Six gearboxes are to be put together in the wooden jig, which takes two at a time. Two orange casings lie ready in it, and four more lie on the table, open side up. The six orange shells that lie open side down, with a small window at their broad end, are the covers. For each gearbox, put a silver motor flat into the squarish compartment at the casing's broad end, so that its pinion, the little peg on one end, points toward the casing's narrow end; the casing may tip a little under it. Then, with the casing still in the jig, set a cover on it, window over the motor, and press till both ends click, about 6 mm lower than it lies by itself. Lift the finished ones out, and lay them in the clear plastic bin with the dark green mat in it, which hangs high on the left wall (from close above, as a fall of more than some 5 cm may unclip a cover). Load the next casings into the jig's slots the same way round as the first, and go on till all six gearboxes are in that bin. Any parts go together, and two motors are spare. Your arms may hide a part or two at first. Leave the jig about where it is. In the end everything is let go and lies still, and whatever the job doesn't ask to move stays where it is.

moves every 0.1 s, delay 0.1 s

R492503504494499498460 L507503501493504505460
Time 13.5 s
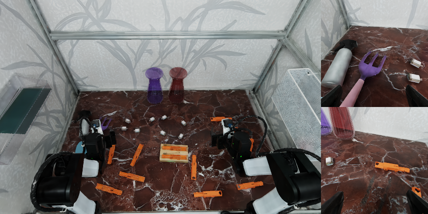C551 R574701371487538592598490518094 L425702369481539590598503520095

R484506508488498496460 L513506502485508511460
R468506518478496493462 L526506507473517520463
R454505524471494491483 L535503511466525526482
R444511526462492488491 L540506509460533530491
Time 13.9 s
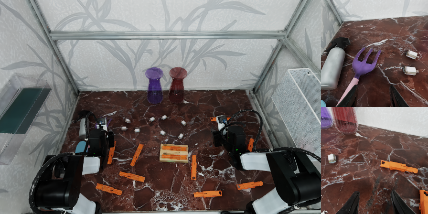C551 R567701375485548586597489523044 L431703372486549586599515508043

R442528520452491486500 L541517500454539531500
R444541513445490484500 L540528493452544530500
R447543505442488483500 L541534488450549528500
R458539494448489486500 L542532484453554523500
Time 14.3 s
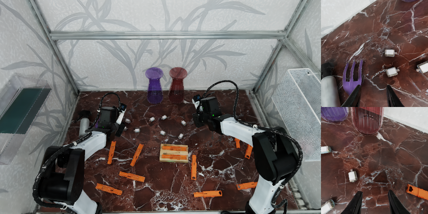C551 R545701393483576563592489538040 L444700381497573568586537464038

R468534484454490488500 L542526483455558518500
R483529473464492491500 L542520482459560511500
R491523473472494493500 L542518480461562506500
R496519474480495495500 L535517476467553501500
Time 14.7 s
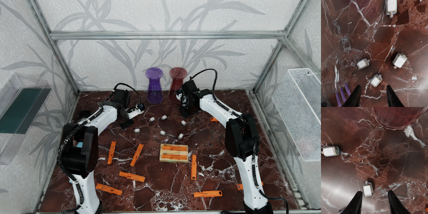C551 R533708399486594531588497548040 L458706386510593535545527415038

R495515484487496497500 L528516472472545498500
R495512487492497499500 L518515472479530497500
R495508490495497500500 L511514477485520497500
R495505491496497500500 L507509481489511498500
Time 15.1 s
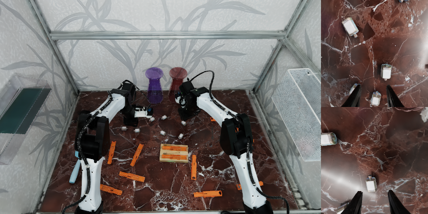C551 R533711396489597521587499549040 L466711386519598510508509401038

R495505492496497500500 L505505486492507498500
R495505492496498500500 L504501489494504498500
R495505492496498500500 L504500490495503498500
R495504494497498500500 L503500490495502499500
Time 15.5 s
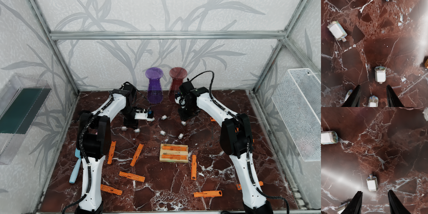C551 R533712395488597520587500550040 L466712384520598505501505400038

R496503496 L503500490495502499500
R498501499 L503500492495501499500
L502501494496501499500
R500498502 L501502496
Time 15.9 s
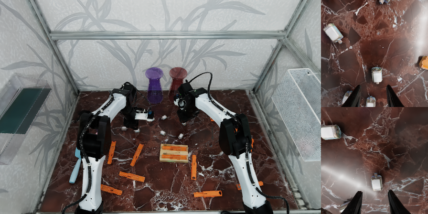C551 R532713393488598517586502551040 L467712383521598502500502400038

L500502497
hold
hold
hold
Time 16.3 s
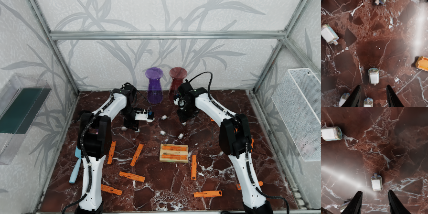C551 R531712394488598517586502552039 L467712381521598500499500400038

hold
R502504502501496499500 L500505504502496500500
R503509504502491499500 L500511506502493500500
R504515504502489499500 L500517505502492501500
R506522503501489499500 L499523501500492501500
R506524500499493499500 L498523499499494501500
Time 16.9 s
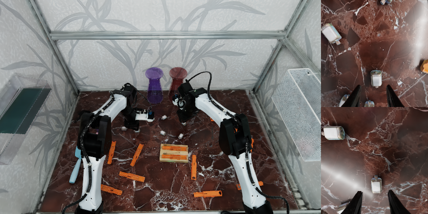C551 R531714394487597518581500558039 L468714382522598502503501400038

R506522500499497500500 L498520499499496502500
R506517500 L497515499500497502500
R505513499499500500500 L497512499
R504509500 L497509498
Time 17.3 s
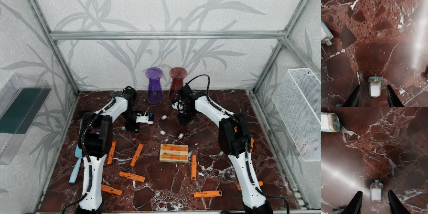C551 R532719394487598516579500562039 L468719382522598501505500400038

R504506500 L497506499
R504506500 L497505500
R504506500 L497504499
R504506499 L497504499
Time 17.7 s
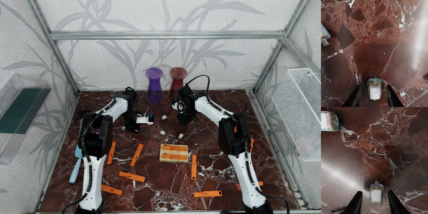C551 R532719394487598516578500562039 L468720382522598501506500400038

R504506499 L497503499
R504505499 L498501500
R503503500
hold
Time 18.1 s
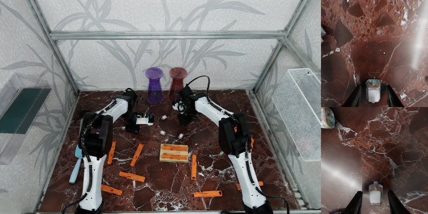C551 R532721394487598516579501562039 L467722381520598501507500400038

L500497501
L500497501
L501497501
L500497501
L500497501
L500497501
L500497501
L500497501
L500497501
L500497501
L500498500
L500498501
L501498501
L501498501
L501498501
L500498501
R501500500500500500478 L499497501
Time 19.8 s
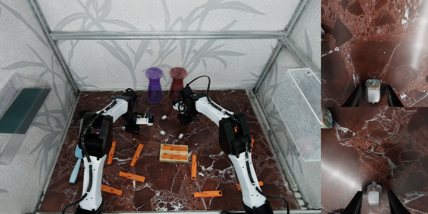C551 R533721394487598516579501562039 L467722381520598501508500400038

R501500500500500500478 L497497502
R500500500500500500488 L498497501
L499498501
R500495500
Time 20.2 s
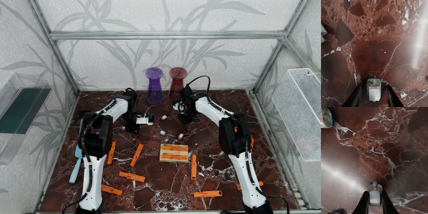C551 R533721394487598516579501562020 L467721381520598502508500400038

R500489500
R499477496500498500500
R498465492500497500500
R494459472501486502500
R491454453503477505500
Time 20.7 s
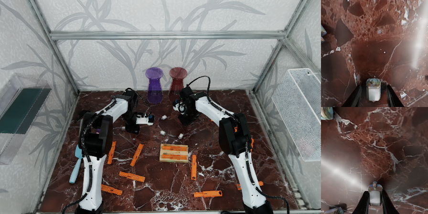C551 R534720391488599512578502563020 L467721381520598501507500400038

R488456433505467508500
R480459430509461511500
R476467432512458514500
R475476433513457515500
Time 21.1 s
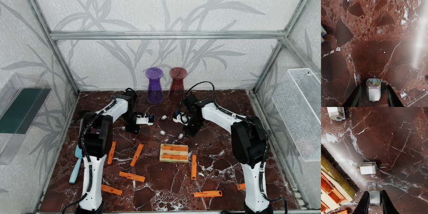C551 R534714367482598503556508582020 L467721381520598501507500400038

R477482441514460515500
R477484449514463515500
R479487468514472513500
R481491482512480512500
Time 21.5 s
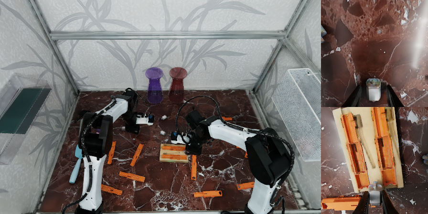C551 R531714345471596499521507598020 L467721381520598501507500400038

R485493495509488509500
R489494500507493507500
R490490502506496505500
R491489502505497505500
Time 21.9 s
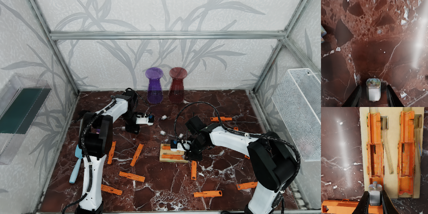C551 R529716341466594500509503600020 L467721381520598501507500400038

R492487501504498504500
R493487501503498504500
R493487500503499504500
R493487500503499504500
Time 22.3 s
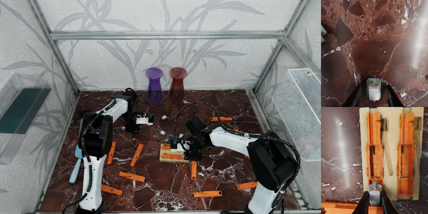C551 R529716341466594501508502600020 L467721381520598501507500400038

R494488500503499503500
R495491501502499502500
R498496501
hold
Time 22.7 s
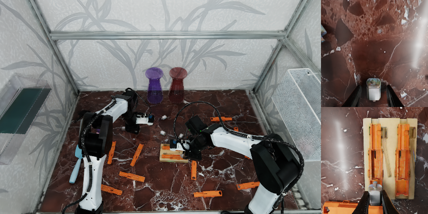C551 R527714341463593502507500600020 L467721381520598501507500400038

hold
hold
R500502501500501500500 L500499500500500500478
R500505501500502501500 L500500500500500500478
R501507501 L500500500500500500489
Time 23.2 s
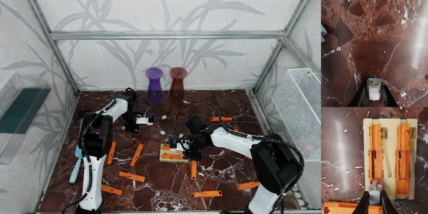C551 R527714341463593503506500600020 L467721381520598502507500400024

R502509501
R502509500
R502509500
R503509500
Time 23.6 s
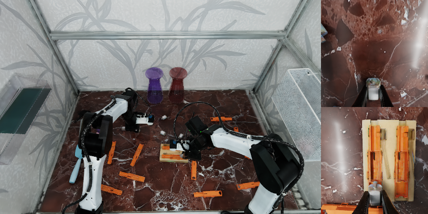C551 R527714342462592504506499600020 L467721382520598502507500400019

R505509500498502499500
R505509501498502499500
R506509501498502499500
R506509500498502499500
R505509500497501498500
R505509499497501498500
R505509499497502498500
R505509499497502498500
R505508499497501499500
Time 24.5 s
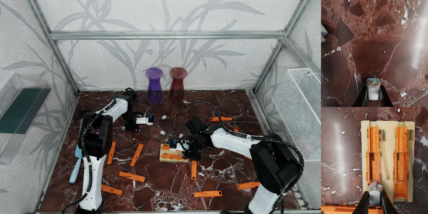C551 R527714342461592504507498600020 L467721382520598502507500400019

R504507499
R503504499
R501502498
R500501498
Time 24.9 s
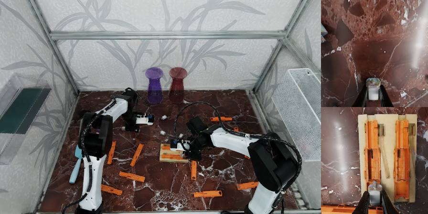C551 R528716342462592503508500600020 L467721382520598502507500400019

R500501498
R501501498
R501501499
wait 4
R500500500500500500517 L500495500
R500500500500500500517 L500489500
R500495500500500500511 L504477498
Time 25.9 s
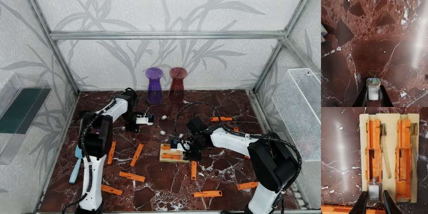C551 R528716342462592502507501600030 L467721381520598501507500400019

R500490500 L508465497
R500477500 L531464485500502502500
R498464502 L552468473499504504500
R508462483503498497500 L570483461498505506500
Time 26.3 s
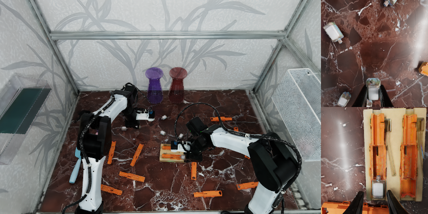C551 R529716340464593499507504600036 L470711381520598503506502400019

R519464462504496493500 L576495458498504508500
R534479440504495487500 L570502461498501510500
R541496428502494482500 L565503466499499510500
R546508427501495479500 L564505469500498511500
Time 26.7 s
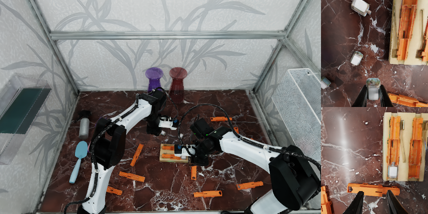C551 R534707329468595500503501600036 L498706367516599501494502400019

R547510432502496479500 L563515468498498512500
R540511447503498482500 L552527468496497514500
R532512460504500486500 L543532469495497514500
R521514478504502490500 L524533479496496512500
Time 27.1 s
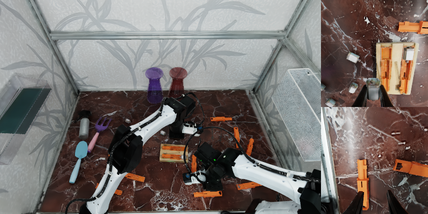C551 R546711305486599497493502600036 L522704357512599503490504401019

R514514490504502494500 L512532488497496510500
R507507500504502497500 L499530496498496509500
R501501505505502499500 L496529499499497507500
R498497507506502500500 L496525499499498506500
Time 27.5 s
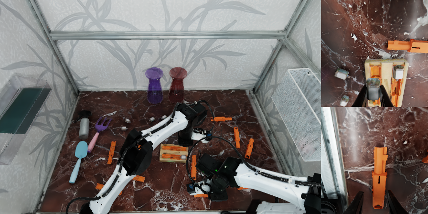C551 R551716299494600495493505600036 L528708353507600501491502400019

R498497506505502500500 L497524498499499506500
R499497506505501500500 L497522499499499506500
R499497505504501500500 L497522499499499506500
R498497505504501501500 L497522499499499505500
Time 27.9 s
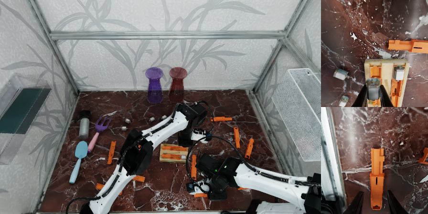C551 R551716300494600497494503600036 L528708353507600501492502400019

R498497503503501501500 L498521498499499505500
R499498502 L498519499499499505500
L498515499499499504500
L499507499
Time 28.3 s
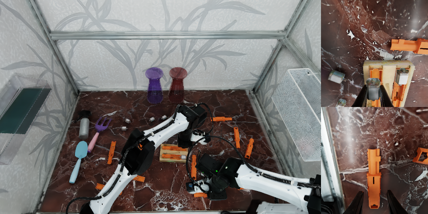C551 R551715301493600500495499600036 L527713353503600500493500400019

hold
L501495500
L501495500
L501496500
L501496501
L501496501
L501496501
L501496500
L501496500
L500497500
L500497500
L500497500
L500497500
L500497500
L500497500
L500497500
R498505501500500501508 L501498500
R497511502500501501508 L502498501501501499500
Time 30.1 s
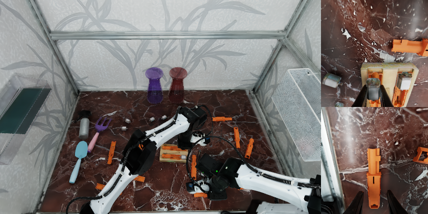C551 R551715301493600500495499600038 L527715353501600500494500400019

R498514501500501500505 L502501501
R498514501 L502503501
R499512500 L502504501
R500509499499500499500 L502506500
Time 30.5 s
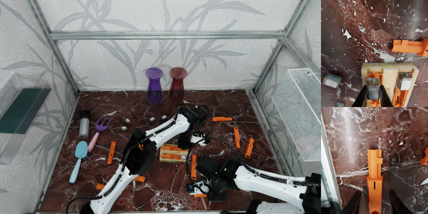C551 R551719301493600500496499600044 L527715353501600500494500400019

R500506500 L501506499
R500504500 L502505498
R500503500 L502503497
R500503500 L503503497
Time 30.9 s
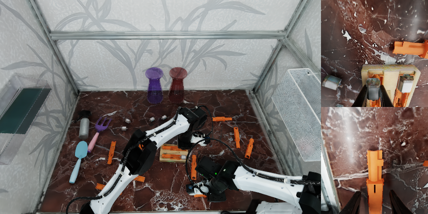C551 R551720301493600500496500600044 L527716353501600500493500400019

R500503499 L502503498
R501503499 L501503499
R501502499 L500503499
L500503499
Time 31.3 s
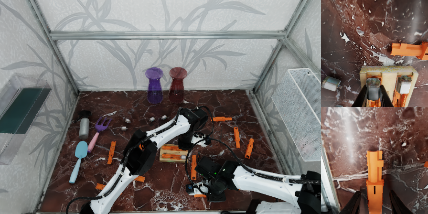C551 R551721301494600500496500600044 L528716353501600500493500400019

L500502499
hold
hold
hold
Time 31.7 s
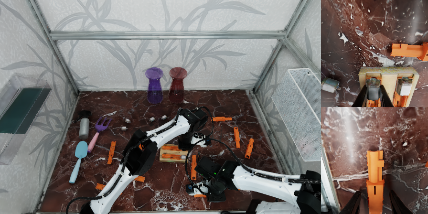C551 R551721301494600499496500600044 L528716352502600500493501400019

hold
hold
hold
R500500500500500500476 L500500500500500500517
R500500501500500500476 L500499500500500500517
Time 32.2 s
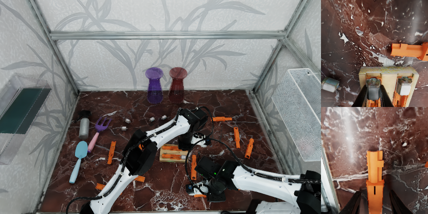C551 R551721301494600500496500600039 L528716352502600501493501400023

R500500501500500500486 L500494500500500500510
L499488501
L496474503501500499500
L494460505502500497500
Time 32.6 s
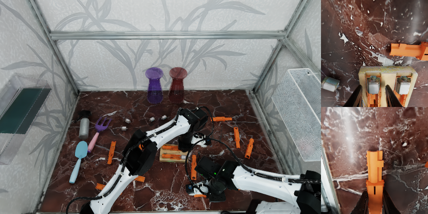C551 R551721301494600500496500600023 L528715352502600501493501400035

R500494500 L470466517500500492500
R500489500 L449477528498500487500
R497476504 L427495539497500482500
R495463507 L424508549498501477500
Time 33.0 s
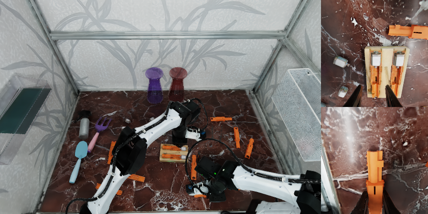C551 R551720300495600499496501600023 L517705355509600500495500400035

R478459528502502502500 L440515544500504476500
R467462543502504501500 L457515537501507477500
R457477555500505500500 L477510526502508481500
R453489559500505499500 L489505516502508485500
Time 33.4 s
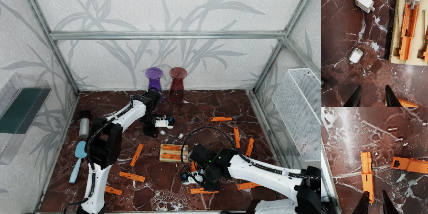C551 R543710310493600501499499600020 L491709369527596498501498400035

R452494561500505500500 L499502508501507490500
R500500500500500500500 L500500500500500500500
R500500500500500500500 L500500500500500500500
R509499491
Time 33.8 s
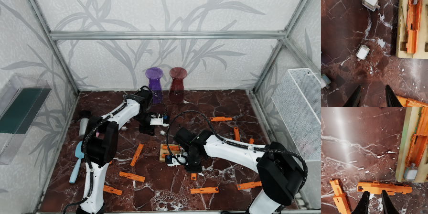C551 R534711323495600499502501600020 L489709372534594499497500400035

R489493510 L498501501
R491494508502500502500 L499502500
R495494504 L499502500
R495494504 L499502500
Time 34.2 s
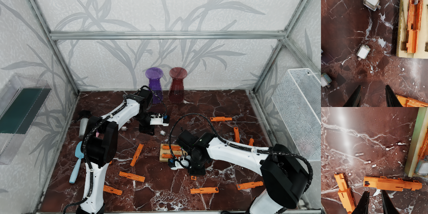C551 R534711322496600499502501600020 L489709372533594500498501400035

R493494506502500502516 L500502500
R492495507502500502516 L500502499
R497495502501500501510 L500502499
R502495496
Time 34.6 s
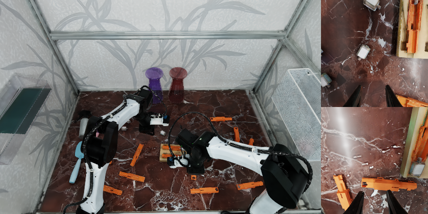C551 R533710323494600500502500600035 L489709372533594500498501400035

R512496483501498501500
R521496470501496502500
R531500456502495502500
R533503452503494503500
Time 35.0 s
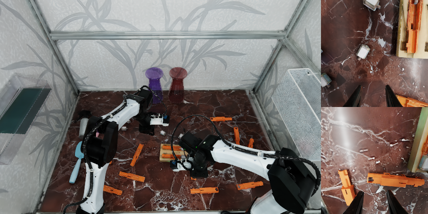C551 R537710318494600500501500600036 L489709372533594500498500400035

R524510465502495503500
R514515480501497502500
R504512493
R500507497
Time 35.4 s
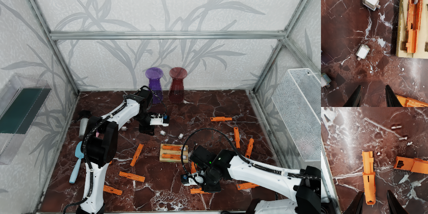C551 R546713307493600500497500600036 L489709372533594500498500400035

R498503498
R499503498
R501503497
R501503496
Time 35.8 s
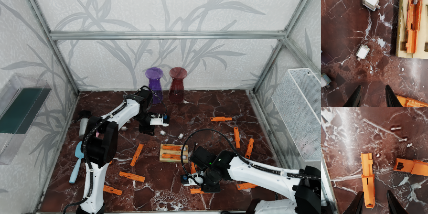C551 R545713307492600501497498600036 L489709372534594499497500400035

R501502496
hold
hold
hold
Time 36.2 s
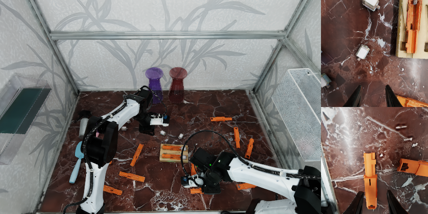C551 R546714306492600501496499600036 L489709372534594499497500400035

hold
hold
hold
hold
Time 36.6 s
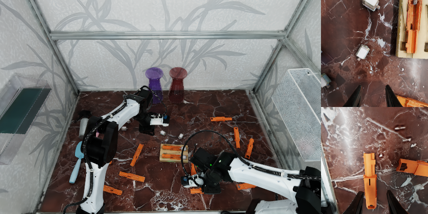C551 R545714306492600501496499600036 L489709372534594499497500400036

R500504501
R499508501501500501500
R499513501
R500516500
R500513500500500499500
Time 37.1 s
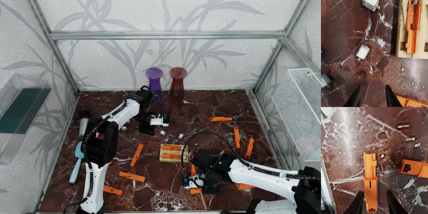C551 R546716306491600502496498600036 L489709372534594499497500400036

R501512499
R501508500
R501506500
R501504501
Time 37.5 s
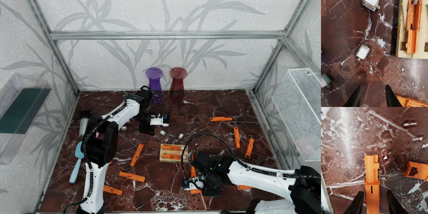C551 R546719305491600502496498600036 L489709372534594499497500400036

R501503501
R501504501
R501504500
R501503500
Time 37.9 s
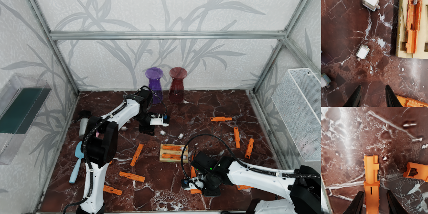C551 R546719305491600502495498600036 L489709372534594499497500400036

hold
hold
hold
R504502499499501498500
R508504497498501497500
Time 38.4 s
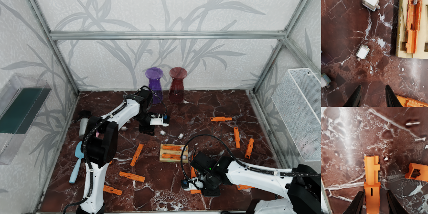C551 R546720305492600501495499600036 L489709372534594499497500400036

R507504498498501497500
R506503499498501498500
R504502500
R503500500
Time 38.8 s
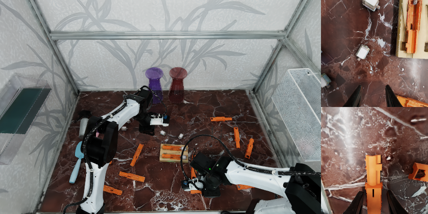C551 R547721305493600500495500600036 L489709372534594499497500400036

R503500500
R503500500
R503500500
R502500500
R502500499
R502500499
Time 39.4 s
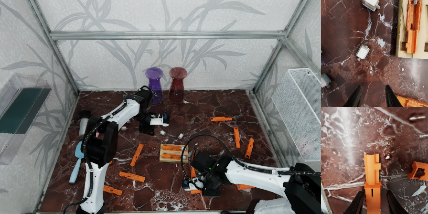C551 R547721305493600500496500600036 L489709372534594499497500400036

hold
hold
hold
hold
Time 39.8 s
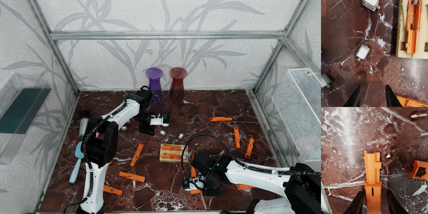C551 R547721305494600499496501600036 L489709372534594499497500400036

hold
R500500500500500500483
R501500500500500499483
R501494500500500499490
R501488501
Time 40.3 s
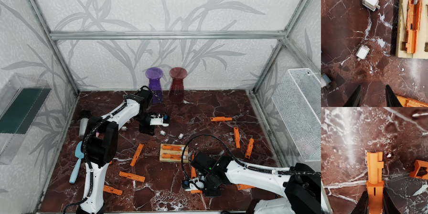C551 R548721305494600499496501600022 L489709372534594499497500400036

R496473506
R490459513501501501500
R469458537503503503507
R456466553503504502500
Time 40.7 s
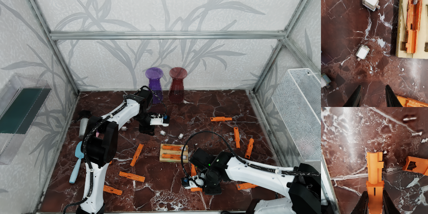C551 R546714307495600498497502600022 L489709372534594499497500400036

R447482564501505500500
R445494567500506499500
R449498563500506500500
R453500558500506500500
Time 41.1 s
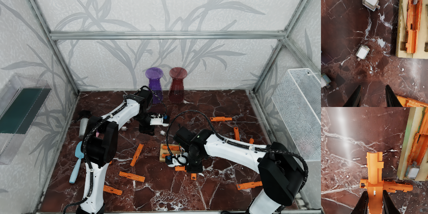C551 R529709327494600499501501600022 L489709372534594499497500400036

R465502543501506500500
R475505530500505500500
R488507514500504499500
R494508509500503499500
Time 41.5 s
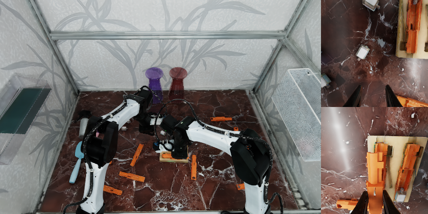C551 R518711341494600500505500600022 L489709372534594499497500400036

R496505506
R496502506
R496500506
R496500506
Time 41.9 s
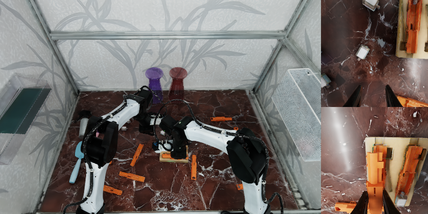C551 R518712341495600499505502600022 L489709372534594499497500400036

R496500506
R496500506
R496500506
R496499505
R498499504
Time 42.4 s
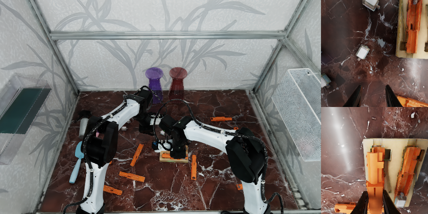C551 R517713342495600499507501600022 L489709372534594499497500400036

R498499503
R499500502
hold
hold
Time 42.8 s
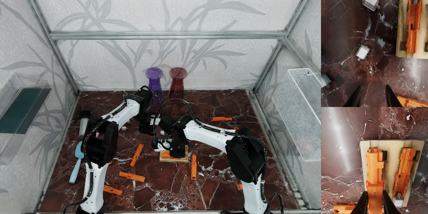C551 R517712342494600500507500600022 L489709372534594499497500400036

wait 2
R500503499499500500490
R500505498
R500507498499499500504
R500507498
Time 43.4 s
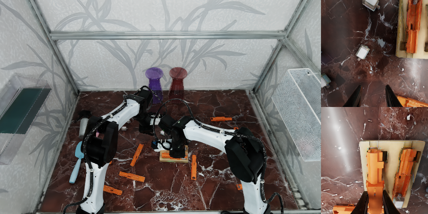C551 R516713343495600500507500600022 L489709372534594499497500400036

R501509497
R502510496
R504517494498499498500
R507524491496499496500
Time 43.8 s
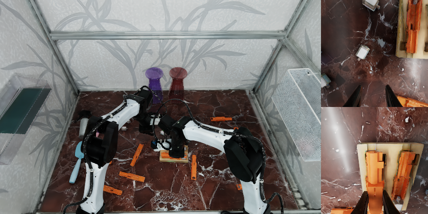C551 R516714343494600501507500600022 L489709372534594499497500400036

R513534485493499493500
R517540482492499492500
R519541480492499491500
R521542478491499490500
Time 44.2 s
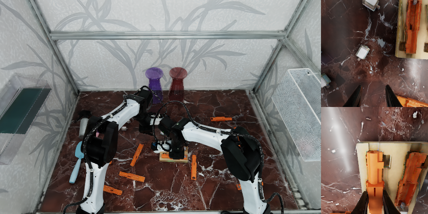C551 R516717343495600499507501600022 L489709372534594499497500400036

R518535481492499492500
R515529485493499493500
R508515490496499496500
R502502495499499499500
R502502495
R503503495
R503503496
R503503496
R503503496
R502503496
R502503496
R502503496
R502502498499500500515
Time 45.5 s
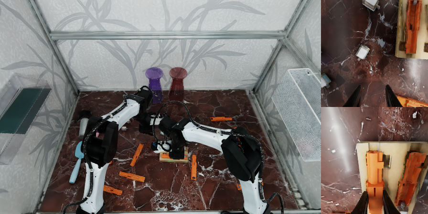C551 R516717343495600500507501600022 L489709372534594499497500400036

R501500500500500500515
R501494500500500499510
R501488499
R505473498499503499500
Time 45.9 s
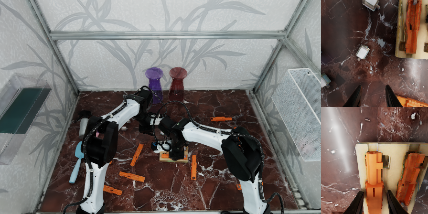C551 R516717343495600500507500600036 L489709372534594499497500400036

R509459496499506499500
R529463488498525498500
R548469480498543498500
R563480475498557498500 L503500497
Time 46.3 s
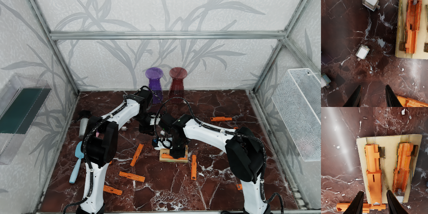C551 R519711342496600499519501598036 L489709372534594499497500400036

R566490473498563497500 L506500494
R562496475499565498500 L513500486500501499500
R558497477501566499500 L520497479
R557496479503567499500 L535492466501501498500
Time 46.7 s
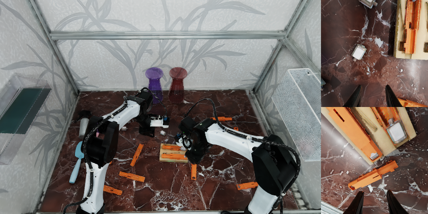C551 R541709333500600497571502570036 L490712369533594497497498400036

R556496480504567499500 L547484457503501496500
R556497480504567499500 L554477453505501494500
R557499479504566499500 L555476453505499494500
R558500479504566498500 L547481464505497494500
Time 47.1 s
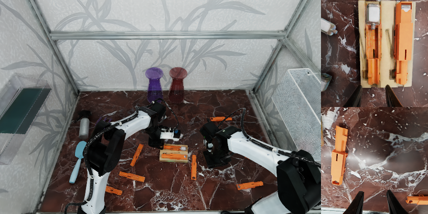C551 R560708325501600497599500510036 L503714353533594492491495400036

R558501478504565498500 L538487472504496494500
R559501477504565498500 L524493485504496495500
R559502475504564497500 L514496494504496496500
R559502474503563497500 L509491502505496497500
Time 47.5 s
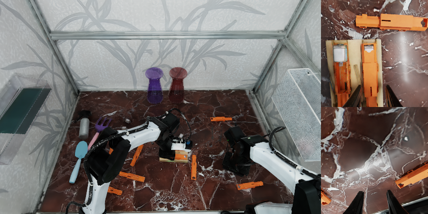C551 R578709319501600500583500445036 L514715341535593492490495401036

R559503473503562497500 L508488504505497497500
R551508477503553497500 L506486505505498497500
R542511481503544497500 L505486504505499498500
R525515487501527497500 L504486503504499498500
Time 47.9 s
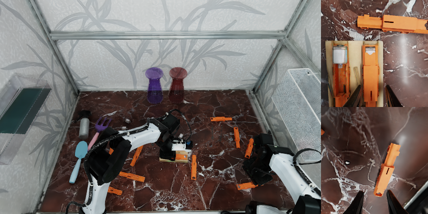C551 R597711312503600502532501405036 L514716341536593493493495400036

R514516492501515498500 L503486503504499498500
R506511496501507498500 L503487502504499498500
R503507497501503498500 L502490502503500499500
R503503498 L501496501
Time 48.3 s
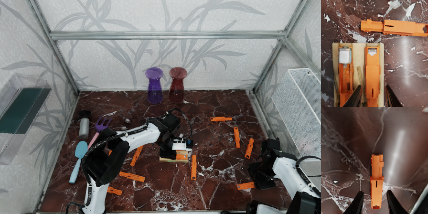C551 R600715310504600502516501401036 L515713342537593496493498400036

R502502497
R502501497
R502501496
R502501497
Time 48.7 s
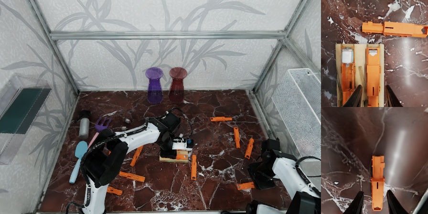C551 R601715310504600502515502401036 L515712342537593497493499400036

R502500498
hold
hold
hold
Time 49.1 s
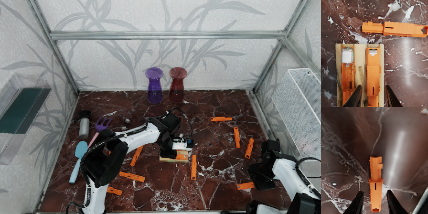C551 R601715309505600502515501401036 L515712342537593497493499400036

hold
hold
hold
L500502500
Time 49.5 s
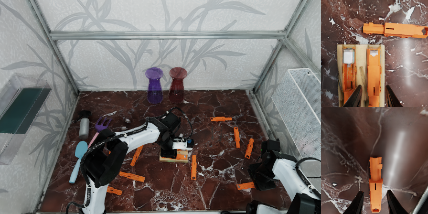C551 R601715309505600502515501401036 L515711342538593497493499400036

L499502499
L500502499
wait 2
R494504500500501500509 L499506502501500500500
R489508500501502500509 L499511504501500499500
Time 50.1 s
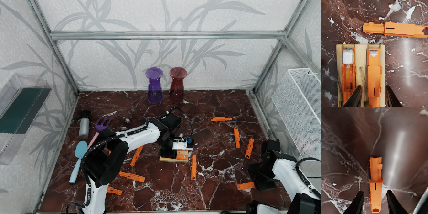C551 R601715309505600502514501401037 L515712342537593497493499400036

R489512500501501500505 L498515503
R491513501 L498517500
R496511501 L496516497
R497510500500499500500 L496513496499501501500
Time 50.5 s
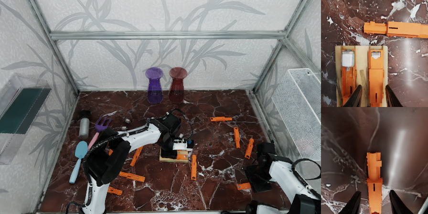C551 R599719309505600503513502401044 L516715343538593497493500400036

R498507499 L496510497
R498504500 L496508497
R498503500 L496506497
R498502499 L496505497
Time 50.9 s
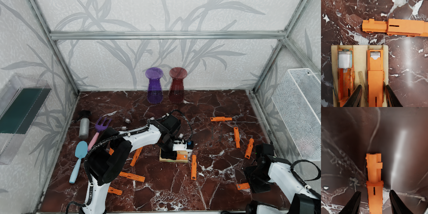C551 R598720309506600504513503401044 L516716343538593497493500400036

R498502499 L496505497
R498502498 L496505497
R498502499 L496505497
R498501499 L497503498
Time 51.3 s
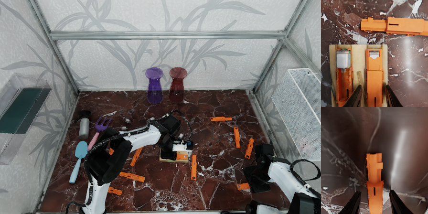C551 R598721309505600503513502401044 L516717342537593497492499400036

L498501499
hold
hold
hold
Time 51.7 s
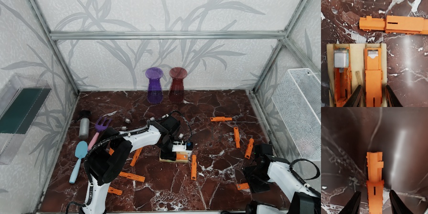C551 R598721309505600503514502401044 L515717342537593496492499400036

hold
L498501499
R500500500500500500475 L499501500500500500480
R500500500500500500475 L501501501500500500480
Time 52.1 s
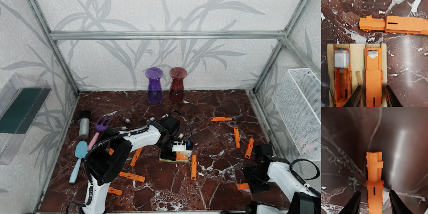C551 R598721309505600503514502401039 L516717342538592497492499400031

R500500500500500500486 L500493499500500500489
L500486499500500501494
R500493500 L498465498500499502494
R500487500 L497445496500498502494
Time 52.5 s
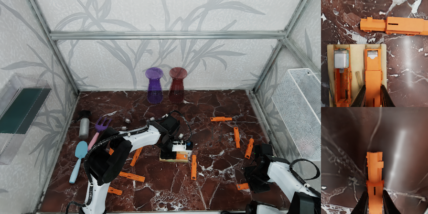C551 R598721309505600502514502401022 L515717342538592496492499400022

R495472502500496501507 L484422498502491506504
R490458507500491501500 L472407500504485508500
R473459518500474502500 L454408504505475512500
R458468521498459503500 L439418506505468516500
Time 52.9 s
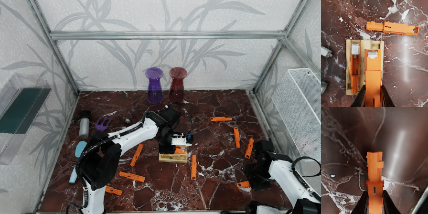C551 R596714310505600503521502402022 L511699343533594500499500400022

R447483521495449503500 L428430507505463518500
R446491523495445503500 L424435507506460519500
R445494528497444503500 L424434506509460517500
R445494532499442504500 L424430507512459515500
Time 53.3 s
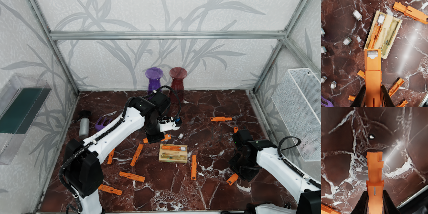C551 R580709317503600500567497426022 L493679347515598513532508406022

R444493536501441505500 L423428506516460513500
R443494538502440505500 L423428506518460512500
R442494538502439506500 L423429505521460511500
R441495537502438506500 L423429506524461509500
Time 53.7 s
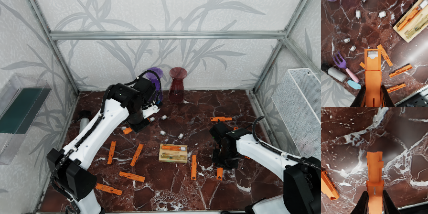C551 R564709326502600498597497477022 L472660351495596528562525426022

R440495536502437506500 L423428506528462507500
R440495535502436506500 L423427505531462506500
R440495535502436506500 L424425505532464505500
R441495533502435506500 L426424506533465504500
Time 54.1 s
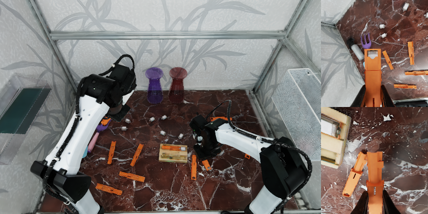C551 R547709337501600500592499538022 L451643355476587543581543460022

R441495531502435505500 L426424507533467504500
R442496528501434504500 L427426506532468503500
R449499523501439503500 L427429507533470501500
R456501518500445503500 L428435509533471499500
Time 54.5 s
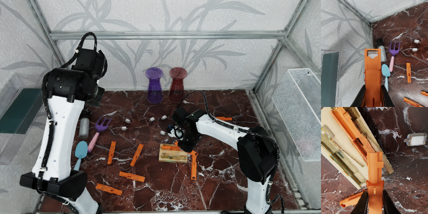C551 R528709349497600503553499585022 L428622358458571556587550502022

R469504511499458502500 L427443512534472496500
R476506507498469503500 L427445515538474493500
R486507502497481503500 L426454518540475487500
R491507499497489503500 L427461520543477482500
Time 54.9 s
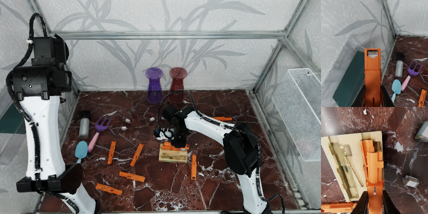C551 R519711355497600503516498599022 L402609361442557558581540542022

R492503499497494503500 L432482523539478476500
R492501499498496504500 L437499524535480471500
R492501499498497504500 L459516519520486475500
R492501499498498504500 L479524513508491480500
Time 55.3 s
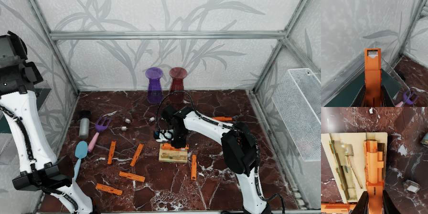C551 R519712354497600502510498599022 L377611365438556556570507571022

R492501499498498504500 L497514507503496488500
R492501499498498504500 L503504503503498494500
R493501499498498503500 L504493499504499498500
R495500500 L503488499505499500500
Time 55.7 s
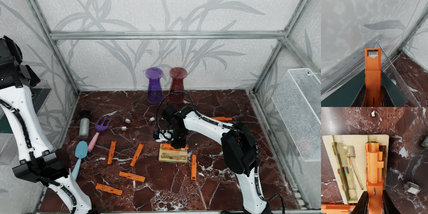C551 R518712354495600501509500600022 L373620368445565552567498574022

R496499501 L503487499505499501500
R498498502 L502485499506499502500
R499498502 L501485500506499502500
L501485500506499502500
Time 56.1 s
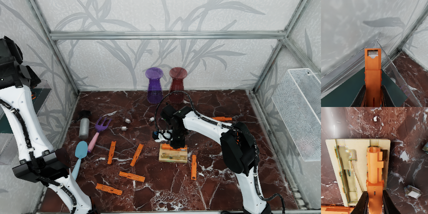C551 R517712354494600500508501600022 L373621368446566552567497574022

L501485500506499502500
L501485500505499502500
L500486499505499502500
L500491498503499502500
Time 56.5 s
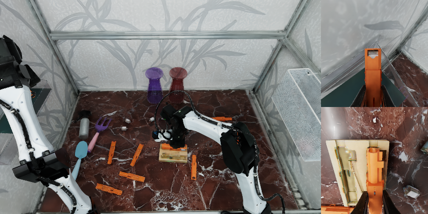C551 R517712354493600500508500600022 L373618368445564554566495575022

hold
L500503499
L499500498
L499499498
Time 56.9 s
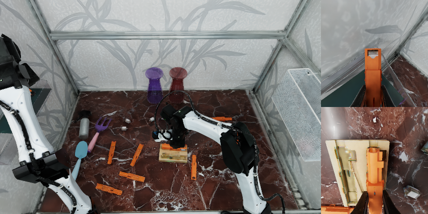C551 R517712354493600500508501600022 L373618368444563554566494575022

L500499498
hold
hold
hold
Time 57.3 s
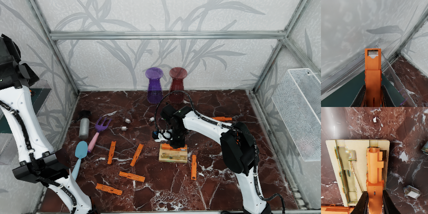C551 R517712354494600500508501600022 L373618368443562554566495575022

hold
hold
hold
hold
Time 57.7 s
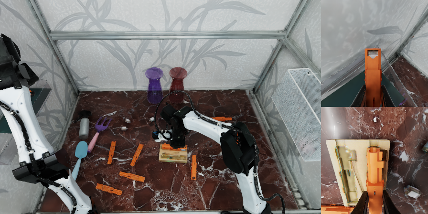C551 R517712354494600500508501600022 L373617367443562554565494575022

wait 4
R501502499500501499490 L502508500497501498508
R500504498 L504515500494501496500
R500507498500501499504 L506522500492501495500
R500509498 L508527501490501494500
R499510498 L506529503490501493500
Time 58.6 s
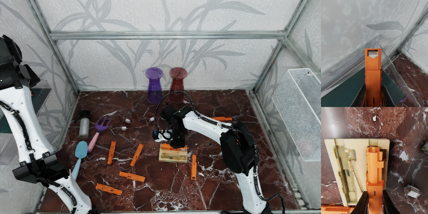C551 R517713354494600500508500600022 L375619367445565552566496575022

R499511498 L504530503490500493500
R501519495498501499500 L501529504491500494500
R503526492497501497500 L500525506492500495500
R509537486494501494500 L500521505494500496500
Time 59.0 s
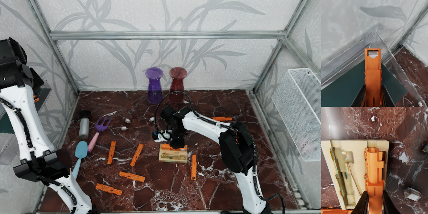C551 R517714355494600500508501600022 L376624366448570548566498575022

R514546483492501492500 L500518505495500497500
R518550480490501491500 L499514504496500497500
R519553478489501490500 L499511504497500498500
R516545481491501491500 L499508503
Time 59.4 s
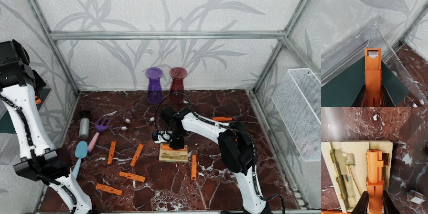C551 R517716354495600500508501600022 L376627367449573546567500575022

R512533486493501494500 L499508504
R507517492496501497500 L499508504
R501501498499501500500 L499507503
R501502497 L500504501
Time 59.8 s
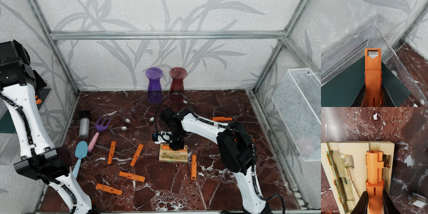C551 R517717354495600499508501600022 L376628367449573545566500575022

R502503497 L501503500
R502503497 L501503500
R502503497 L501503500
R502503497 L501503500
R502503497 L501503500
R502503497 L501503500
R502503497 L501503500
R502503497 L501503500
R502503497 L501503500
R502503497 L500503500
R502503497 L501503500
R501503497 L501503500
R502503497 L501503500
R502503497 L500503500
R501501499500500499515 L500501500500500500518
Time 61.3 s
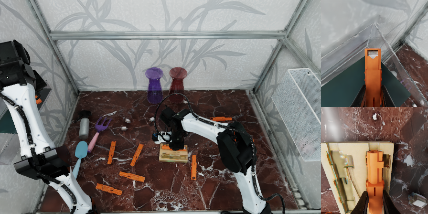C551 R517717354495600499508501600022 L376628368449573545566500575022

R501500500500500500515 L500500500500500500518
R500494500500500500510 L502494500502500501511
R500489501 L505488499504501502500
R500477502 L506470500510501505500
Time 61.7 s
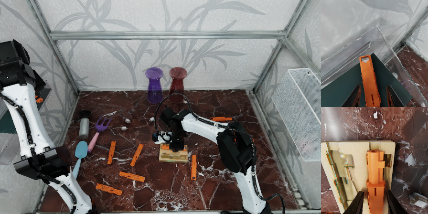C551 R517717354495600499509502600036 L375628368447572545565500576039

R499465503 L508452500516502509500
R488461522504512504500 L526441490512509516500
R479464538506524507500 L542432479507516522500
R471481552506537510500 L555441463495524528500
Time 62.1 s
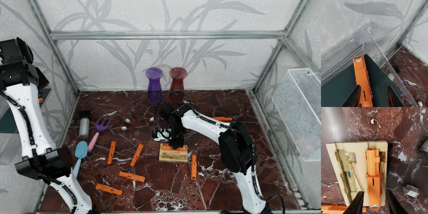C551 R515710357494600501513500599036 L380623369448569550570501572039

R469502557504545511500 L559458453483528531500
R475517548501542510500 L555491450473530529500
R477519541501536510500 L550514454467530527500
R485513527502523507500 L543535460465531523500
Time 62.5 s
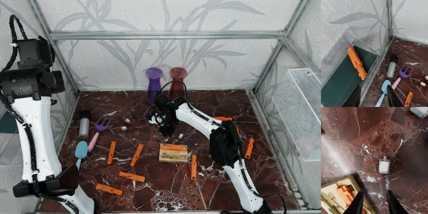C551 R506712371488599508549499587036 L403615358450565557586529542039

R488506520504513506500 L540541465467532519500
R492499514504507505500 L537546468470533514500
R494496512504504504500 L536547471474534511500
R496496510503502503500 L536549474477536507500
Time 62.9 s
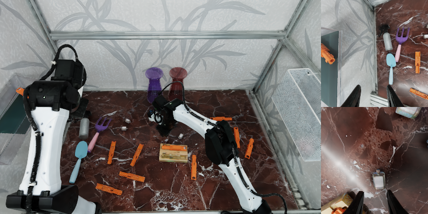C551 R504716375486599510562501579036 L419634348458580544587550492039

R496496509503501502500 L539550476478537503500
R497497509503501502500 L540550481481538500500
R496496508503500502500 L542551484483540497500
R496496508503500502500 L544552485485541495500
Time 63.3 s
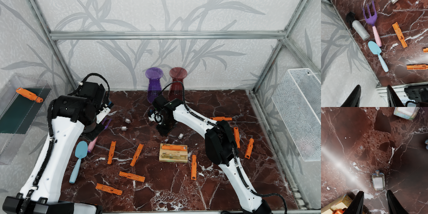C551 R504716375486598510562501578036 L432656338470591529573542446039

R497496507502500502500 L545551486487542493500
R498496505 L547552488490543490500
R499498502 L547552489491544488500
L549553490493544486500
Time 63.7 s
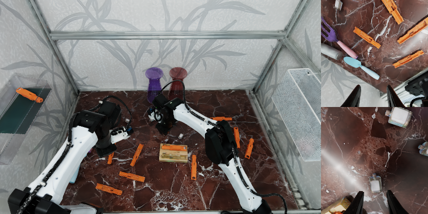C551 R503715377484598512563500578036 L444677330484597516545521413039

L551552491494545484500
L551554492496545482500
L550555493497545481500
L542550496499537483500
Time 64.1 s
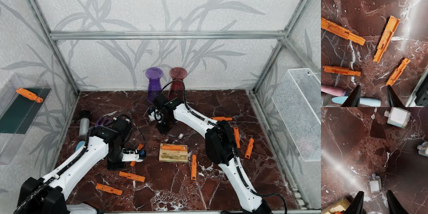C551 R503715378484598513563500578036 L456698322500600503505503400039

L535541499501529485500
L524526503502518489500
L515517504502510493500
L510507506503505495500
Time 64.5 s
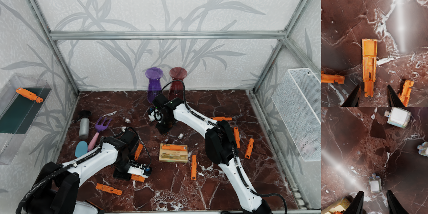C551 R503715377484598512563500578036 L463714318509599494479497402039

L507501505503503495500
L506497505503502496500
L505495505502502496500
L505495504502502496500
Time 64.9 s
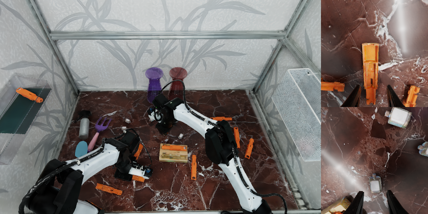C551 R503715377484598512563501578036 L464716318510599495477498403039

L505495503502501497500
L504495503502501497500
L503496503
L502496503
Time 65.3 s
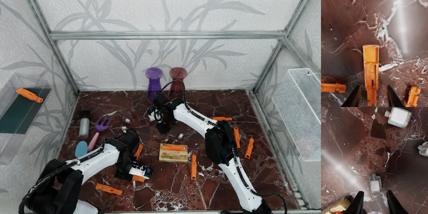C551 R503715377484598512563501578036 L465716318512599495476498403039

L502496503
L501497502
L501498502
hold
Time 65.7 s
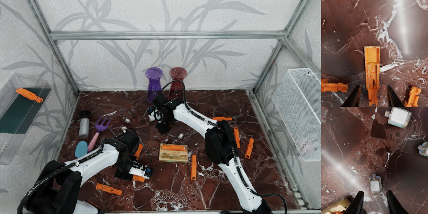C551 R503715377484598512563501578036 L466715319513599496475500403039

hold
hold
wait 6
R500502500501495499500 L499506501
R500504501501490499500 L498511503501500500500
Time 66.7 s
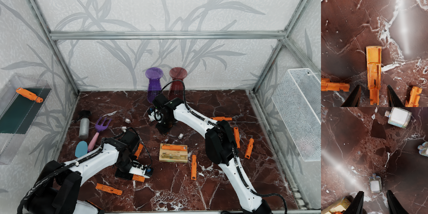C551 R503715377484598512563501578036 L466715319514599497475500403039

R499508502501488499500 L498515502
R499512503500488500500 L497518499499500501500
R499514503500492500500 L494519495497500502500
R499512504500496501500 L494517493496500502500
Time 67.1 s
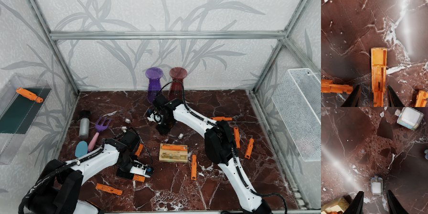C551 R503717377484598510555500584036 L467716321515599499475503403039

R499508504 L494514494497500502500
R500508502 L494511494497500502500
R501508500 L495510494497500502500
R502508499 L494510493497500502500
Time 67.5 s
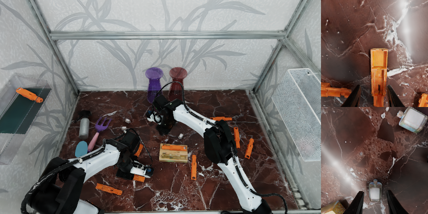C551 R503719378483598511553500585036 L467718321515599499475502403039

R501505500 L494509493497500502500
R501503500 L494509493497500502500
R501504500 L495508494497500502500
R501504500 L497505497
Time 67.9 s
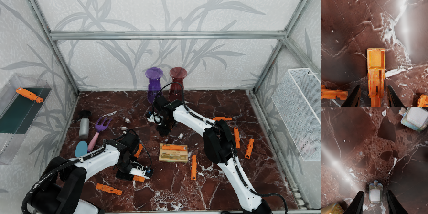C551 R503720378482598511553500585036 L466719320514599497475500403039

R502503500 L499502499
R502503499
R501502499
hold
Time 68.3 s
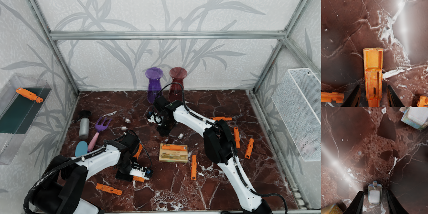C551 R503721378483598510553501585036 L465720319513599496475499403039

R499498500
R499498501
R499498501
R499498500
R499498500
R499498500
R499498500
hold
hold
R500498501
R500498501
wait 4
R500499500500500500481 L500500500500500500481
R501500500500500500481 L500500500500500500481
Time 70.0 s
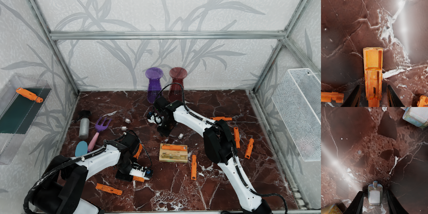C551 R503721378483598510553501585032 L465720319513599496475499403035

R501495499500500499489 L500495499500500500489
R501489499 L500489499
R506475498500499500500 L503476501
R513465498500497500500 L507462504
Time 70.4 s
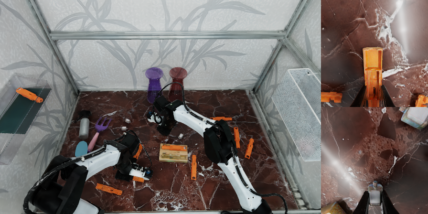C551 R503720378483598510552501585019 L465720318512599495475498403022

R539464492500489502500 L532457518504497501500
R563460490502481506500 L552460525505495503500
R582466489504475509500 L567475530504492505500
R584475493507470512500 L569490533503487507500
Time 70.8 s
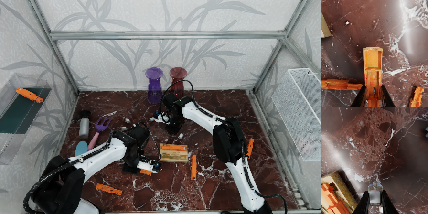C551 R517713374481598504544505590019 L477708324512599500473503404022

R569489494508469513500 L568499536504485509500
R555497491508469512500 L568499538505484509500
R534498491507474510500 L559498534506485507500
R519495491507479508500 L547499529505487506500
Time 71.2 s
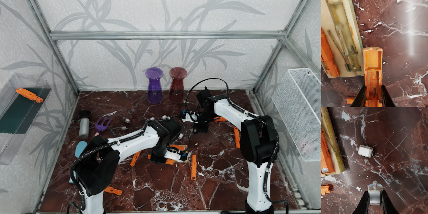C551 R544710373470596502524505597019 L502708335504600504480504402022

R505492493506485506500 L529502519504489505500
R499492494504490505500 L519505514503492505500
R497493494502494503500 L508507507501494504500
R497494494501497503500 L504507505501496502500
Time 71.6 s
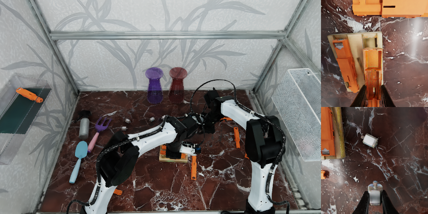C551 R548710373466594502511502599019 L513709341500600507488507401022

R497494494 L502504504501497501500
R498495494 L503502504
R499495495 L503501504
R499497496 L503502504
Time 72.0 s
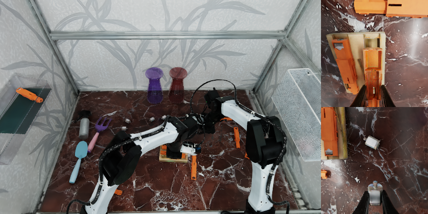C551 R547709372464593502509501600019 L513711342498600507490507401022

R500499498 L503501504
L503501503
L503500503
L503499503
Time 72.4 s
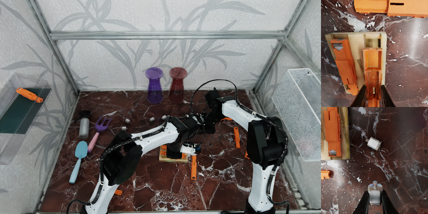C551 R547708371463593502508501600019 L513711342498600507491507401022

L503498502
L502499501
hold
hold
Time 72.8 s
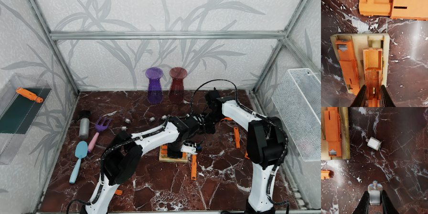C551 R547708371463593502508501600019 L514711343498600508491508401022

hold
L500503500
L500505499
L501507499
L500509499
L499510499
L498511498
L497510498
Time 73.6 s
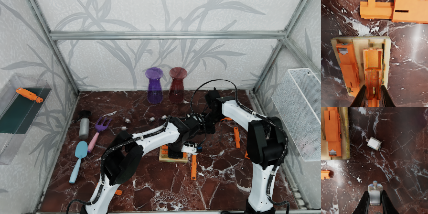C551 R547708371463593502508501600019 L515712343499600509491509401022

L497510497
L497508497
L496507497
L496506497
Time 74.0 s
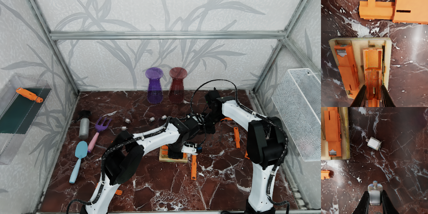C551 R547708371463593502508501600019 L515713343499600509491509401022

L496506497
L497504498
L499502499
hold
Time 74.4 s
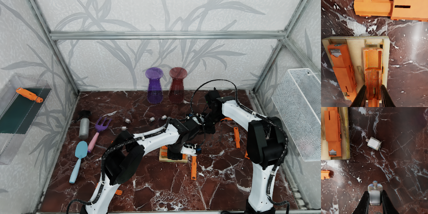C551 R547708371463593502508501600019 L514714342498600508491508401022

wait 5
L501501499
L502501498500501500500
L502501497
L502502497500502500500
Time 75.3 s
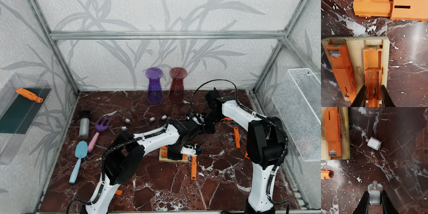C551 R547708371463593502508501600019 L514715342498600508491508401022

L502502498
L502502498
L501503498
L501503498
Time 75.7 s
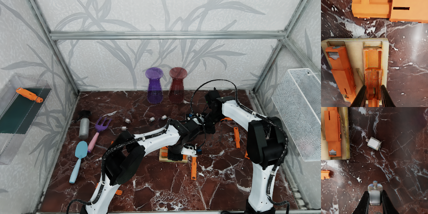C551 R547708371463593502508501600019 L515715342498600509490509401022

L501503498
L501502498
L501502498
L501502498
L501502498
L501502498
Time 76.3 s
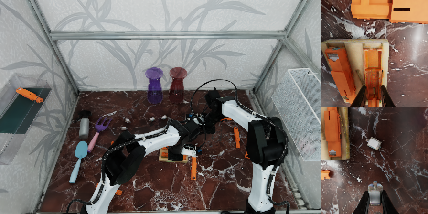C551 R547708371463593502508501600019 L515716342498600509490509401022

L500501498
L500501498
L500501498
L500501498
hold
hold
hold
hold
L500500498
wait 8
L500500499499499500500
hold
L500500499500498500500
hold
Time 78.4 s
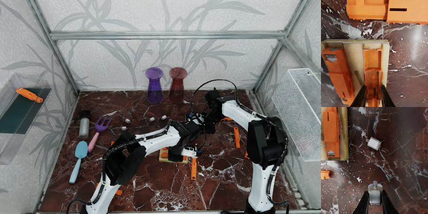C551 R547708371463593502508501600019 L515716341498600509490508401022

hold
hold
hold
hold
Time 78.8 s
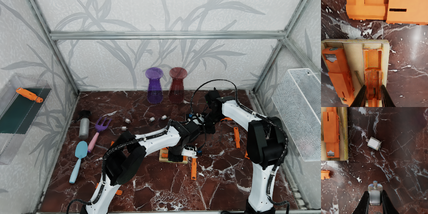C551 R547708371463593502508501600019 L515716341498600508490508401022

hold
hold
L500500500500500500514
L500501500500500500514
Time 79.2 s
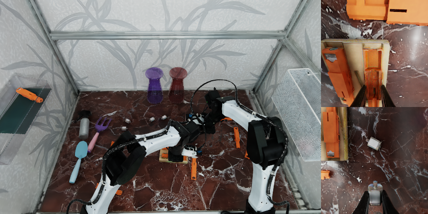C551 R547708371463593502508501600019 L515716341498600508491508401025

L500496501500500500508
L499490503
L499479505
L500469506
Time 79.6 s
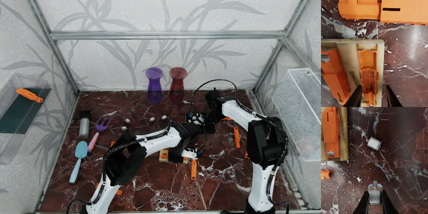C551 R547708371463593502508501600019 L515716339496600507490506401035

L504464522499499487500
L505465534496499477500
L506477542494499470500
L514484546496501465500
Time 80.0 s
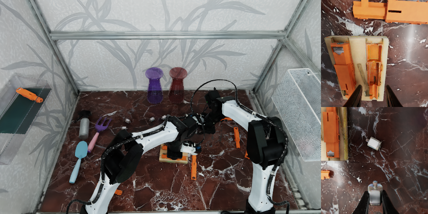C551 R547708371463593502508501600019 L514712343504600501494501400035

L517491532499503472500
L515499518501504481500
L512499508502504489500
L510496506502504493500
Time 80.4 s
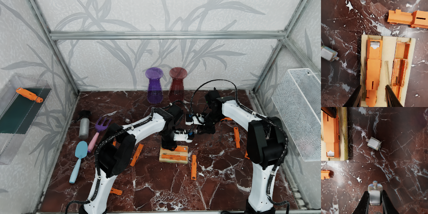C551 R547708371463593502508501600019 L514713352525597496497497400035

L508493507503503495500
L506493507503502496500
L506494508503502496500
L505494508503502496500
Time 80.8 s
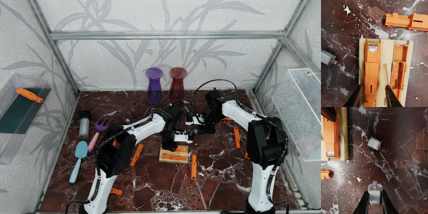C551 R547708371463593502508501600019 L515713352527596496496497400035

L505494507503502496500
L504495506502501497500
L503495505
L501496504
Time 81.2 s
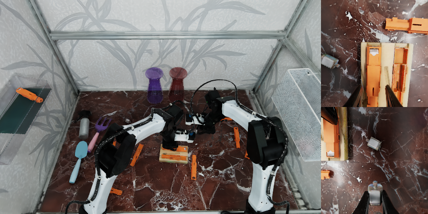C551 R547708371463593502508501600019 L516713352530595496493498400035

L501496503
L499498502
L499499502
hold
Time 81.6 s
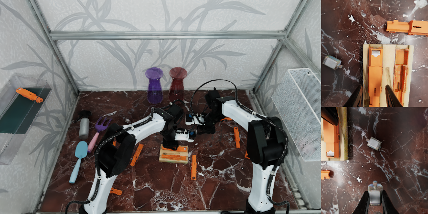C551 R547708371463593502508501600019 L517712353531595497493499400035

hold
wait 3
L501505497501502500500
L502510496501505500500
L501514495501504500500
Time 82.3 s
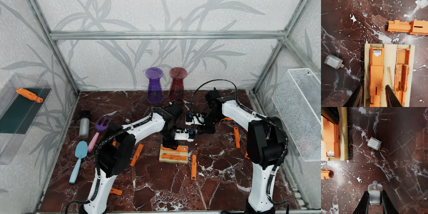C551 R547708371463593502508501600019 L517712354531595497493500400035

L499518493500503501500
L498519492498502502500
L498517492498502502500
L498514493498502502500
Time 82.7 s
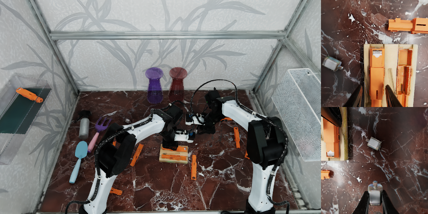C551 R547708371463593502508501600019 L517714354532595498492501400035

L498514492498501502500
L497514492497501503500
L497514491497501503500
L497514492497501503500
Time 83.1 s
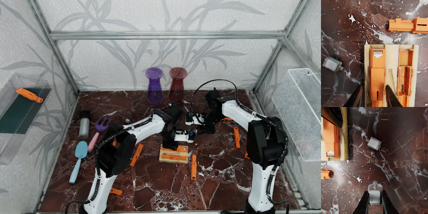C551 R547708371463593502508501600019 L517714354532595499491501400035

L498513492498501502500
L497512493498501502500
L497509495
L500504498
hold
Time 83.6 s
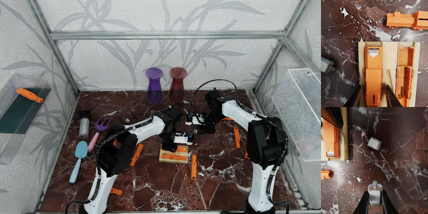C551 R547708371463593502508501600019 L516717353531595497491499400035

hold
hold
hold
hold
L500500500500500500480
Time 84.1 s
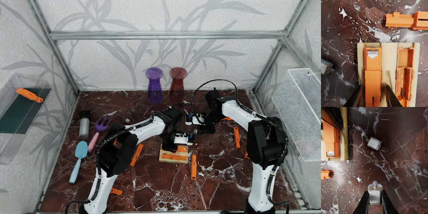C551 R547708371463593502508501600019 L516717352531595497490500400036

L500500500500500500480
L500493499500500500489
L499485499500500500494
L497466498500499501494
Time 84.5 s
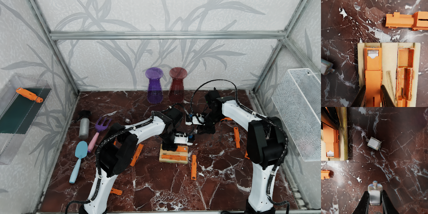C551 R547708371463593502508501600019 L516717352531595497490500400022

L496447497500498502494
L483424498502491505504
L469409498504484508500
R496500495 L450407497506474511500
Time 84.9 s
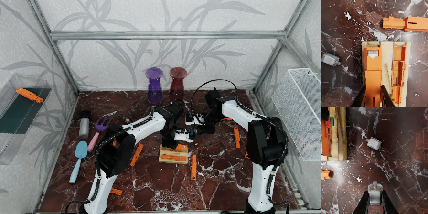C551 R547708371463593502508501600019 L515707352527596496493498400022

R493500491 L437414498507467514500
R487500480 L425425499507461516500
R479496472 L420432501508458516500
R466490456 L420433501511457515500
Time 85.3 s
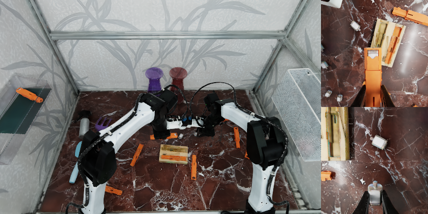C551 R546711367464593500508503600019 L500684352515598509520506402022

R456486446504502502500 L421431499513457514500
R455490446505504502500 L421428499517458512500
R457495451505506503500 L420428499519458511500
R469502472505507503500 L419429498523458509500
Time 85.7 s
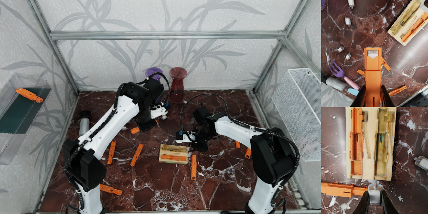C551 R533711346465594498505504600019 L479666354497598521554520418022

R479507488505507503500 L419429498527458507500
R489506501504506503500 L420429497530459505500
R494505504503504502500 L420426498533460504500
R495500503503502502500 L421425499534462503500
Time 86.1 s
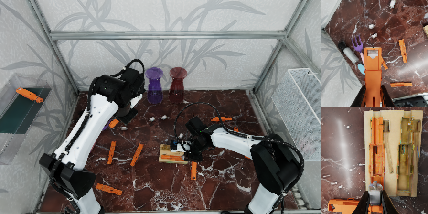C551 R528714339465594500509503600019 L457649354479590537578538450022

R495499502 L422426499534463503500
R496499501 L422427498533464503500
R496498501 L423428497532466502500
R496498500 L422430495531467500500
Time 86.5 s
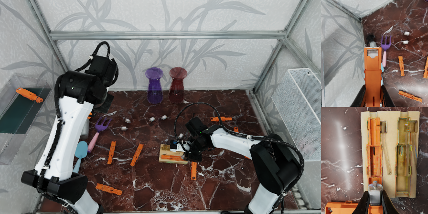C551 R528715340464593502510502599019 L435630356463577551588548492022

R496498500 L422433494530468498500
R497498500 L422441497531469494500
R498498500 L423452499531470492500
R500498501 L423467501532471486500
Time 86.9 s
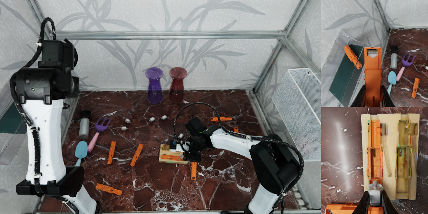C551 R527715340464593502510502599019 L410612355447563556585540535022

R500498500 L425472505535473482500
R500498500 L430489507532474477500
R500498501 L436505510528475473500
R500498501 L458521508515482476500
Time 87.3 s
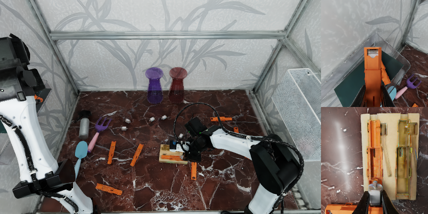C551 R527715340464593502510501599019 L383610354440561551572514568022

R500498501 L477529505504488481500
L494520501500495488500
L499508499501497494500
L500495497503497498500
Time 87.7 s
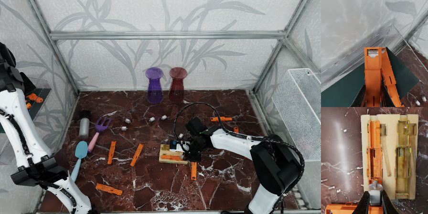C551 R527715340464593503510501599019 L374622357448573544565500576022

L498490496504497501500
L497489496504497501500
L497491496504497501500
L496490496504497502500
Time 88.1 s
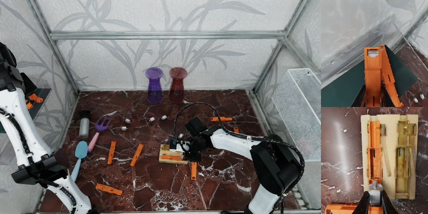C551 R527715340464593503510501599019 L375622357450574544565498576022

L496490496504497502500
L496490496504497502500
L497491497504498502500
L498491498503498503500
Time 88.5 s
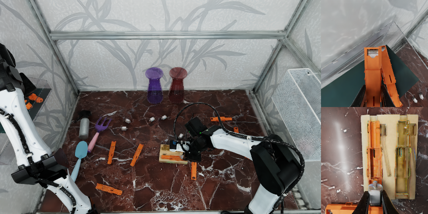C551 R527715340464593503510501599019 L375622357449574544563497577022

L499492498503499502500
L500493497
L501495498
L500498498
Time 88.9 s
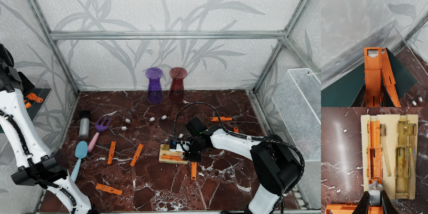C551 R527715340464593503510501599019 L374620356448572546563496578022

hold
hold
hold
R499499499 L502507499497500499507
R498499498 L504512499495500497500
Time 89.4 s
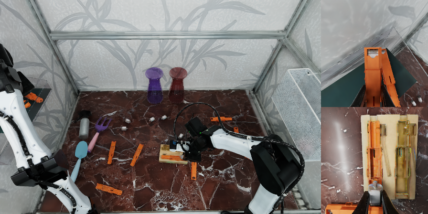C551 R527715340464593503510501599019 L374620356448572546563496578022

R499501498 L505515499494500496500
R499503499 L506517500493500495500
R499505499 L506521501492500495500
R500507499 L505523502492500495500
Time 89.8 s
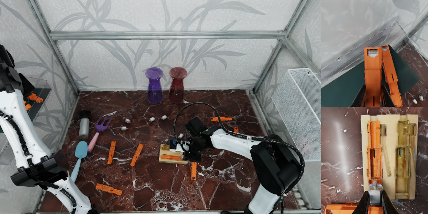C551 R527715340464593503510501599019 L375622355448574543562497579022

R500508499 L504522504492500495500
R500509498 L503518503494500496500
R501510498 L503512503496500497500
R503510498 L502512503496500497500
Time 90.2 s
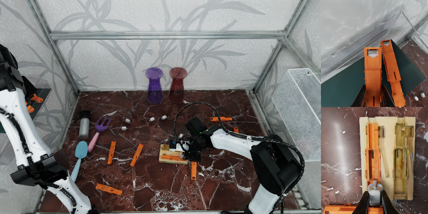C551 R527714341463593504510500599019 L375626355450577539561499579022

R504510498 L503510503496501498500
R504510498 L503510503496501498500
R503510497 L502510503496501498500
R503510497 L502510503496501498500
R503510497 L502510503497501498500
R503510497 L501508503497501498500
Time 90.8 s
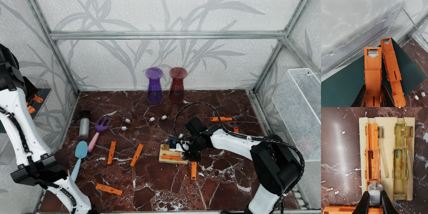C551 R527715341463593504510500599019 L376627355451578538561499579022

R503509497 L500505502
R502507498
R501506499
R500503499
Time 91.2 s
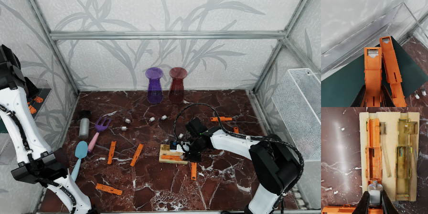C551 R527716340463593503510500599019 L376628355452580537561500579022

hold
hold
hold
R500500500500500500517 L500500500500500500518
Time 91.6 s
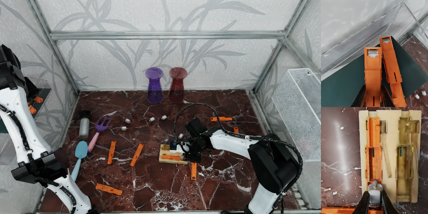C551 R527717340464593503510501600019 L376628355452580537561500579022

R500500500500500500517 L499500500500500500518
R501494500500500500511 L500493501502500502511
R501489500 L500486502505500504500
R502475500 L501468502512500508500
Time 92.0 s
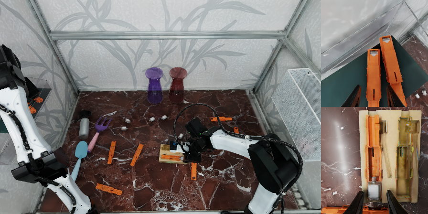C551 R528717340464593503510501600036 L376628355452580537561500579039

R502461501500501499500 L501453503517500511500
R522457512497514497500 L522440501519504516500
R544460521494526495500 L542433497519507519500
R565476525490538492500 L563457492508512517500
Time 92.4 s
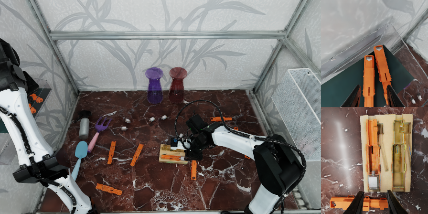C551 R530710342465594502515503599036 L379619358448571547564497577039

R573489524487544490500 L569477488500513515500
R571494522488545490500 L564510488491512511500
R569496524489546490500 L558532491486512508500
R569499526490547490500 L551552493483512504500
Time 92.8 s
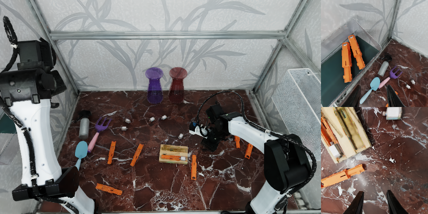C551 R553707351474596505556511582036 L406616356451567556579508560039

R569502527490548490500 L547556494485513501500
R570502527492548490500 L544558494487513498500
R570501528493548490500 L544557496489514497500
R570501528495549490500 L545558498490516494500
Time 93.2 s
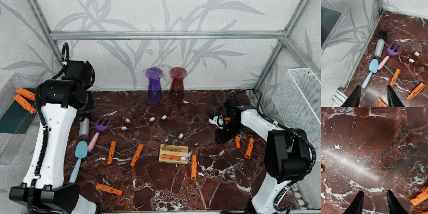C551 R575709360485599506588511545036 L423638353459580545589522541039

R570501528496549490500 L548561499489517492500
R559505523498542491500 L549563500489519491500
R549508520499536492500 L551563500490520490500
R530510511500523494500 L551565500490522490500
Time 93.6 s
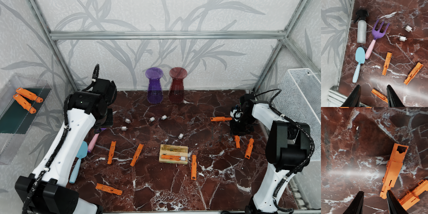C551 R596712368495600506600505501036 L438661351472589535595523519039

R517510509500514495500 L552565501491522489500
R508504507501507496500 L553567502491523488500
R506501505501505497500 L554570503491524488500
R505499504501503497500 L554571502491524487500
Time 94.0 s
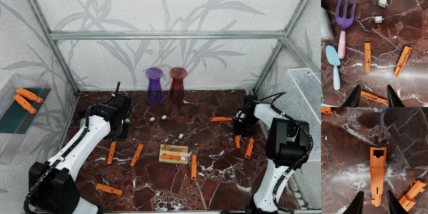C551 R600716369497600505599503487036 L453683349487596525599515495039

R505498504501503497500 L553571502492524487500
R504498503501502497500 L543561502494519488500
R504498503501502497500 L533552501496515491500
R504498502500502497500 L520536499498509494500
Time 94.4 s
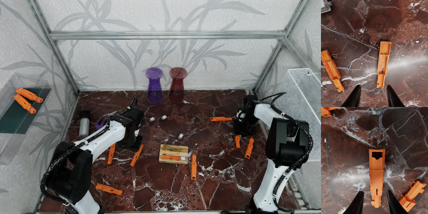C551 R600716369498600506599503486036 L466706347500599514596504473039

R503498502 L510526497499505497500
R501498502 L505514497500503498500
R500498502 L502507497
R499498501 L501504497
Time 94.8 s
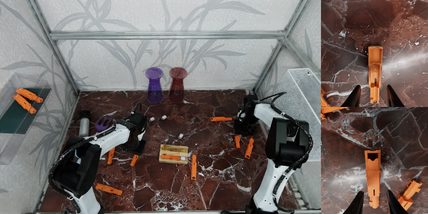C551 R602716370500600506599501484036 L469714347504599513595501468039

L500504496
L500504494
L499504494
L499503495
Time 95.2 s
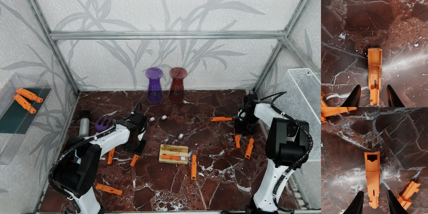C551 R602715370501600506599500484036 L469714347504599514595500467039

L500500498
hold
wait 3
R498506501501499501500 L501504501
R497511501 L502510501501501499500
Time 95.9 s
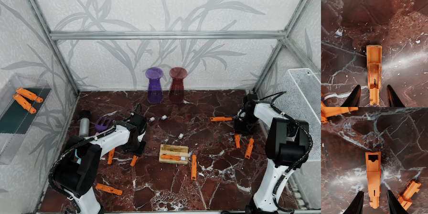C551 R602715370501600506599500484036 L469715347504599513594500467039

R497515500 L502513500
R497518498 L501515499
R498517495 L500512500
R498514494499499500500 L500511500499500500500
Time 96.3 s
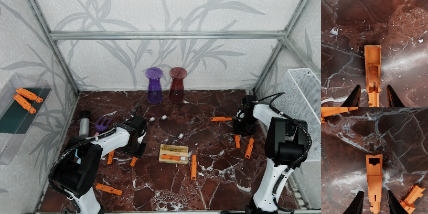C551 R601718371501600507599500484036 L469718346505599513594500466039

R498510495 L500509500
R498508496 L500507500
R499507496 L499506499
R499507495 L499505499
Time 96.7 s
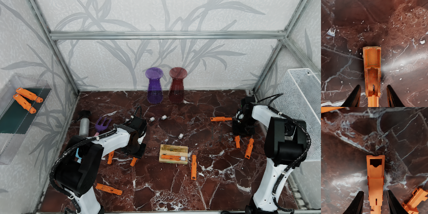C551 R601719371501600507599500485036 L470719346506599514594499466039

R499507495 L499506499
R499506496 L499506499
R500503498 L499505499
L499503499
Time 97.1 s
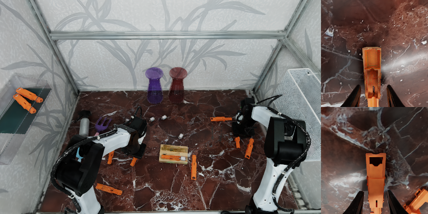C551 R601721370501600506599500485036 L470720346506599513594499466039

hold
hold
hold
R500500500500500500484 L500500500500500500481
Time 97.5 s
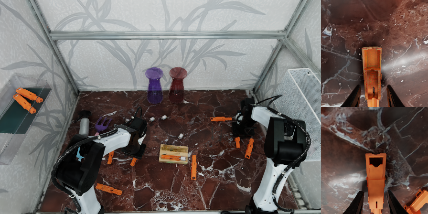C551 R601721370501600506599500485036 L470720346505599513594499466039

R500500500500500500484 L500500500500500500481
R500494499500500500490 L500494500500500500489
R500488499 L500488499
R500477499499508500500 L504474500500503501500
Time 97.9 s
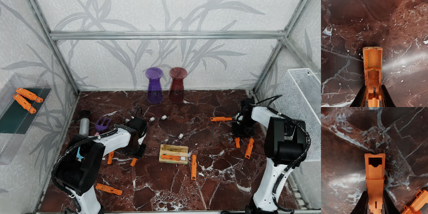C551 R601721370501600506599500485022 L470720346505599513594499466023

R500466500500515500500 L507460500500506501500
R500466502500535501500 L529454505502523503500
R500470503501553501500 L547455508503538505500
R500476502502568500500 L561469507502551508500
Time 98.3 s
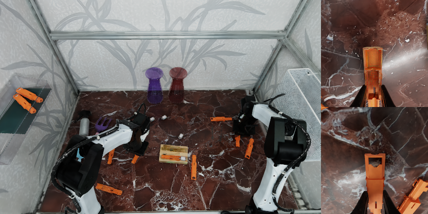C551 R600717369500600503595501468022 L475712347506599512589500455022

R502481501502577499500 L561487505500556512500
R502490503503576499500 L556500503498558515500
R503497506504573498500 L554500504498560515500
R503507506504553498500 L549497506499556512500
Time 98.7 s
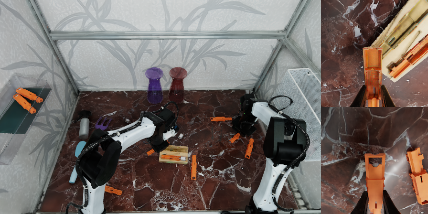C551 R600715369502600502554500416022 L498709349505599510550506414022

R503516506503535498500 L544495506500553511500
R502517503501519498500 L529499503499541509500
R502516498499510498500 L518502502499531508500
R502509499499505498500 L505505499499518506500
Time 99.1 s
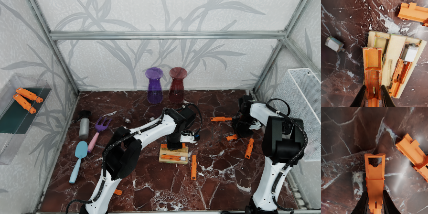C551 R600719370503600502523502403022 L515710352502600509502509400022

R502503500500503498500 L500504500499510504500
R502500501500502497500 L499500500500505503500
R502500500500502497500 L499499501500502502500
R502500499499502498500 L499498501
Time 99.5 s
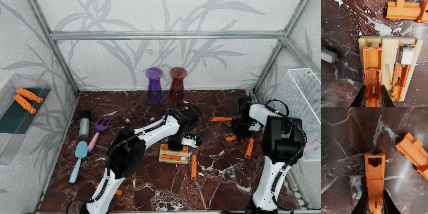C551 R600721370503600502521502402022 L516712351500600507491507401022

R502500499499502498500 L499497502
R502500498 L500496502
R502500499 L500496502
L500497501
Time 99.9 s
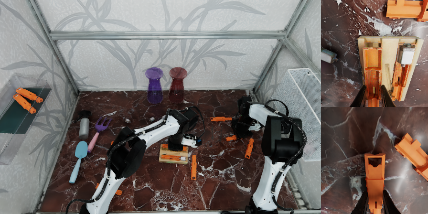C551 R600721370505600502520501402022 L516712352499600507490507401022

L499498500
hold
hold
hold
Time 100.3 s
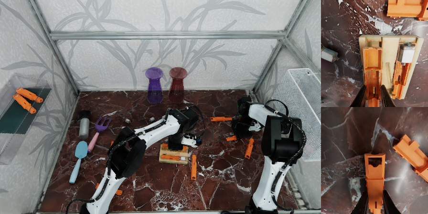C551 R600721370505600502519501402022 L515711352498600507490507401022

hold
hold
hold
hold
hold
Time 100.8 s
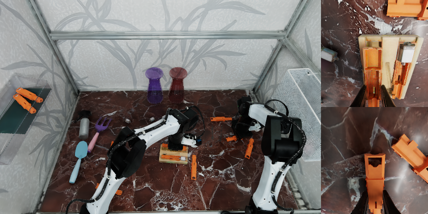C551 R600721370505600501519500402022 L515711352498600507490507401022

R500499501500500500514 L500499502
R500500500500500500514 L499499503501501499500
R500494499500500500509 L499501502
R501488498 L498504502
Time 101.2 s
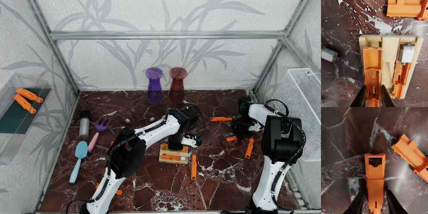C551 R600721369505600500519499402035 L515711352498600508490507401022

R501481499499492501500 L498506501
R501476500500483501500 L497509501500499500500
R501479500499465501500 L497509500
R501484498498450502500 L497509501
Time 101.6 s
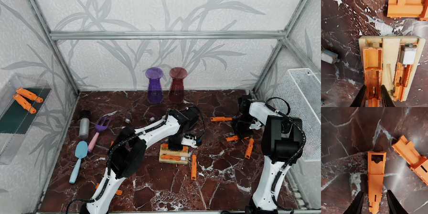C551 R600718369505600499528497404035 L516712352499600508489508401022

R501487499498437503500 L496509500
R501488501499429504500 L496508500
R500490502500426505500 L496507500
R500491502500426505500 L496507500
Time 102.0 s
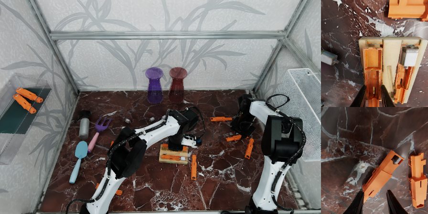C551 R600717368504600496575495435035 L516713352499600509489508401022

R501491503501427505500 L496506500
R500492504501428505500 L496505500
R500493504502428505500 L498502501
R500494503502428506500
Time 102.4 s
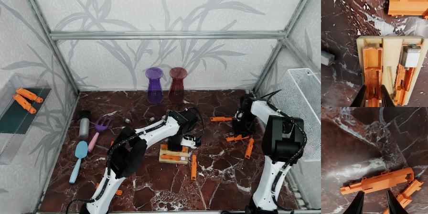C551 R601716369503600496600497498035 L515714352499600508489508401022

R500495502502428506500
R500496502502428506500
R499496503503428507500
R498497502503427507500
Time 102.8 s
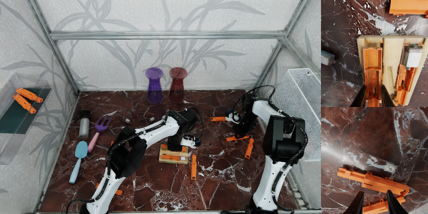C551 R602716369501600496579501561035 L515714352499600508490508401022

R498498502503428507500
R497499501503428507500
R497499501502439507500
R497500500502449506500
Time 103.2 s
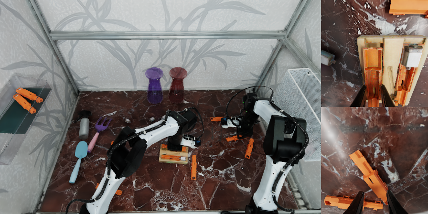C551 R602715370499600498523503597035 L515714352499600508490508401022

R497500499501463506500
R497500498501473506500
R497500498501484505500
R497500498500491505500
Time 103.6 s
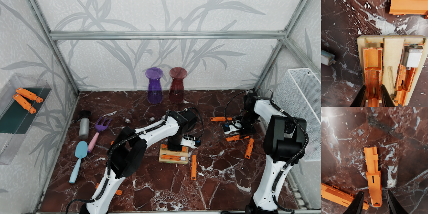C551 R602715371498600498487502599035 L515714352499600508490508401022

R497500498500495505500
R497500498500497505500
R497500498500498504500
R498500498500499504500
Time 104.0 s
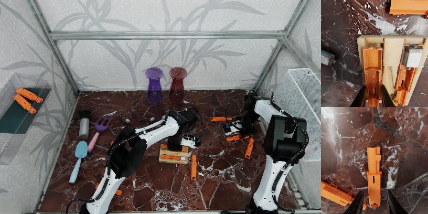C551 R602715371497600498481501598035 L515714352499600508490508401022

R498500498
R498500498
R499500498
hold
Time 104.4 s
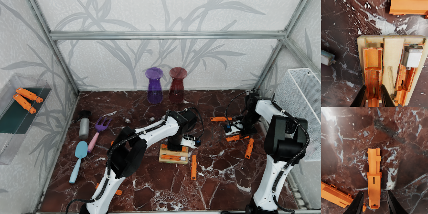C551 R601715371494600498480500598035 L515714352499600508490508401022

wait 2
R501505501501501499500 L501501498
R502511503 L503501496500501500500
R502514502 L503502496
R502516502 L504502496
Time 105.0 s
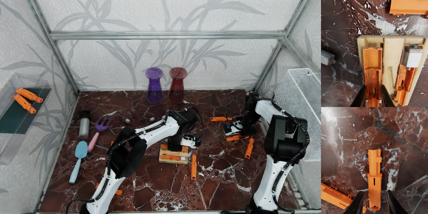C551 R601716370493600498480500598035 L515714352499600508490508401022

R502516500 L503502496
R502513500 L504503496
R502510501 L504504496
R502507502 L504505496
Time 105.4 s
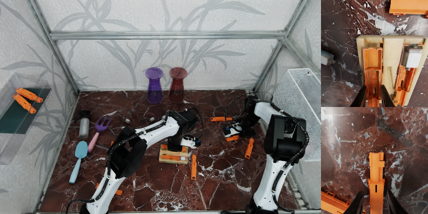C551 R601719370493600498480501598035 L515714352499600508490508401022

R502505502 L503505496
R502505502 L503506496500502500500
R502505501 L503505496
R502504501 L503504496
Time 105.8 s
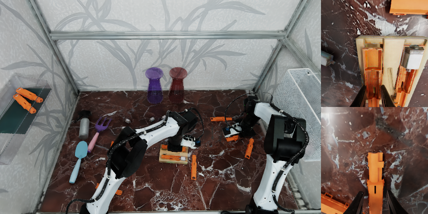C551 R601720370493600499480500598035 L515715352499600509491508401022

R501503500 L503504496
R501502500 L503504496
L503503497
L502502498
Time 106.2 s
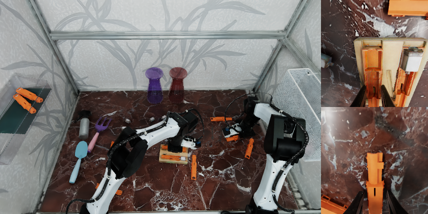C551 R601721370494600499481499598035 L515716351498600509490509401022

hold
hold
hold
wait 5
R500500500499500500484 L500499500500500500514
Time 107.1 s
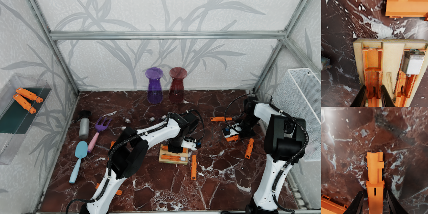C551 R602721370494600499481500598035 L516716351498600509489508401022

R500500500500500500484 L500500500500500500514
R500499500500500500491 L500494500500500500508
L500487501
R500493500 L497471505501498499500
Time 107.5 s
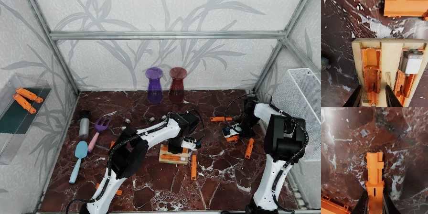C551 R602721370494600499481500598022 L515716351498600508489508401036

R499487500 L496457510502497498500
R492472498 L480463535503488493500
R485458496500501501500 L464472558503479489500
R459456490502504501500 L450486576502472486500
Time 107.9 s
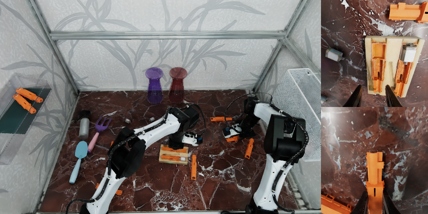C551 R601720369494600496482502598022 L515709355500600508493508401036

R433457483503505501500 L449492584503469483500
R414467475503507501500 L458500582502470482500
R411480469501510502500 L465508578500471481500
R416489469501514502500 L473512568499475482500
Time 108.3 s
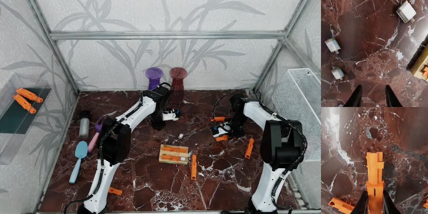C551 R581711363495600497483502598022 L495708381511599511526508404036

R419491473502516502500 L476512557499478484500
R418489478505517502500 L485512535499485489500
R417487479506517502500 L494511519499491492500
R417487479506517503500 L500505508500495495500
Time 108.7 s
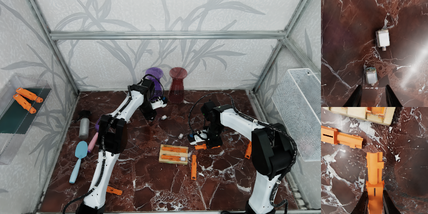C551 R554711352496600495491505599022 L486715398521597513547501412036

R417487479505518503500 L505499506502497496500
R423489484505518503500 L503497506503498497500
R427492488505517503500 L502497506502498498500
R448500492503514502500 L502496505502498498500
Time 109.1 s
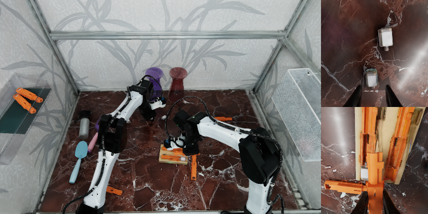C551 R528710343496600498501502600022 L486716398523597511548499412036

R463504496503512502500 L502495506502498498500
R479503502503508503500 L502495506503498498500
R485502506504505503500 L501495505
R488498507504502504500 L501496504
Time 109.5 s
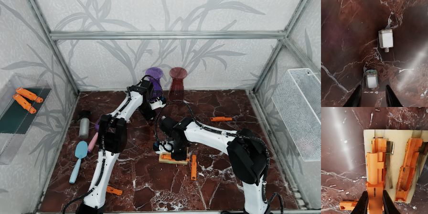C551 R519713339497600498511502599022 L486716399524596512549499413036

R489497506504501503500 L500497501
R490496505503500503500 L500497499
R490496504503499503500 L499497499
R490496504503499503500 L499497498
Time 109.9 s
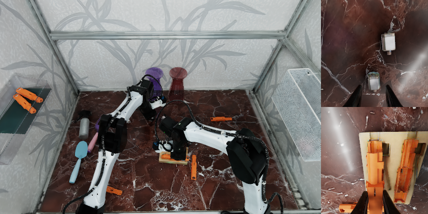C551 R518713340497600499513502599022 L487716400524596514550500413036

R490496504503499503500 L499496499
R491496504502499503500 L500496499
R493496504502499502500 L500493501
R496497503 L500493501
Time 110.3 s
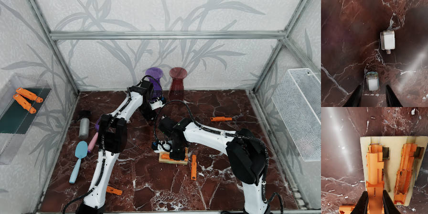C551 R517713340495600500512500599022 L487717399524596513550499413036

R498498501 L500494501
L501494501
L500496501
hold
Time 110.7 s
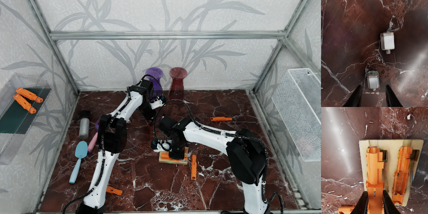C551 R516712341494600501512500599022 L487716400524596514550500413036

hold
hold
R501502500500500499493 L502505503500496500500
R501505499500500498493 L504509505501492500500
R501507500500500498494 L503513504500493500500
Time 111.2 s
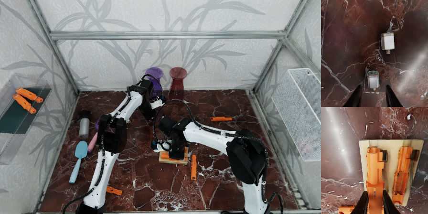C551 R516712341495600501512500599022 L487716400524596514551500414036

R501509500499500498504 L501518501500495501500
R502510500 L499518499499498502500
R501509500 L497517497498498502500
R503514499499500498500 L498510500
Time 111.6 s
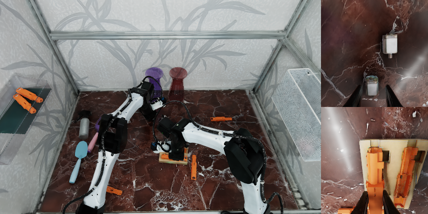C551 R516714340496600500512500599022 L488719400524596514554499416036

R506521496498500496500 L498509500
R512532490495500493500 L497509499
R518540485493500491500 L497509499
R520541483492500490500 L497509499
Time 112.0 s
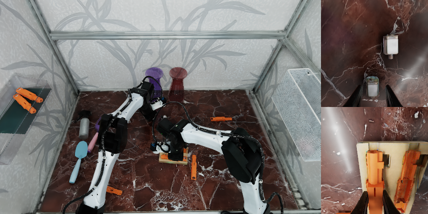C551 R516717341497600500512500599022 L488719400525596515555499416036

R521540482491500490500 L497509499
R519534484492500491500 L497508499
R516527487494500493500 L498507499
R510514492496500496500 L499507499
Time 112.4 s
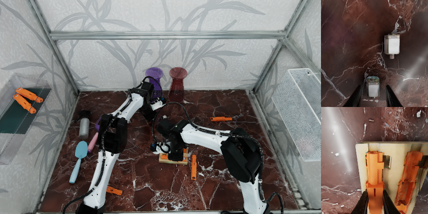C551 R516717341497600500512500599022 L487719400524596515555499417036

R504501498499500499500 L499506499
R504501498 L500506499
R504502498 L500505499
R503502498 L500505499
R503502499 L500505499
R503502499 L500505499
R503502499 L500505499
R503502499 L500505499
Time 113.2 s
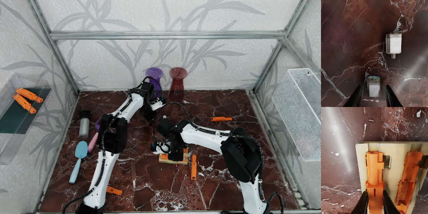C551 R516717341497600500512500599022 L487720400523596515556500417036

R503502499 L500504499
R503502499 L500502499
R503502499
R503502499
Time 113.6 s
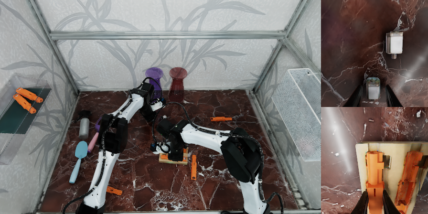C551 R516717341497600500512500599022 L487721400523596514556499417036

R502502499
R502502498
R502502498
R502502498
R502502498
R502502498
R502502498
R502502498
R502502498
R502502498
R502502498
R502502498
R502502498
R502502498
R501501499500500500515 L500499500500500500481
R500499500500500500515 L500500500500500500481
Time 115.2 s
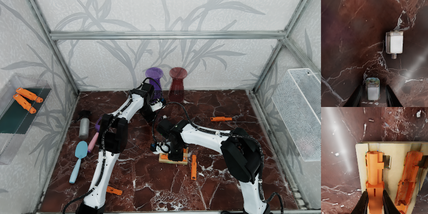C551 R516717341497600501511500599024 L487721400523596514556499417031

R500494500500500500511 L500500500500500500490
R500488499
R501474498499501500500
R501460498499502500500
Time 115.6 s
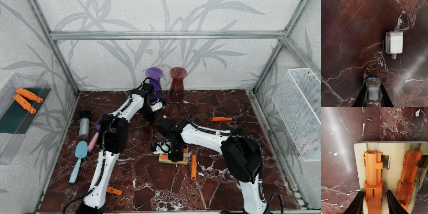C551 R516717341497600500512500599036 L487721400523596514556499417019

R511459488501520501500 L500494500
R523463476502539502500 L500488500
R537475463502555502500 L504473494501502500500
R540486460502564501500 L509459490502504501500
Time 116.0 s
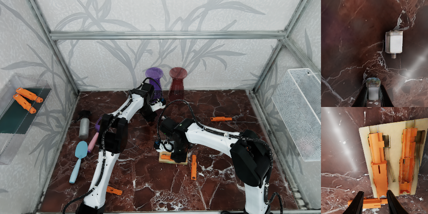C551 R522710336499600499530501595036 L487721399523596513555499417019

R536494462503567502500 L527457469501513503500
R533497466505569503500 L543453451502521506500
R532497468506570504500 L554459437502528507500
R532496469507570505500 L556472429501530508500
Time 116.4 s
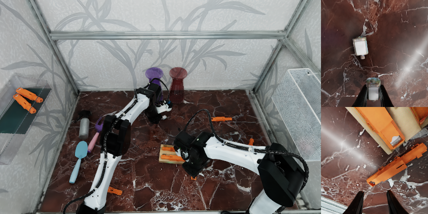C551 R537711319502600498580500560036 L496714389520598509544499410019

R526495475508562505500 L551484430500530508500
R521495480507554504500 L545491433500529509500
R513495489506541503500 L540493440500528508500
R509496494505530503500 L537492445501526506500
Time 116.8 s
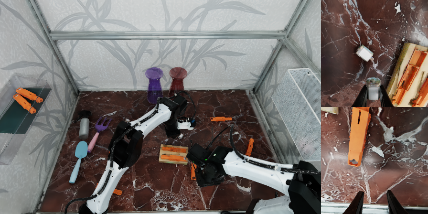C551 R547711308501600501600499508036 L518712364515599501511499401019

R503495499505519502500 L526495461501519504500
R500494502505511502500 L516500476501513503500
R497493504505506501500 L502503491501506502500
R497494505504504501500 L494506499500502502500
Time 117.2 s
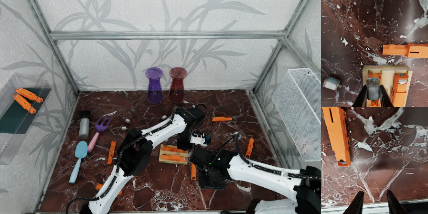C551 R549712306501600502599500489036 L529713350512599498489499401019

R498494505504503501500 L493505501
R498494505504502501500 L496499503
R498494505504501501500 L497496505
R497495504503501501500 L497497504
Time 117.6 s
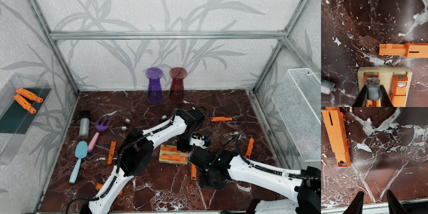C551 R549711307501600504599500486036 L528715349510599497488498401019

R498497503 L497497504
R498498502 L496497504
R498497502 L497497504
R497498502 L497497503
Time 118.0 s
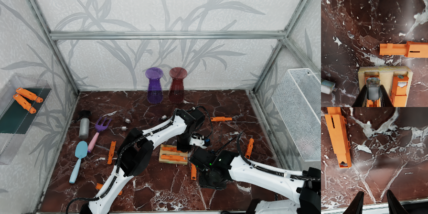C551 R549711307501600506599500486036 L528715350510599497488498401019

R497498502 L498497502
R498498501 L499497500
L500497500
L500497499
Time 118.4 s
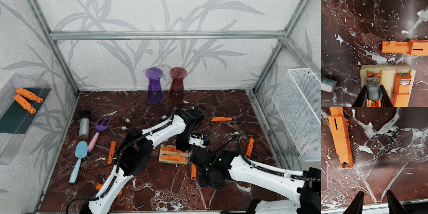C551 R549710307500600506599501486036 L527715350510600497488499401019

L500497499
L500497499
L500497499
L500497500
L500497500
L500497500
L501497500
L501497500
L501498500
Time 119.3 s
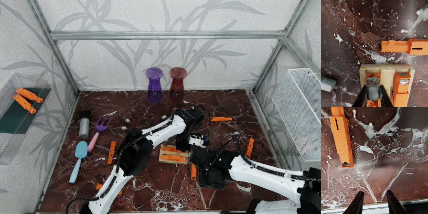C551 R549710307500600506599501486036 L527715350509600497488498401019

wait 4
L500500501
L500500502
L500502502
L500504502
L501506502
L501507501
L501508501
L500510501
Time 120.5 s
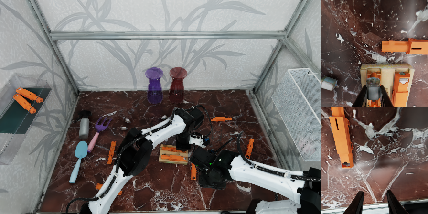C551 R549710307500600506599501486036 L527714350510599498488499401019

L500510500
L500509499
L501507498
L502507498
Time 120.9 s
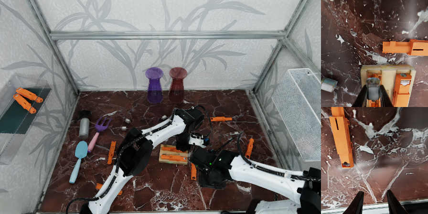C551 R549710307500600506599501486036 L527715350510599498488499401019

L501507498
L501507498
L501507498
L501507498
L501507498
L500506499
L500505499
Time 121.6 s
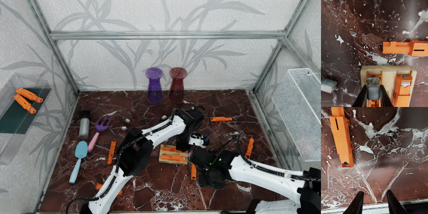C551 R549710307500600506599501486036 L527715350510599498488499401019

L500504499
L500504499
L500503500
L500503500
L500503499
L500503499
L500503499
L500503499
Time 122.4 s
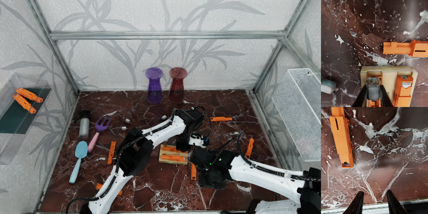C551 R549710307500600506599501486036 L527716350510599498489499401019

L500503500
L499503500
L499503500
L499503500
L499502500
L499502500
L499502500
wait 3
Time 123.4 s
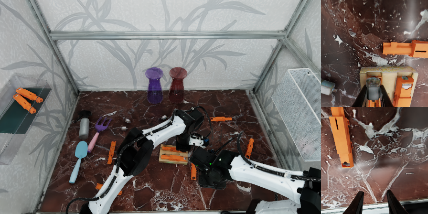C551 R549710307500600506599501486036 L527716350510599498489499401019

hold
L500500499
L501501499
hold
hold
L501501499
L501501499501501500500
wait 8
L499500500
L498499502500500500500
L497499502
L496500502
L496500502
L496501501
L497501501
L497501501
L497501501
L497501501
L497501500
L497501501
L497501501
L497501501
L497501500
L497501501
L499498500
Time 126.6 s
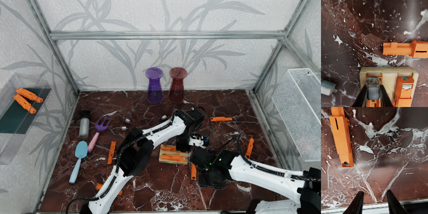C551 R549710307500600506599501486036 L527716350510599498488500401019

L500496500
L500494500
L499492501
L497492502
L496492503
L497492503
L497493503
L497493503
L497493503
L497493503
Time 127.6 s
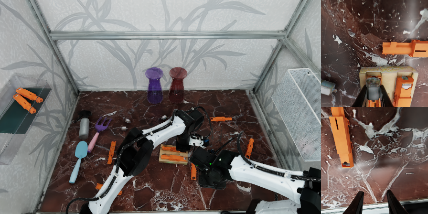C551 R549710307500600506599501486036 L527716350510599498488500401019

L497493503
L498493503
L500494503
L501496502
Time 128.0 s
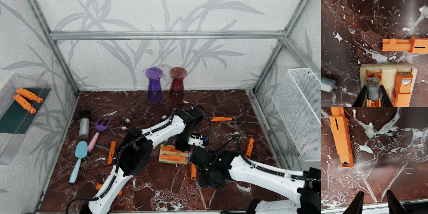C551 R549710307500600506599501486036 L526715351509600498488499401019

L501498501
L501498501
hold
hold
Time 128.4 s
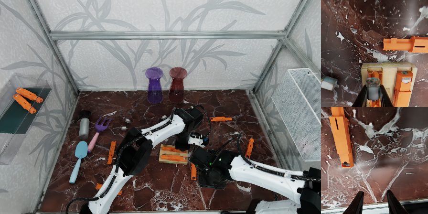C551 R549710307500600506599501486036 L526715351509600498488499401019

L501500499
L502502499
L502504498
L503505497
L502506497
L502508496
L502507495
L502506494
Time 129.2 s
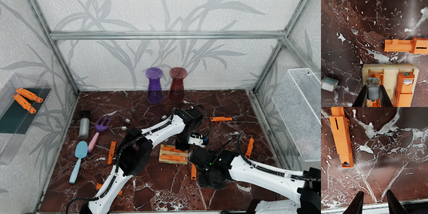C551 R549710307500600506599501486036 L527715351510599498488500401019

L503506494
L503505493
L502505494
L502505494
L502505494
L501505495
L501505495
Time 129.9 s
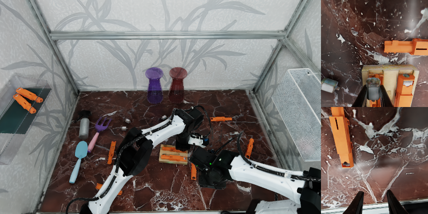C551 R549710307500600506599501486036 L527715351510599499488500401019

L501504496
L501501498
hold
hold
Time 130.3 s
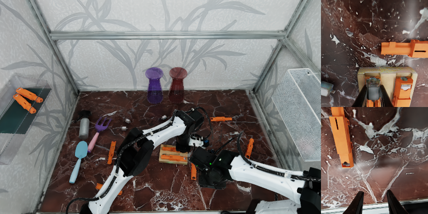C551 R549710307500600506599501486036 L527717350509600498488499401019

hold
L500499500500500500517
L500500500500500500517
L500495500500500500510
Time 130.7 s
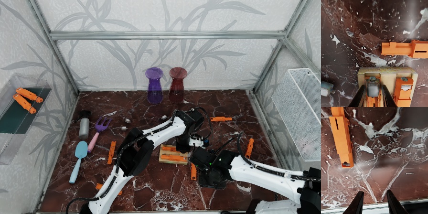C551 R549710307500600506599501486036 L527717350510600498489499401031

L500491500
L499479500
L499468501
L492465496500500496500
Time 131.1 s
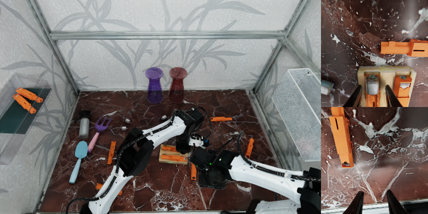C551 R549710307500600506599501486036 L527715350509600498489499401035

L483468490499500493500
L474481480498501487500
L476485482501501480500
L483492490503501479500
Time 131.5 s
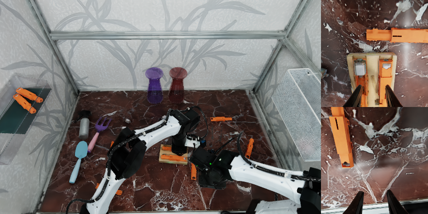C551 R549710307500600506599501486036 L520710343512599494489496401035

L495495498504502480500
L505500503504502484500
L504504501502502490500
L504499503502502493500
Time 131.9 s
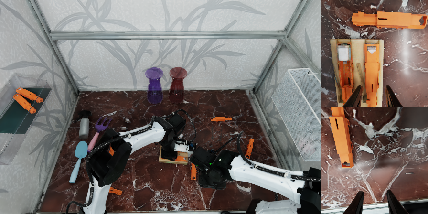C551 R549710307500600506599501486036 L514713339525597495490497401035

L505493505502502494500
L505490505502502494500
L503490504502501495500
L502490503502501496500
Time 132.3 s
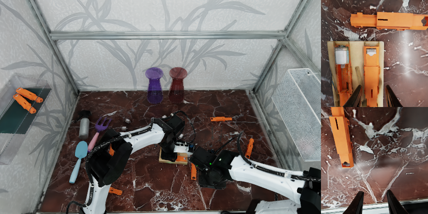C551 R549710307500600506599501486036 L514714339527596495489498401035

L501490503501501497500
L502491503501501497500
L501494502
L502496501
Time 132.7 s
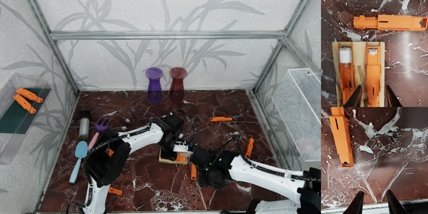C551 R549710307500600506599501486036 L514713340529595496489499401035

L501497500
L501498501
L501498501
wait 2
L502504502
L503509503501500499500
L502513502
L501517501
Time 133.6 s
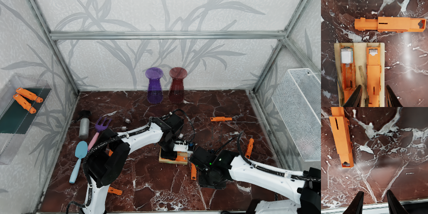C551 R549710307500600506599501486036 L515712340531595496488500401035

L498519497
L496520495498500502500
L496518495497500503500
L496516496497500502500
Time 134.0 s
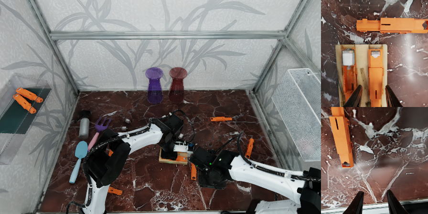C551 R549710307500600506599501486036 L515713341532595498488501401035

L497515496497500502500
L497515496498500502500
L496515496498500503500
L496515496497499503500
L496515496497499503500
L496513497498499503500
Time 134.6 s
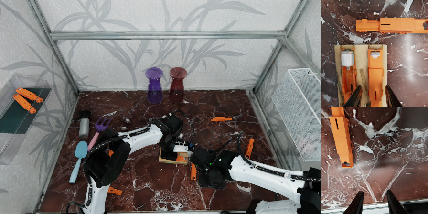C551 R549710307500600506599501486036 L515714341532595497488501401035

L497509497
L499504499
hold
hold
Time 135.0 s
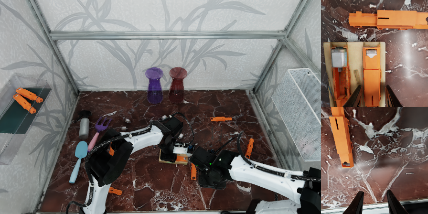C551 R549710307500600506599501486036 L514717340530595496488499401036

hold
hold
hold
hold
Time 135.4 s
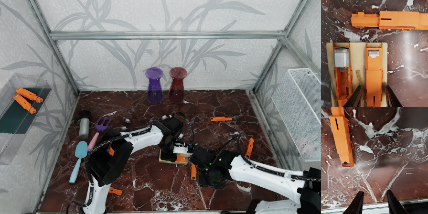C551 R549710307500600506599501486036 L515717340531595497489500401036

L500500500500500500480
L501500500500500500480
L500492500500500500489
L500485499500500500494
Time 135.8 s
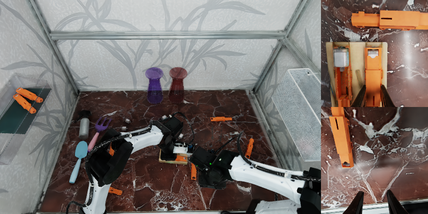C551 R549710307500600506599501486036 L514717340530595497489500401022

L499465499501499501494
L497446498501499501494
L483426498502491505504
L469412498504484507500
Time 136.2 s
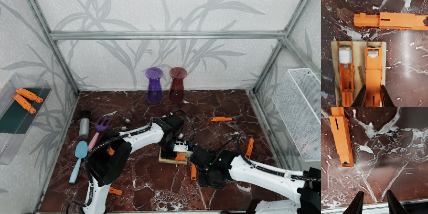C551 R549710307500600506599501486036 L514711340528596496491498400022

R498500504 L450412497505475511500
R497500508 L437420496505468514500
R492500517 L426430497505463516500
R489500525 L421436499506460517500
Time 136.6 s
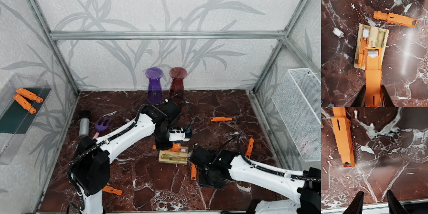C551 R548710308500600506599501486036 L503687341519598507513505401022

R483502541 L421436499509459516500
R478503553 L421434498512459514500
R477507553 L421433497515460513500
R478511546502497502500 L420432497516460512500
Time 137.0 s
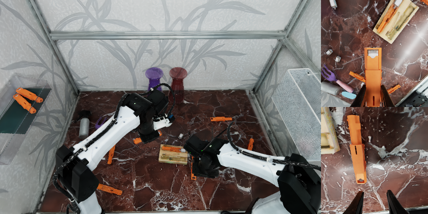C551 R543710320501600505599500484036 L483670343500598519548517414022

R487515528501497501500 L420432497522460508500
R494518515 L420433497528460506500
R498514508 L419433494531461505500
R499509506 L421430496533462504500
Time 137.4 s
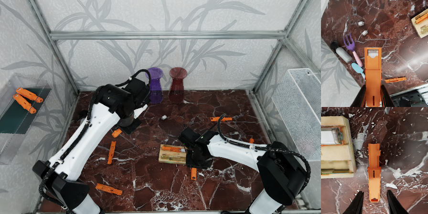C551 R539713328501600506599500486036 L462652345483592535575535444022

R500507504 L422430499533463504500
R501507503 L423431500532464504500
R502507502 L424433498529466504500
R502507502 L424433497528467503500
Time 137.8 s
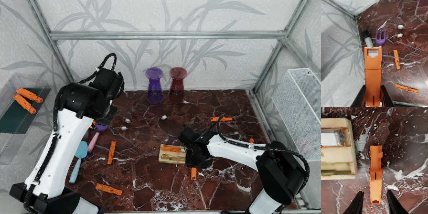C551 R538714329500600507599501487036 L440633347465578551587547487022

R502506501 L424435495526469501500
R501504500 L425440496524470499500
R501503499 L426449498525472495500
R501502499 L426456500526473493500
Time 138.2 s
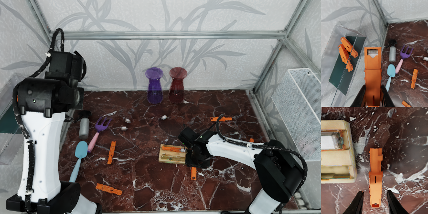C551 R538715330500600506599501486036 L415614347447564555585543531022

R502502499 L427468502529475487500
R502502498 L429473507533476482500
R502501498 L435494509529477477500
R501501498 L442509512525477473500
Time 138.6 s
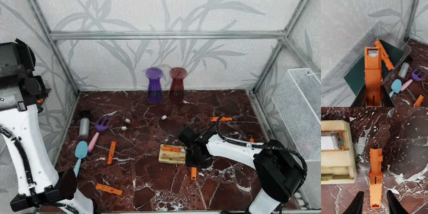C551 R539715330500600506599501487036 L388608345437560549572521566022

L463524510513485476500
L481532506502491480500
L497525501498497487500
L502513499498499492500
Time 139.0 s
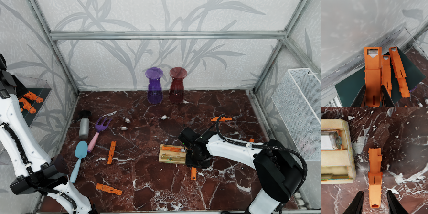C551 R539715330500600506599501487036 L373618348444571542560500580022

L503501498
L501496498
L500494497
L500492497503499502500
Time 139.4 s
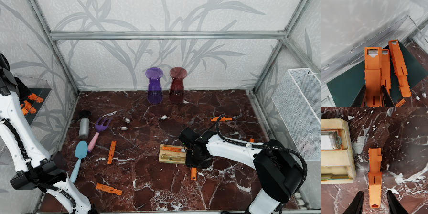C551 R539715330500600506599501487036 L374622349448576540560499580022

L499491497503500502500
L499491497503500502500
L499491498503500503500
L499491498503500503500
L500491498503500503500
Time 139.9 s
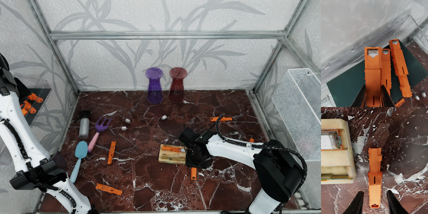C551 R539715330500600506599501487036 L374622349449576540559498581022

L500493497
L500496498
hold
hold
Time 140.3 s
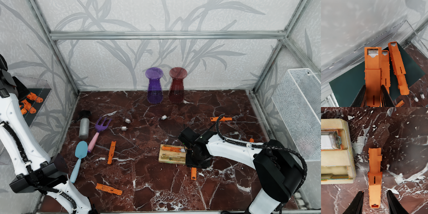C551 R539715330500600506599501487036 L374619348447574542559497580022

L499502500
L499502500
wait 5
R498505501500501501500 L500505500498500499508
R496511502501501501500 L501508500498500498500
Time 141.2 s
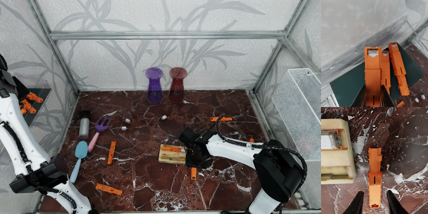C551 R539715330500600506599501487036 L374619348447573542559497580022

R497514501 L502513499496500496500
R498514500 L503516497495500495500
R499510501500501500500 L504514496496500496500
R499508501 L504518496495500495500
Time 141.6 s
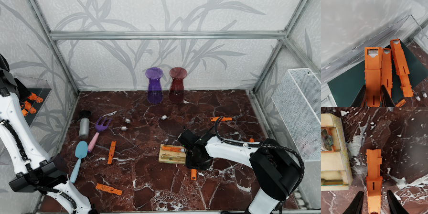C551 R539719329500600506599500486036 L374623348449577538559499581022

R499505501 L505513496496500496500
R499503500 L504504496
L504500496
L504500496501499499500
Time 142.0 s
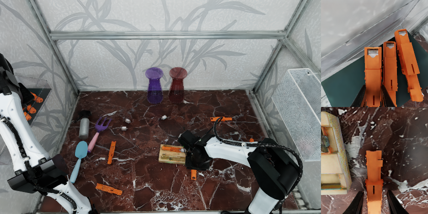C551 R539720329500600506599501486036 L374628348451581534559502581022

L504500496
L503501497
L503501498
L503501498
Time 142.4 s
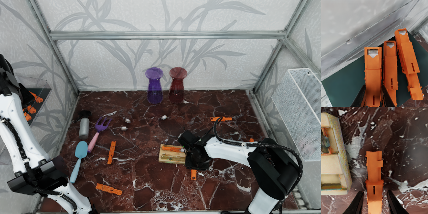C551 R539721329500600506599501486036 L374628347451580534559502581022

L503500497
L503500497
L503500498
L503501498
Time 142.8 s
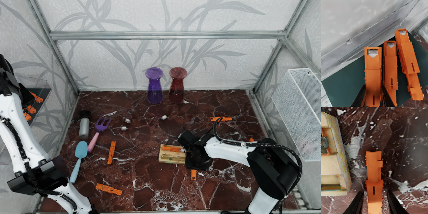C551 R539721329500600506599501485036 L374628347451580534559501581022

L503500498
L503500498
L502500499
L502500499
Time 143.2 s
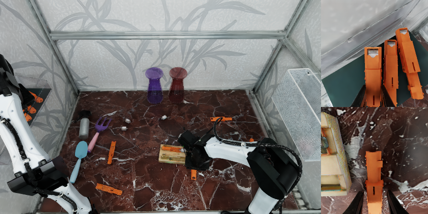C551 R539721329500600506599501485036 L375628347451581534558501581022

hold
hold
hold
hold
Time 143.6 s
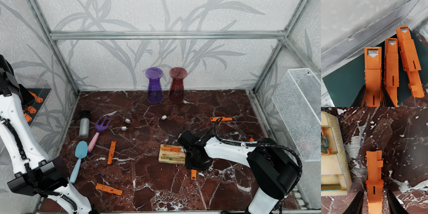C551 R539721329500600506599501485036 L375628346452581533558501581022

hold
R500500500500500500483 L500500501500500500518
R500500500500500500483 L500500500500500500518
R500500500500500500490 L500493501502500502511
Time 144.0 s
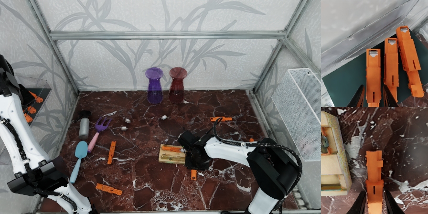C551 R539721329500600506599501485026 L375628346452581533558501581034

L500487501504500503500
R500494500 L500470503510500508500
R501487500 L500453504517499513500
R498472503500495500507 L520445507518503516500
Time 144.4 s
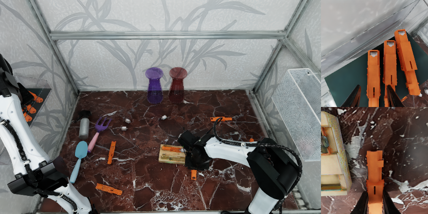C551 R539721329500600506599501485023 L375625347450578537558499581040

R495457506500490500500 L539440510518506518500
R484456518500469501500 L557462510510509515500
R477462525500451501500 L563485506502508512500
R474476527499437500500 L556523505492509506500
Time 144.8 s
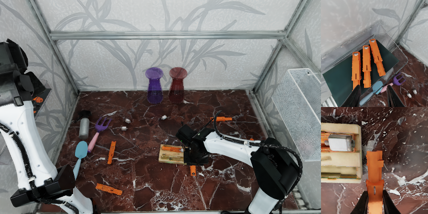C551 R535712333499600507600501500022 L392611350446564554569497572040

R475491526497430497500 L547547509487510503500
R476498525497426497500 L536566510483511500500
R475496527499424498500 L532570512483513498500
R476495526500427500500 L528570512485515496500
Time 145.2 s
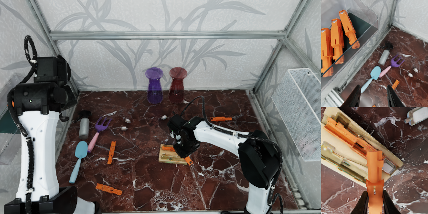C551 R526710343498600504579499561022 L411628350454574549580510559040

R476495525500430501500 L528571512486517494500
R482499519500444502500 L529573512487519493500
R487502514499457502500 L531573514487520492500
R495504506499474502500 L531574515488522492500
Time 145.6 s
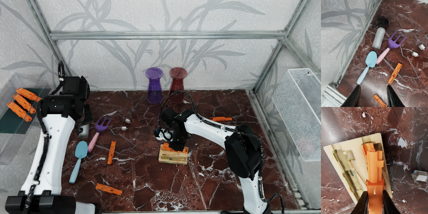C551 R518711351496600503529498596022 L419655349466586538589515544040

R497504504498485502500 L531574515489523491500
R498501503499493502500 L532577515489524490500
R498500503499496503500 L533579515488524489500
R498498503499498503500 L532581515489524489500
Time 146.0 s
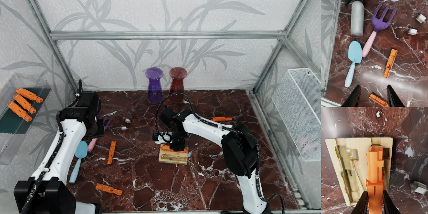C551 R518713351497600502514499599022 L428680349482594529597511522040

R498498503499498503500 L531582514490523489500
R499498503499499503500 L525571510492519490500
R499497503499499503500 L519560509494515492500
R499498503 L512542505496509495500
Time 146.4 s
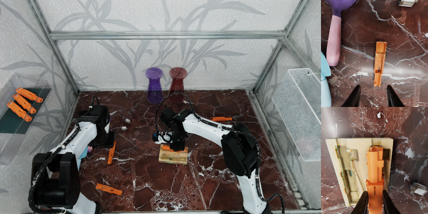C551 R518713352496600501512499599022 L435705349497599516600503503040

R498498502 L507531501496506498500
R498498501 L504519500498504499500
R498498501 L502512500498503499500
R498498501 L502509499498502499500
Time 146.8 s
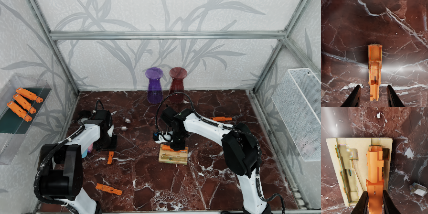C551 R518713352494600500512500599022 L437713350500599515600500498040

R498498502 L502508498497502500500
R499498501 L501508497497502500500
L501508496496501500500
L501507497497501500500
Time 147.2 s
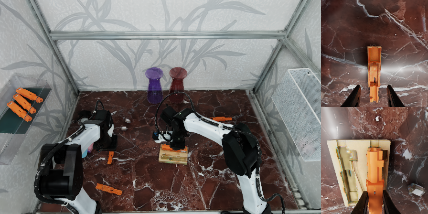C551 R517712352493600501512500599022 L437713351500599515600500497040

L501505497
L501502499
hold
hold
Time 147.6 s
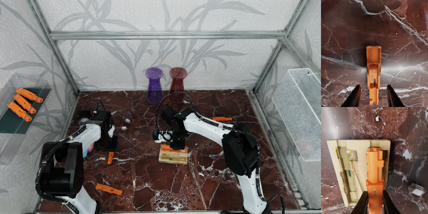C551 R517712352493600501512500599022 L437715350501599514600500497040

R501503499499500499490 L499506500
R501506499 L499511501501501500500
R501508498499500499504 L499514500
R500509499 L499514501500500500500
R500510499 L499510502
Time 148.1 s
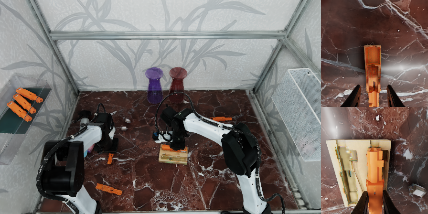C551 R517713352494600500512500599022 L438718349501599513600500496040

R501511498 L499507502
R504518496498500498500 L499503501
R506525493497501496500
R512537487494501493500 L499500502
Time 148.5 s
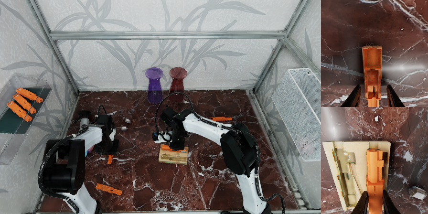C551 R517715352494600501512500599022 L438721349501599513600500496040

R516545483492500491500
R519546481491500490500
R521546479490500489500
R518539482491500491500
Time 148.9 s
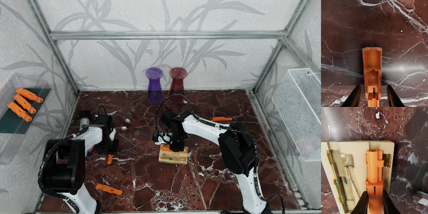C551 R517717352494600500512500599022 L438721350501599514600500496040

R515532485493500492500
R509517491496500495500
R503502497499501498500
R504502497
R503503497
R503503498
R503503498
R503503498
R503503498
R503503498
R503503498
R503503498
R503503498
R502503498
R502503498
R502503498
R502503498
R502503498
R502503497
R502503498
R501501499499500500515 L500500500500500500480
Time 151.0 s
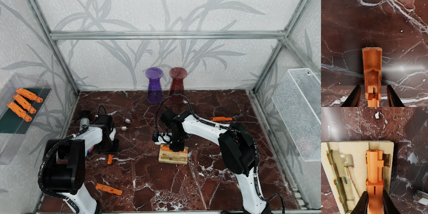C551 R517717352494600500512500599022 L438721350501599514600500496040

R500500500500500500515 L500500500500500500480
R500493500500500500510 L500500500500500500490
R499486502
R501470505501498501500 L501494500
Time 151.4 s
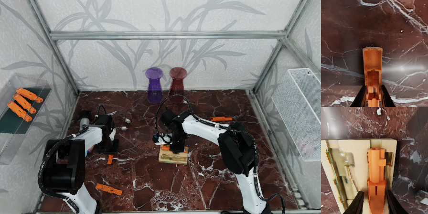C551 R518717352495600500513501599035 L438721350501599514600500496022

R503455507501497501500 L501488500
R518456530501481502500 L505474499500503500500
R534465548501466502500 L509459499500505501500
R551482561500453501500 L533454499501519502500
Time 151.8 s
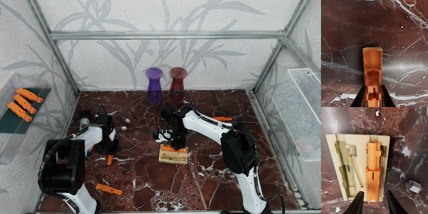C551 R520709356497600499505501600035 L438719348501599511600500495022

R557498561498446500500 L555456497502533504500
R552504555497442500500 L570471490500543506500
R546502553497441502500 L571484487498547508500
R531495539499451503500 L567490489499547509500
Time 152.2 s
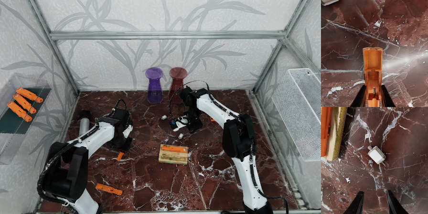C551 R540711379499600496465503594035 L458709347503599512592502461022

R521492523499461503500 L566494493500548509500
R511489506498473502500 L567496494500548509500
R503488502498481502500 L568495495500549508500
R501489500499488502500 L569494496500549508500
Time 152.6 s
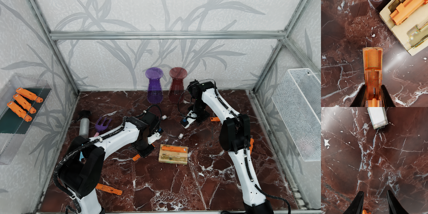C551 R547713388499600495436503577035 L482708343502600509561506421022

R501491498499493502500 L569494495500550508500
R501491497499495502500 L561496494500546508500
R500491499500497503500 L553498494500543507500
R500491499500497503500 L534502496499532506500
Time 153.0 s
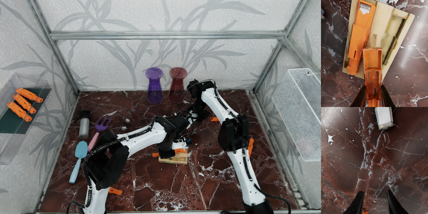C551 R547712388500600494432504573035 L507709341501600509515509401022

R499491500500497503500 L522504498500524505500
R499491500500498503500 L508505500500514504500
R499492501 L503504500500508503500
R500496501 L502501502500504502500
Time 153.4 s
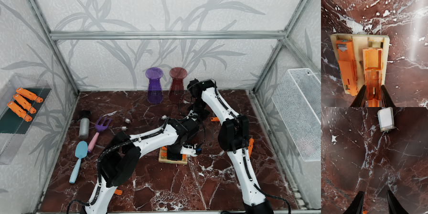C551 R547711388498600493430504571035 L514711340500600508492508401022

R500498500 L502498502501503501500
R499498500 L502497502
R499498501 L502496502
R499498501 L502496502
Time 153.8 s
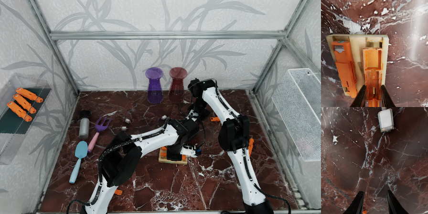C551 R547711388497600493430503571035 L514712340499600508490508401022

R500498501 L502496502
L502496502
L502497501
hold
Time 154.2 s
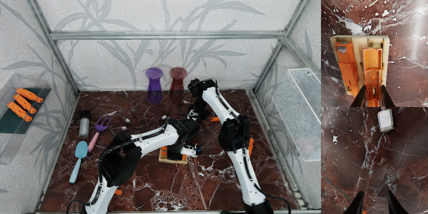C551 R547711388497600493430503571035 L514711341499600509489509401022

hold
hold
hold
hold
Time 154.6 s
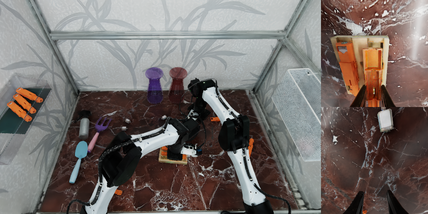C551 R547711388497600493430503571035 L514711341499600509488509401022

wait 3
L499500501499499499500
L497499501
L497502501
L498504500
L498507500
L498509501
L497511500
L496512499
L496511499
L496510500
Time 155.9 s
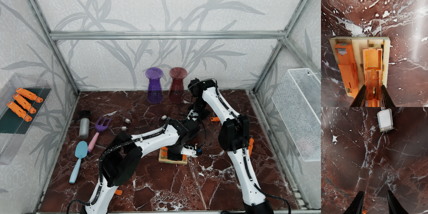C551 R547711388497600493430503571035 L514712341499600509488509401022

L497508500
L496507499
L496507499
L495507499
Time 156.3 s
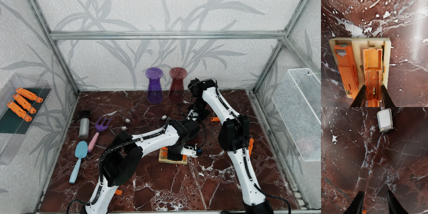C551 R547711388497600493430503571035 L515713341499600509488509401022

L496505499
L498503500
hold
hold
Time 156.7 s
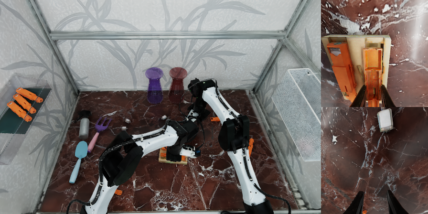C551 R547711388497600493430503571036 L513715341499600509488508401022

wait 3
L501500498
L502500497500501500500
L503500496
L504501495
L504501495500502500500
L503502495
L503503495
L503503495
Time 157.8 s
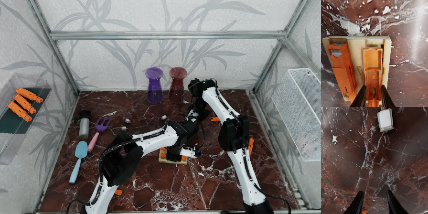C551 R547711388497600493430503571036 L514715341499600509488508401022

L503503495
L503502495
L503502495
L503502495
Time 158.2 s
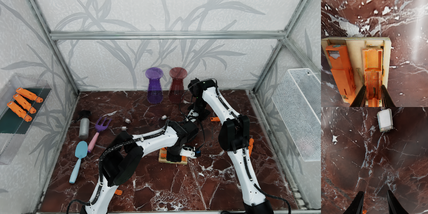C551 R547710388497600493430503571036 L514715341500600509488509401022

L503501495
L502501496
L501501498
hold
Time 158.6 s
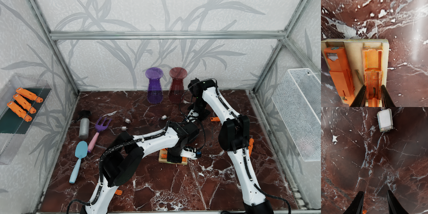C551 R547710388497600493430503571036 L515716340500600509487509401022

hold
hold
L500502499
L499502500
L499503500
L499502500
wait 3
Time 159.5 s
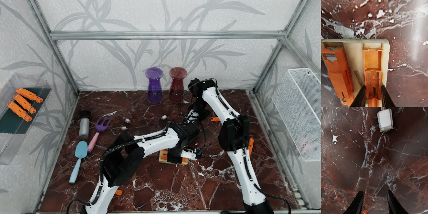C551 R547710388497600493430503571036 L515716339499600509487508401022

L500500500500500500514
L500500500500500500514
L500496501500500500508
L500491501
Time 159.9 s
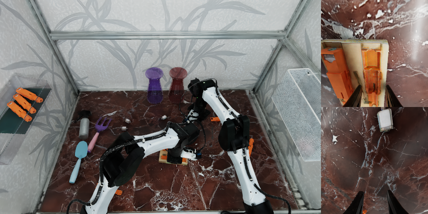C551 R547710388497600493430503571036 L515716339499600508487508401036

L499481502
L500470503
L503464518498500489500
L505463530494500479500
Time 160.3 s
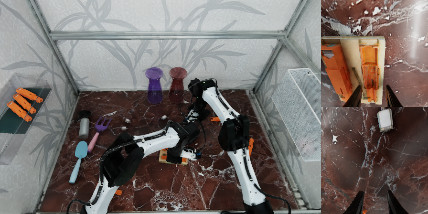C551 R547710388497600493430503571036 L514714338498600507486506401036

L507475536492501472500
L511484539493503468500
L515492526496504475500
L514500514498505483500
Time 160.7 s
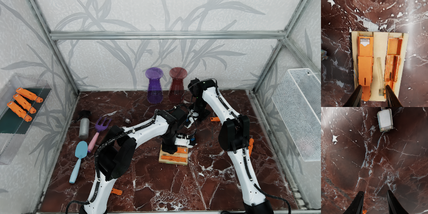C551 R547710388497600493430503571036 L513711349519598498491499400036

L511503504499504491500
L507503501500503495500
L505500502501502496500
L504496503501502497500
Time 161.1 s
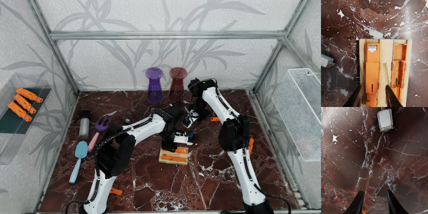C551 R547710388497600493430503571036 L515713350527596495489498401036

L504495504501501497500
L504495504501501497500
L504495504501501497500
L504496503
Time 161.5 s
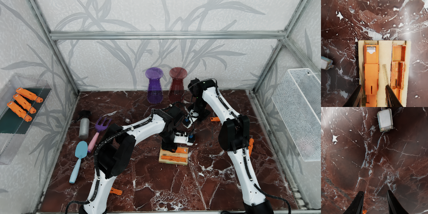C551 R547710388497600493430503571036 L515713350529596494487498401036

L502496503
L502496503
L501497503
L501497503
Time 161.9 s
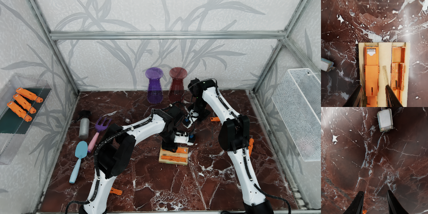C551 R547710388497600493430503571036 L516712350530595494487498401036

L500498502
L499498502
L499499501
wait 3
L501505502501500500500
L502510503
L501514502
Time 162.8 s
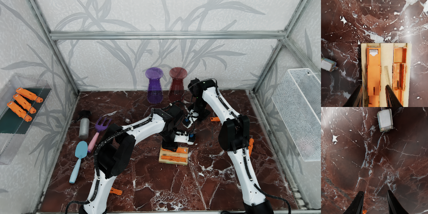C551 R547710388497600493430503571036 L517712351531595496487500401036

L499517500
L497519496
L494520494498500503500
L494518494497500503500
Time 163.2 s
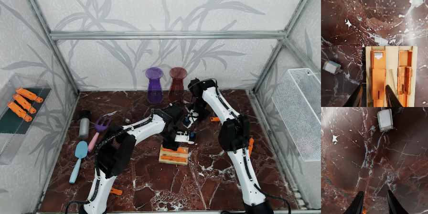C551 R547710388497600493430503571036 L518713352533594498487502401036

L495515495498499503500
L495514495498500503500
L495513494498500503500
L494513494497499503500
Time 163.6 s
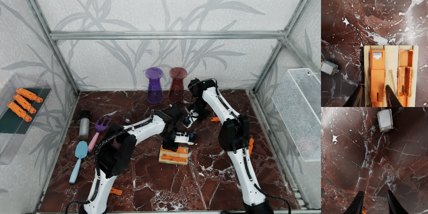C551 R547710388497600493430503571036 L517714352532595497487502401036

L494513494497500503500
L495511495498500503500
L497508497
L498503498
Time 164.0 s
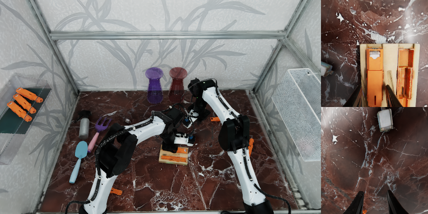C551 R547710388497600493430503571036 L516717351531595496487500401036

hold
hold
hold
hold
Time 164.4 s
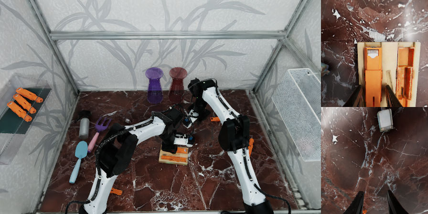C551 R547710388497600493430503571036 L516717351530595495487499401036

L500499500500500500480
L500500500500500500480
L500492500500500500489
L500485499500500500494
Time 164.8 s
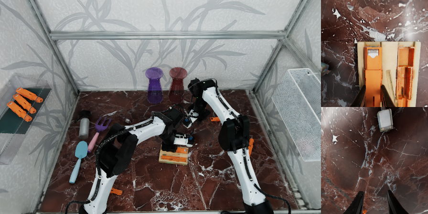C551 R547710388497600493430503571036 L516717351530595496487500401022

L499465498500499501494
L497446496500498502494
R498500499 L484425495502491505504
R496500497500499500500 L469411493503483508500
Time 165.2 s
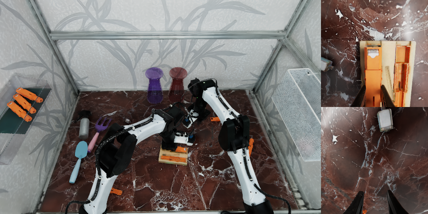C551 R547710388497600493430503571036 L515712351527596495488498401022

R490500493501497500500 L451410491504474512500
R484499490501495500500 L438416490505467514500
R464497480503489501500 L428428489506461516500
R446497471504484502500 L422435490507458517500
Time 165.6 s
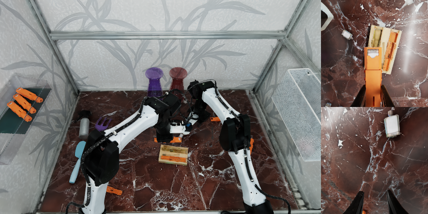C551 R546711385498600491429505570036 L504688349518598505510504401022

R443502469504483503500 L422435492509457515500
R448506477506485503500 L423433493512457514500
R468512489505491503500 L422431492516457512500
R483516497503495502500 L421431490519457511500
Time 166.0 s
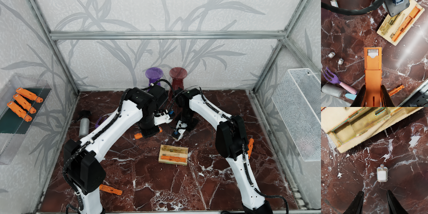C551 R529712373499600492418504556036 L483670348499599517546515413022

R494511504502498502500 L420432489524458508500
R496505505502499502500 L420431490529458505500
R497503504 L420431490533459504500
R498502502 L421431490534459503500
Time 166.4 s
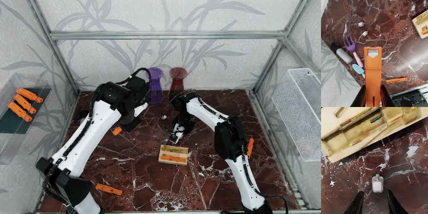C551 R527715372498600494416502555036 L462652347483592535574535443022

R498502501 L422433491534461504500
R498502501 L423433492533462504500
R498502501 L423432492532464503500
R499502500 L424431490530465502500
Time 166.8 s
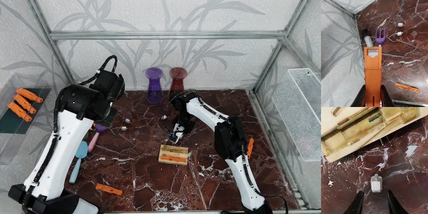C551 R526715373498600494416501555036 L440634345464579550587548487022

R499502500 L423433488528467500500
R499502499 L424436486526468498500
R499502499 L423446487525470494500
R499502499 L425455490525471491500
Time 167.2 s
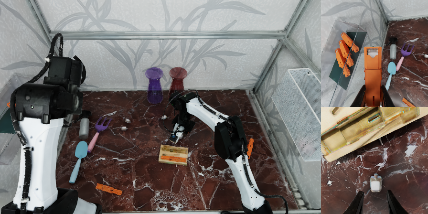C551 R526715373498600495416501554036 L415614343447565554584543532022

L427471493526473486500
L430477498529475482500
L436496501527476477500
L441508504525477473500
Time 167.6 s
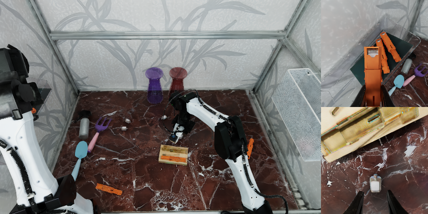C551 R526715373497600494416501554036 L387608337436562545570521568022

L462525506513484475500
L480532505503490479500
L497526503499497486500
L502515500499499492500
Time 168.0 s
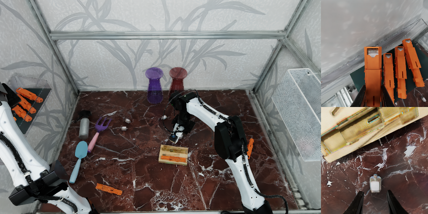C551 R526715373497600494416501554036 L372618338445574538557500582022

L501504498501499497500
L500497498
L499494498503498501500
L499493498503498501500
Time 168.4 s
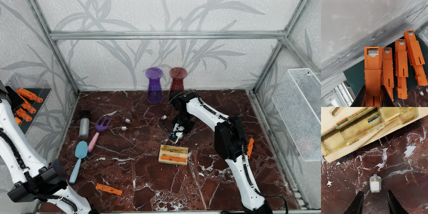C551 R526715373497600494416501554036 L373622339450578536557499582022

L499493498503499501500
L499493498503499502500
L499493498503499502500
L499493499503499502500
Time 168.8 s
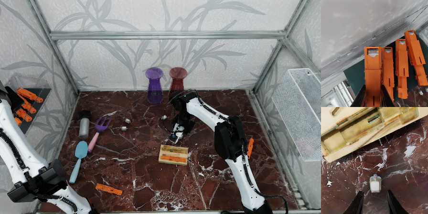C551 R526715373497600494416501554036 L373622338450579536557499582022

L499493499503499502500
L500494499
L500494498
L501496498
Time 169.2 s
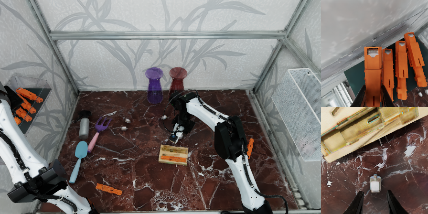C551 R526715373497600494416501554036 L373621338449577537556497583022

hold
L499502501
L499503501
L499503501
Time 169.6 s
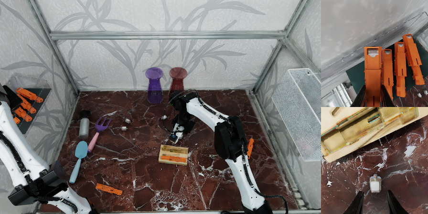C551 R526715373497600494416501554036 L373620338448576538556497583022

L499503501
L499503501
L499502501
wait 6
R500505503501503501500 L501506502498500498508
R499510506502506501500 L502511503497501497500
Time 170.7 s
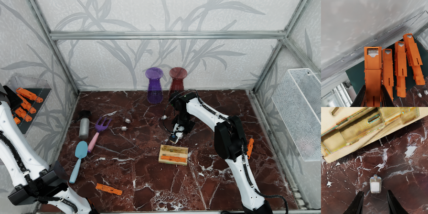C551 R526715373497600494416501554036 L373620338448577538556497583022

R499513505502505501500 L503517503495501495500
R500513505502504501500 L505521502494501494500
R501511504 L506518502495501495500
R501508503501502500500 L506516501496501496500
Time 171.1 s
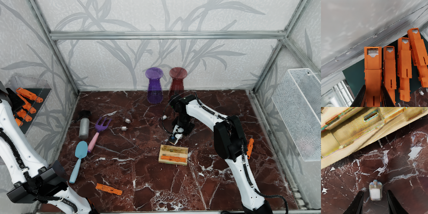C551 R526719373497600494418501557036 L373625338451581534556499583022

R500504503 L505509500498501498500
R500502503 L506503500
R500501503 L506498498
R500501502 L506498498
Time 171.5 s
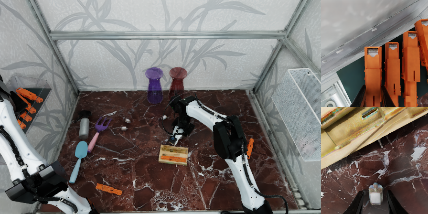C551 R526721373497600495418501557036 L373629339454583531556500583022

R500501502 L506498498
R500500502 L506498498
R501500502 L506498498
L506498498
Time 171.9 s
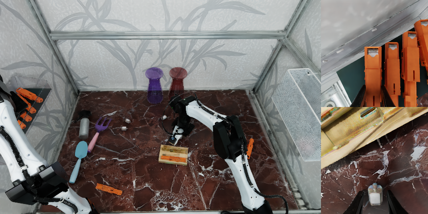C551 R526721373497600495418500558036 L373629339453583531556500583022

L506498498
L505498498
L504499498
L503499497
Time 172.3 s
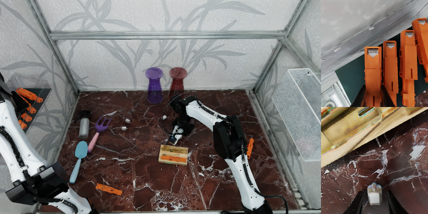C551 R526721374497600495419500558036 L374629339454583532557500582022

L502499498
hold
hold
hold
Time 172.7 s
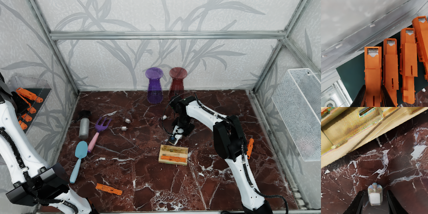C551 R526721373497600495419500558036 L374629338454583532557500582022

hold
R500499500500500500481 L500500501500500500518
R500499500500500500481 L500500500500500500518
R500500500500500500489 L500493501501500502511
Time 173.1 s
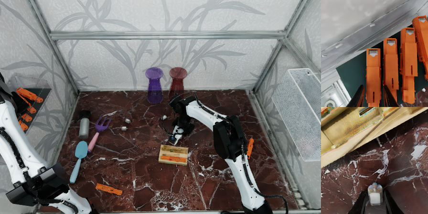C551 R526721373497600495419500558024 L375629338454583532557500582034

L500486501503500503500
R500495500 L500469501510500509500
R500490500 L499458502515499514500
R499479498500501500500 L517453494518498513500
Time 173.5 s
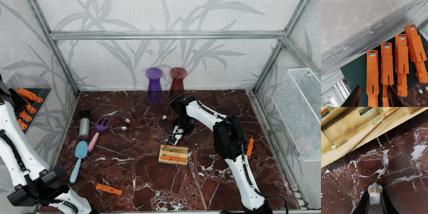C551 R526721373497600495419500558019 L375623338450578537557497582040

R498467497500503501500 L535447485520497512500
R497461484501516503500 L552467486519492506500
R496458469502528505500 L559490492517487500500
R496464452501542508500 L554527500509486492500
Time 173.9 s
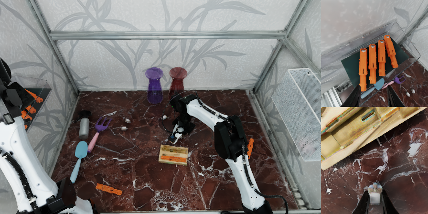C551 R528717371498600493424503565019 L391609335444564553560487579040

R488468449503550512500 L543550506503484488500
R481477450503556515500 L533569503497484485500
R478483454502560517500 L531575498496485484500
R478489465502556517500 L528576489495486484500
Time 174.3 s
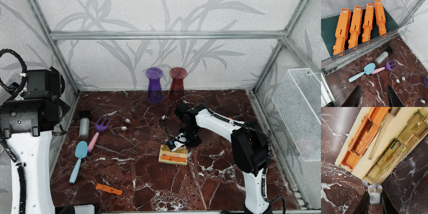C551 R531712350493600494461503592019 L410627336451573548553481583040

R477492474502551518500 L527575484495487484500
R477496487503537516500 L527576477493488484500
R479499495503525513500 L530580472491489483500
R481498502503513510500 L532581461491490482500
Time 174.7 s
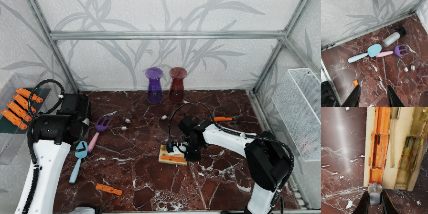C551 R530714338485599498506503600019 L420653328459584535542483589040

R484496503504506508500 L533582452491490482500
R486492503504502507500 L535581459491491482500
R487491502503500507500 L536581470491491481500
R487490502503499506500 L535582482489492482500
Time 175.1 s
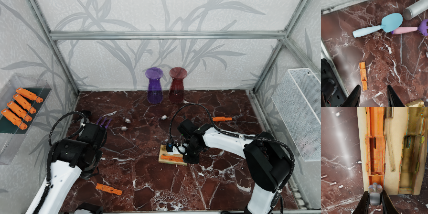C551 R530717338483599500515503599019 L431679314473593524534486593040

R488489502503499506500 L534583486488492484500
R488489502503499506500 L528572490489494487500
R488489502503498506500 L522562494492496490500
R490490501503498505500 L512543495495497495500
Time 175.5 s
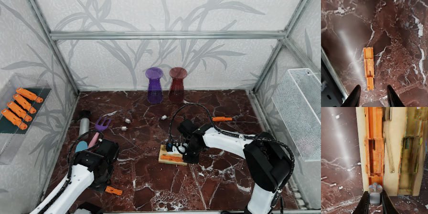C551 R529716338482598501515502599019 L440705308485599509528496596040

R492492501502499504500 L504531492495499499500
R496495501 L500517494496499500500
L498510493496499501500
L497506492496499501500
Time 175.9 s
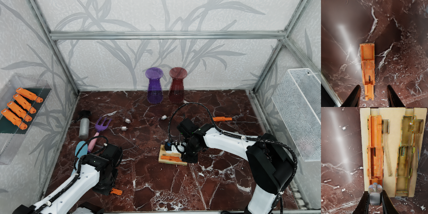C551 R526714338477597502514501599019 L442713308489599506527497596040

L496506491496500502500
L495506490495500502500
L495506489495500502500
L496504490495500502500
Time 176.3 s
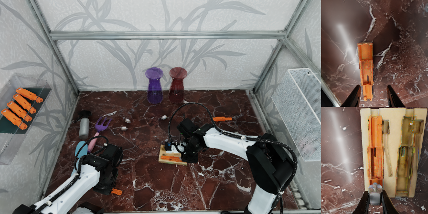C551 R526714338477597502514501599019 L442714308490599507526496596040

L497503492496500502500
L497501494497500502500
L498501496
L498500497
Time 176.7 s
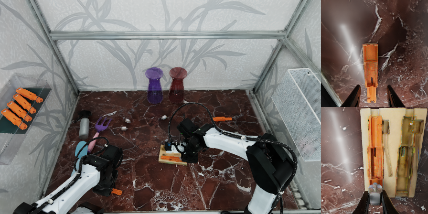C551 R526714338477597502514501599019 L442715306488599504526500596040

L498500498
hold
hold
hold
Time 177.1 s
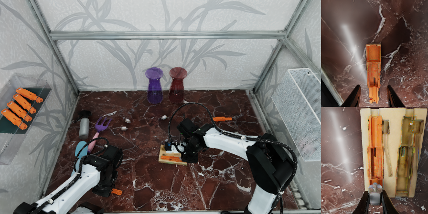C551 R526714338477597502514501599019 L441715305488599502526501597040

hold
R500500499 L500505504502501500500
R499501499501500500500 L501511506503501500500
R499502499 L501514505503501500500
R500504499 L502513506
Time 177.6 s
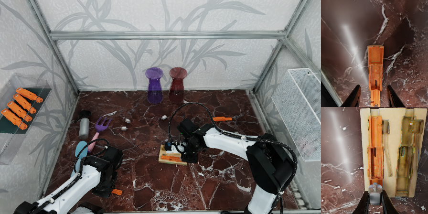C551 R526714338477597502514501599019 L441717305487599502526502597040

R500506499 L502509506502501499500
R500508499 L502507506
R500507499 L502504506
R500508499 L503502505
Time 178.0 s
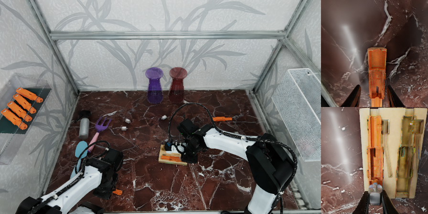C551 R526715338477597503514500599019 L441720304487599502526502596040

R502508499 L503501505
R502507500 L502501505
R503506501 L502501504
R504506501 L502501504
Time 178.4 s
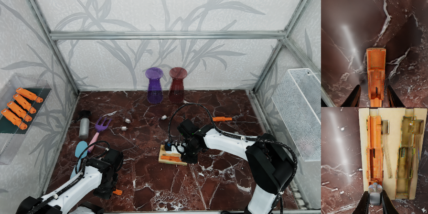C551 R526715338476597503514500599019 L441720305487599502526501597040

R504506501 L502500503
R503506500 L501500502
R502506500
R503506500
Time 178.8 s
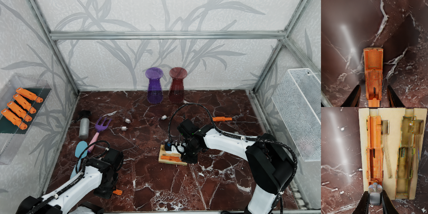C551 R526715338476597503514500599019 L441720305487599503526500596040

R503506500
R503506500
R502505499
R501505500
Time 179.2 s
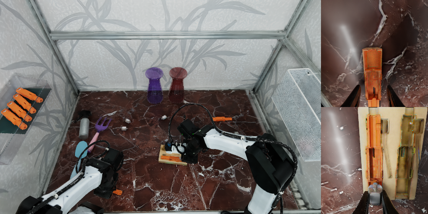C551 R526715339476597504514500599019 L441720305488599503527500596040

R501504499
R501504499
R501503499
hold
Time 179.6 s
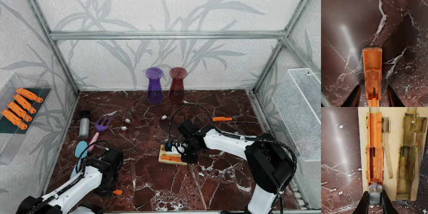C551 R526716338477597503513500599019 L441720305488599503527500596040

hold
hold
hold
R500500500500501500517 L500500500500500500480
R500500500500500500517 L500500500500500500480
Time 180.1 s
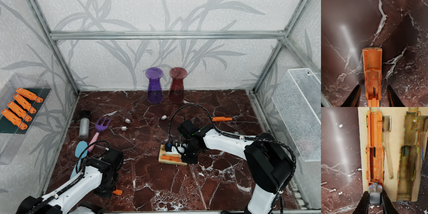C551 R527717338477597503513500599022 L441720305488599503527500596035

R501493500500500500511 L500500500500500500489
R501487500
R506472500499503499500
R509457502499505499500
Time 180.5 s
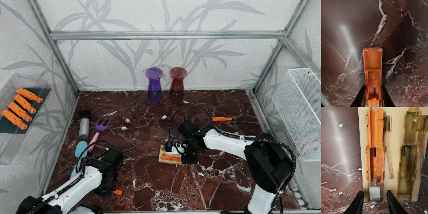C551 R527716338478597502513501599036 L441720305488599504527500596022

R533457508497521498500 L500493500
R557464511495536496500 L500487500
R576480511492548495500 L505471503500505499500
R581492507490552494500 L509458507500509499500
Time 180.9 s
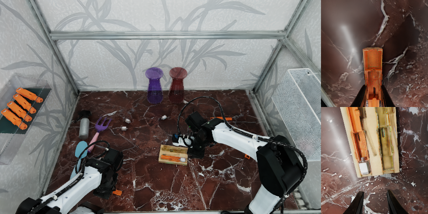C551 R538707343480598505534503594036 L441719305488599503527500596022

R579500503490553495500 L525459515498526499500
R577500505492554495500 L536468518494542501500
R576498508494554496500 L544483521492554502500
R575496509496554496500 L546492525492558502500
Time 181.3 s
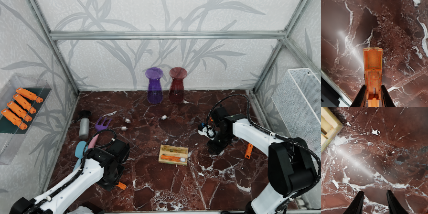C551 R564709346488599503579507561036 L450707311490599506553500585022

R574497509497554496500 L548496529494561501500
R574499509498555496500 L551495534497563500500
R574500511498555496500 L553496537498564499500
R575501515499555496500 L553497537498565499500
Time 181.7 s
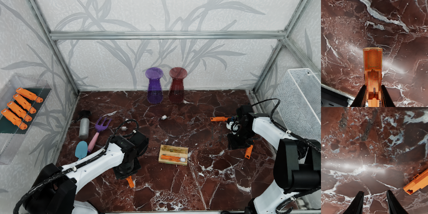C551 R589710349494600504600505508036 L464707318490599502592509539022

R565503518502548496500 L554497537498565499500
R554505517503542496500 L554497537499566499500
R533509512503528496500 L554497536499566500500
R518510511503516497500 L554497536499567500500
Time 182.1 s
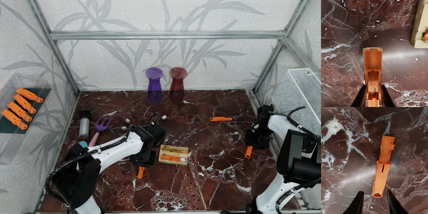C551 R610713351499600503592502460036 L480707329492600504597509476022

R509505509503508498500 L553498535499567501500
R506501506502505498500 L552498533499567502500
R503499503501503499500 L550499531499568503500
R502499502 L550499530498568504500
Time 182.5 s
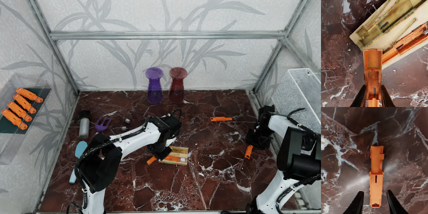C551 R612716353501600505588502453036 L497707340496600507562508422022

R502499502 L544502526498562504500
R502498501 L538504522498556504500
R502498501 L526507513499543503500
R502498501 L519509509499532502500
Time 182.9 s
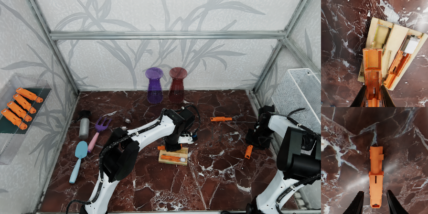C551 R612716353501600505588501452036 L511708350497600509509509401022

R502498501 L511509504499520501500
R501498502 L509509504499511500500
R501498502 L508507503500506499500
R501498502 L508504503500503499500
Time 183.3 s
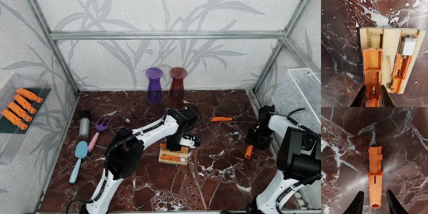C551 R612716353502600505587501451036 L513710351496600508488508401022

R501498502 L508503503
L508503503
L508503503
L507503503
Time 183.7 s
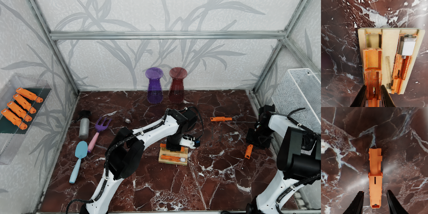C551 R612715354502600506587501451036 L513710351496600508487508401022

L506502503
L505501502
L504499502
L503499501
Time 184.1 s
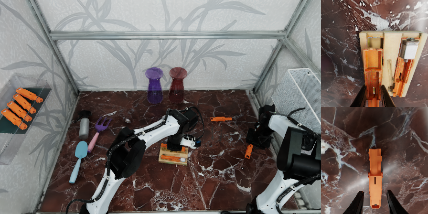C551 R612715354502600506587501451036 L514711351497600508486508401022

hold
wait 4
R500506501 L500502499
R499511502501500499500 L501504498
R499514501 L501507499
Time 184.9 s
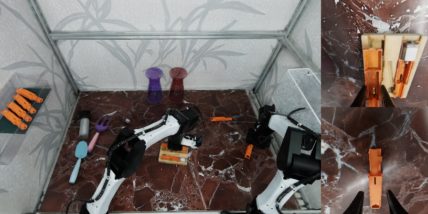C551 R612716354502600505587501451036 L515711352498600509486508401022

R498515499 L499509498
R498515495 L497511498
R497514493498500501500 L496512497
R497511494 L495512497
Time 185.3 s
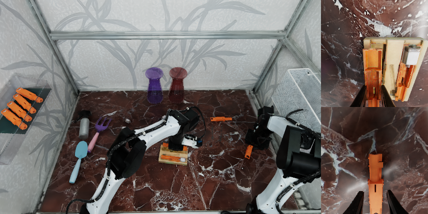C551 R613719355503600507587501451036 L516711352499600510486510401022

R497508494 L495511497
R496507494 L495510496
R496506494 L495508496
R496506494 L494508496
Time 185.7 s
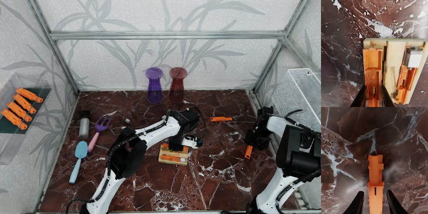C551 R613719355503600507587501451036 L517712352500599510486510401022

R496506494 L494508496498500502500
R497505494 L494507496
R498502497 L495506497
L497503498
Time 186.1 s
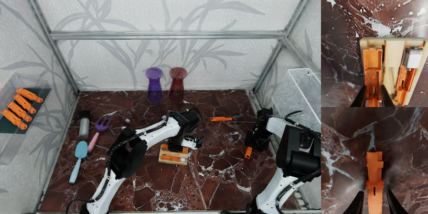C551 R612721353502600505587501451036 L516714351499600509486509401022

L499502499
hold
hold
hold
R500500500500500500484
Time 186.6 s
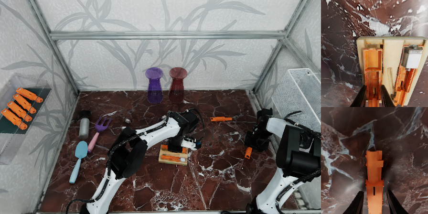C551 R612721353502600505587501451036 L515714351498600508486508401022

R500500500500500500484 L501501499
R500500500500500500490 L501501498
L501501498
L501502498
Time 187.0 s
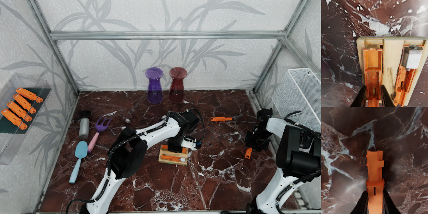C551 R612721353502600505587501451023 L515714351498600508486508401022

L502503497
R500500500500500500507 L502504497
L502504497
L501505497
L501505497
L500504497
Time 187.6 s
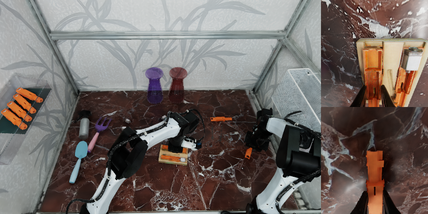C551 R612721353502600505587501451023 L516715351498600509485509401022

L500504497
L500504497
L500503497
L500503497
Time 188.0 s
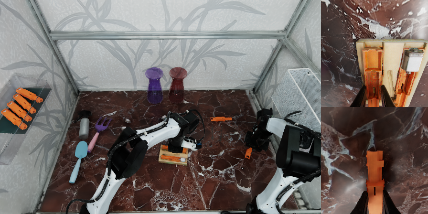C551 R612721353502600505587501451023 L516715351499600509485509401022

L500502497
hold
hold
L499498500
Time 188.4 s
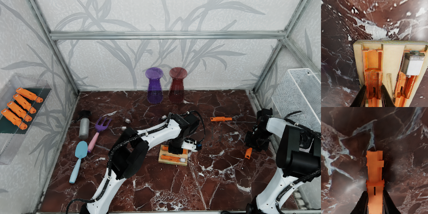C551 R612721353502600505587501451023 L516716350498600508485508401022

L499498500
L499498500
L499498500
L499498500
L500498500
L500498500
L500498500
L499498500
L500498500
L500498500
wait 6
L500498501
L500498501
L500498501500501500500
L500498501
L501498502
L501499502
L502499502
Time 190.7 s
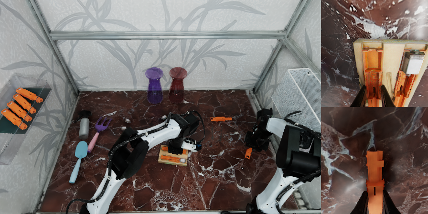C551 R612721353502600505587501451023 L516716350497600508486507401022

L502500502
L502500502
L502500502
L502500502
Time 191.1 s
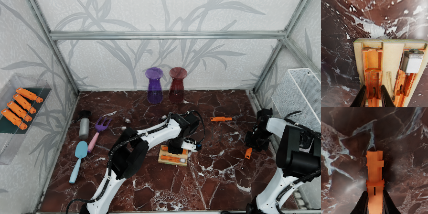C551 R612721353502600505587501451023 L516716350497600508485507401022

L502501502
L502501502
L502501501
L502501501
L501501501
L501501502
L501501502
L501501501
L501501501
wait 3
L500502501
L500502501
L500502501
L500503500
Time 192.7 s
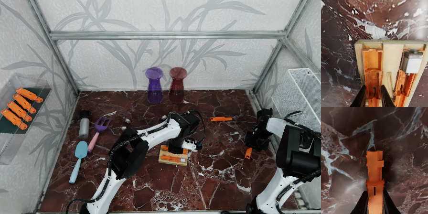C551 R612721353502600505587501451023 L516716350498600508485508402022

L499503500
L499503500
L499502499
L499502499
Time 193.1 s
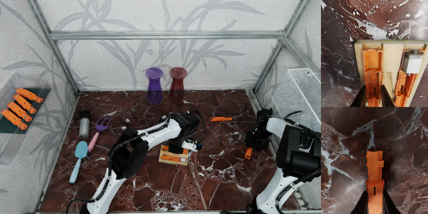C551 R612721353502600505587501451023 L517716350498600508485508402022

L498502499
L498501499
L498501499
L499501498
L499501499
L499501499
L498501499
L498501499
L499501499
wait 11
R500493500 L499500500500500500514
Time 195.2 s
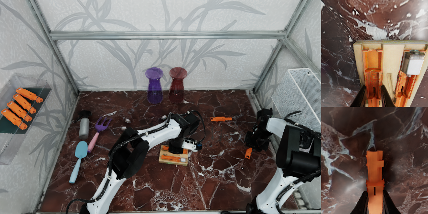C551 R612721353502600505587501451023 L517716350498600508485508402022

R500487500 L500500500500500500514
R492472499500496500500 L500494500500500500508
R484457499500492501500 L500487500
R459455497501477501500 L500471505501499499500
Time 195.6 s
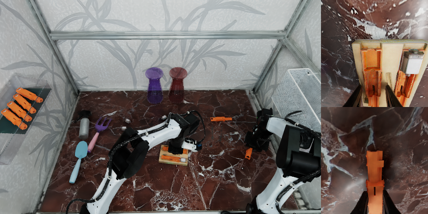C551 R612719352501600503587500452023 L516716350497600508484507401036

R435461495501464501500 L501456510502498497500
R419476488499454501500 L495460538505488490500
R416489483497451501500 L485472563505478484500
R420496479497451500500 L477488582504470478500
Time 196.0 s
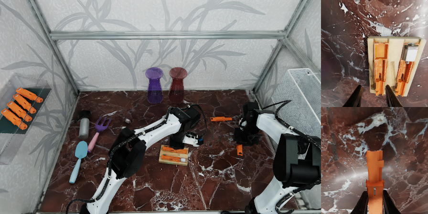C551 R592709352500600505599501485023 L516708355501600510489510401036

R422496481498451500500 L480498592503467474500
R422494484500450500500 L489506590502468472500
R422493486501450501500 L497507587501469470500
R422493488502450502500 L502506574501474472500
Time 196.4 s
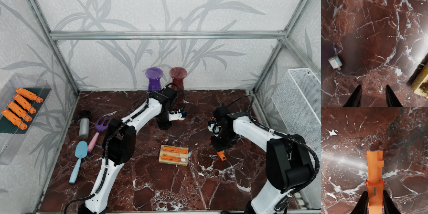C551 R566710346499600501593500537022 L505710383516598514526510404036

R421493491502451502500 L503504563501478474500
R420496491501450502500 L505504541501486481500
R419497490501450501500 L508505525501492487500
R426499490501453501500 L510500513502497491500
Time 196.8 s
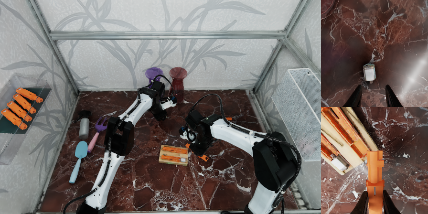C551 R540709343497600502562500579022 L501716400530594518548501413036

R433500490501457501500 L510493511504498493500
R452503492500467501500 L510489511505499494500
R467506495500476501500 L508489509504500495500
R483507496499485500500 L507490508503500495500
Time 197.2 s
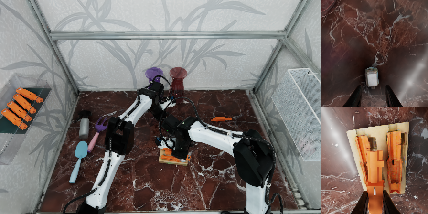C551 R520710341495600502525499597022 L502718401532593518550499414036

R490507498499491501500 L507490507503500495500
R491503499500495501500 L507491507503500496500
R491500500500496502500 L505494505503500497500
R492500500500497502500 L503495504
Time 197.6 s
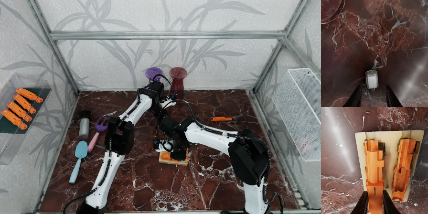C551 R518712340497600501518500598022 L503716402535592519550499414036

R492500499500497502500 L501497502
R492500499500497502500
R493500499
R494500499 L499499498
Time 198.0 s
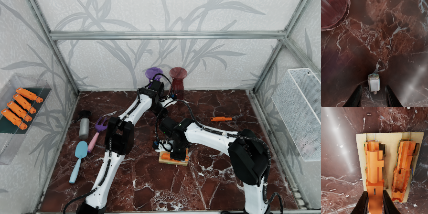C551 R518712340496600501517499599022 L504716403536591521550500414036

R495499500 L499498498
R497499501 L499496500
R498498501 L499496500
L500495500
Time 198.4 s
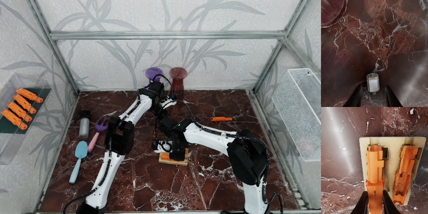C551 R517713340495600501515500599022 L504717403536591520550499414036

L500495500
L500495500
L500495500
L500495500
L499496500
L500496501
L500497501
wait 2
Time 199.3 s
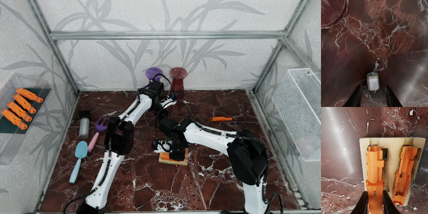C551 R517713340495600501515500599022 L504716403536591520550499414036

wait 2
R499502500500500500490 L501502504501495500500
R499504500 L502504506501489500500
R499506500500500499504 L502509505501490500500
R500508500 L503515502500493501500
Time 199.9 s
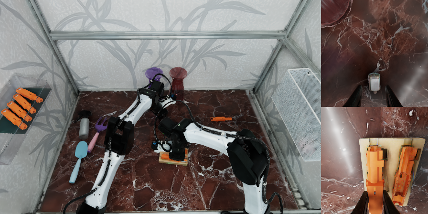C551 R516713340495600501515500599022 L504716403535591522554499416036

R501510499 L502516500500497501500
R501512499 L500514500
R504519497498500497500 L498513499
R507526494496500496500 L498509500
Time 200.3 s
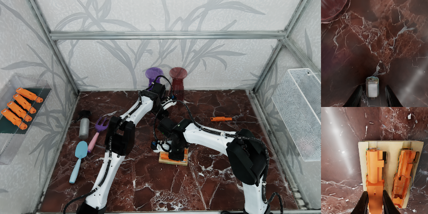C551 R516713340494600502515499599022 L504720403534592522557499418036

R514536488494500493500 L500502503
R519543483492500490500 L500500504
R520541483492500490500 L499500503
R521540482491500490500 L499500502
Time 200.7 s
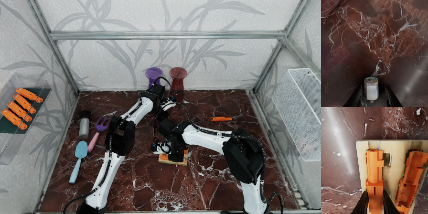C551 R516717340495600501515500599022 L504721402533592522557499418036

R519534484492500491500 L499500502
R515528487494500492500
R509514492497500496500 L499502500
R503501498499500499500 L500502499
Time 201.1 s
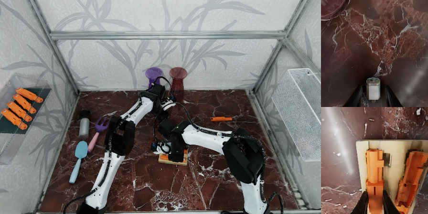C551 R516717340495600501515500599022 L504720403533591523558500418036

R503502498 L500502499
R503502498
R503503498
R502503498
R502502499
R502503499
R502502499
R502502499
R502502499
R502502499
R502502499
R502502499
R502502499
R502502499
R502502499
R502502499
R502502499
R502502499
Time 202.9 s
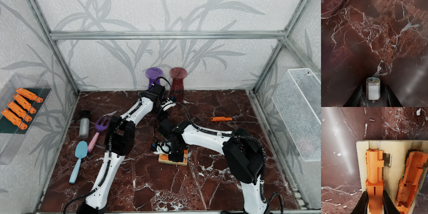C551 R516717340495600500514500599022 L504721403533592523558500418036

R502502499
R502502499
R502502499
R502502499
R502502499
R502502499
R502502499
R501501499500500500514
R500499500500500500512
R500494500500500500508
R500487502
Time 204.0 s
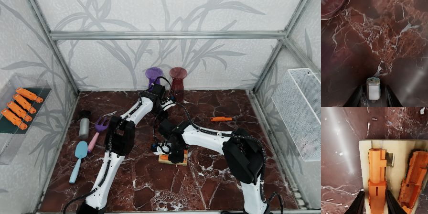C551 R516717339495600499514501599033 L504721403533591523558500418036

R502478512
R505469521502501500500
R503475530503501501500
R504486534503501502500
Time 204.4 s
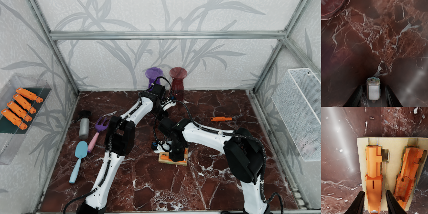C551 R517714342495600499515502599033 L504721403533591523558500418036

R503499524
R500503514
R496500509
R493496508503499503500
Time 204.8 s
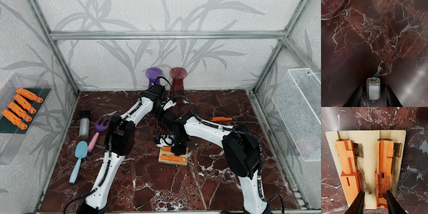C551 R520716348496600498516503599033 L504721403533591523558500418036

R493497508504500503500
R493499507503500503500
R495500506503500502500
R495501506503500502500
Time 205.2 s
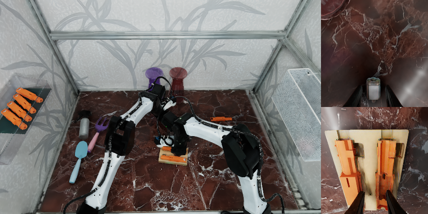C551 R520716347496600498516503599033 L504721403533591523558500418036

R495500506503500502500
R495499506503500502500
R495499506503500502500
R495499506503500502500
R495499506503500502500
R495499506503500502500
R495499506503500502500
R495499506
R497497503501500501500
R500494500500500500500
R500492500
R499490500
R496489503502500502500
R494488505504499503500
R492488506504499503500
R491489507504499503500
R492489506503500502500
R492489506503500502500
R492489506503500502500
R491489506504500503500
R491489506504499503500
R491489506504500503500
R492489505503500502500
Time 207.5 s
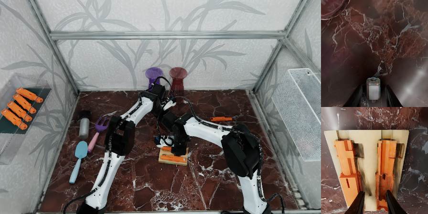C551 R520716348496600498516503599033 L504721403533591523558500418036

R494490505503500502500
R497492504
R500496501
R501497500
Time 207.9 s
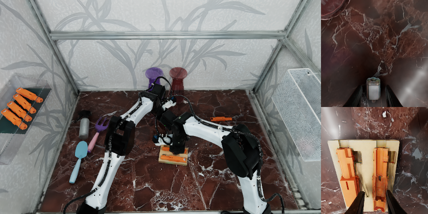C551 R517715349494600501515500599033 L504721403533591523558500418036

R501497500
R501497500
R501497500
R500497500
R500497500
R501497500
R501497500
R500498499
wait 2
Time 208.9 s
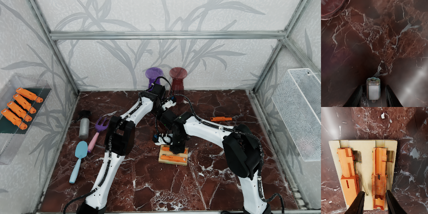C551 R517714349493600502515499599033 L504721403533591523558500418036

hold
R501502499
R501503499498500499500
R500504499
R500505499
R499507500
R499508500
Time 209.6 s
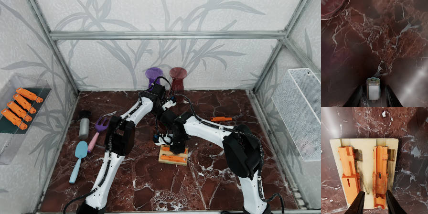C551 R518714349494600501515500599033 L504721403533591523558500418036

R499509500
R499510500
R499511501
R499512501
R499512500
R499512500
R500512500
R500512500
R500512500
R501512499
R501511498
R501508498
R501505498
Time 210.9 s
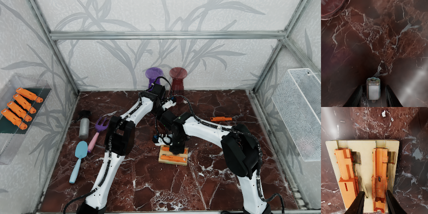C551 R517716349494600501515500599033 L504721403533591523558500418036

R501503498
R501503498
R501503498
R501503498
R501503498
R501503498
R501502498
R501502498
R501500499
R501499499500500501500
R501498502
R501497504
R501498504
R500498505
R499499505
R499501505
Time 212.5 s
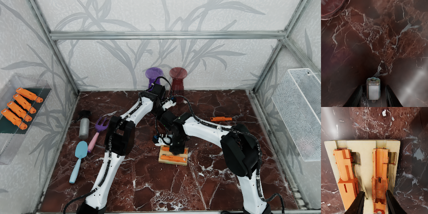C551 R517716349494600500515501599033 L504721403533591523558500418036

R499502505
R499502505
R500503503
R500503502
R500503501
R500503500
R499503500
R499504499
R500504499
R501504500
R501503500
R501503500
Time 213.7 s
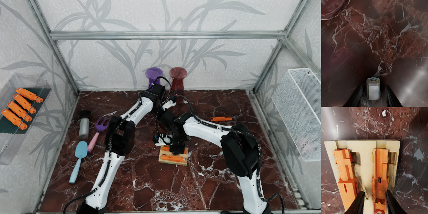C551 R517716349494600500516501599033 L504721403533591523558500418036

R501504500
R501504500
R501504500
R501503500
R501499500
R500495500
R501493501
R501491502
R500492505
R500493507
R499494506
R499496506
R499497506
R499499506
R499500506
R499501506
R499502505
R499503505
R500503504
R500503504
R500503504
R500502504
R500503504
R500503504
R500503504
R500502504
R500499502
R501495501
R501495502
R501494504
R501494506
R501495508
R501495508
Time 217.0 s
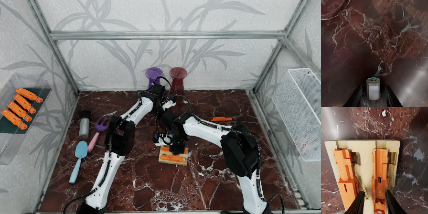C551 R517716349493600500516501599033 L504721403533591523558500418036

R501495508
R501497508
R501499508
R500500507
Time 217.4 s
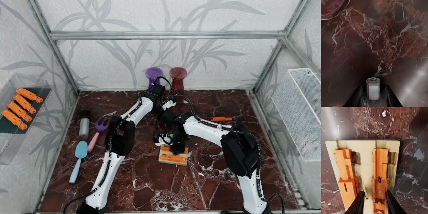C551 R517716349493600499515502599033 L504721403533591523558500418036

R500501507
R501502507
R501503506
R502503506
R502503506
R502503505
R502503505
R502503505
R502503505
R502503505
R502503505
R501498503
R501493500
R501490501
R501488503
R500488505
R500489507
R500490507
R500491507
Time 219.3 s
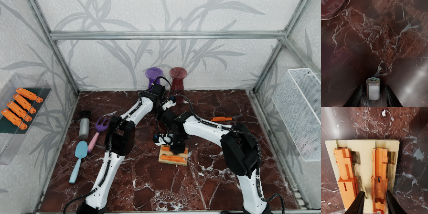C551 R518716350493600499515502599033 L504721403533591523558500418036

R500491505
R499489505503500500500
R498489505503500500500
R498489505503500500500
R498489504
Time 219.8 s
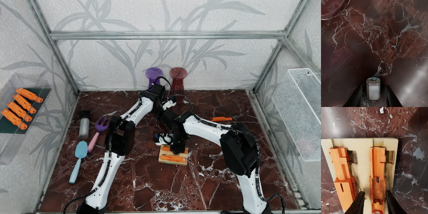C551 R518716350494600499516502599033 L504721403533591523558500418036

R498490504
R499492502
R499493501
R499494501
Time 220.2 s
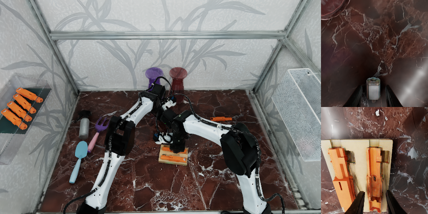C551 R518715351494600500516501599033 L504721403533591523558500418036

R499495501
R499495501
R499496500
R499496500
R499496501
R500496501
R499496501
R499497500
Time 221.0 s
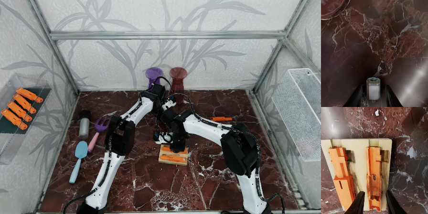C551 R518715351494600500516501599033 L504721403533591523558500418036

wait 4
R500503500
R499505499
R499507499
R499509499
R499510498
R500511497
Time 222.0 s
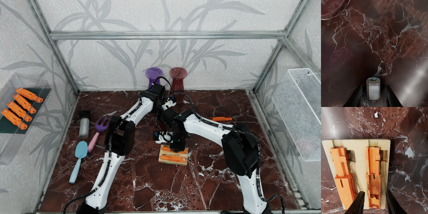C551 R518714352494600501516500599033 L504721403533591523558500418036

R501512495
R501512494
R501511493
R500510493
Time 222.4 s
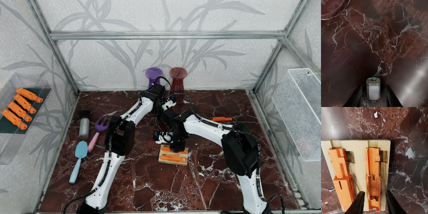C551 R518715352493600501516500599033 L504721403533591523558500418036

R500509492
R500508492
R499507492
R499506492
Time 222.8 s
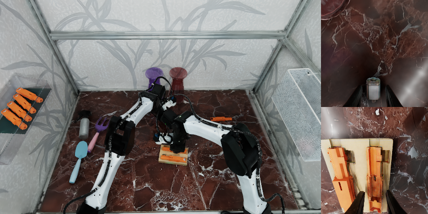C551 R518716351494600501516500599033 L504721403533591523558500418036

R499506493
R499506494
R499506494
R499506494
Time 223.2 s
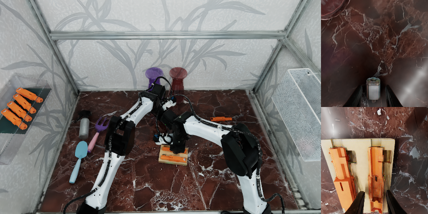C551 R518716351494600501516500599033 L504721403533591523558500418036

R499505495
R499502498
hold
hold
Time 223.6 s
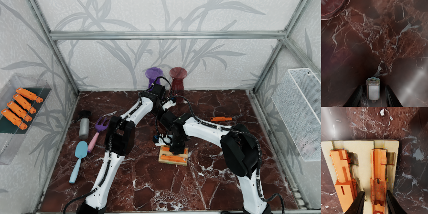C551 R517717350494600501516500599033 L504721403533591523558500418036

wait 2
R500501498
R500501498
R500501497
R500501497
R500501497
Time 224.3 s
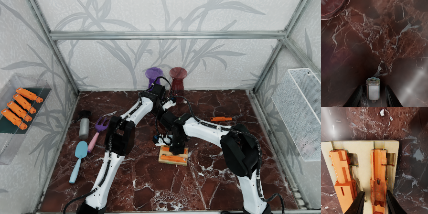C551 R517717350494600502516499599033 L504721403533591523558500418036

R500501497
R500501497
R500501497
R500500498
hold
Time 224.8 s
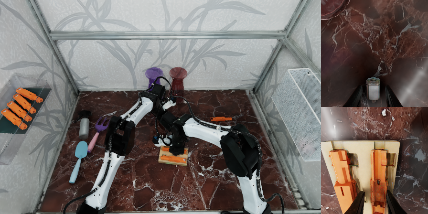C551 R517717349494600502516499599033 L504721403533591523558500418036

hold
R500500501
R500499504
R500497505
R500494506
R501491508
R501490511
R501492514
R501494516
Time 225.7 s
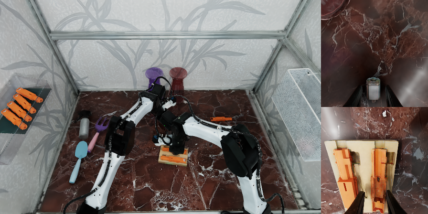C551 R517715349494600501516500599033 L504721403533591523558500418036

R501498514
R503503512
R503506510
R502506509
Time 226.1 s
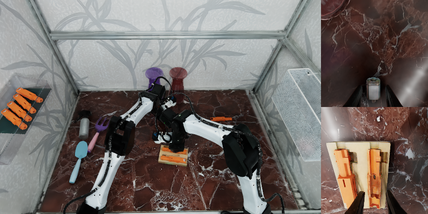C551 R517713351493600501516500599033 L504721403533591523558500418036

R502506509
R502506509
R501506509
R501506508
R500505505
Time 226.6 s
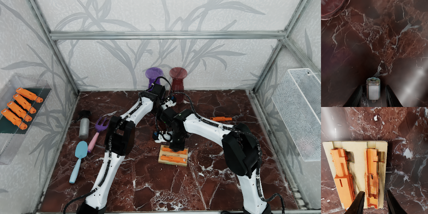C551 R517713352493600501516500599033 L504721403533591523558500418036

R500503502
hold
hold
hold
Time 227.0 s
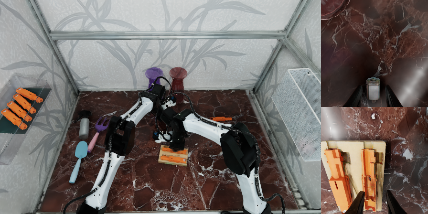C551 R517714353494600501515500599033 L504721403533591523558500418036

R500500501500501500480
R500500500500500500480
R500503502500501500489
R500505502500502500500
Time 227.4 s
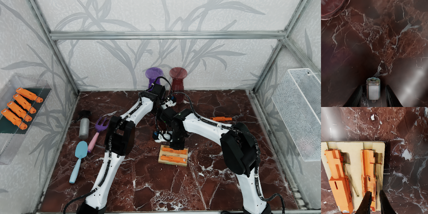C551 R517714353494600501515500599014 L504721403533591523558500418036

R500507502
R499508502
R500507501
R501508500
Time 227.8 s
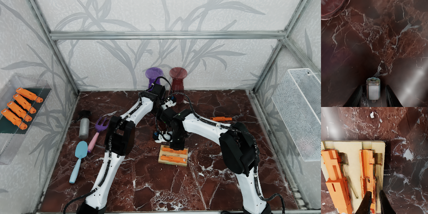C551 R517715353494600500516501599014 L504721403533591523558500418036

R502507498
R502507497
R503507496
R504507496
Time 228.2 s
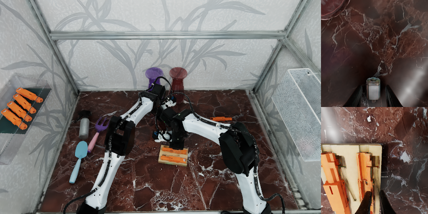C551 R517715354493600502516499599014 L504721403533591523558500418036

R504507495
R504507495
R503505496
R501502498
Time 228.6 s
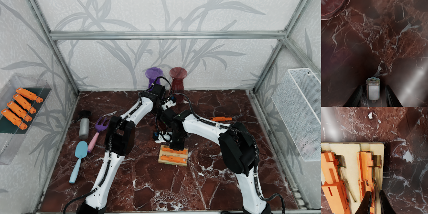C551 R517717353494600501516500599014 L504721403533591523558500418036

hold
hold
R500500500500500500486 L500500500500500500481
R500500501500500500486 L500500500500500500481
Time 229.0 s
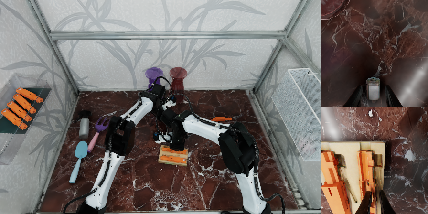C551 R518717353494600500517501599009 L504721403533591523558500418031

L500500500500500500490
hold
R500495501
R500490501
R499478501
R498466501
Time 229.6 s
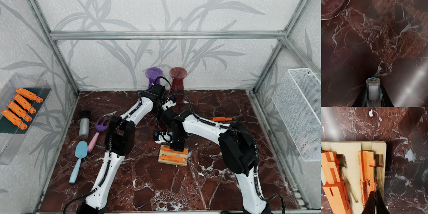C551 R518717353494600500517501599003 L504721403533591523558500418019

R495461478495500501498
R493461454490499502499
R491473431484500504499
R486483416482500507498
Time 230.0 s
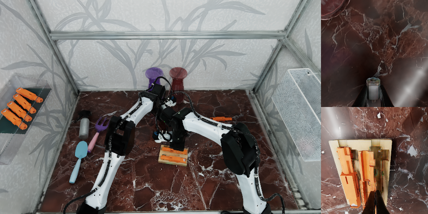C551 R517711348494600495518506598003 L504721403533591523558500418019

R487505430484500507498
R488521451489501506499
R490522478495501506499
R492518492499501505498
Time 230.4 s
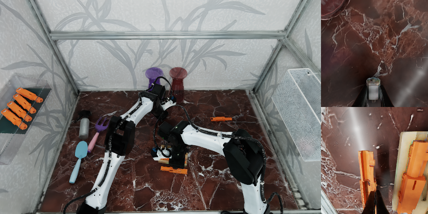C551 R516716326493597478517523596003 L504721403533591523558500418019

R492510497501500504499
R494508497500499502498
R496505496
R496502496
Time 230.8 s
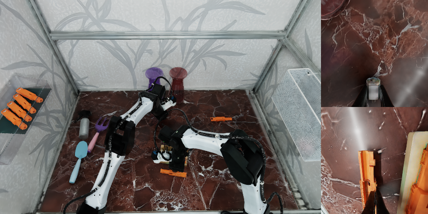C551 R515720325491597478518523596003 L504721403533591523558500418019

R497500495
R497499495
R497499495
R497499495
R498499495
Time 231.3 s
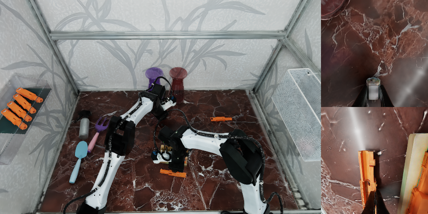C551 R515720325490597478518524596003 L504721403533591523558500418019

R499499497
hold
hold
hold
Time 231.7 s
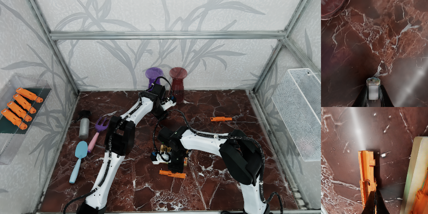C551 R514720324490597477517524596003 L504721403533591523558500418019

R501500500500500500514
R500500500500500500508
R500495501500500500505
R499490501
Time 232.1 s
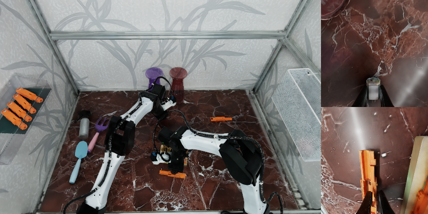C551 R514720324490597477517524595011 L504721403533591523558500418019

R499484500504501501500
R497477500508501502500
R496477499516501503500
R496481499524501504500
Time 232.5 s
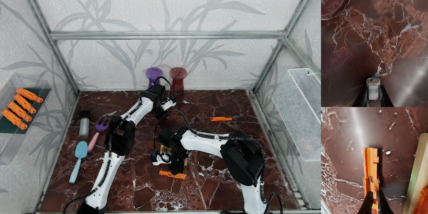C551 R514719323491597478517523596010 L504721403533591523558500418019

R497487502524502504500
R495492508521503504500
R493492515516504504500
R493492517512504504500
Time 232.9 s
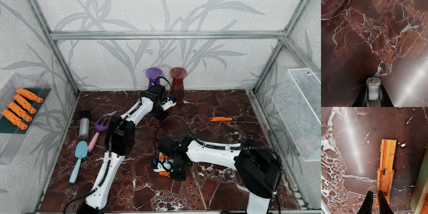C551 R516717318491599492515509599010 L504721403533591523558500418019

R494490515509503504500
R495489512507502504500
R496489510506502503500
R496489509506501503500
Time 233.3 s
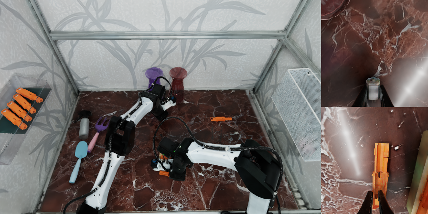C551 R515717319490599497516505599010 L504721403533591523558500418019

R497490508505501503500
R498494506503501502500
R499498503
hold
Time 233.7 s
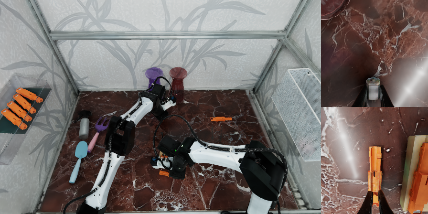C551 R514715321487599501517501599010 L504721403533591523558500418019

hold
hold
R500501500500500500528
R500500500500500500528
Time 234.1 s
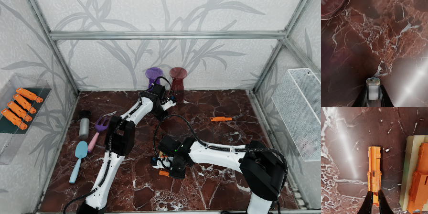C551 R514715322487599502517500599016 L504721403533591523558500418019

R497506501500502501516
R494511501501503501500
R495515501
R498518499
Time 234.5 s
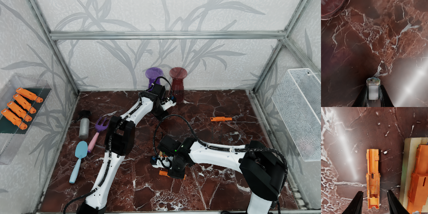C551 R513715322485599503519500598038 L504721403533591523558500418019

R500518497499500498500
R502518495498499497500
R501514496498499497500
R501512495498499497500
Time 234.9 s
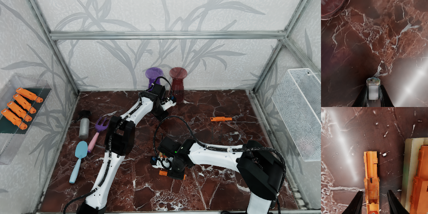C551 R513718323485599504520499598038 L504721403533591523558500418019

R501510496498499498500
R501509496
R501509496
R501509495498499498500
R501508496
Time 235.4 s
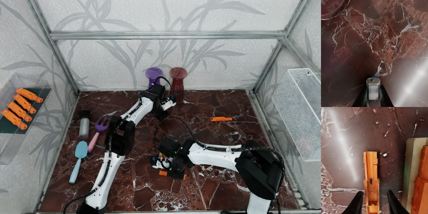C551 R513719323486599504520499598038 L504721403533591523558500418019

R501505496
R500502498
hold
hold
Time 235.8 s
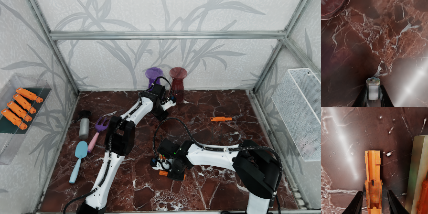C551 R513720322487599502520500598038 L504721403533591523558500418019

hold
R500500500500500500483
R500500500500500500483
R500494500500500500490
R501489500
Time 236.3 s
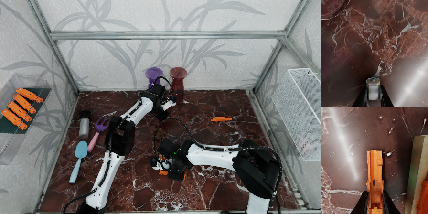C551 R513720322487599502520500598023 L504721403533591523558500418019

R501474501
R501458503
R503450530500499506500
R506448556499498511500
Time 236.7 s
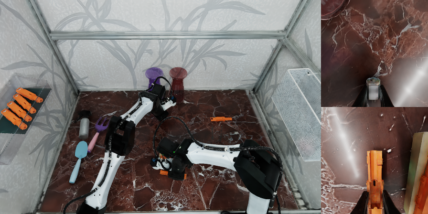C551 R514717322489599501519502598023 L504721403533591523558500418019

R510464573498497514500
R511482574497494514500
R506504548496491510500
R501513527496491508500
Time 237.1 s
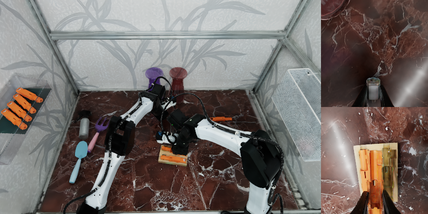C551 R517707346475597502523504597023 L504721403533591523558500418019

R497509510498492506500
R496503506499495505500
R496498507501497504500
R497496506501499503500
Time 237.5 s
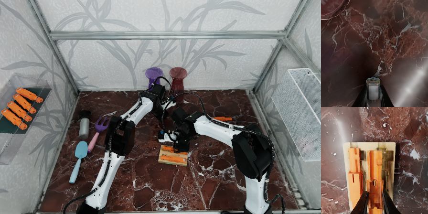C551 R517712348473596495516509598023 L504721403533591523558500418019

R498495506
R498495506
R499495506
R498495505
R499495505
R499496505
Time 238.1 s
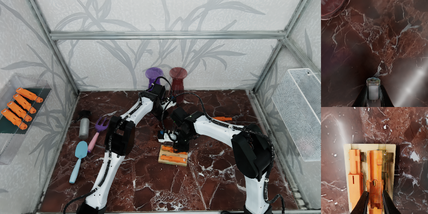C551 R517712349471596495515510598023 L504721403533591523558500418019

R499497504
hold
hold
hold
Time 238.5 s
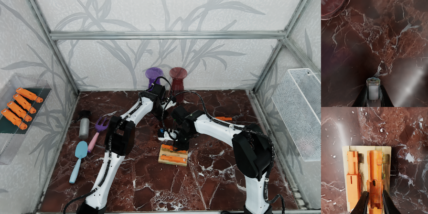C551 R516711350470595496515509598023 L504721403533591523558500418019

hold
R500503500
R500505501
R500506502
R500507502
R500507502
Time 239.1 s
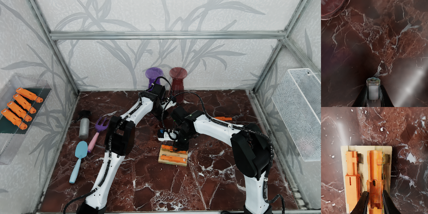C551 R516712350471595495515509598023 L504721403533591523558500418019

R500506501
R501506500
R502506499
R502506498
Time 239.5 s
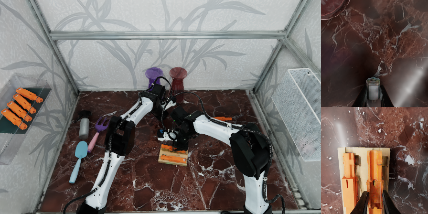C551 R516713351470595496515508599023 L504721403533591523558500418019

R503506497
R503506496
R503506496
R503506496
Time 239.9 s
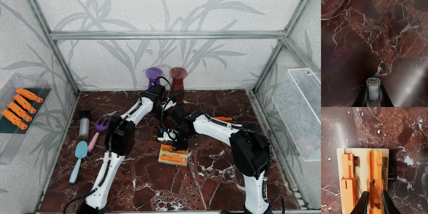C551 R516713351470595497515508599023 L504721403533591523558500418019

R503505496
R503504497
R502502499
hold
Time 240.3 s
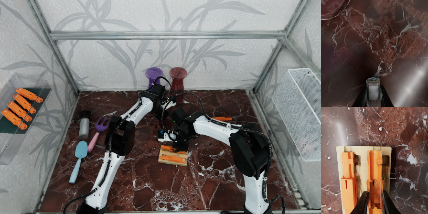C551 R516714351470595496515509598023 L504721403533591523558500418019

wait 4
R501501500
R502501501
R503501502
R503502502
R503503502
R502503501
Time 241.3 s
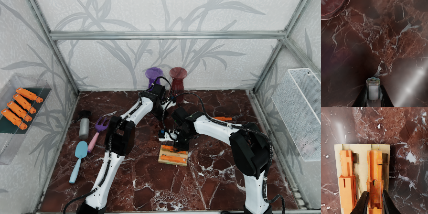C551 R517715351470595496515509598023 L504721403533591523558500418019

R501503502
R501502502
R501502502
R500501502
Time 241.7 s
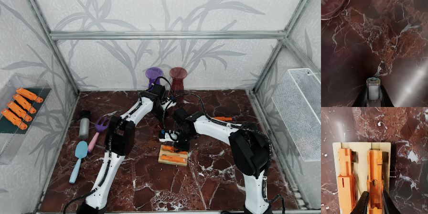C551 R518716351470595495515510598023 L504721403533591523558500418019

R501501502
R501500502
R501500502
R500500502
R501500502
R501500502
R501500502
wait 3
R500500500500500500514
R500500500500500500514
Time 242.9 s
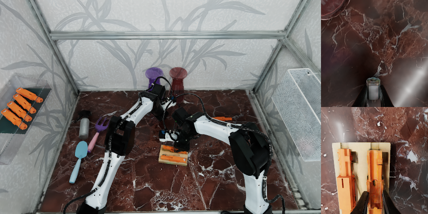C551 R518716351470595495515509598025 L504721403533591523558500418019

R501494499500500500509
R500487498
R503471499498503499500
R506455501498506498500
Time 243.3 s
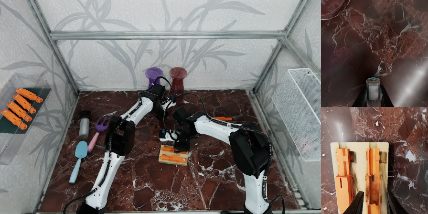C551 R518715352470595496515509598036 L504721403533591523558500418019

R521456513494525496500
R536465521489542493500
R549477526485557491500
R552486527484563490500
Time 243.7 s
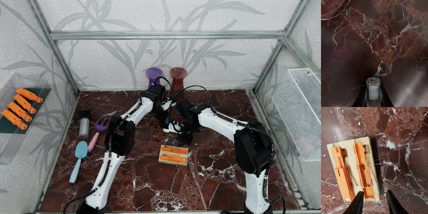C551 R525707358473596497538513591036 L504721403533591523558500418019

R549495526484566490500 L500494500
R547502525484566490500 L500489500
R547503526485567491500 L502476495501502500500
R547500528488568491500 L504465491502504500500
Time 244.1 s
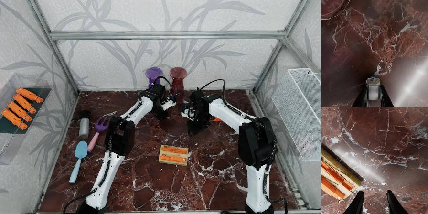C551 R541707368481598499586517548036 L504720403533592523558500418019

R547499529490569492500 L514464465500513504500
R547498529492569492500 L525460443500523507500
R546499529493569492500 L533462426500531509500
R547500529494569492500 L536470419501534509500
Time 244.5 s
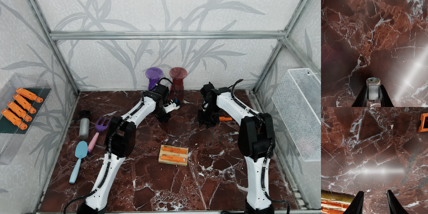C551 R556708379487599500598512483036 L509715392531594515547499412019

R547500529495569492500 L531481419501535509500
R548500527496570492500 L525489421501535508500
R548500526497570492500 L522492431501533506500
R548501524498570492500 L520492438501530504500
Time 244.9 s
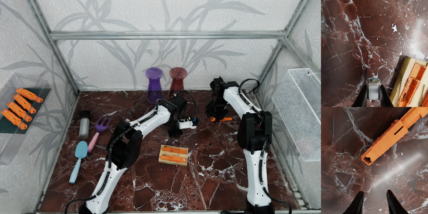C551 R571710392495600503566506425036 L522712364527596502510499401019

R540504519499560493500 L514494458502522502500
R533508512500551494500 L508498471502516501500
R520511501498534495500 L501498486502509500500
R512512498497521496500 L497498495502504499500
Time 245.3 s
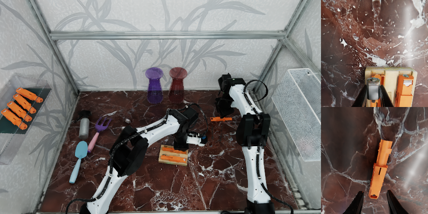C551 R583713401502600505516505401036 L528715350523597495487498401019

R505506498498511497500 L498493499502502498500
R502501498499506497500 L499489501503501498500
R502496497499504497500 L500487501503501498500
R501495497499503497500 L499487501502501498500
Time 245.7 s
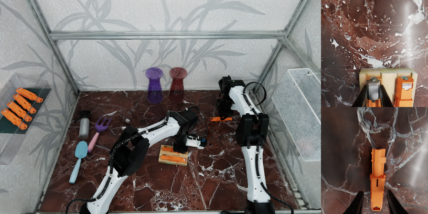C551 R585717401503600503505503400036 L527717349522597494485498401019

R502495497499502497500 L499486501502501498500
R502495497499502497500 L499486501502501498500
R501497497499501498500 L499488501
R500498497 L499491500
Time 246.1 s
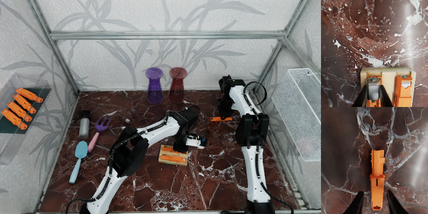C551 R585716401505600503503503400036 L527715349523597495484499401019

R499499498 L498497500
L498502499
R498499500 L498504499
R498499500 L498503499
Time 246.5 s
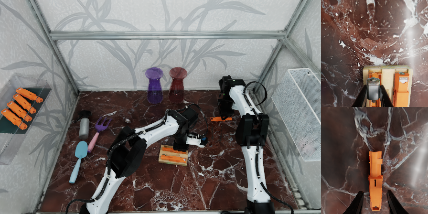C551 R586716400506600502502502400036 L528713349524597497484501401019

R498499500 L499503500
R498500501 L499503500
L499503499
L499502499
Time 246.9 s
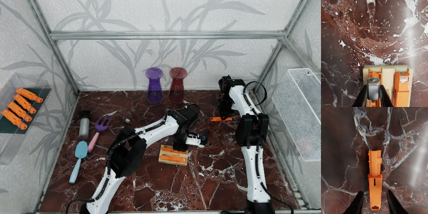C551 R586716400506600502503502400036 L527713349524597497484500401019

L499502499
L499502499
L500502499
L500502500
L500502500
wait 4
R499502501 L500504500
R498504500499501500500 L500506500500499500500
R497509500 L500507500
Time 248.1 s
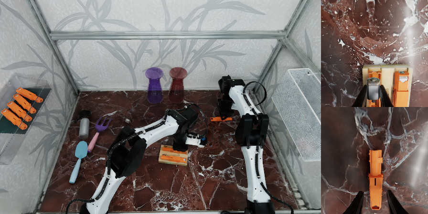C551 R585716400506600503503502400036 L527713349524597496484500401019

R496513500 L501507500
R497515499 L502506501
R498515499 L502507501
R500516496 L502507501
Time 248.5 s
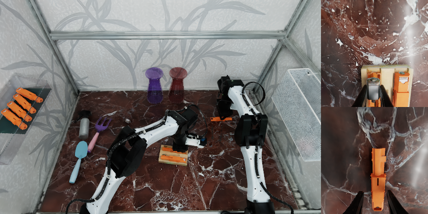C551 R585717401506600503503503400036 L527714349524597496484500401019

R500514495497501500500 L502507501
R500511495497501500500 L503506500
R500504498 L503506499
R500504498 L504506498
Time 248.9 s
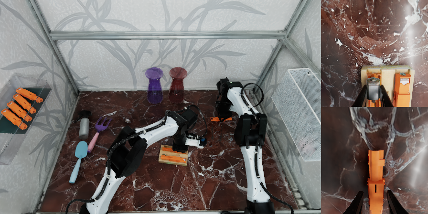C551 R584720400506600502503501400036 L527715349524597496484500401019

R500504498 L505505497
R500504498 L505505497
R500504498 L504505498
R500504498 L503505498
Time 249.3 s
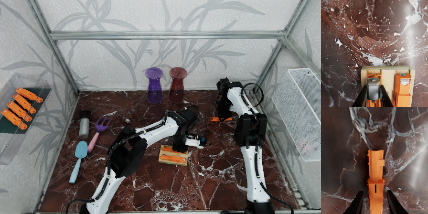C551 R584720400506600502503501400036 L527715349524597496485500401019

R500503498 L503505498
R500502499 L503505498
L503504499
L502503499
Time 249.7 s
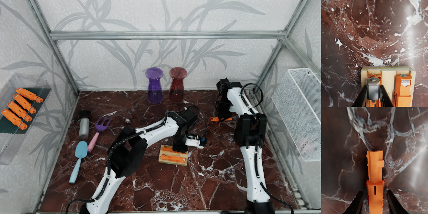C551 R584721400506600501502501400036 L527715349524597497485500401019

L501503499
R500498500
R500498500
R500498500
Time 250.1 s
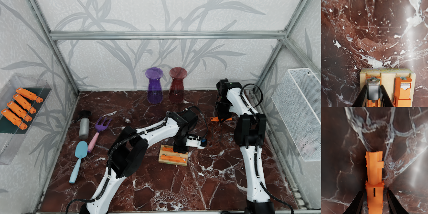C551 R584721400506600500502500400036 L528716348524597496485500401019

R500498500
R500498500
R500498500
R500498500
R500498501
R500498501
R500498501
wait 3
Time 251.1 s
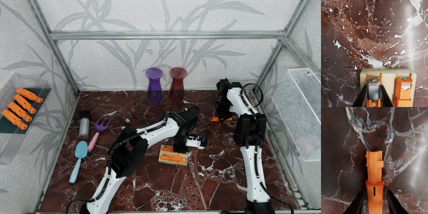C551 R584721400506600500502500400036 L528716349524597497486500401019

R500500500500500500483 L500500500500500500517
R500500500500500500483 L500500500500500500517
R500500500500500500491 L500495500500500500510
L500490501
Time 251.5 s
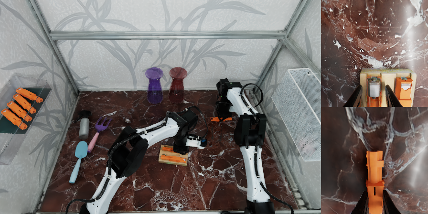C551 R584721400506600500502500400022 L528716349524597497486500401035

L499476501
L498461502
L484464492501500497500
L469473481500501494500
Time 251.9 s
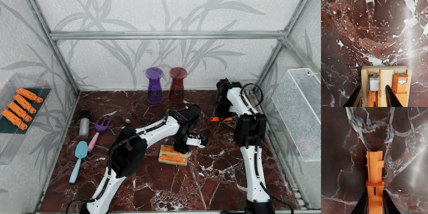C551 R584721400506600500502500400022 L527712349524597496486500401035

L463486474500501493500
L473488484502501489500
L489492496504501489500
L497497500504502491500
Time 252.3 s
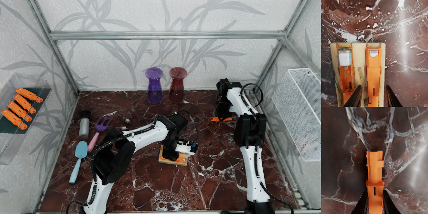C551 R584721400506600500502500400022 L514713339523597492486495401035

L503494503503502493500
L504488504503501493500
L505484506503501493500
L504484504503501494500
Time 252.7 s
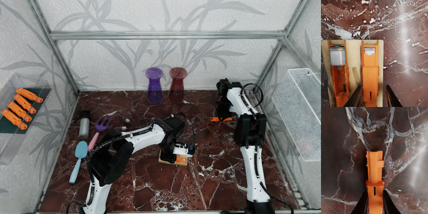C551 R584721400506600500502500400022 L513716338525596493485496401035

L503484504502501495500
L502484503502501495500
L502485503502501496500
L502489502501500497500
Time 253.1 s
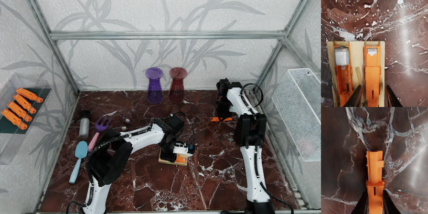C551 R584721400506600500502500400022 L514714339528596494485498401035

L501495500
hold
hold
hold
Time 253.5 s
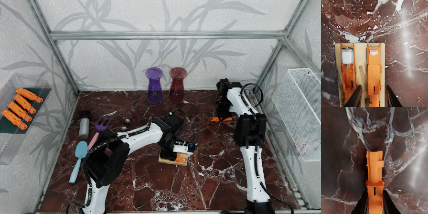C551 R584721400506600500502500400022 L514712339530595495484499401035

L501506501500500500500
L502511502501500499500
L501515502
L500518500
L499516500499500501500
L499515499
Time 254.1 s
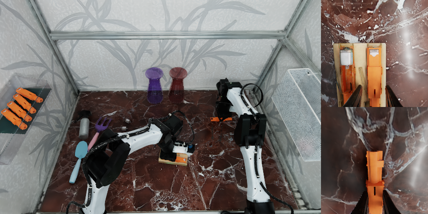C551 R584721400506600500502500400022 L514714339531595495484500401035

L499514499
L499514499
L499513498
L498513498498500502500
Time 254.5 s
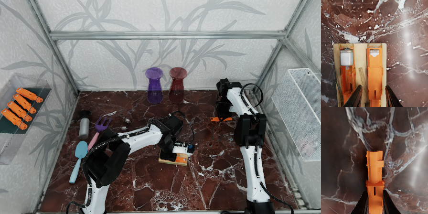C551 R584721400506600500502500400022 L514714339532595496484501401035

L498513498498500502500
L498513498498500502500
L498512498498500502500
L498509498
L499504499
hold
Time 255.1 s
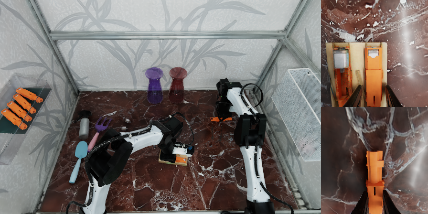C551 R584721400506600500502500400022 L514717339530595495484499401035

hold
hold
R500494500 L500500500500500500480
R499488500501500500500 L500500500500500500480
R496476497502496501500 L500500500500500500489
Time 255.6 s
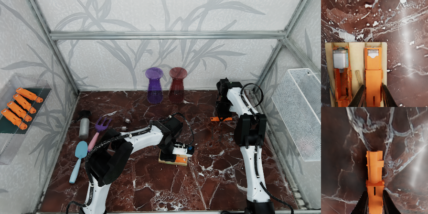C551 R584720400506600501502501400022 L514717339530595495484499401024

R492468493501491501500 L500500500500500500494
R477465483499474502500 L500493500500500500494
R463462474498457503500 L500485499500500501494
R452466469499444503500 L498466498500499501504
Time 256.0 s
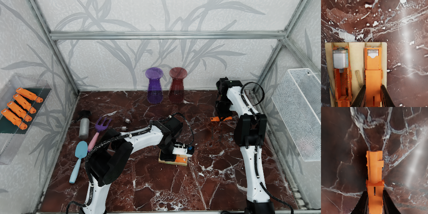C551 R582717397505600498513497401022 L514717339530595494484499401022

R448474470501437504500 L497447497501498502500
R450484473503435505500 L484426496502491506500
R453489475504434505500 L470412494503483509500
R454490477505434505500 L450412493505473514500
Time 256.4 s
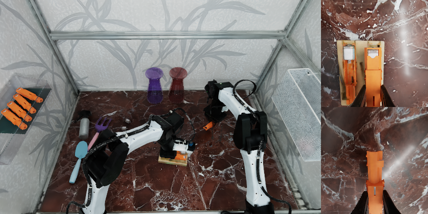C551 R566712384503600494567493426022 L513706339527596495488498401022

R453488478506434506500 L435421490505465517500
R451486478506434507500 L424432490506459519500
R451486476506434507500 L420437492507456520500
R452487474506434507500 L420437493510456519500
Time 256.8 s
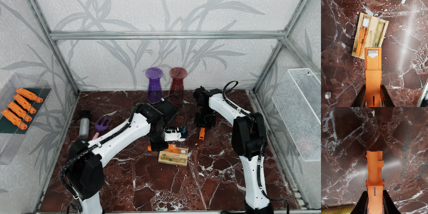C551 R552712374502600494598497481022 L497683338514599506518504402022

R452488473506433506500 L420434494513456517500
R452489473507433506500 L419433493518455514500
R451489473507434507500 L419432492522455512500
R452489471506434507500 L419432491529456508500
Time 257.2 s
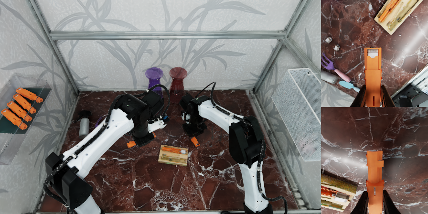C551 R538711364502600496590500545022 L477665337496598519554518418022

R451489471506433507500 L419432492535456505500
R456491475506439507500 L418432493539456504500
R461494478506446507500 L418432494541456504500
R472497485505460506500 L419434504536458506500
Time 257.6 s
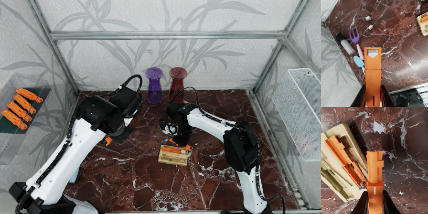C551 R524712355500600498546502589022 L456646335481588543580540455022

R480498491505471506500 L420434514532459507500
R488498495503483506500 L421432518529462506500
R492499497502490505500 L424434513526465506500
R494496498502494505500 L425437505523468503500
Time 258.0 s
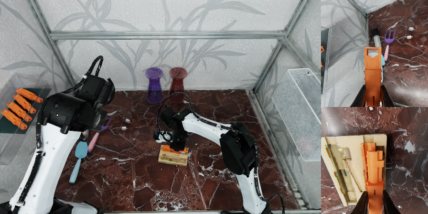C551 R519714352499600500520501598022 L432629340458573554588548503022

R494495498502496505500 L426439499523469500500
R495495497501497505500 L425445485524470496500
R496494496501497504500 L426452475525472493500
R496494495500497504500 L428465470527474487500
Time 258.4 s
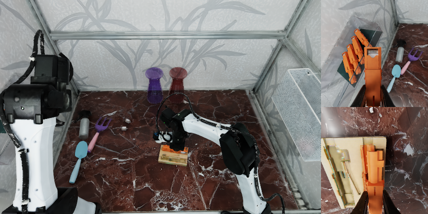C551 R519714352498600501518500598022 L407612340441563550580540545022

R497493495500498504500 L430473473529475483500
R497493496500498504500 L437493485527476478500
R497495497500499503500 L444507497525478475500
R497496499 L464525507513485476500
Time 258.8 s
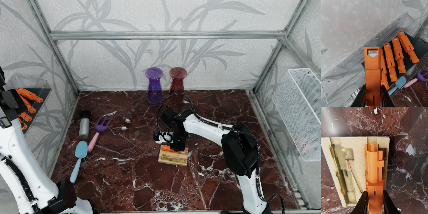C551 R518713351496600501517500599022 L380609328436565541562513577022

R497498501 L480533508502491479500
L496524504499496487500
L502511499500497493500
L503499495502497499500
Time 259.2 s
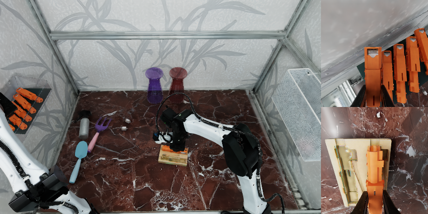C551 R518713351494600500516500599022 L372621331449578535556499583022

L501494495502497501500
L500493495502497502500
L500491495502497503500
L499491496503497503500
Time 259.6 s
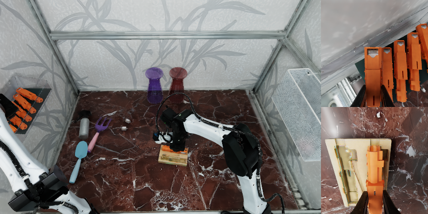C551 R518713351494600500516500599022 L373623331451580534555498583022

L499490496503497503500
L499491496503498503500
L499491496502498503500
L499492497502498503500
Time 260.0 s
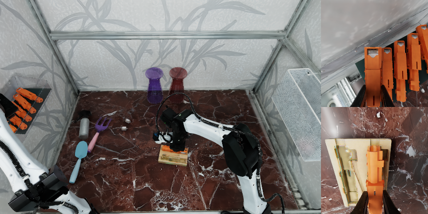C551 R518713351494600500516500599023 L372622331451580535554497584022

L500493497501499503500
L500496498
L500497500
hold
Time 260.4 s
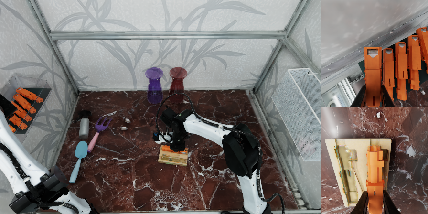C551 R518713351494600500516500599023 L372621330449579534553498585022

hold
hold
L500501502
L499501501
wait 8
R500502500500500500493 L501505502499501499507
R500504499500500500493 L501508502499501498500
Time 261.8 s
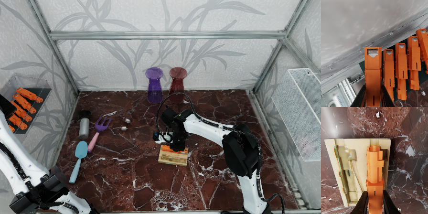C551 R518713351495600501516500599022 L372620330448578535553498585022

R501507499500500500493 L503513502497501496500
R501509498499500499504 L505516502496501495500
R502511497 L506516501496502495500
R503513495 L506519501496502495500
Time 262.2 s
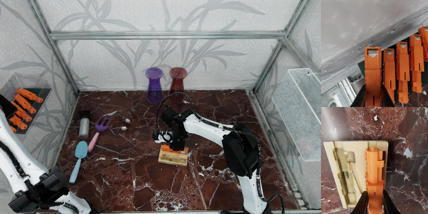C551 R517713352494600502516499599022 L372623330450580533553499585022

R505521493497500497500 L506517500497501496500
R508530490495500496500 L506514499497501496500
R514542484492500492500 L506515498496501495500
R518551479489500490500 L506515497496501495500
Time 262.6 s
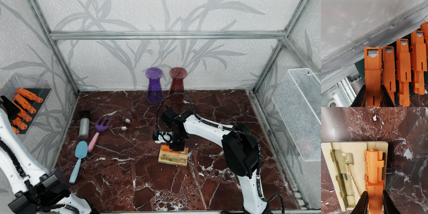C551 R517714351493600502517499599022 L372625331450580533554499584022

R518550480489500490500 L506515497496501495500
R519549479489500489500 L506515497496501495500
R516538483491500491500 L506514497496500494500
R513532485492500493500 L506514497496500494500
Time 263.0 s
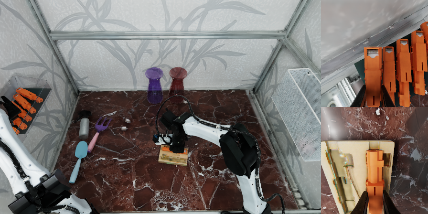C551 R518717351494600501517500599022 L372626331450580533554499584022

R507517491495500496500 L506514497496500494500
R502502497499500499500 L506513496496500495500
R502503497 L502503499
R502504497
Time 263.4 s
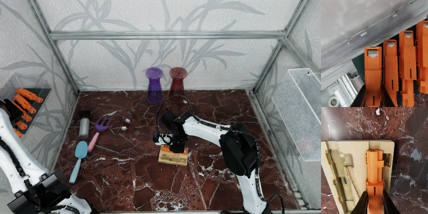C551 R518717351494600501517500599022 L374629330454583530555500584022

R502504497
R502504497
R502504497
R502504497
R502504497
R502504497
R502504498
R502504498
R502503498
R502503498
R502503498
R501503498
R501503498
R501503498
R501503498
R501503498
R501501499499500500515 L500500500500500500518
R500500500500500500515 L500500501500500500518
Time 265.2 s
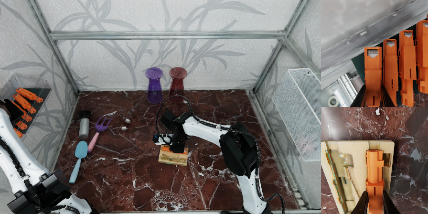C551 R518717351494600502517499599024 L374629330454584530554499584025

R500494500500500500510 L499492502503500502511
R500488500 L498483503505500505500
R502473501 L499463504511500510500
R505458502 L500445505516500515500
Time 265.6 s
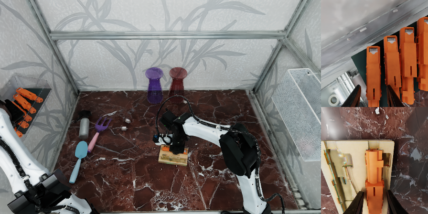C551 R518717351495600501517500599036 L375628330454584531555499584039

R529452514 L516439508514508521500
R555451526502500502500 L532442510508515524500
R578460533 L550462511496524526500
R588471534 L558473508488528529500
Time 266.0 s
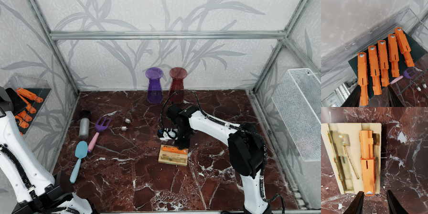C551 R527707355496600502519499598036 L384614334447571546565500576039

R576482524499496500500 L559495508481527527500
R561486517499493501500 L555511512479525525500
R539487510500492502500 L551529511478523521500
R526486507500492502500 L551538508479522518500
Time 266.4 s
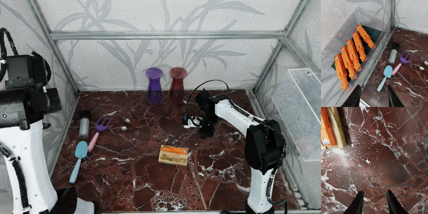C551 R553704365497600501523500597036 L409614339451568555586527543039

R512486504501494503500 L551540500481523513500
R504486502501495503500 L551539496484524509500
R500486503502497503500 L551542497482525505500
R499486503502498503500 L553546501479527503500
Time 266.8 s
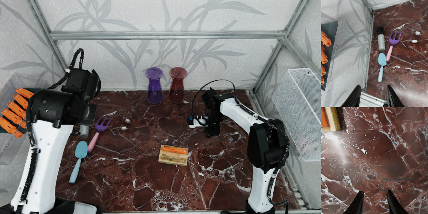C551 R558704366497600500519501598036 L430630340460577550590543506039

R499486503502498503500 L557548506475530501500
R499486503502498503500 L560553509472532500500
R498487503502499503500 L563556511472534499500
R498489502502499503500 L565556511475536497500
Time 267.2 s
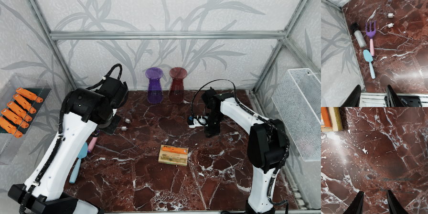C551 R558703366496600500517501599036 L448646341473588539586540468039

R499493501 L567554513480538494500
R500498501 L569553515485538492500
L570553515488539490500
L572553516490540488500
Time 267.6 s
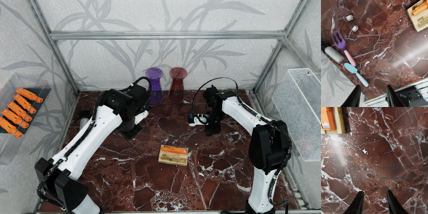C551 R557700366494600502516499599036 L467665343488597523568525431039

R500502500 L573552517491541486500
R501502500 L573552517493541485500
R501502500 L574553517495541484500
L574553515496542483500
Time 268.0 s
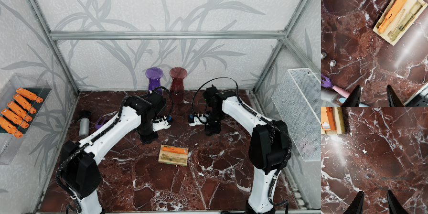C551 R557700366494600502516499599036 L487682346504599511539509408039

L573553515498541481500
L572553514499540481500
L560546513500533482500
L550538511501526485500
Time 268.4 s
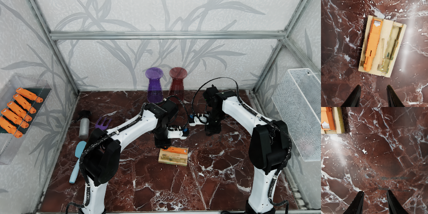C551 R557700366494600502516499599036 L506701348520598499503499400039

L534524510502517488500
L523515508502510491500
L516506507502506493500
L511504505501504495500
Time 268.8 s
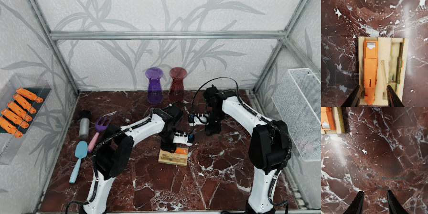C551 R557700366494600502516499599036 L514711349527596495488498401039

L508504503500504497500
L507504502500503498500
L505503502
L505499503
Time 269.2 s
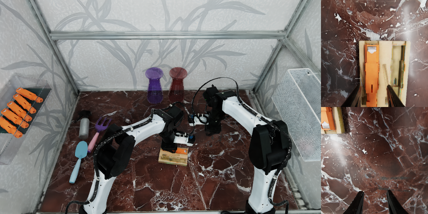C551 R557700366494600502516499599036 L515712349528596494485498401039

L504496503
L503496503
hold
hold
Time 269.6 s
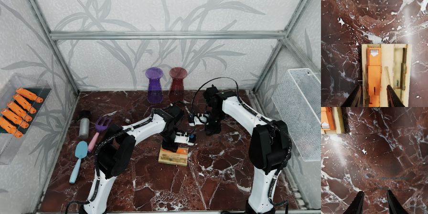C551 R557700366494600502516499599036 L517712350530595495484500401039

L499501499
L498501499
L498501499
L498501499
L498501499
L498501499
L499501499
L498501499
L498501499
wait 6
L499506501
L498511504500499499500
L498515503
L499517502
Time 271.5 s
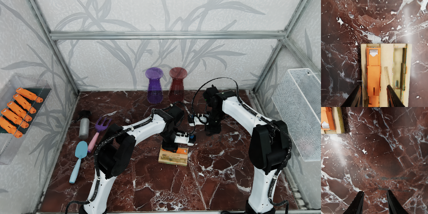C551 R557700366494600502516499599036 L516713350530595494484499401039

L500513503
L501509504501500499500
L502505505
L501503504
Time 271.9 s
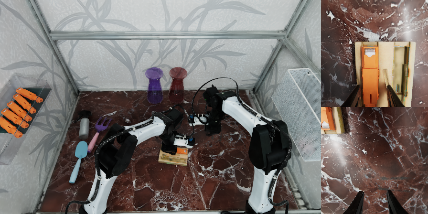C551 R557700366494600502516499599036 L516717349529595494484498401039

L501502504
L501502504
L501502504
L501502504
L500502503
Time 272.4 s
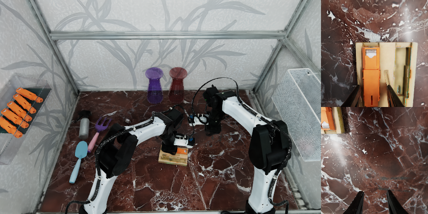C551 R557700366494600502516499599036 L516717350530595494484499401039

L500501502
hold
hold
hold
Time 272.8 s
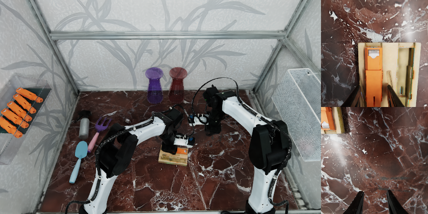C551 R557700366494600502516499599036 L516717350530595495484500401039

hold
L500500500500500500476
L500500500500500500476
L500493500500500500487
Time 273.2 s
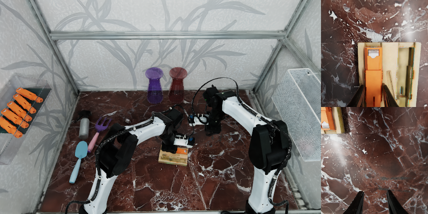C551 R557700366494600502516499599036 L516717350530595495484500401025

L500485500500500501494
L498465498500499502494
L497445497500498502494
L483426493501490506504
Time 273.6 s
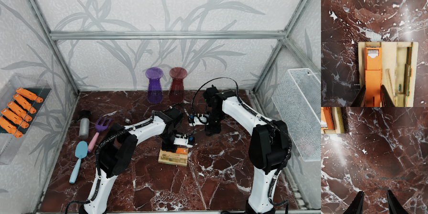C551 R557700366494600502516499599036 L516715350529596493484498401022

L468413490503482510500
L448410485505472514500
L436414485507464517500
L426423484508459518500
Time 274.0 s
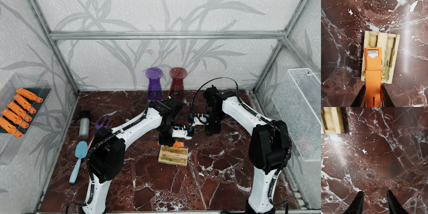C551 R557700366494600502516499599036 L508694348521598499499499400022

L422430485509456519500
L421433486512455518500
L421431485514455517500
L421430485520455514500
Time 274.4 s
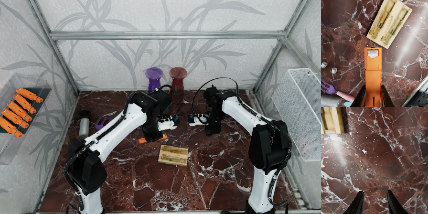C551 R557700366494600502516499599036 L488675344502599511537509408022

L420429485525455511500
L418429484532455507500
L418428485537455505500
L418430486541456504500
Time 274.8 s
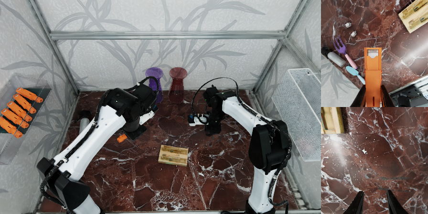C551 R557700366494600502516499599036 L467656340487594530569531435022

L419433487542456504500
L419436496539457506500
L419435505536458507500
L420432511531461506500
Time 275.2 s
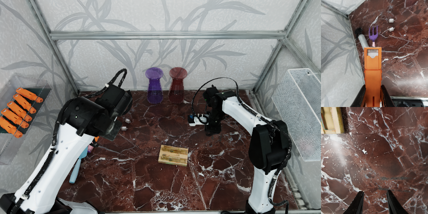C551 R557700366494600502516499599036 L445638337468579552586548481022

L422429511529464505500
L424431505526467503500
L425436498523469501500
L425444485524471497500
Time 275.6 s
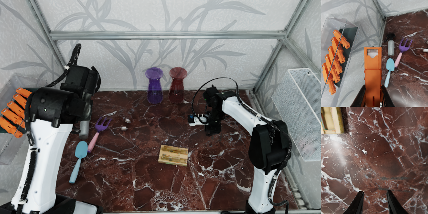C551 R557700366494600502516499599036 L421620342446566553584547527022

L425450474525472493500
L427464461527474487500
L430469456530475484500
L438490463528477479500
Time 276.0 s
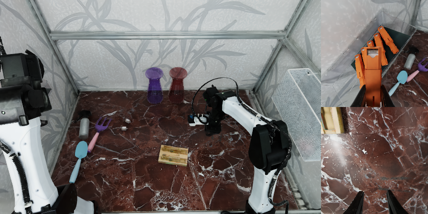C551 R557700366494600502516499599036 L392610333434562542570530565022

L446502473526479477500
L468518489515487478500
L482529500504492479500
L497525506500498485500
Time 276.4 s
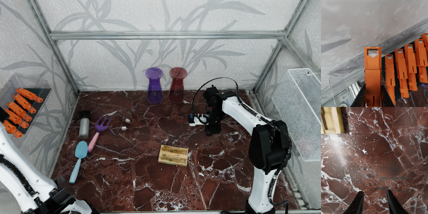C551 R557700366494600502516499599036 L372615321439572534551503586022

L502514502499499492500
L503499496
L502493495503497502500
L501492495503497503500
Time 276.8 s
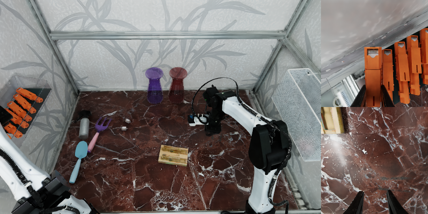C551 R557700366494600502516499599036 L372622323450580532553499585022

L501491495503497503500
L501489495503497504500
L501488495503497504500
L501488495503498504500
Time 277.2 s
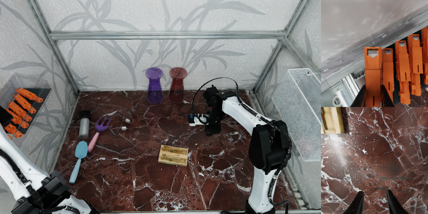C551 R557700366494600502516499599036 L372623323450581531552499585022

L501489495503498504500
L500490496502499504500
L499493498501499503500
L497497501
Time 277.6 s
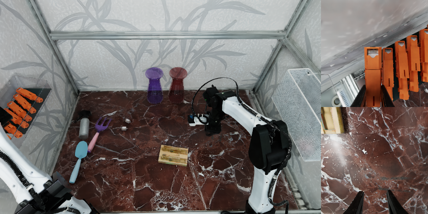C551 R557700366494600502516499599036 L373621322448579533551498586022

L497500502
L497502502
L498502503
L498503503
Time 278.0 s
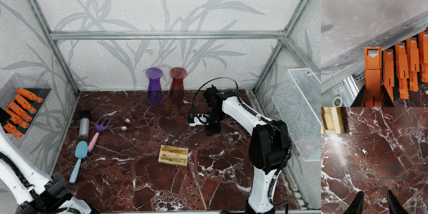C551 R557700366494600502516499599036 L372620321446578533550498586022

L498503503
L499503502
L500502501
hold
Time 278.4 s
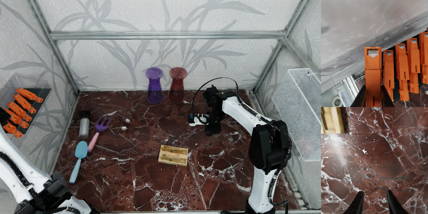C551 R557700366494600502516499599036 L372620322447578532550499586022

hold
L501504501500500499508
L501507501499500499500
L503512501498501497500
L505512500498500497500
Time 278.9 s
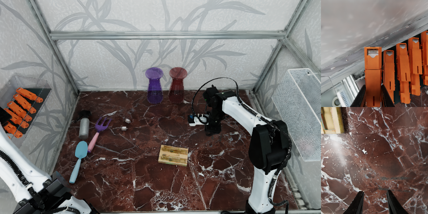C551 R557700366494600502516499599036 L371622322448580531550499586022

L505511499499500498500
L506510498499500498500
L507512497498500497500
L507514497497500496500
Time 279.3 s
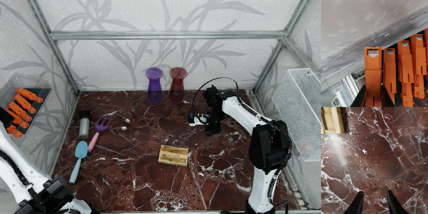C551 R557700366494600502516499599036 L371625323448580531550499586022

L507515497496500495500
L508516496496501494500
L508515496496501494500
L508515496496501494500
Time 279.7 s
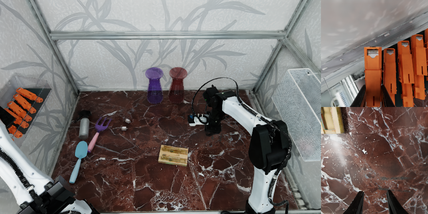C551 R557700366494600502516499599036 L371625323447579531550499586022

L508514496496501494500
L508514496496501494500
L508514496495501494500
L508514496495501493500
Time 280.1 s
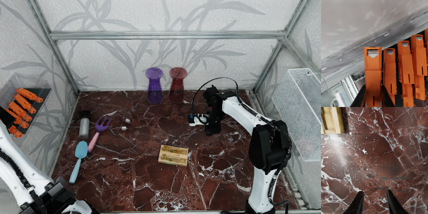C551 R557700366494600502516499599036 L371625323447579532550499586022

L508514496495500493500
L507512497496500494500
L505511497497500495500
L502505499
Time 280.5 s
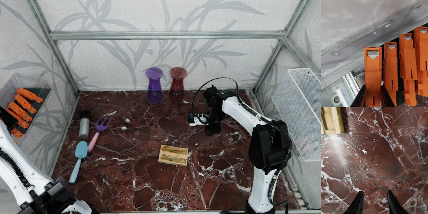C551 R557700366494600502516499599036 L373628322451582529551500586022

L500498501
L500496501
L499496501
L499496501
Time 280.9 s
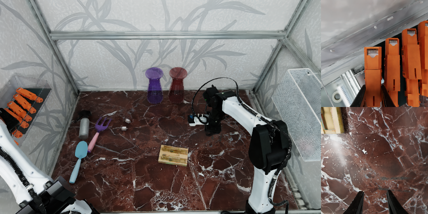C551 R557700366494600502516499599036 L374630322453584527550500586022

L499496501
L499496500
L499496500
L499496501
L499496501
L499496501
L499496501
L499496501
L499496501
L499497501
L499497501
L499499500500500501518
L500501500500500500518
L500495500501500501511
L500489500503500503500
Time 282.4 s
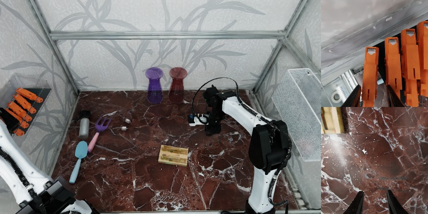C551 R557700366494600502516499599036 L374630322453584528551500586039

L500474500506500507500
L500463500509500510500
L515450505514500514500
L528446511517500515500
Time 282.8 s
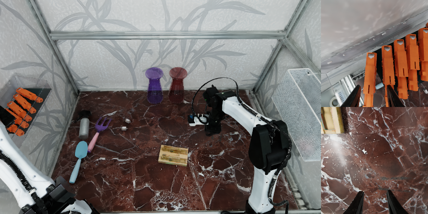C551 R557700366494600502516499599036 L374620322446576535551496586040

L552463526517501510500
L565476533516499505500
L561492523511501501500
L546502509505500499500
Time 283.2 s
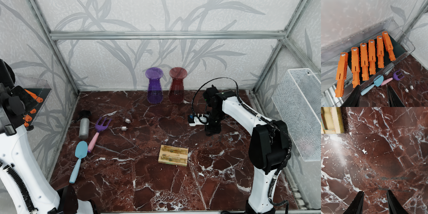C551 R557700366494600502516499599036 L396607333446563556563486576040

L521507498500499500500
L510506496498501501500
L501506496497499502500
L498505498496499502500
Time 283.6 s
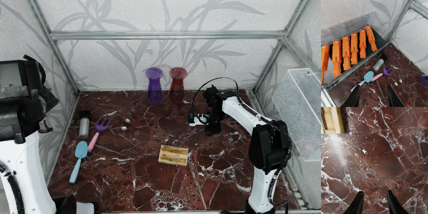C551 R557700366494600502516499599036 L407608335450561561567482572040

L496505499496498502500
L496505500496498502500
L496505500496498502500
L496505500497498502500
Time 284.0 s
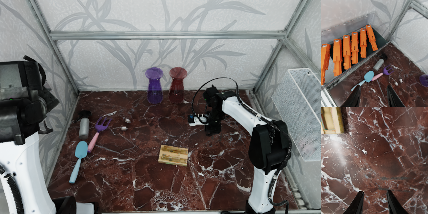C551 R557700366494600502516499599036 L407608335450561561567483573040

L497504500497499501500
L498504500
L498503501
L499502501
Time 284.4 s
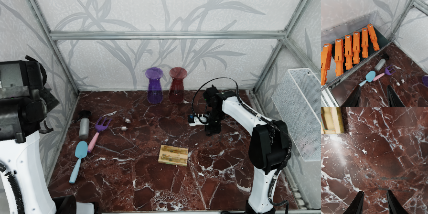C551 R557700366494600502516499599036 L406608335449562559566484574040

hold
hold
hold
hold
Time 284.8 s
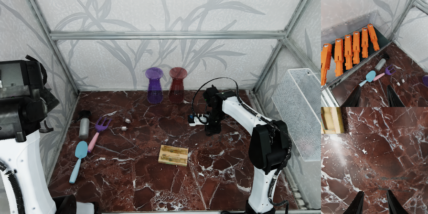C551 R557700366494600502516499599036 L406609335449562559566485574040

hold
hold
hold
hold
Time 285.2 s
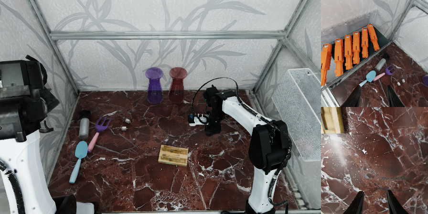C551 R557700366494600502516499599036 L406609335449562559566485574040

hold
hold
hold
hold
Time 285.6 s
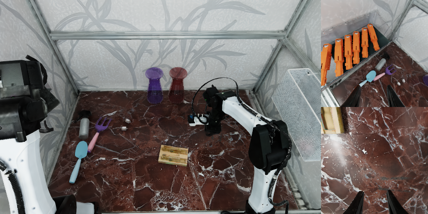C551 R557700366494600502516499599036 L406609335449562559566485574040

done
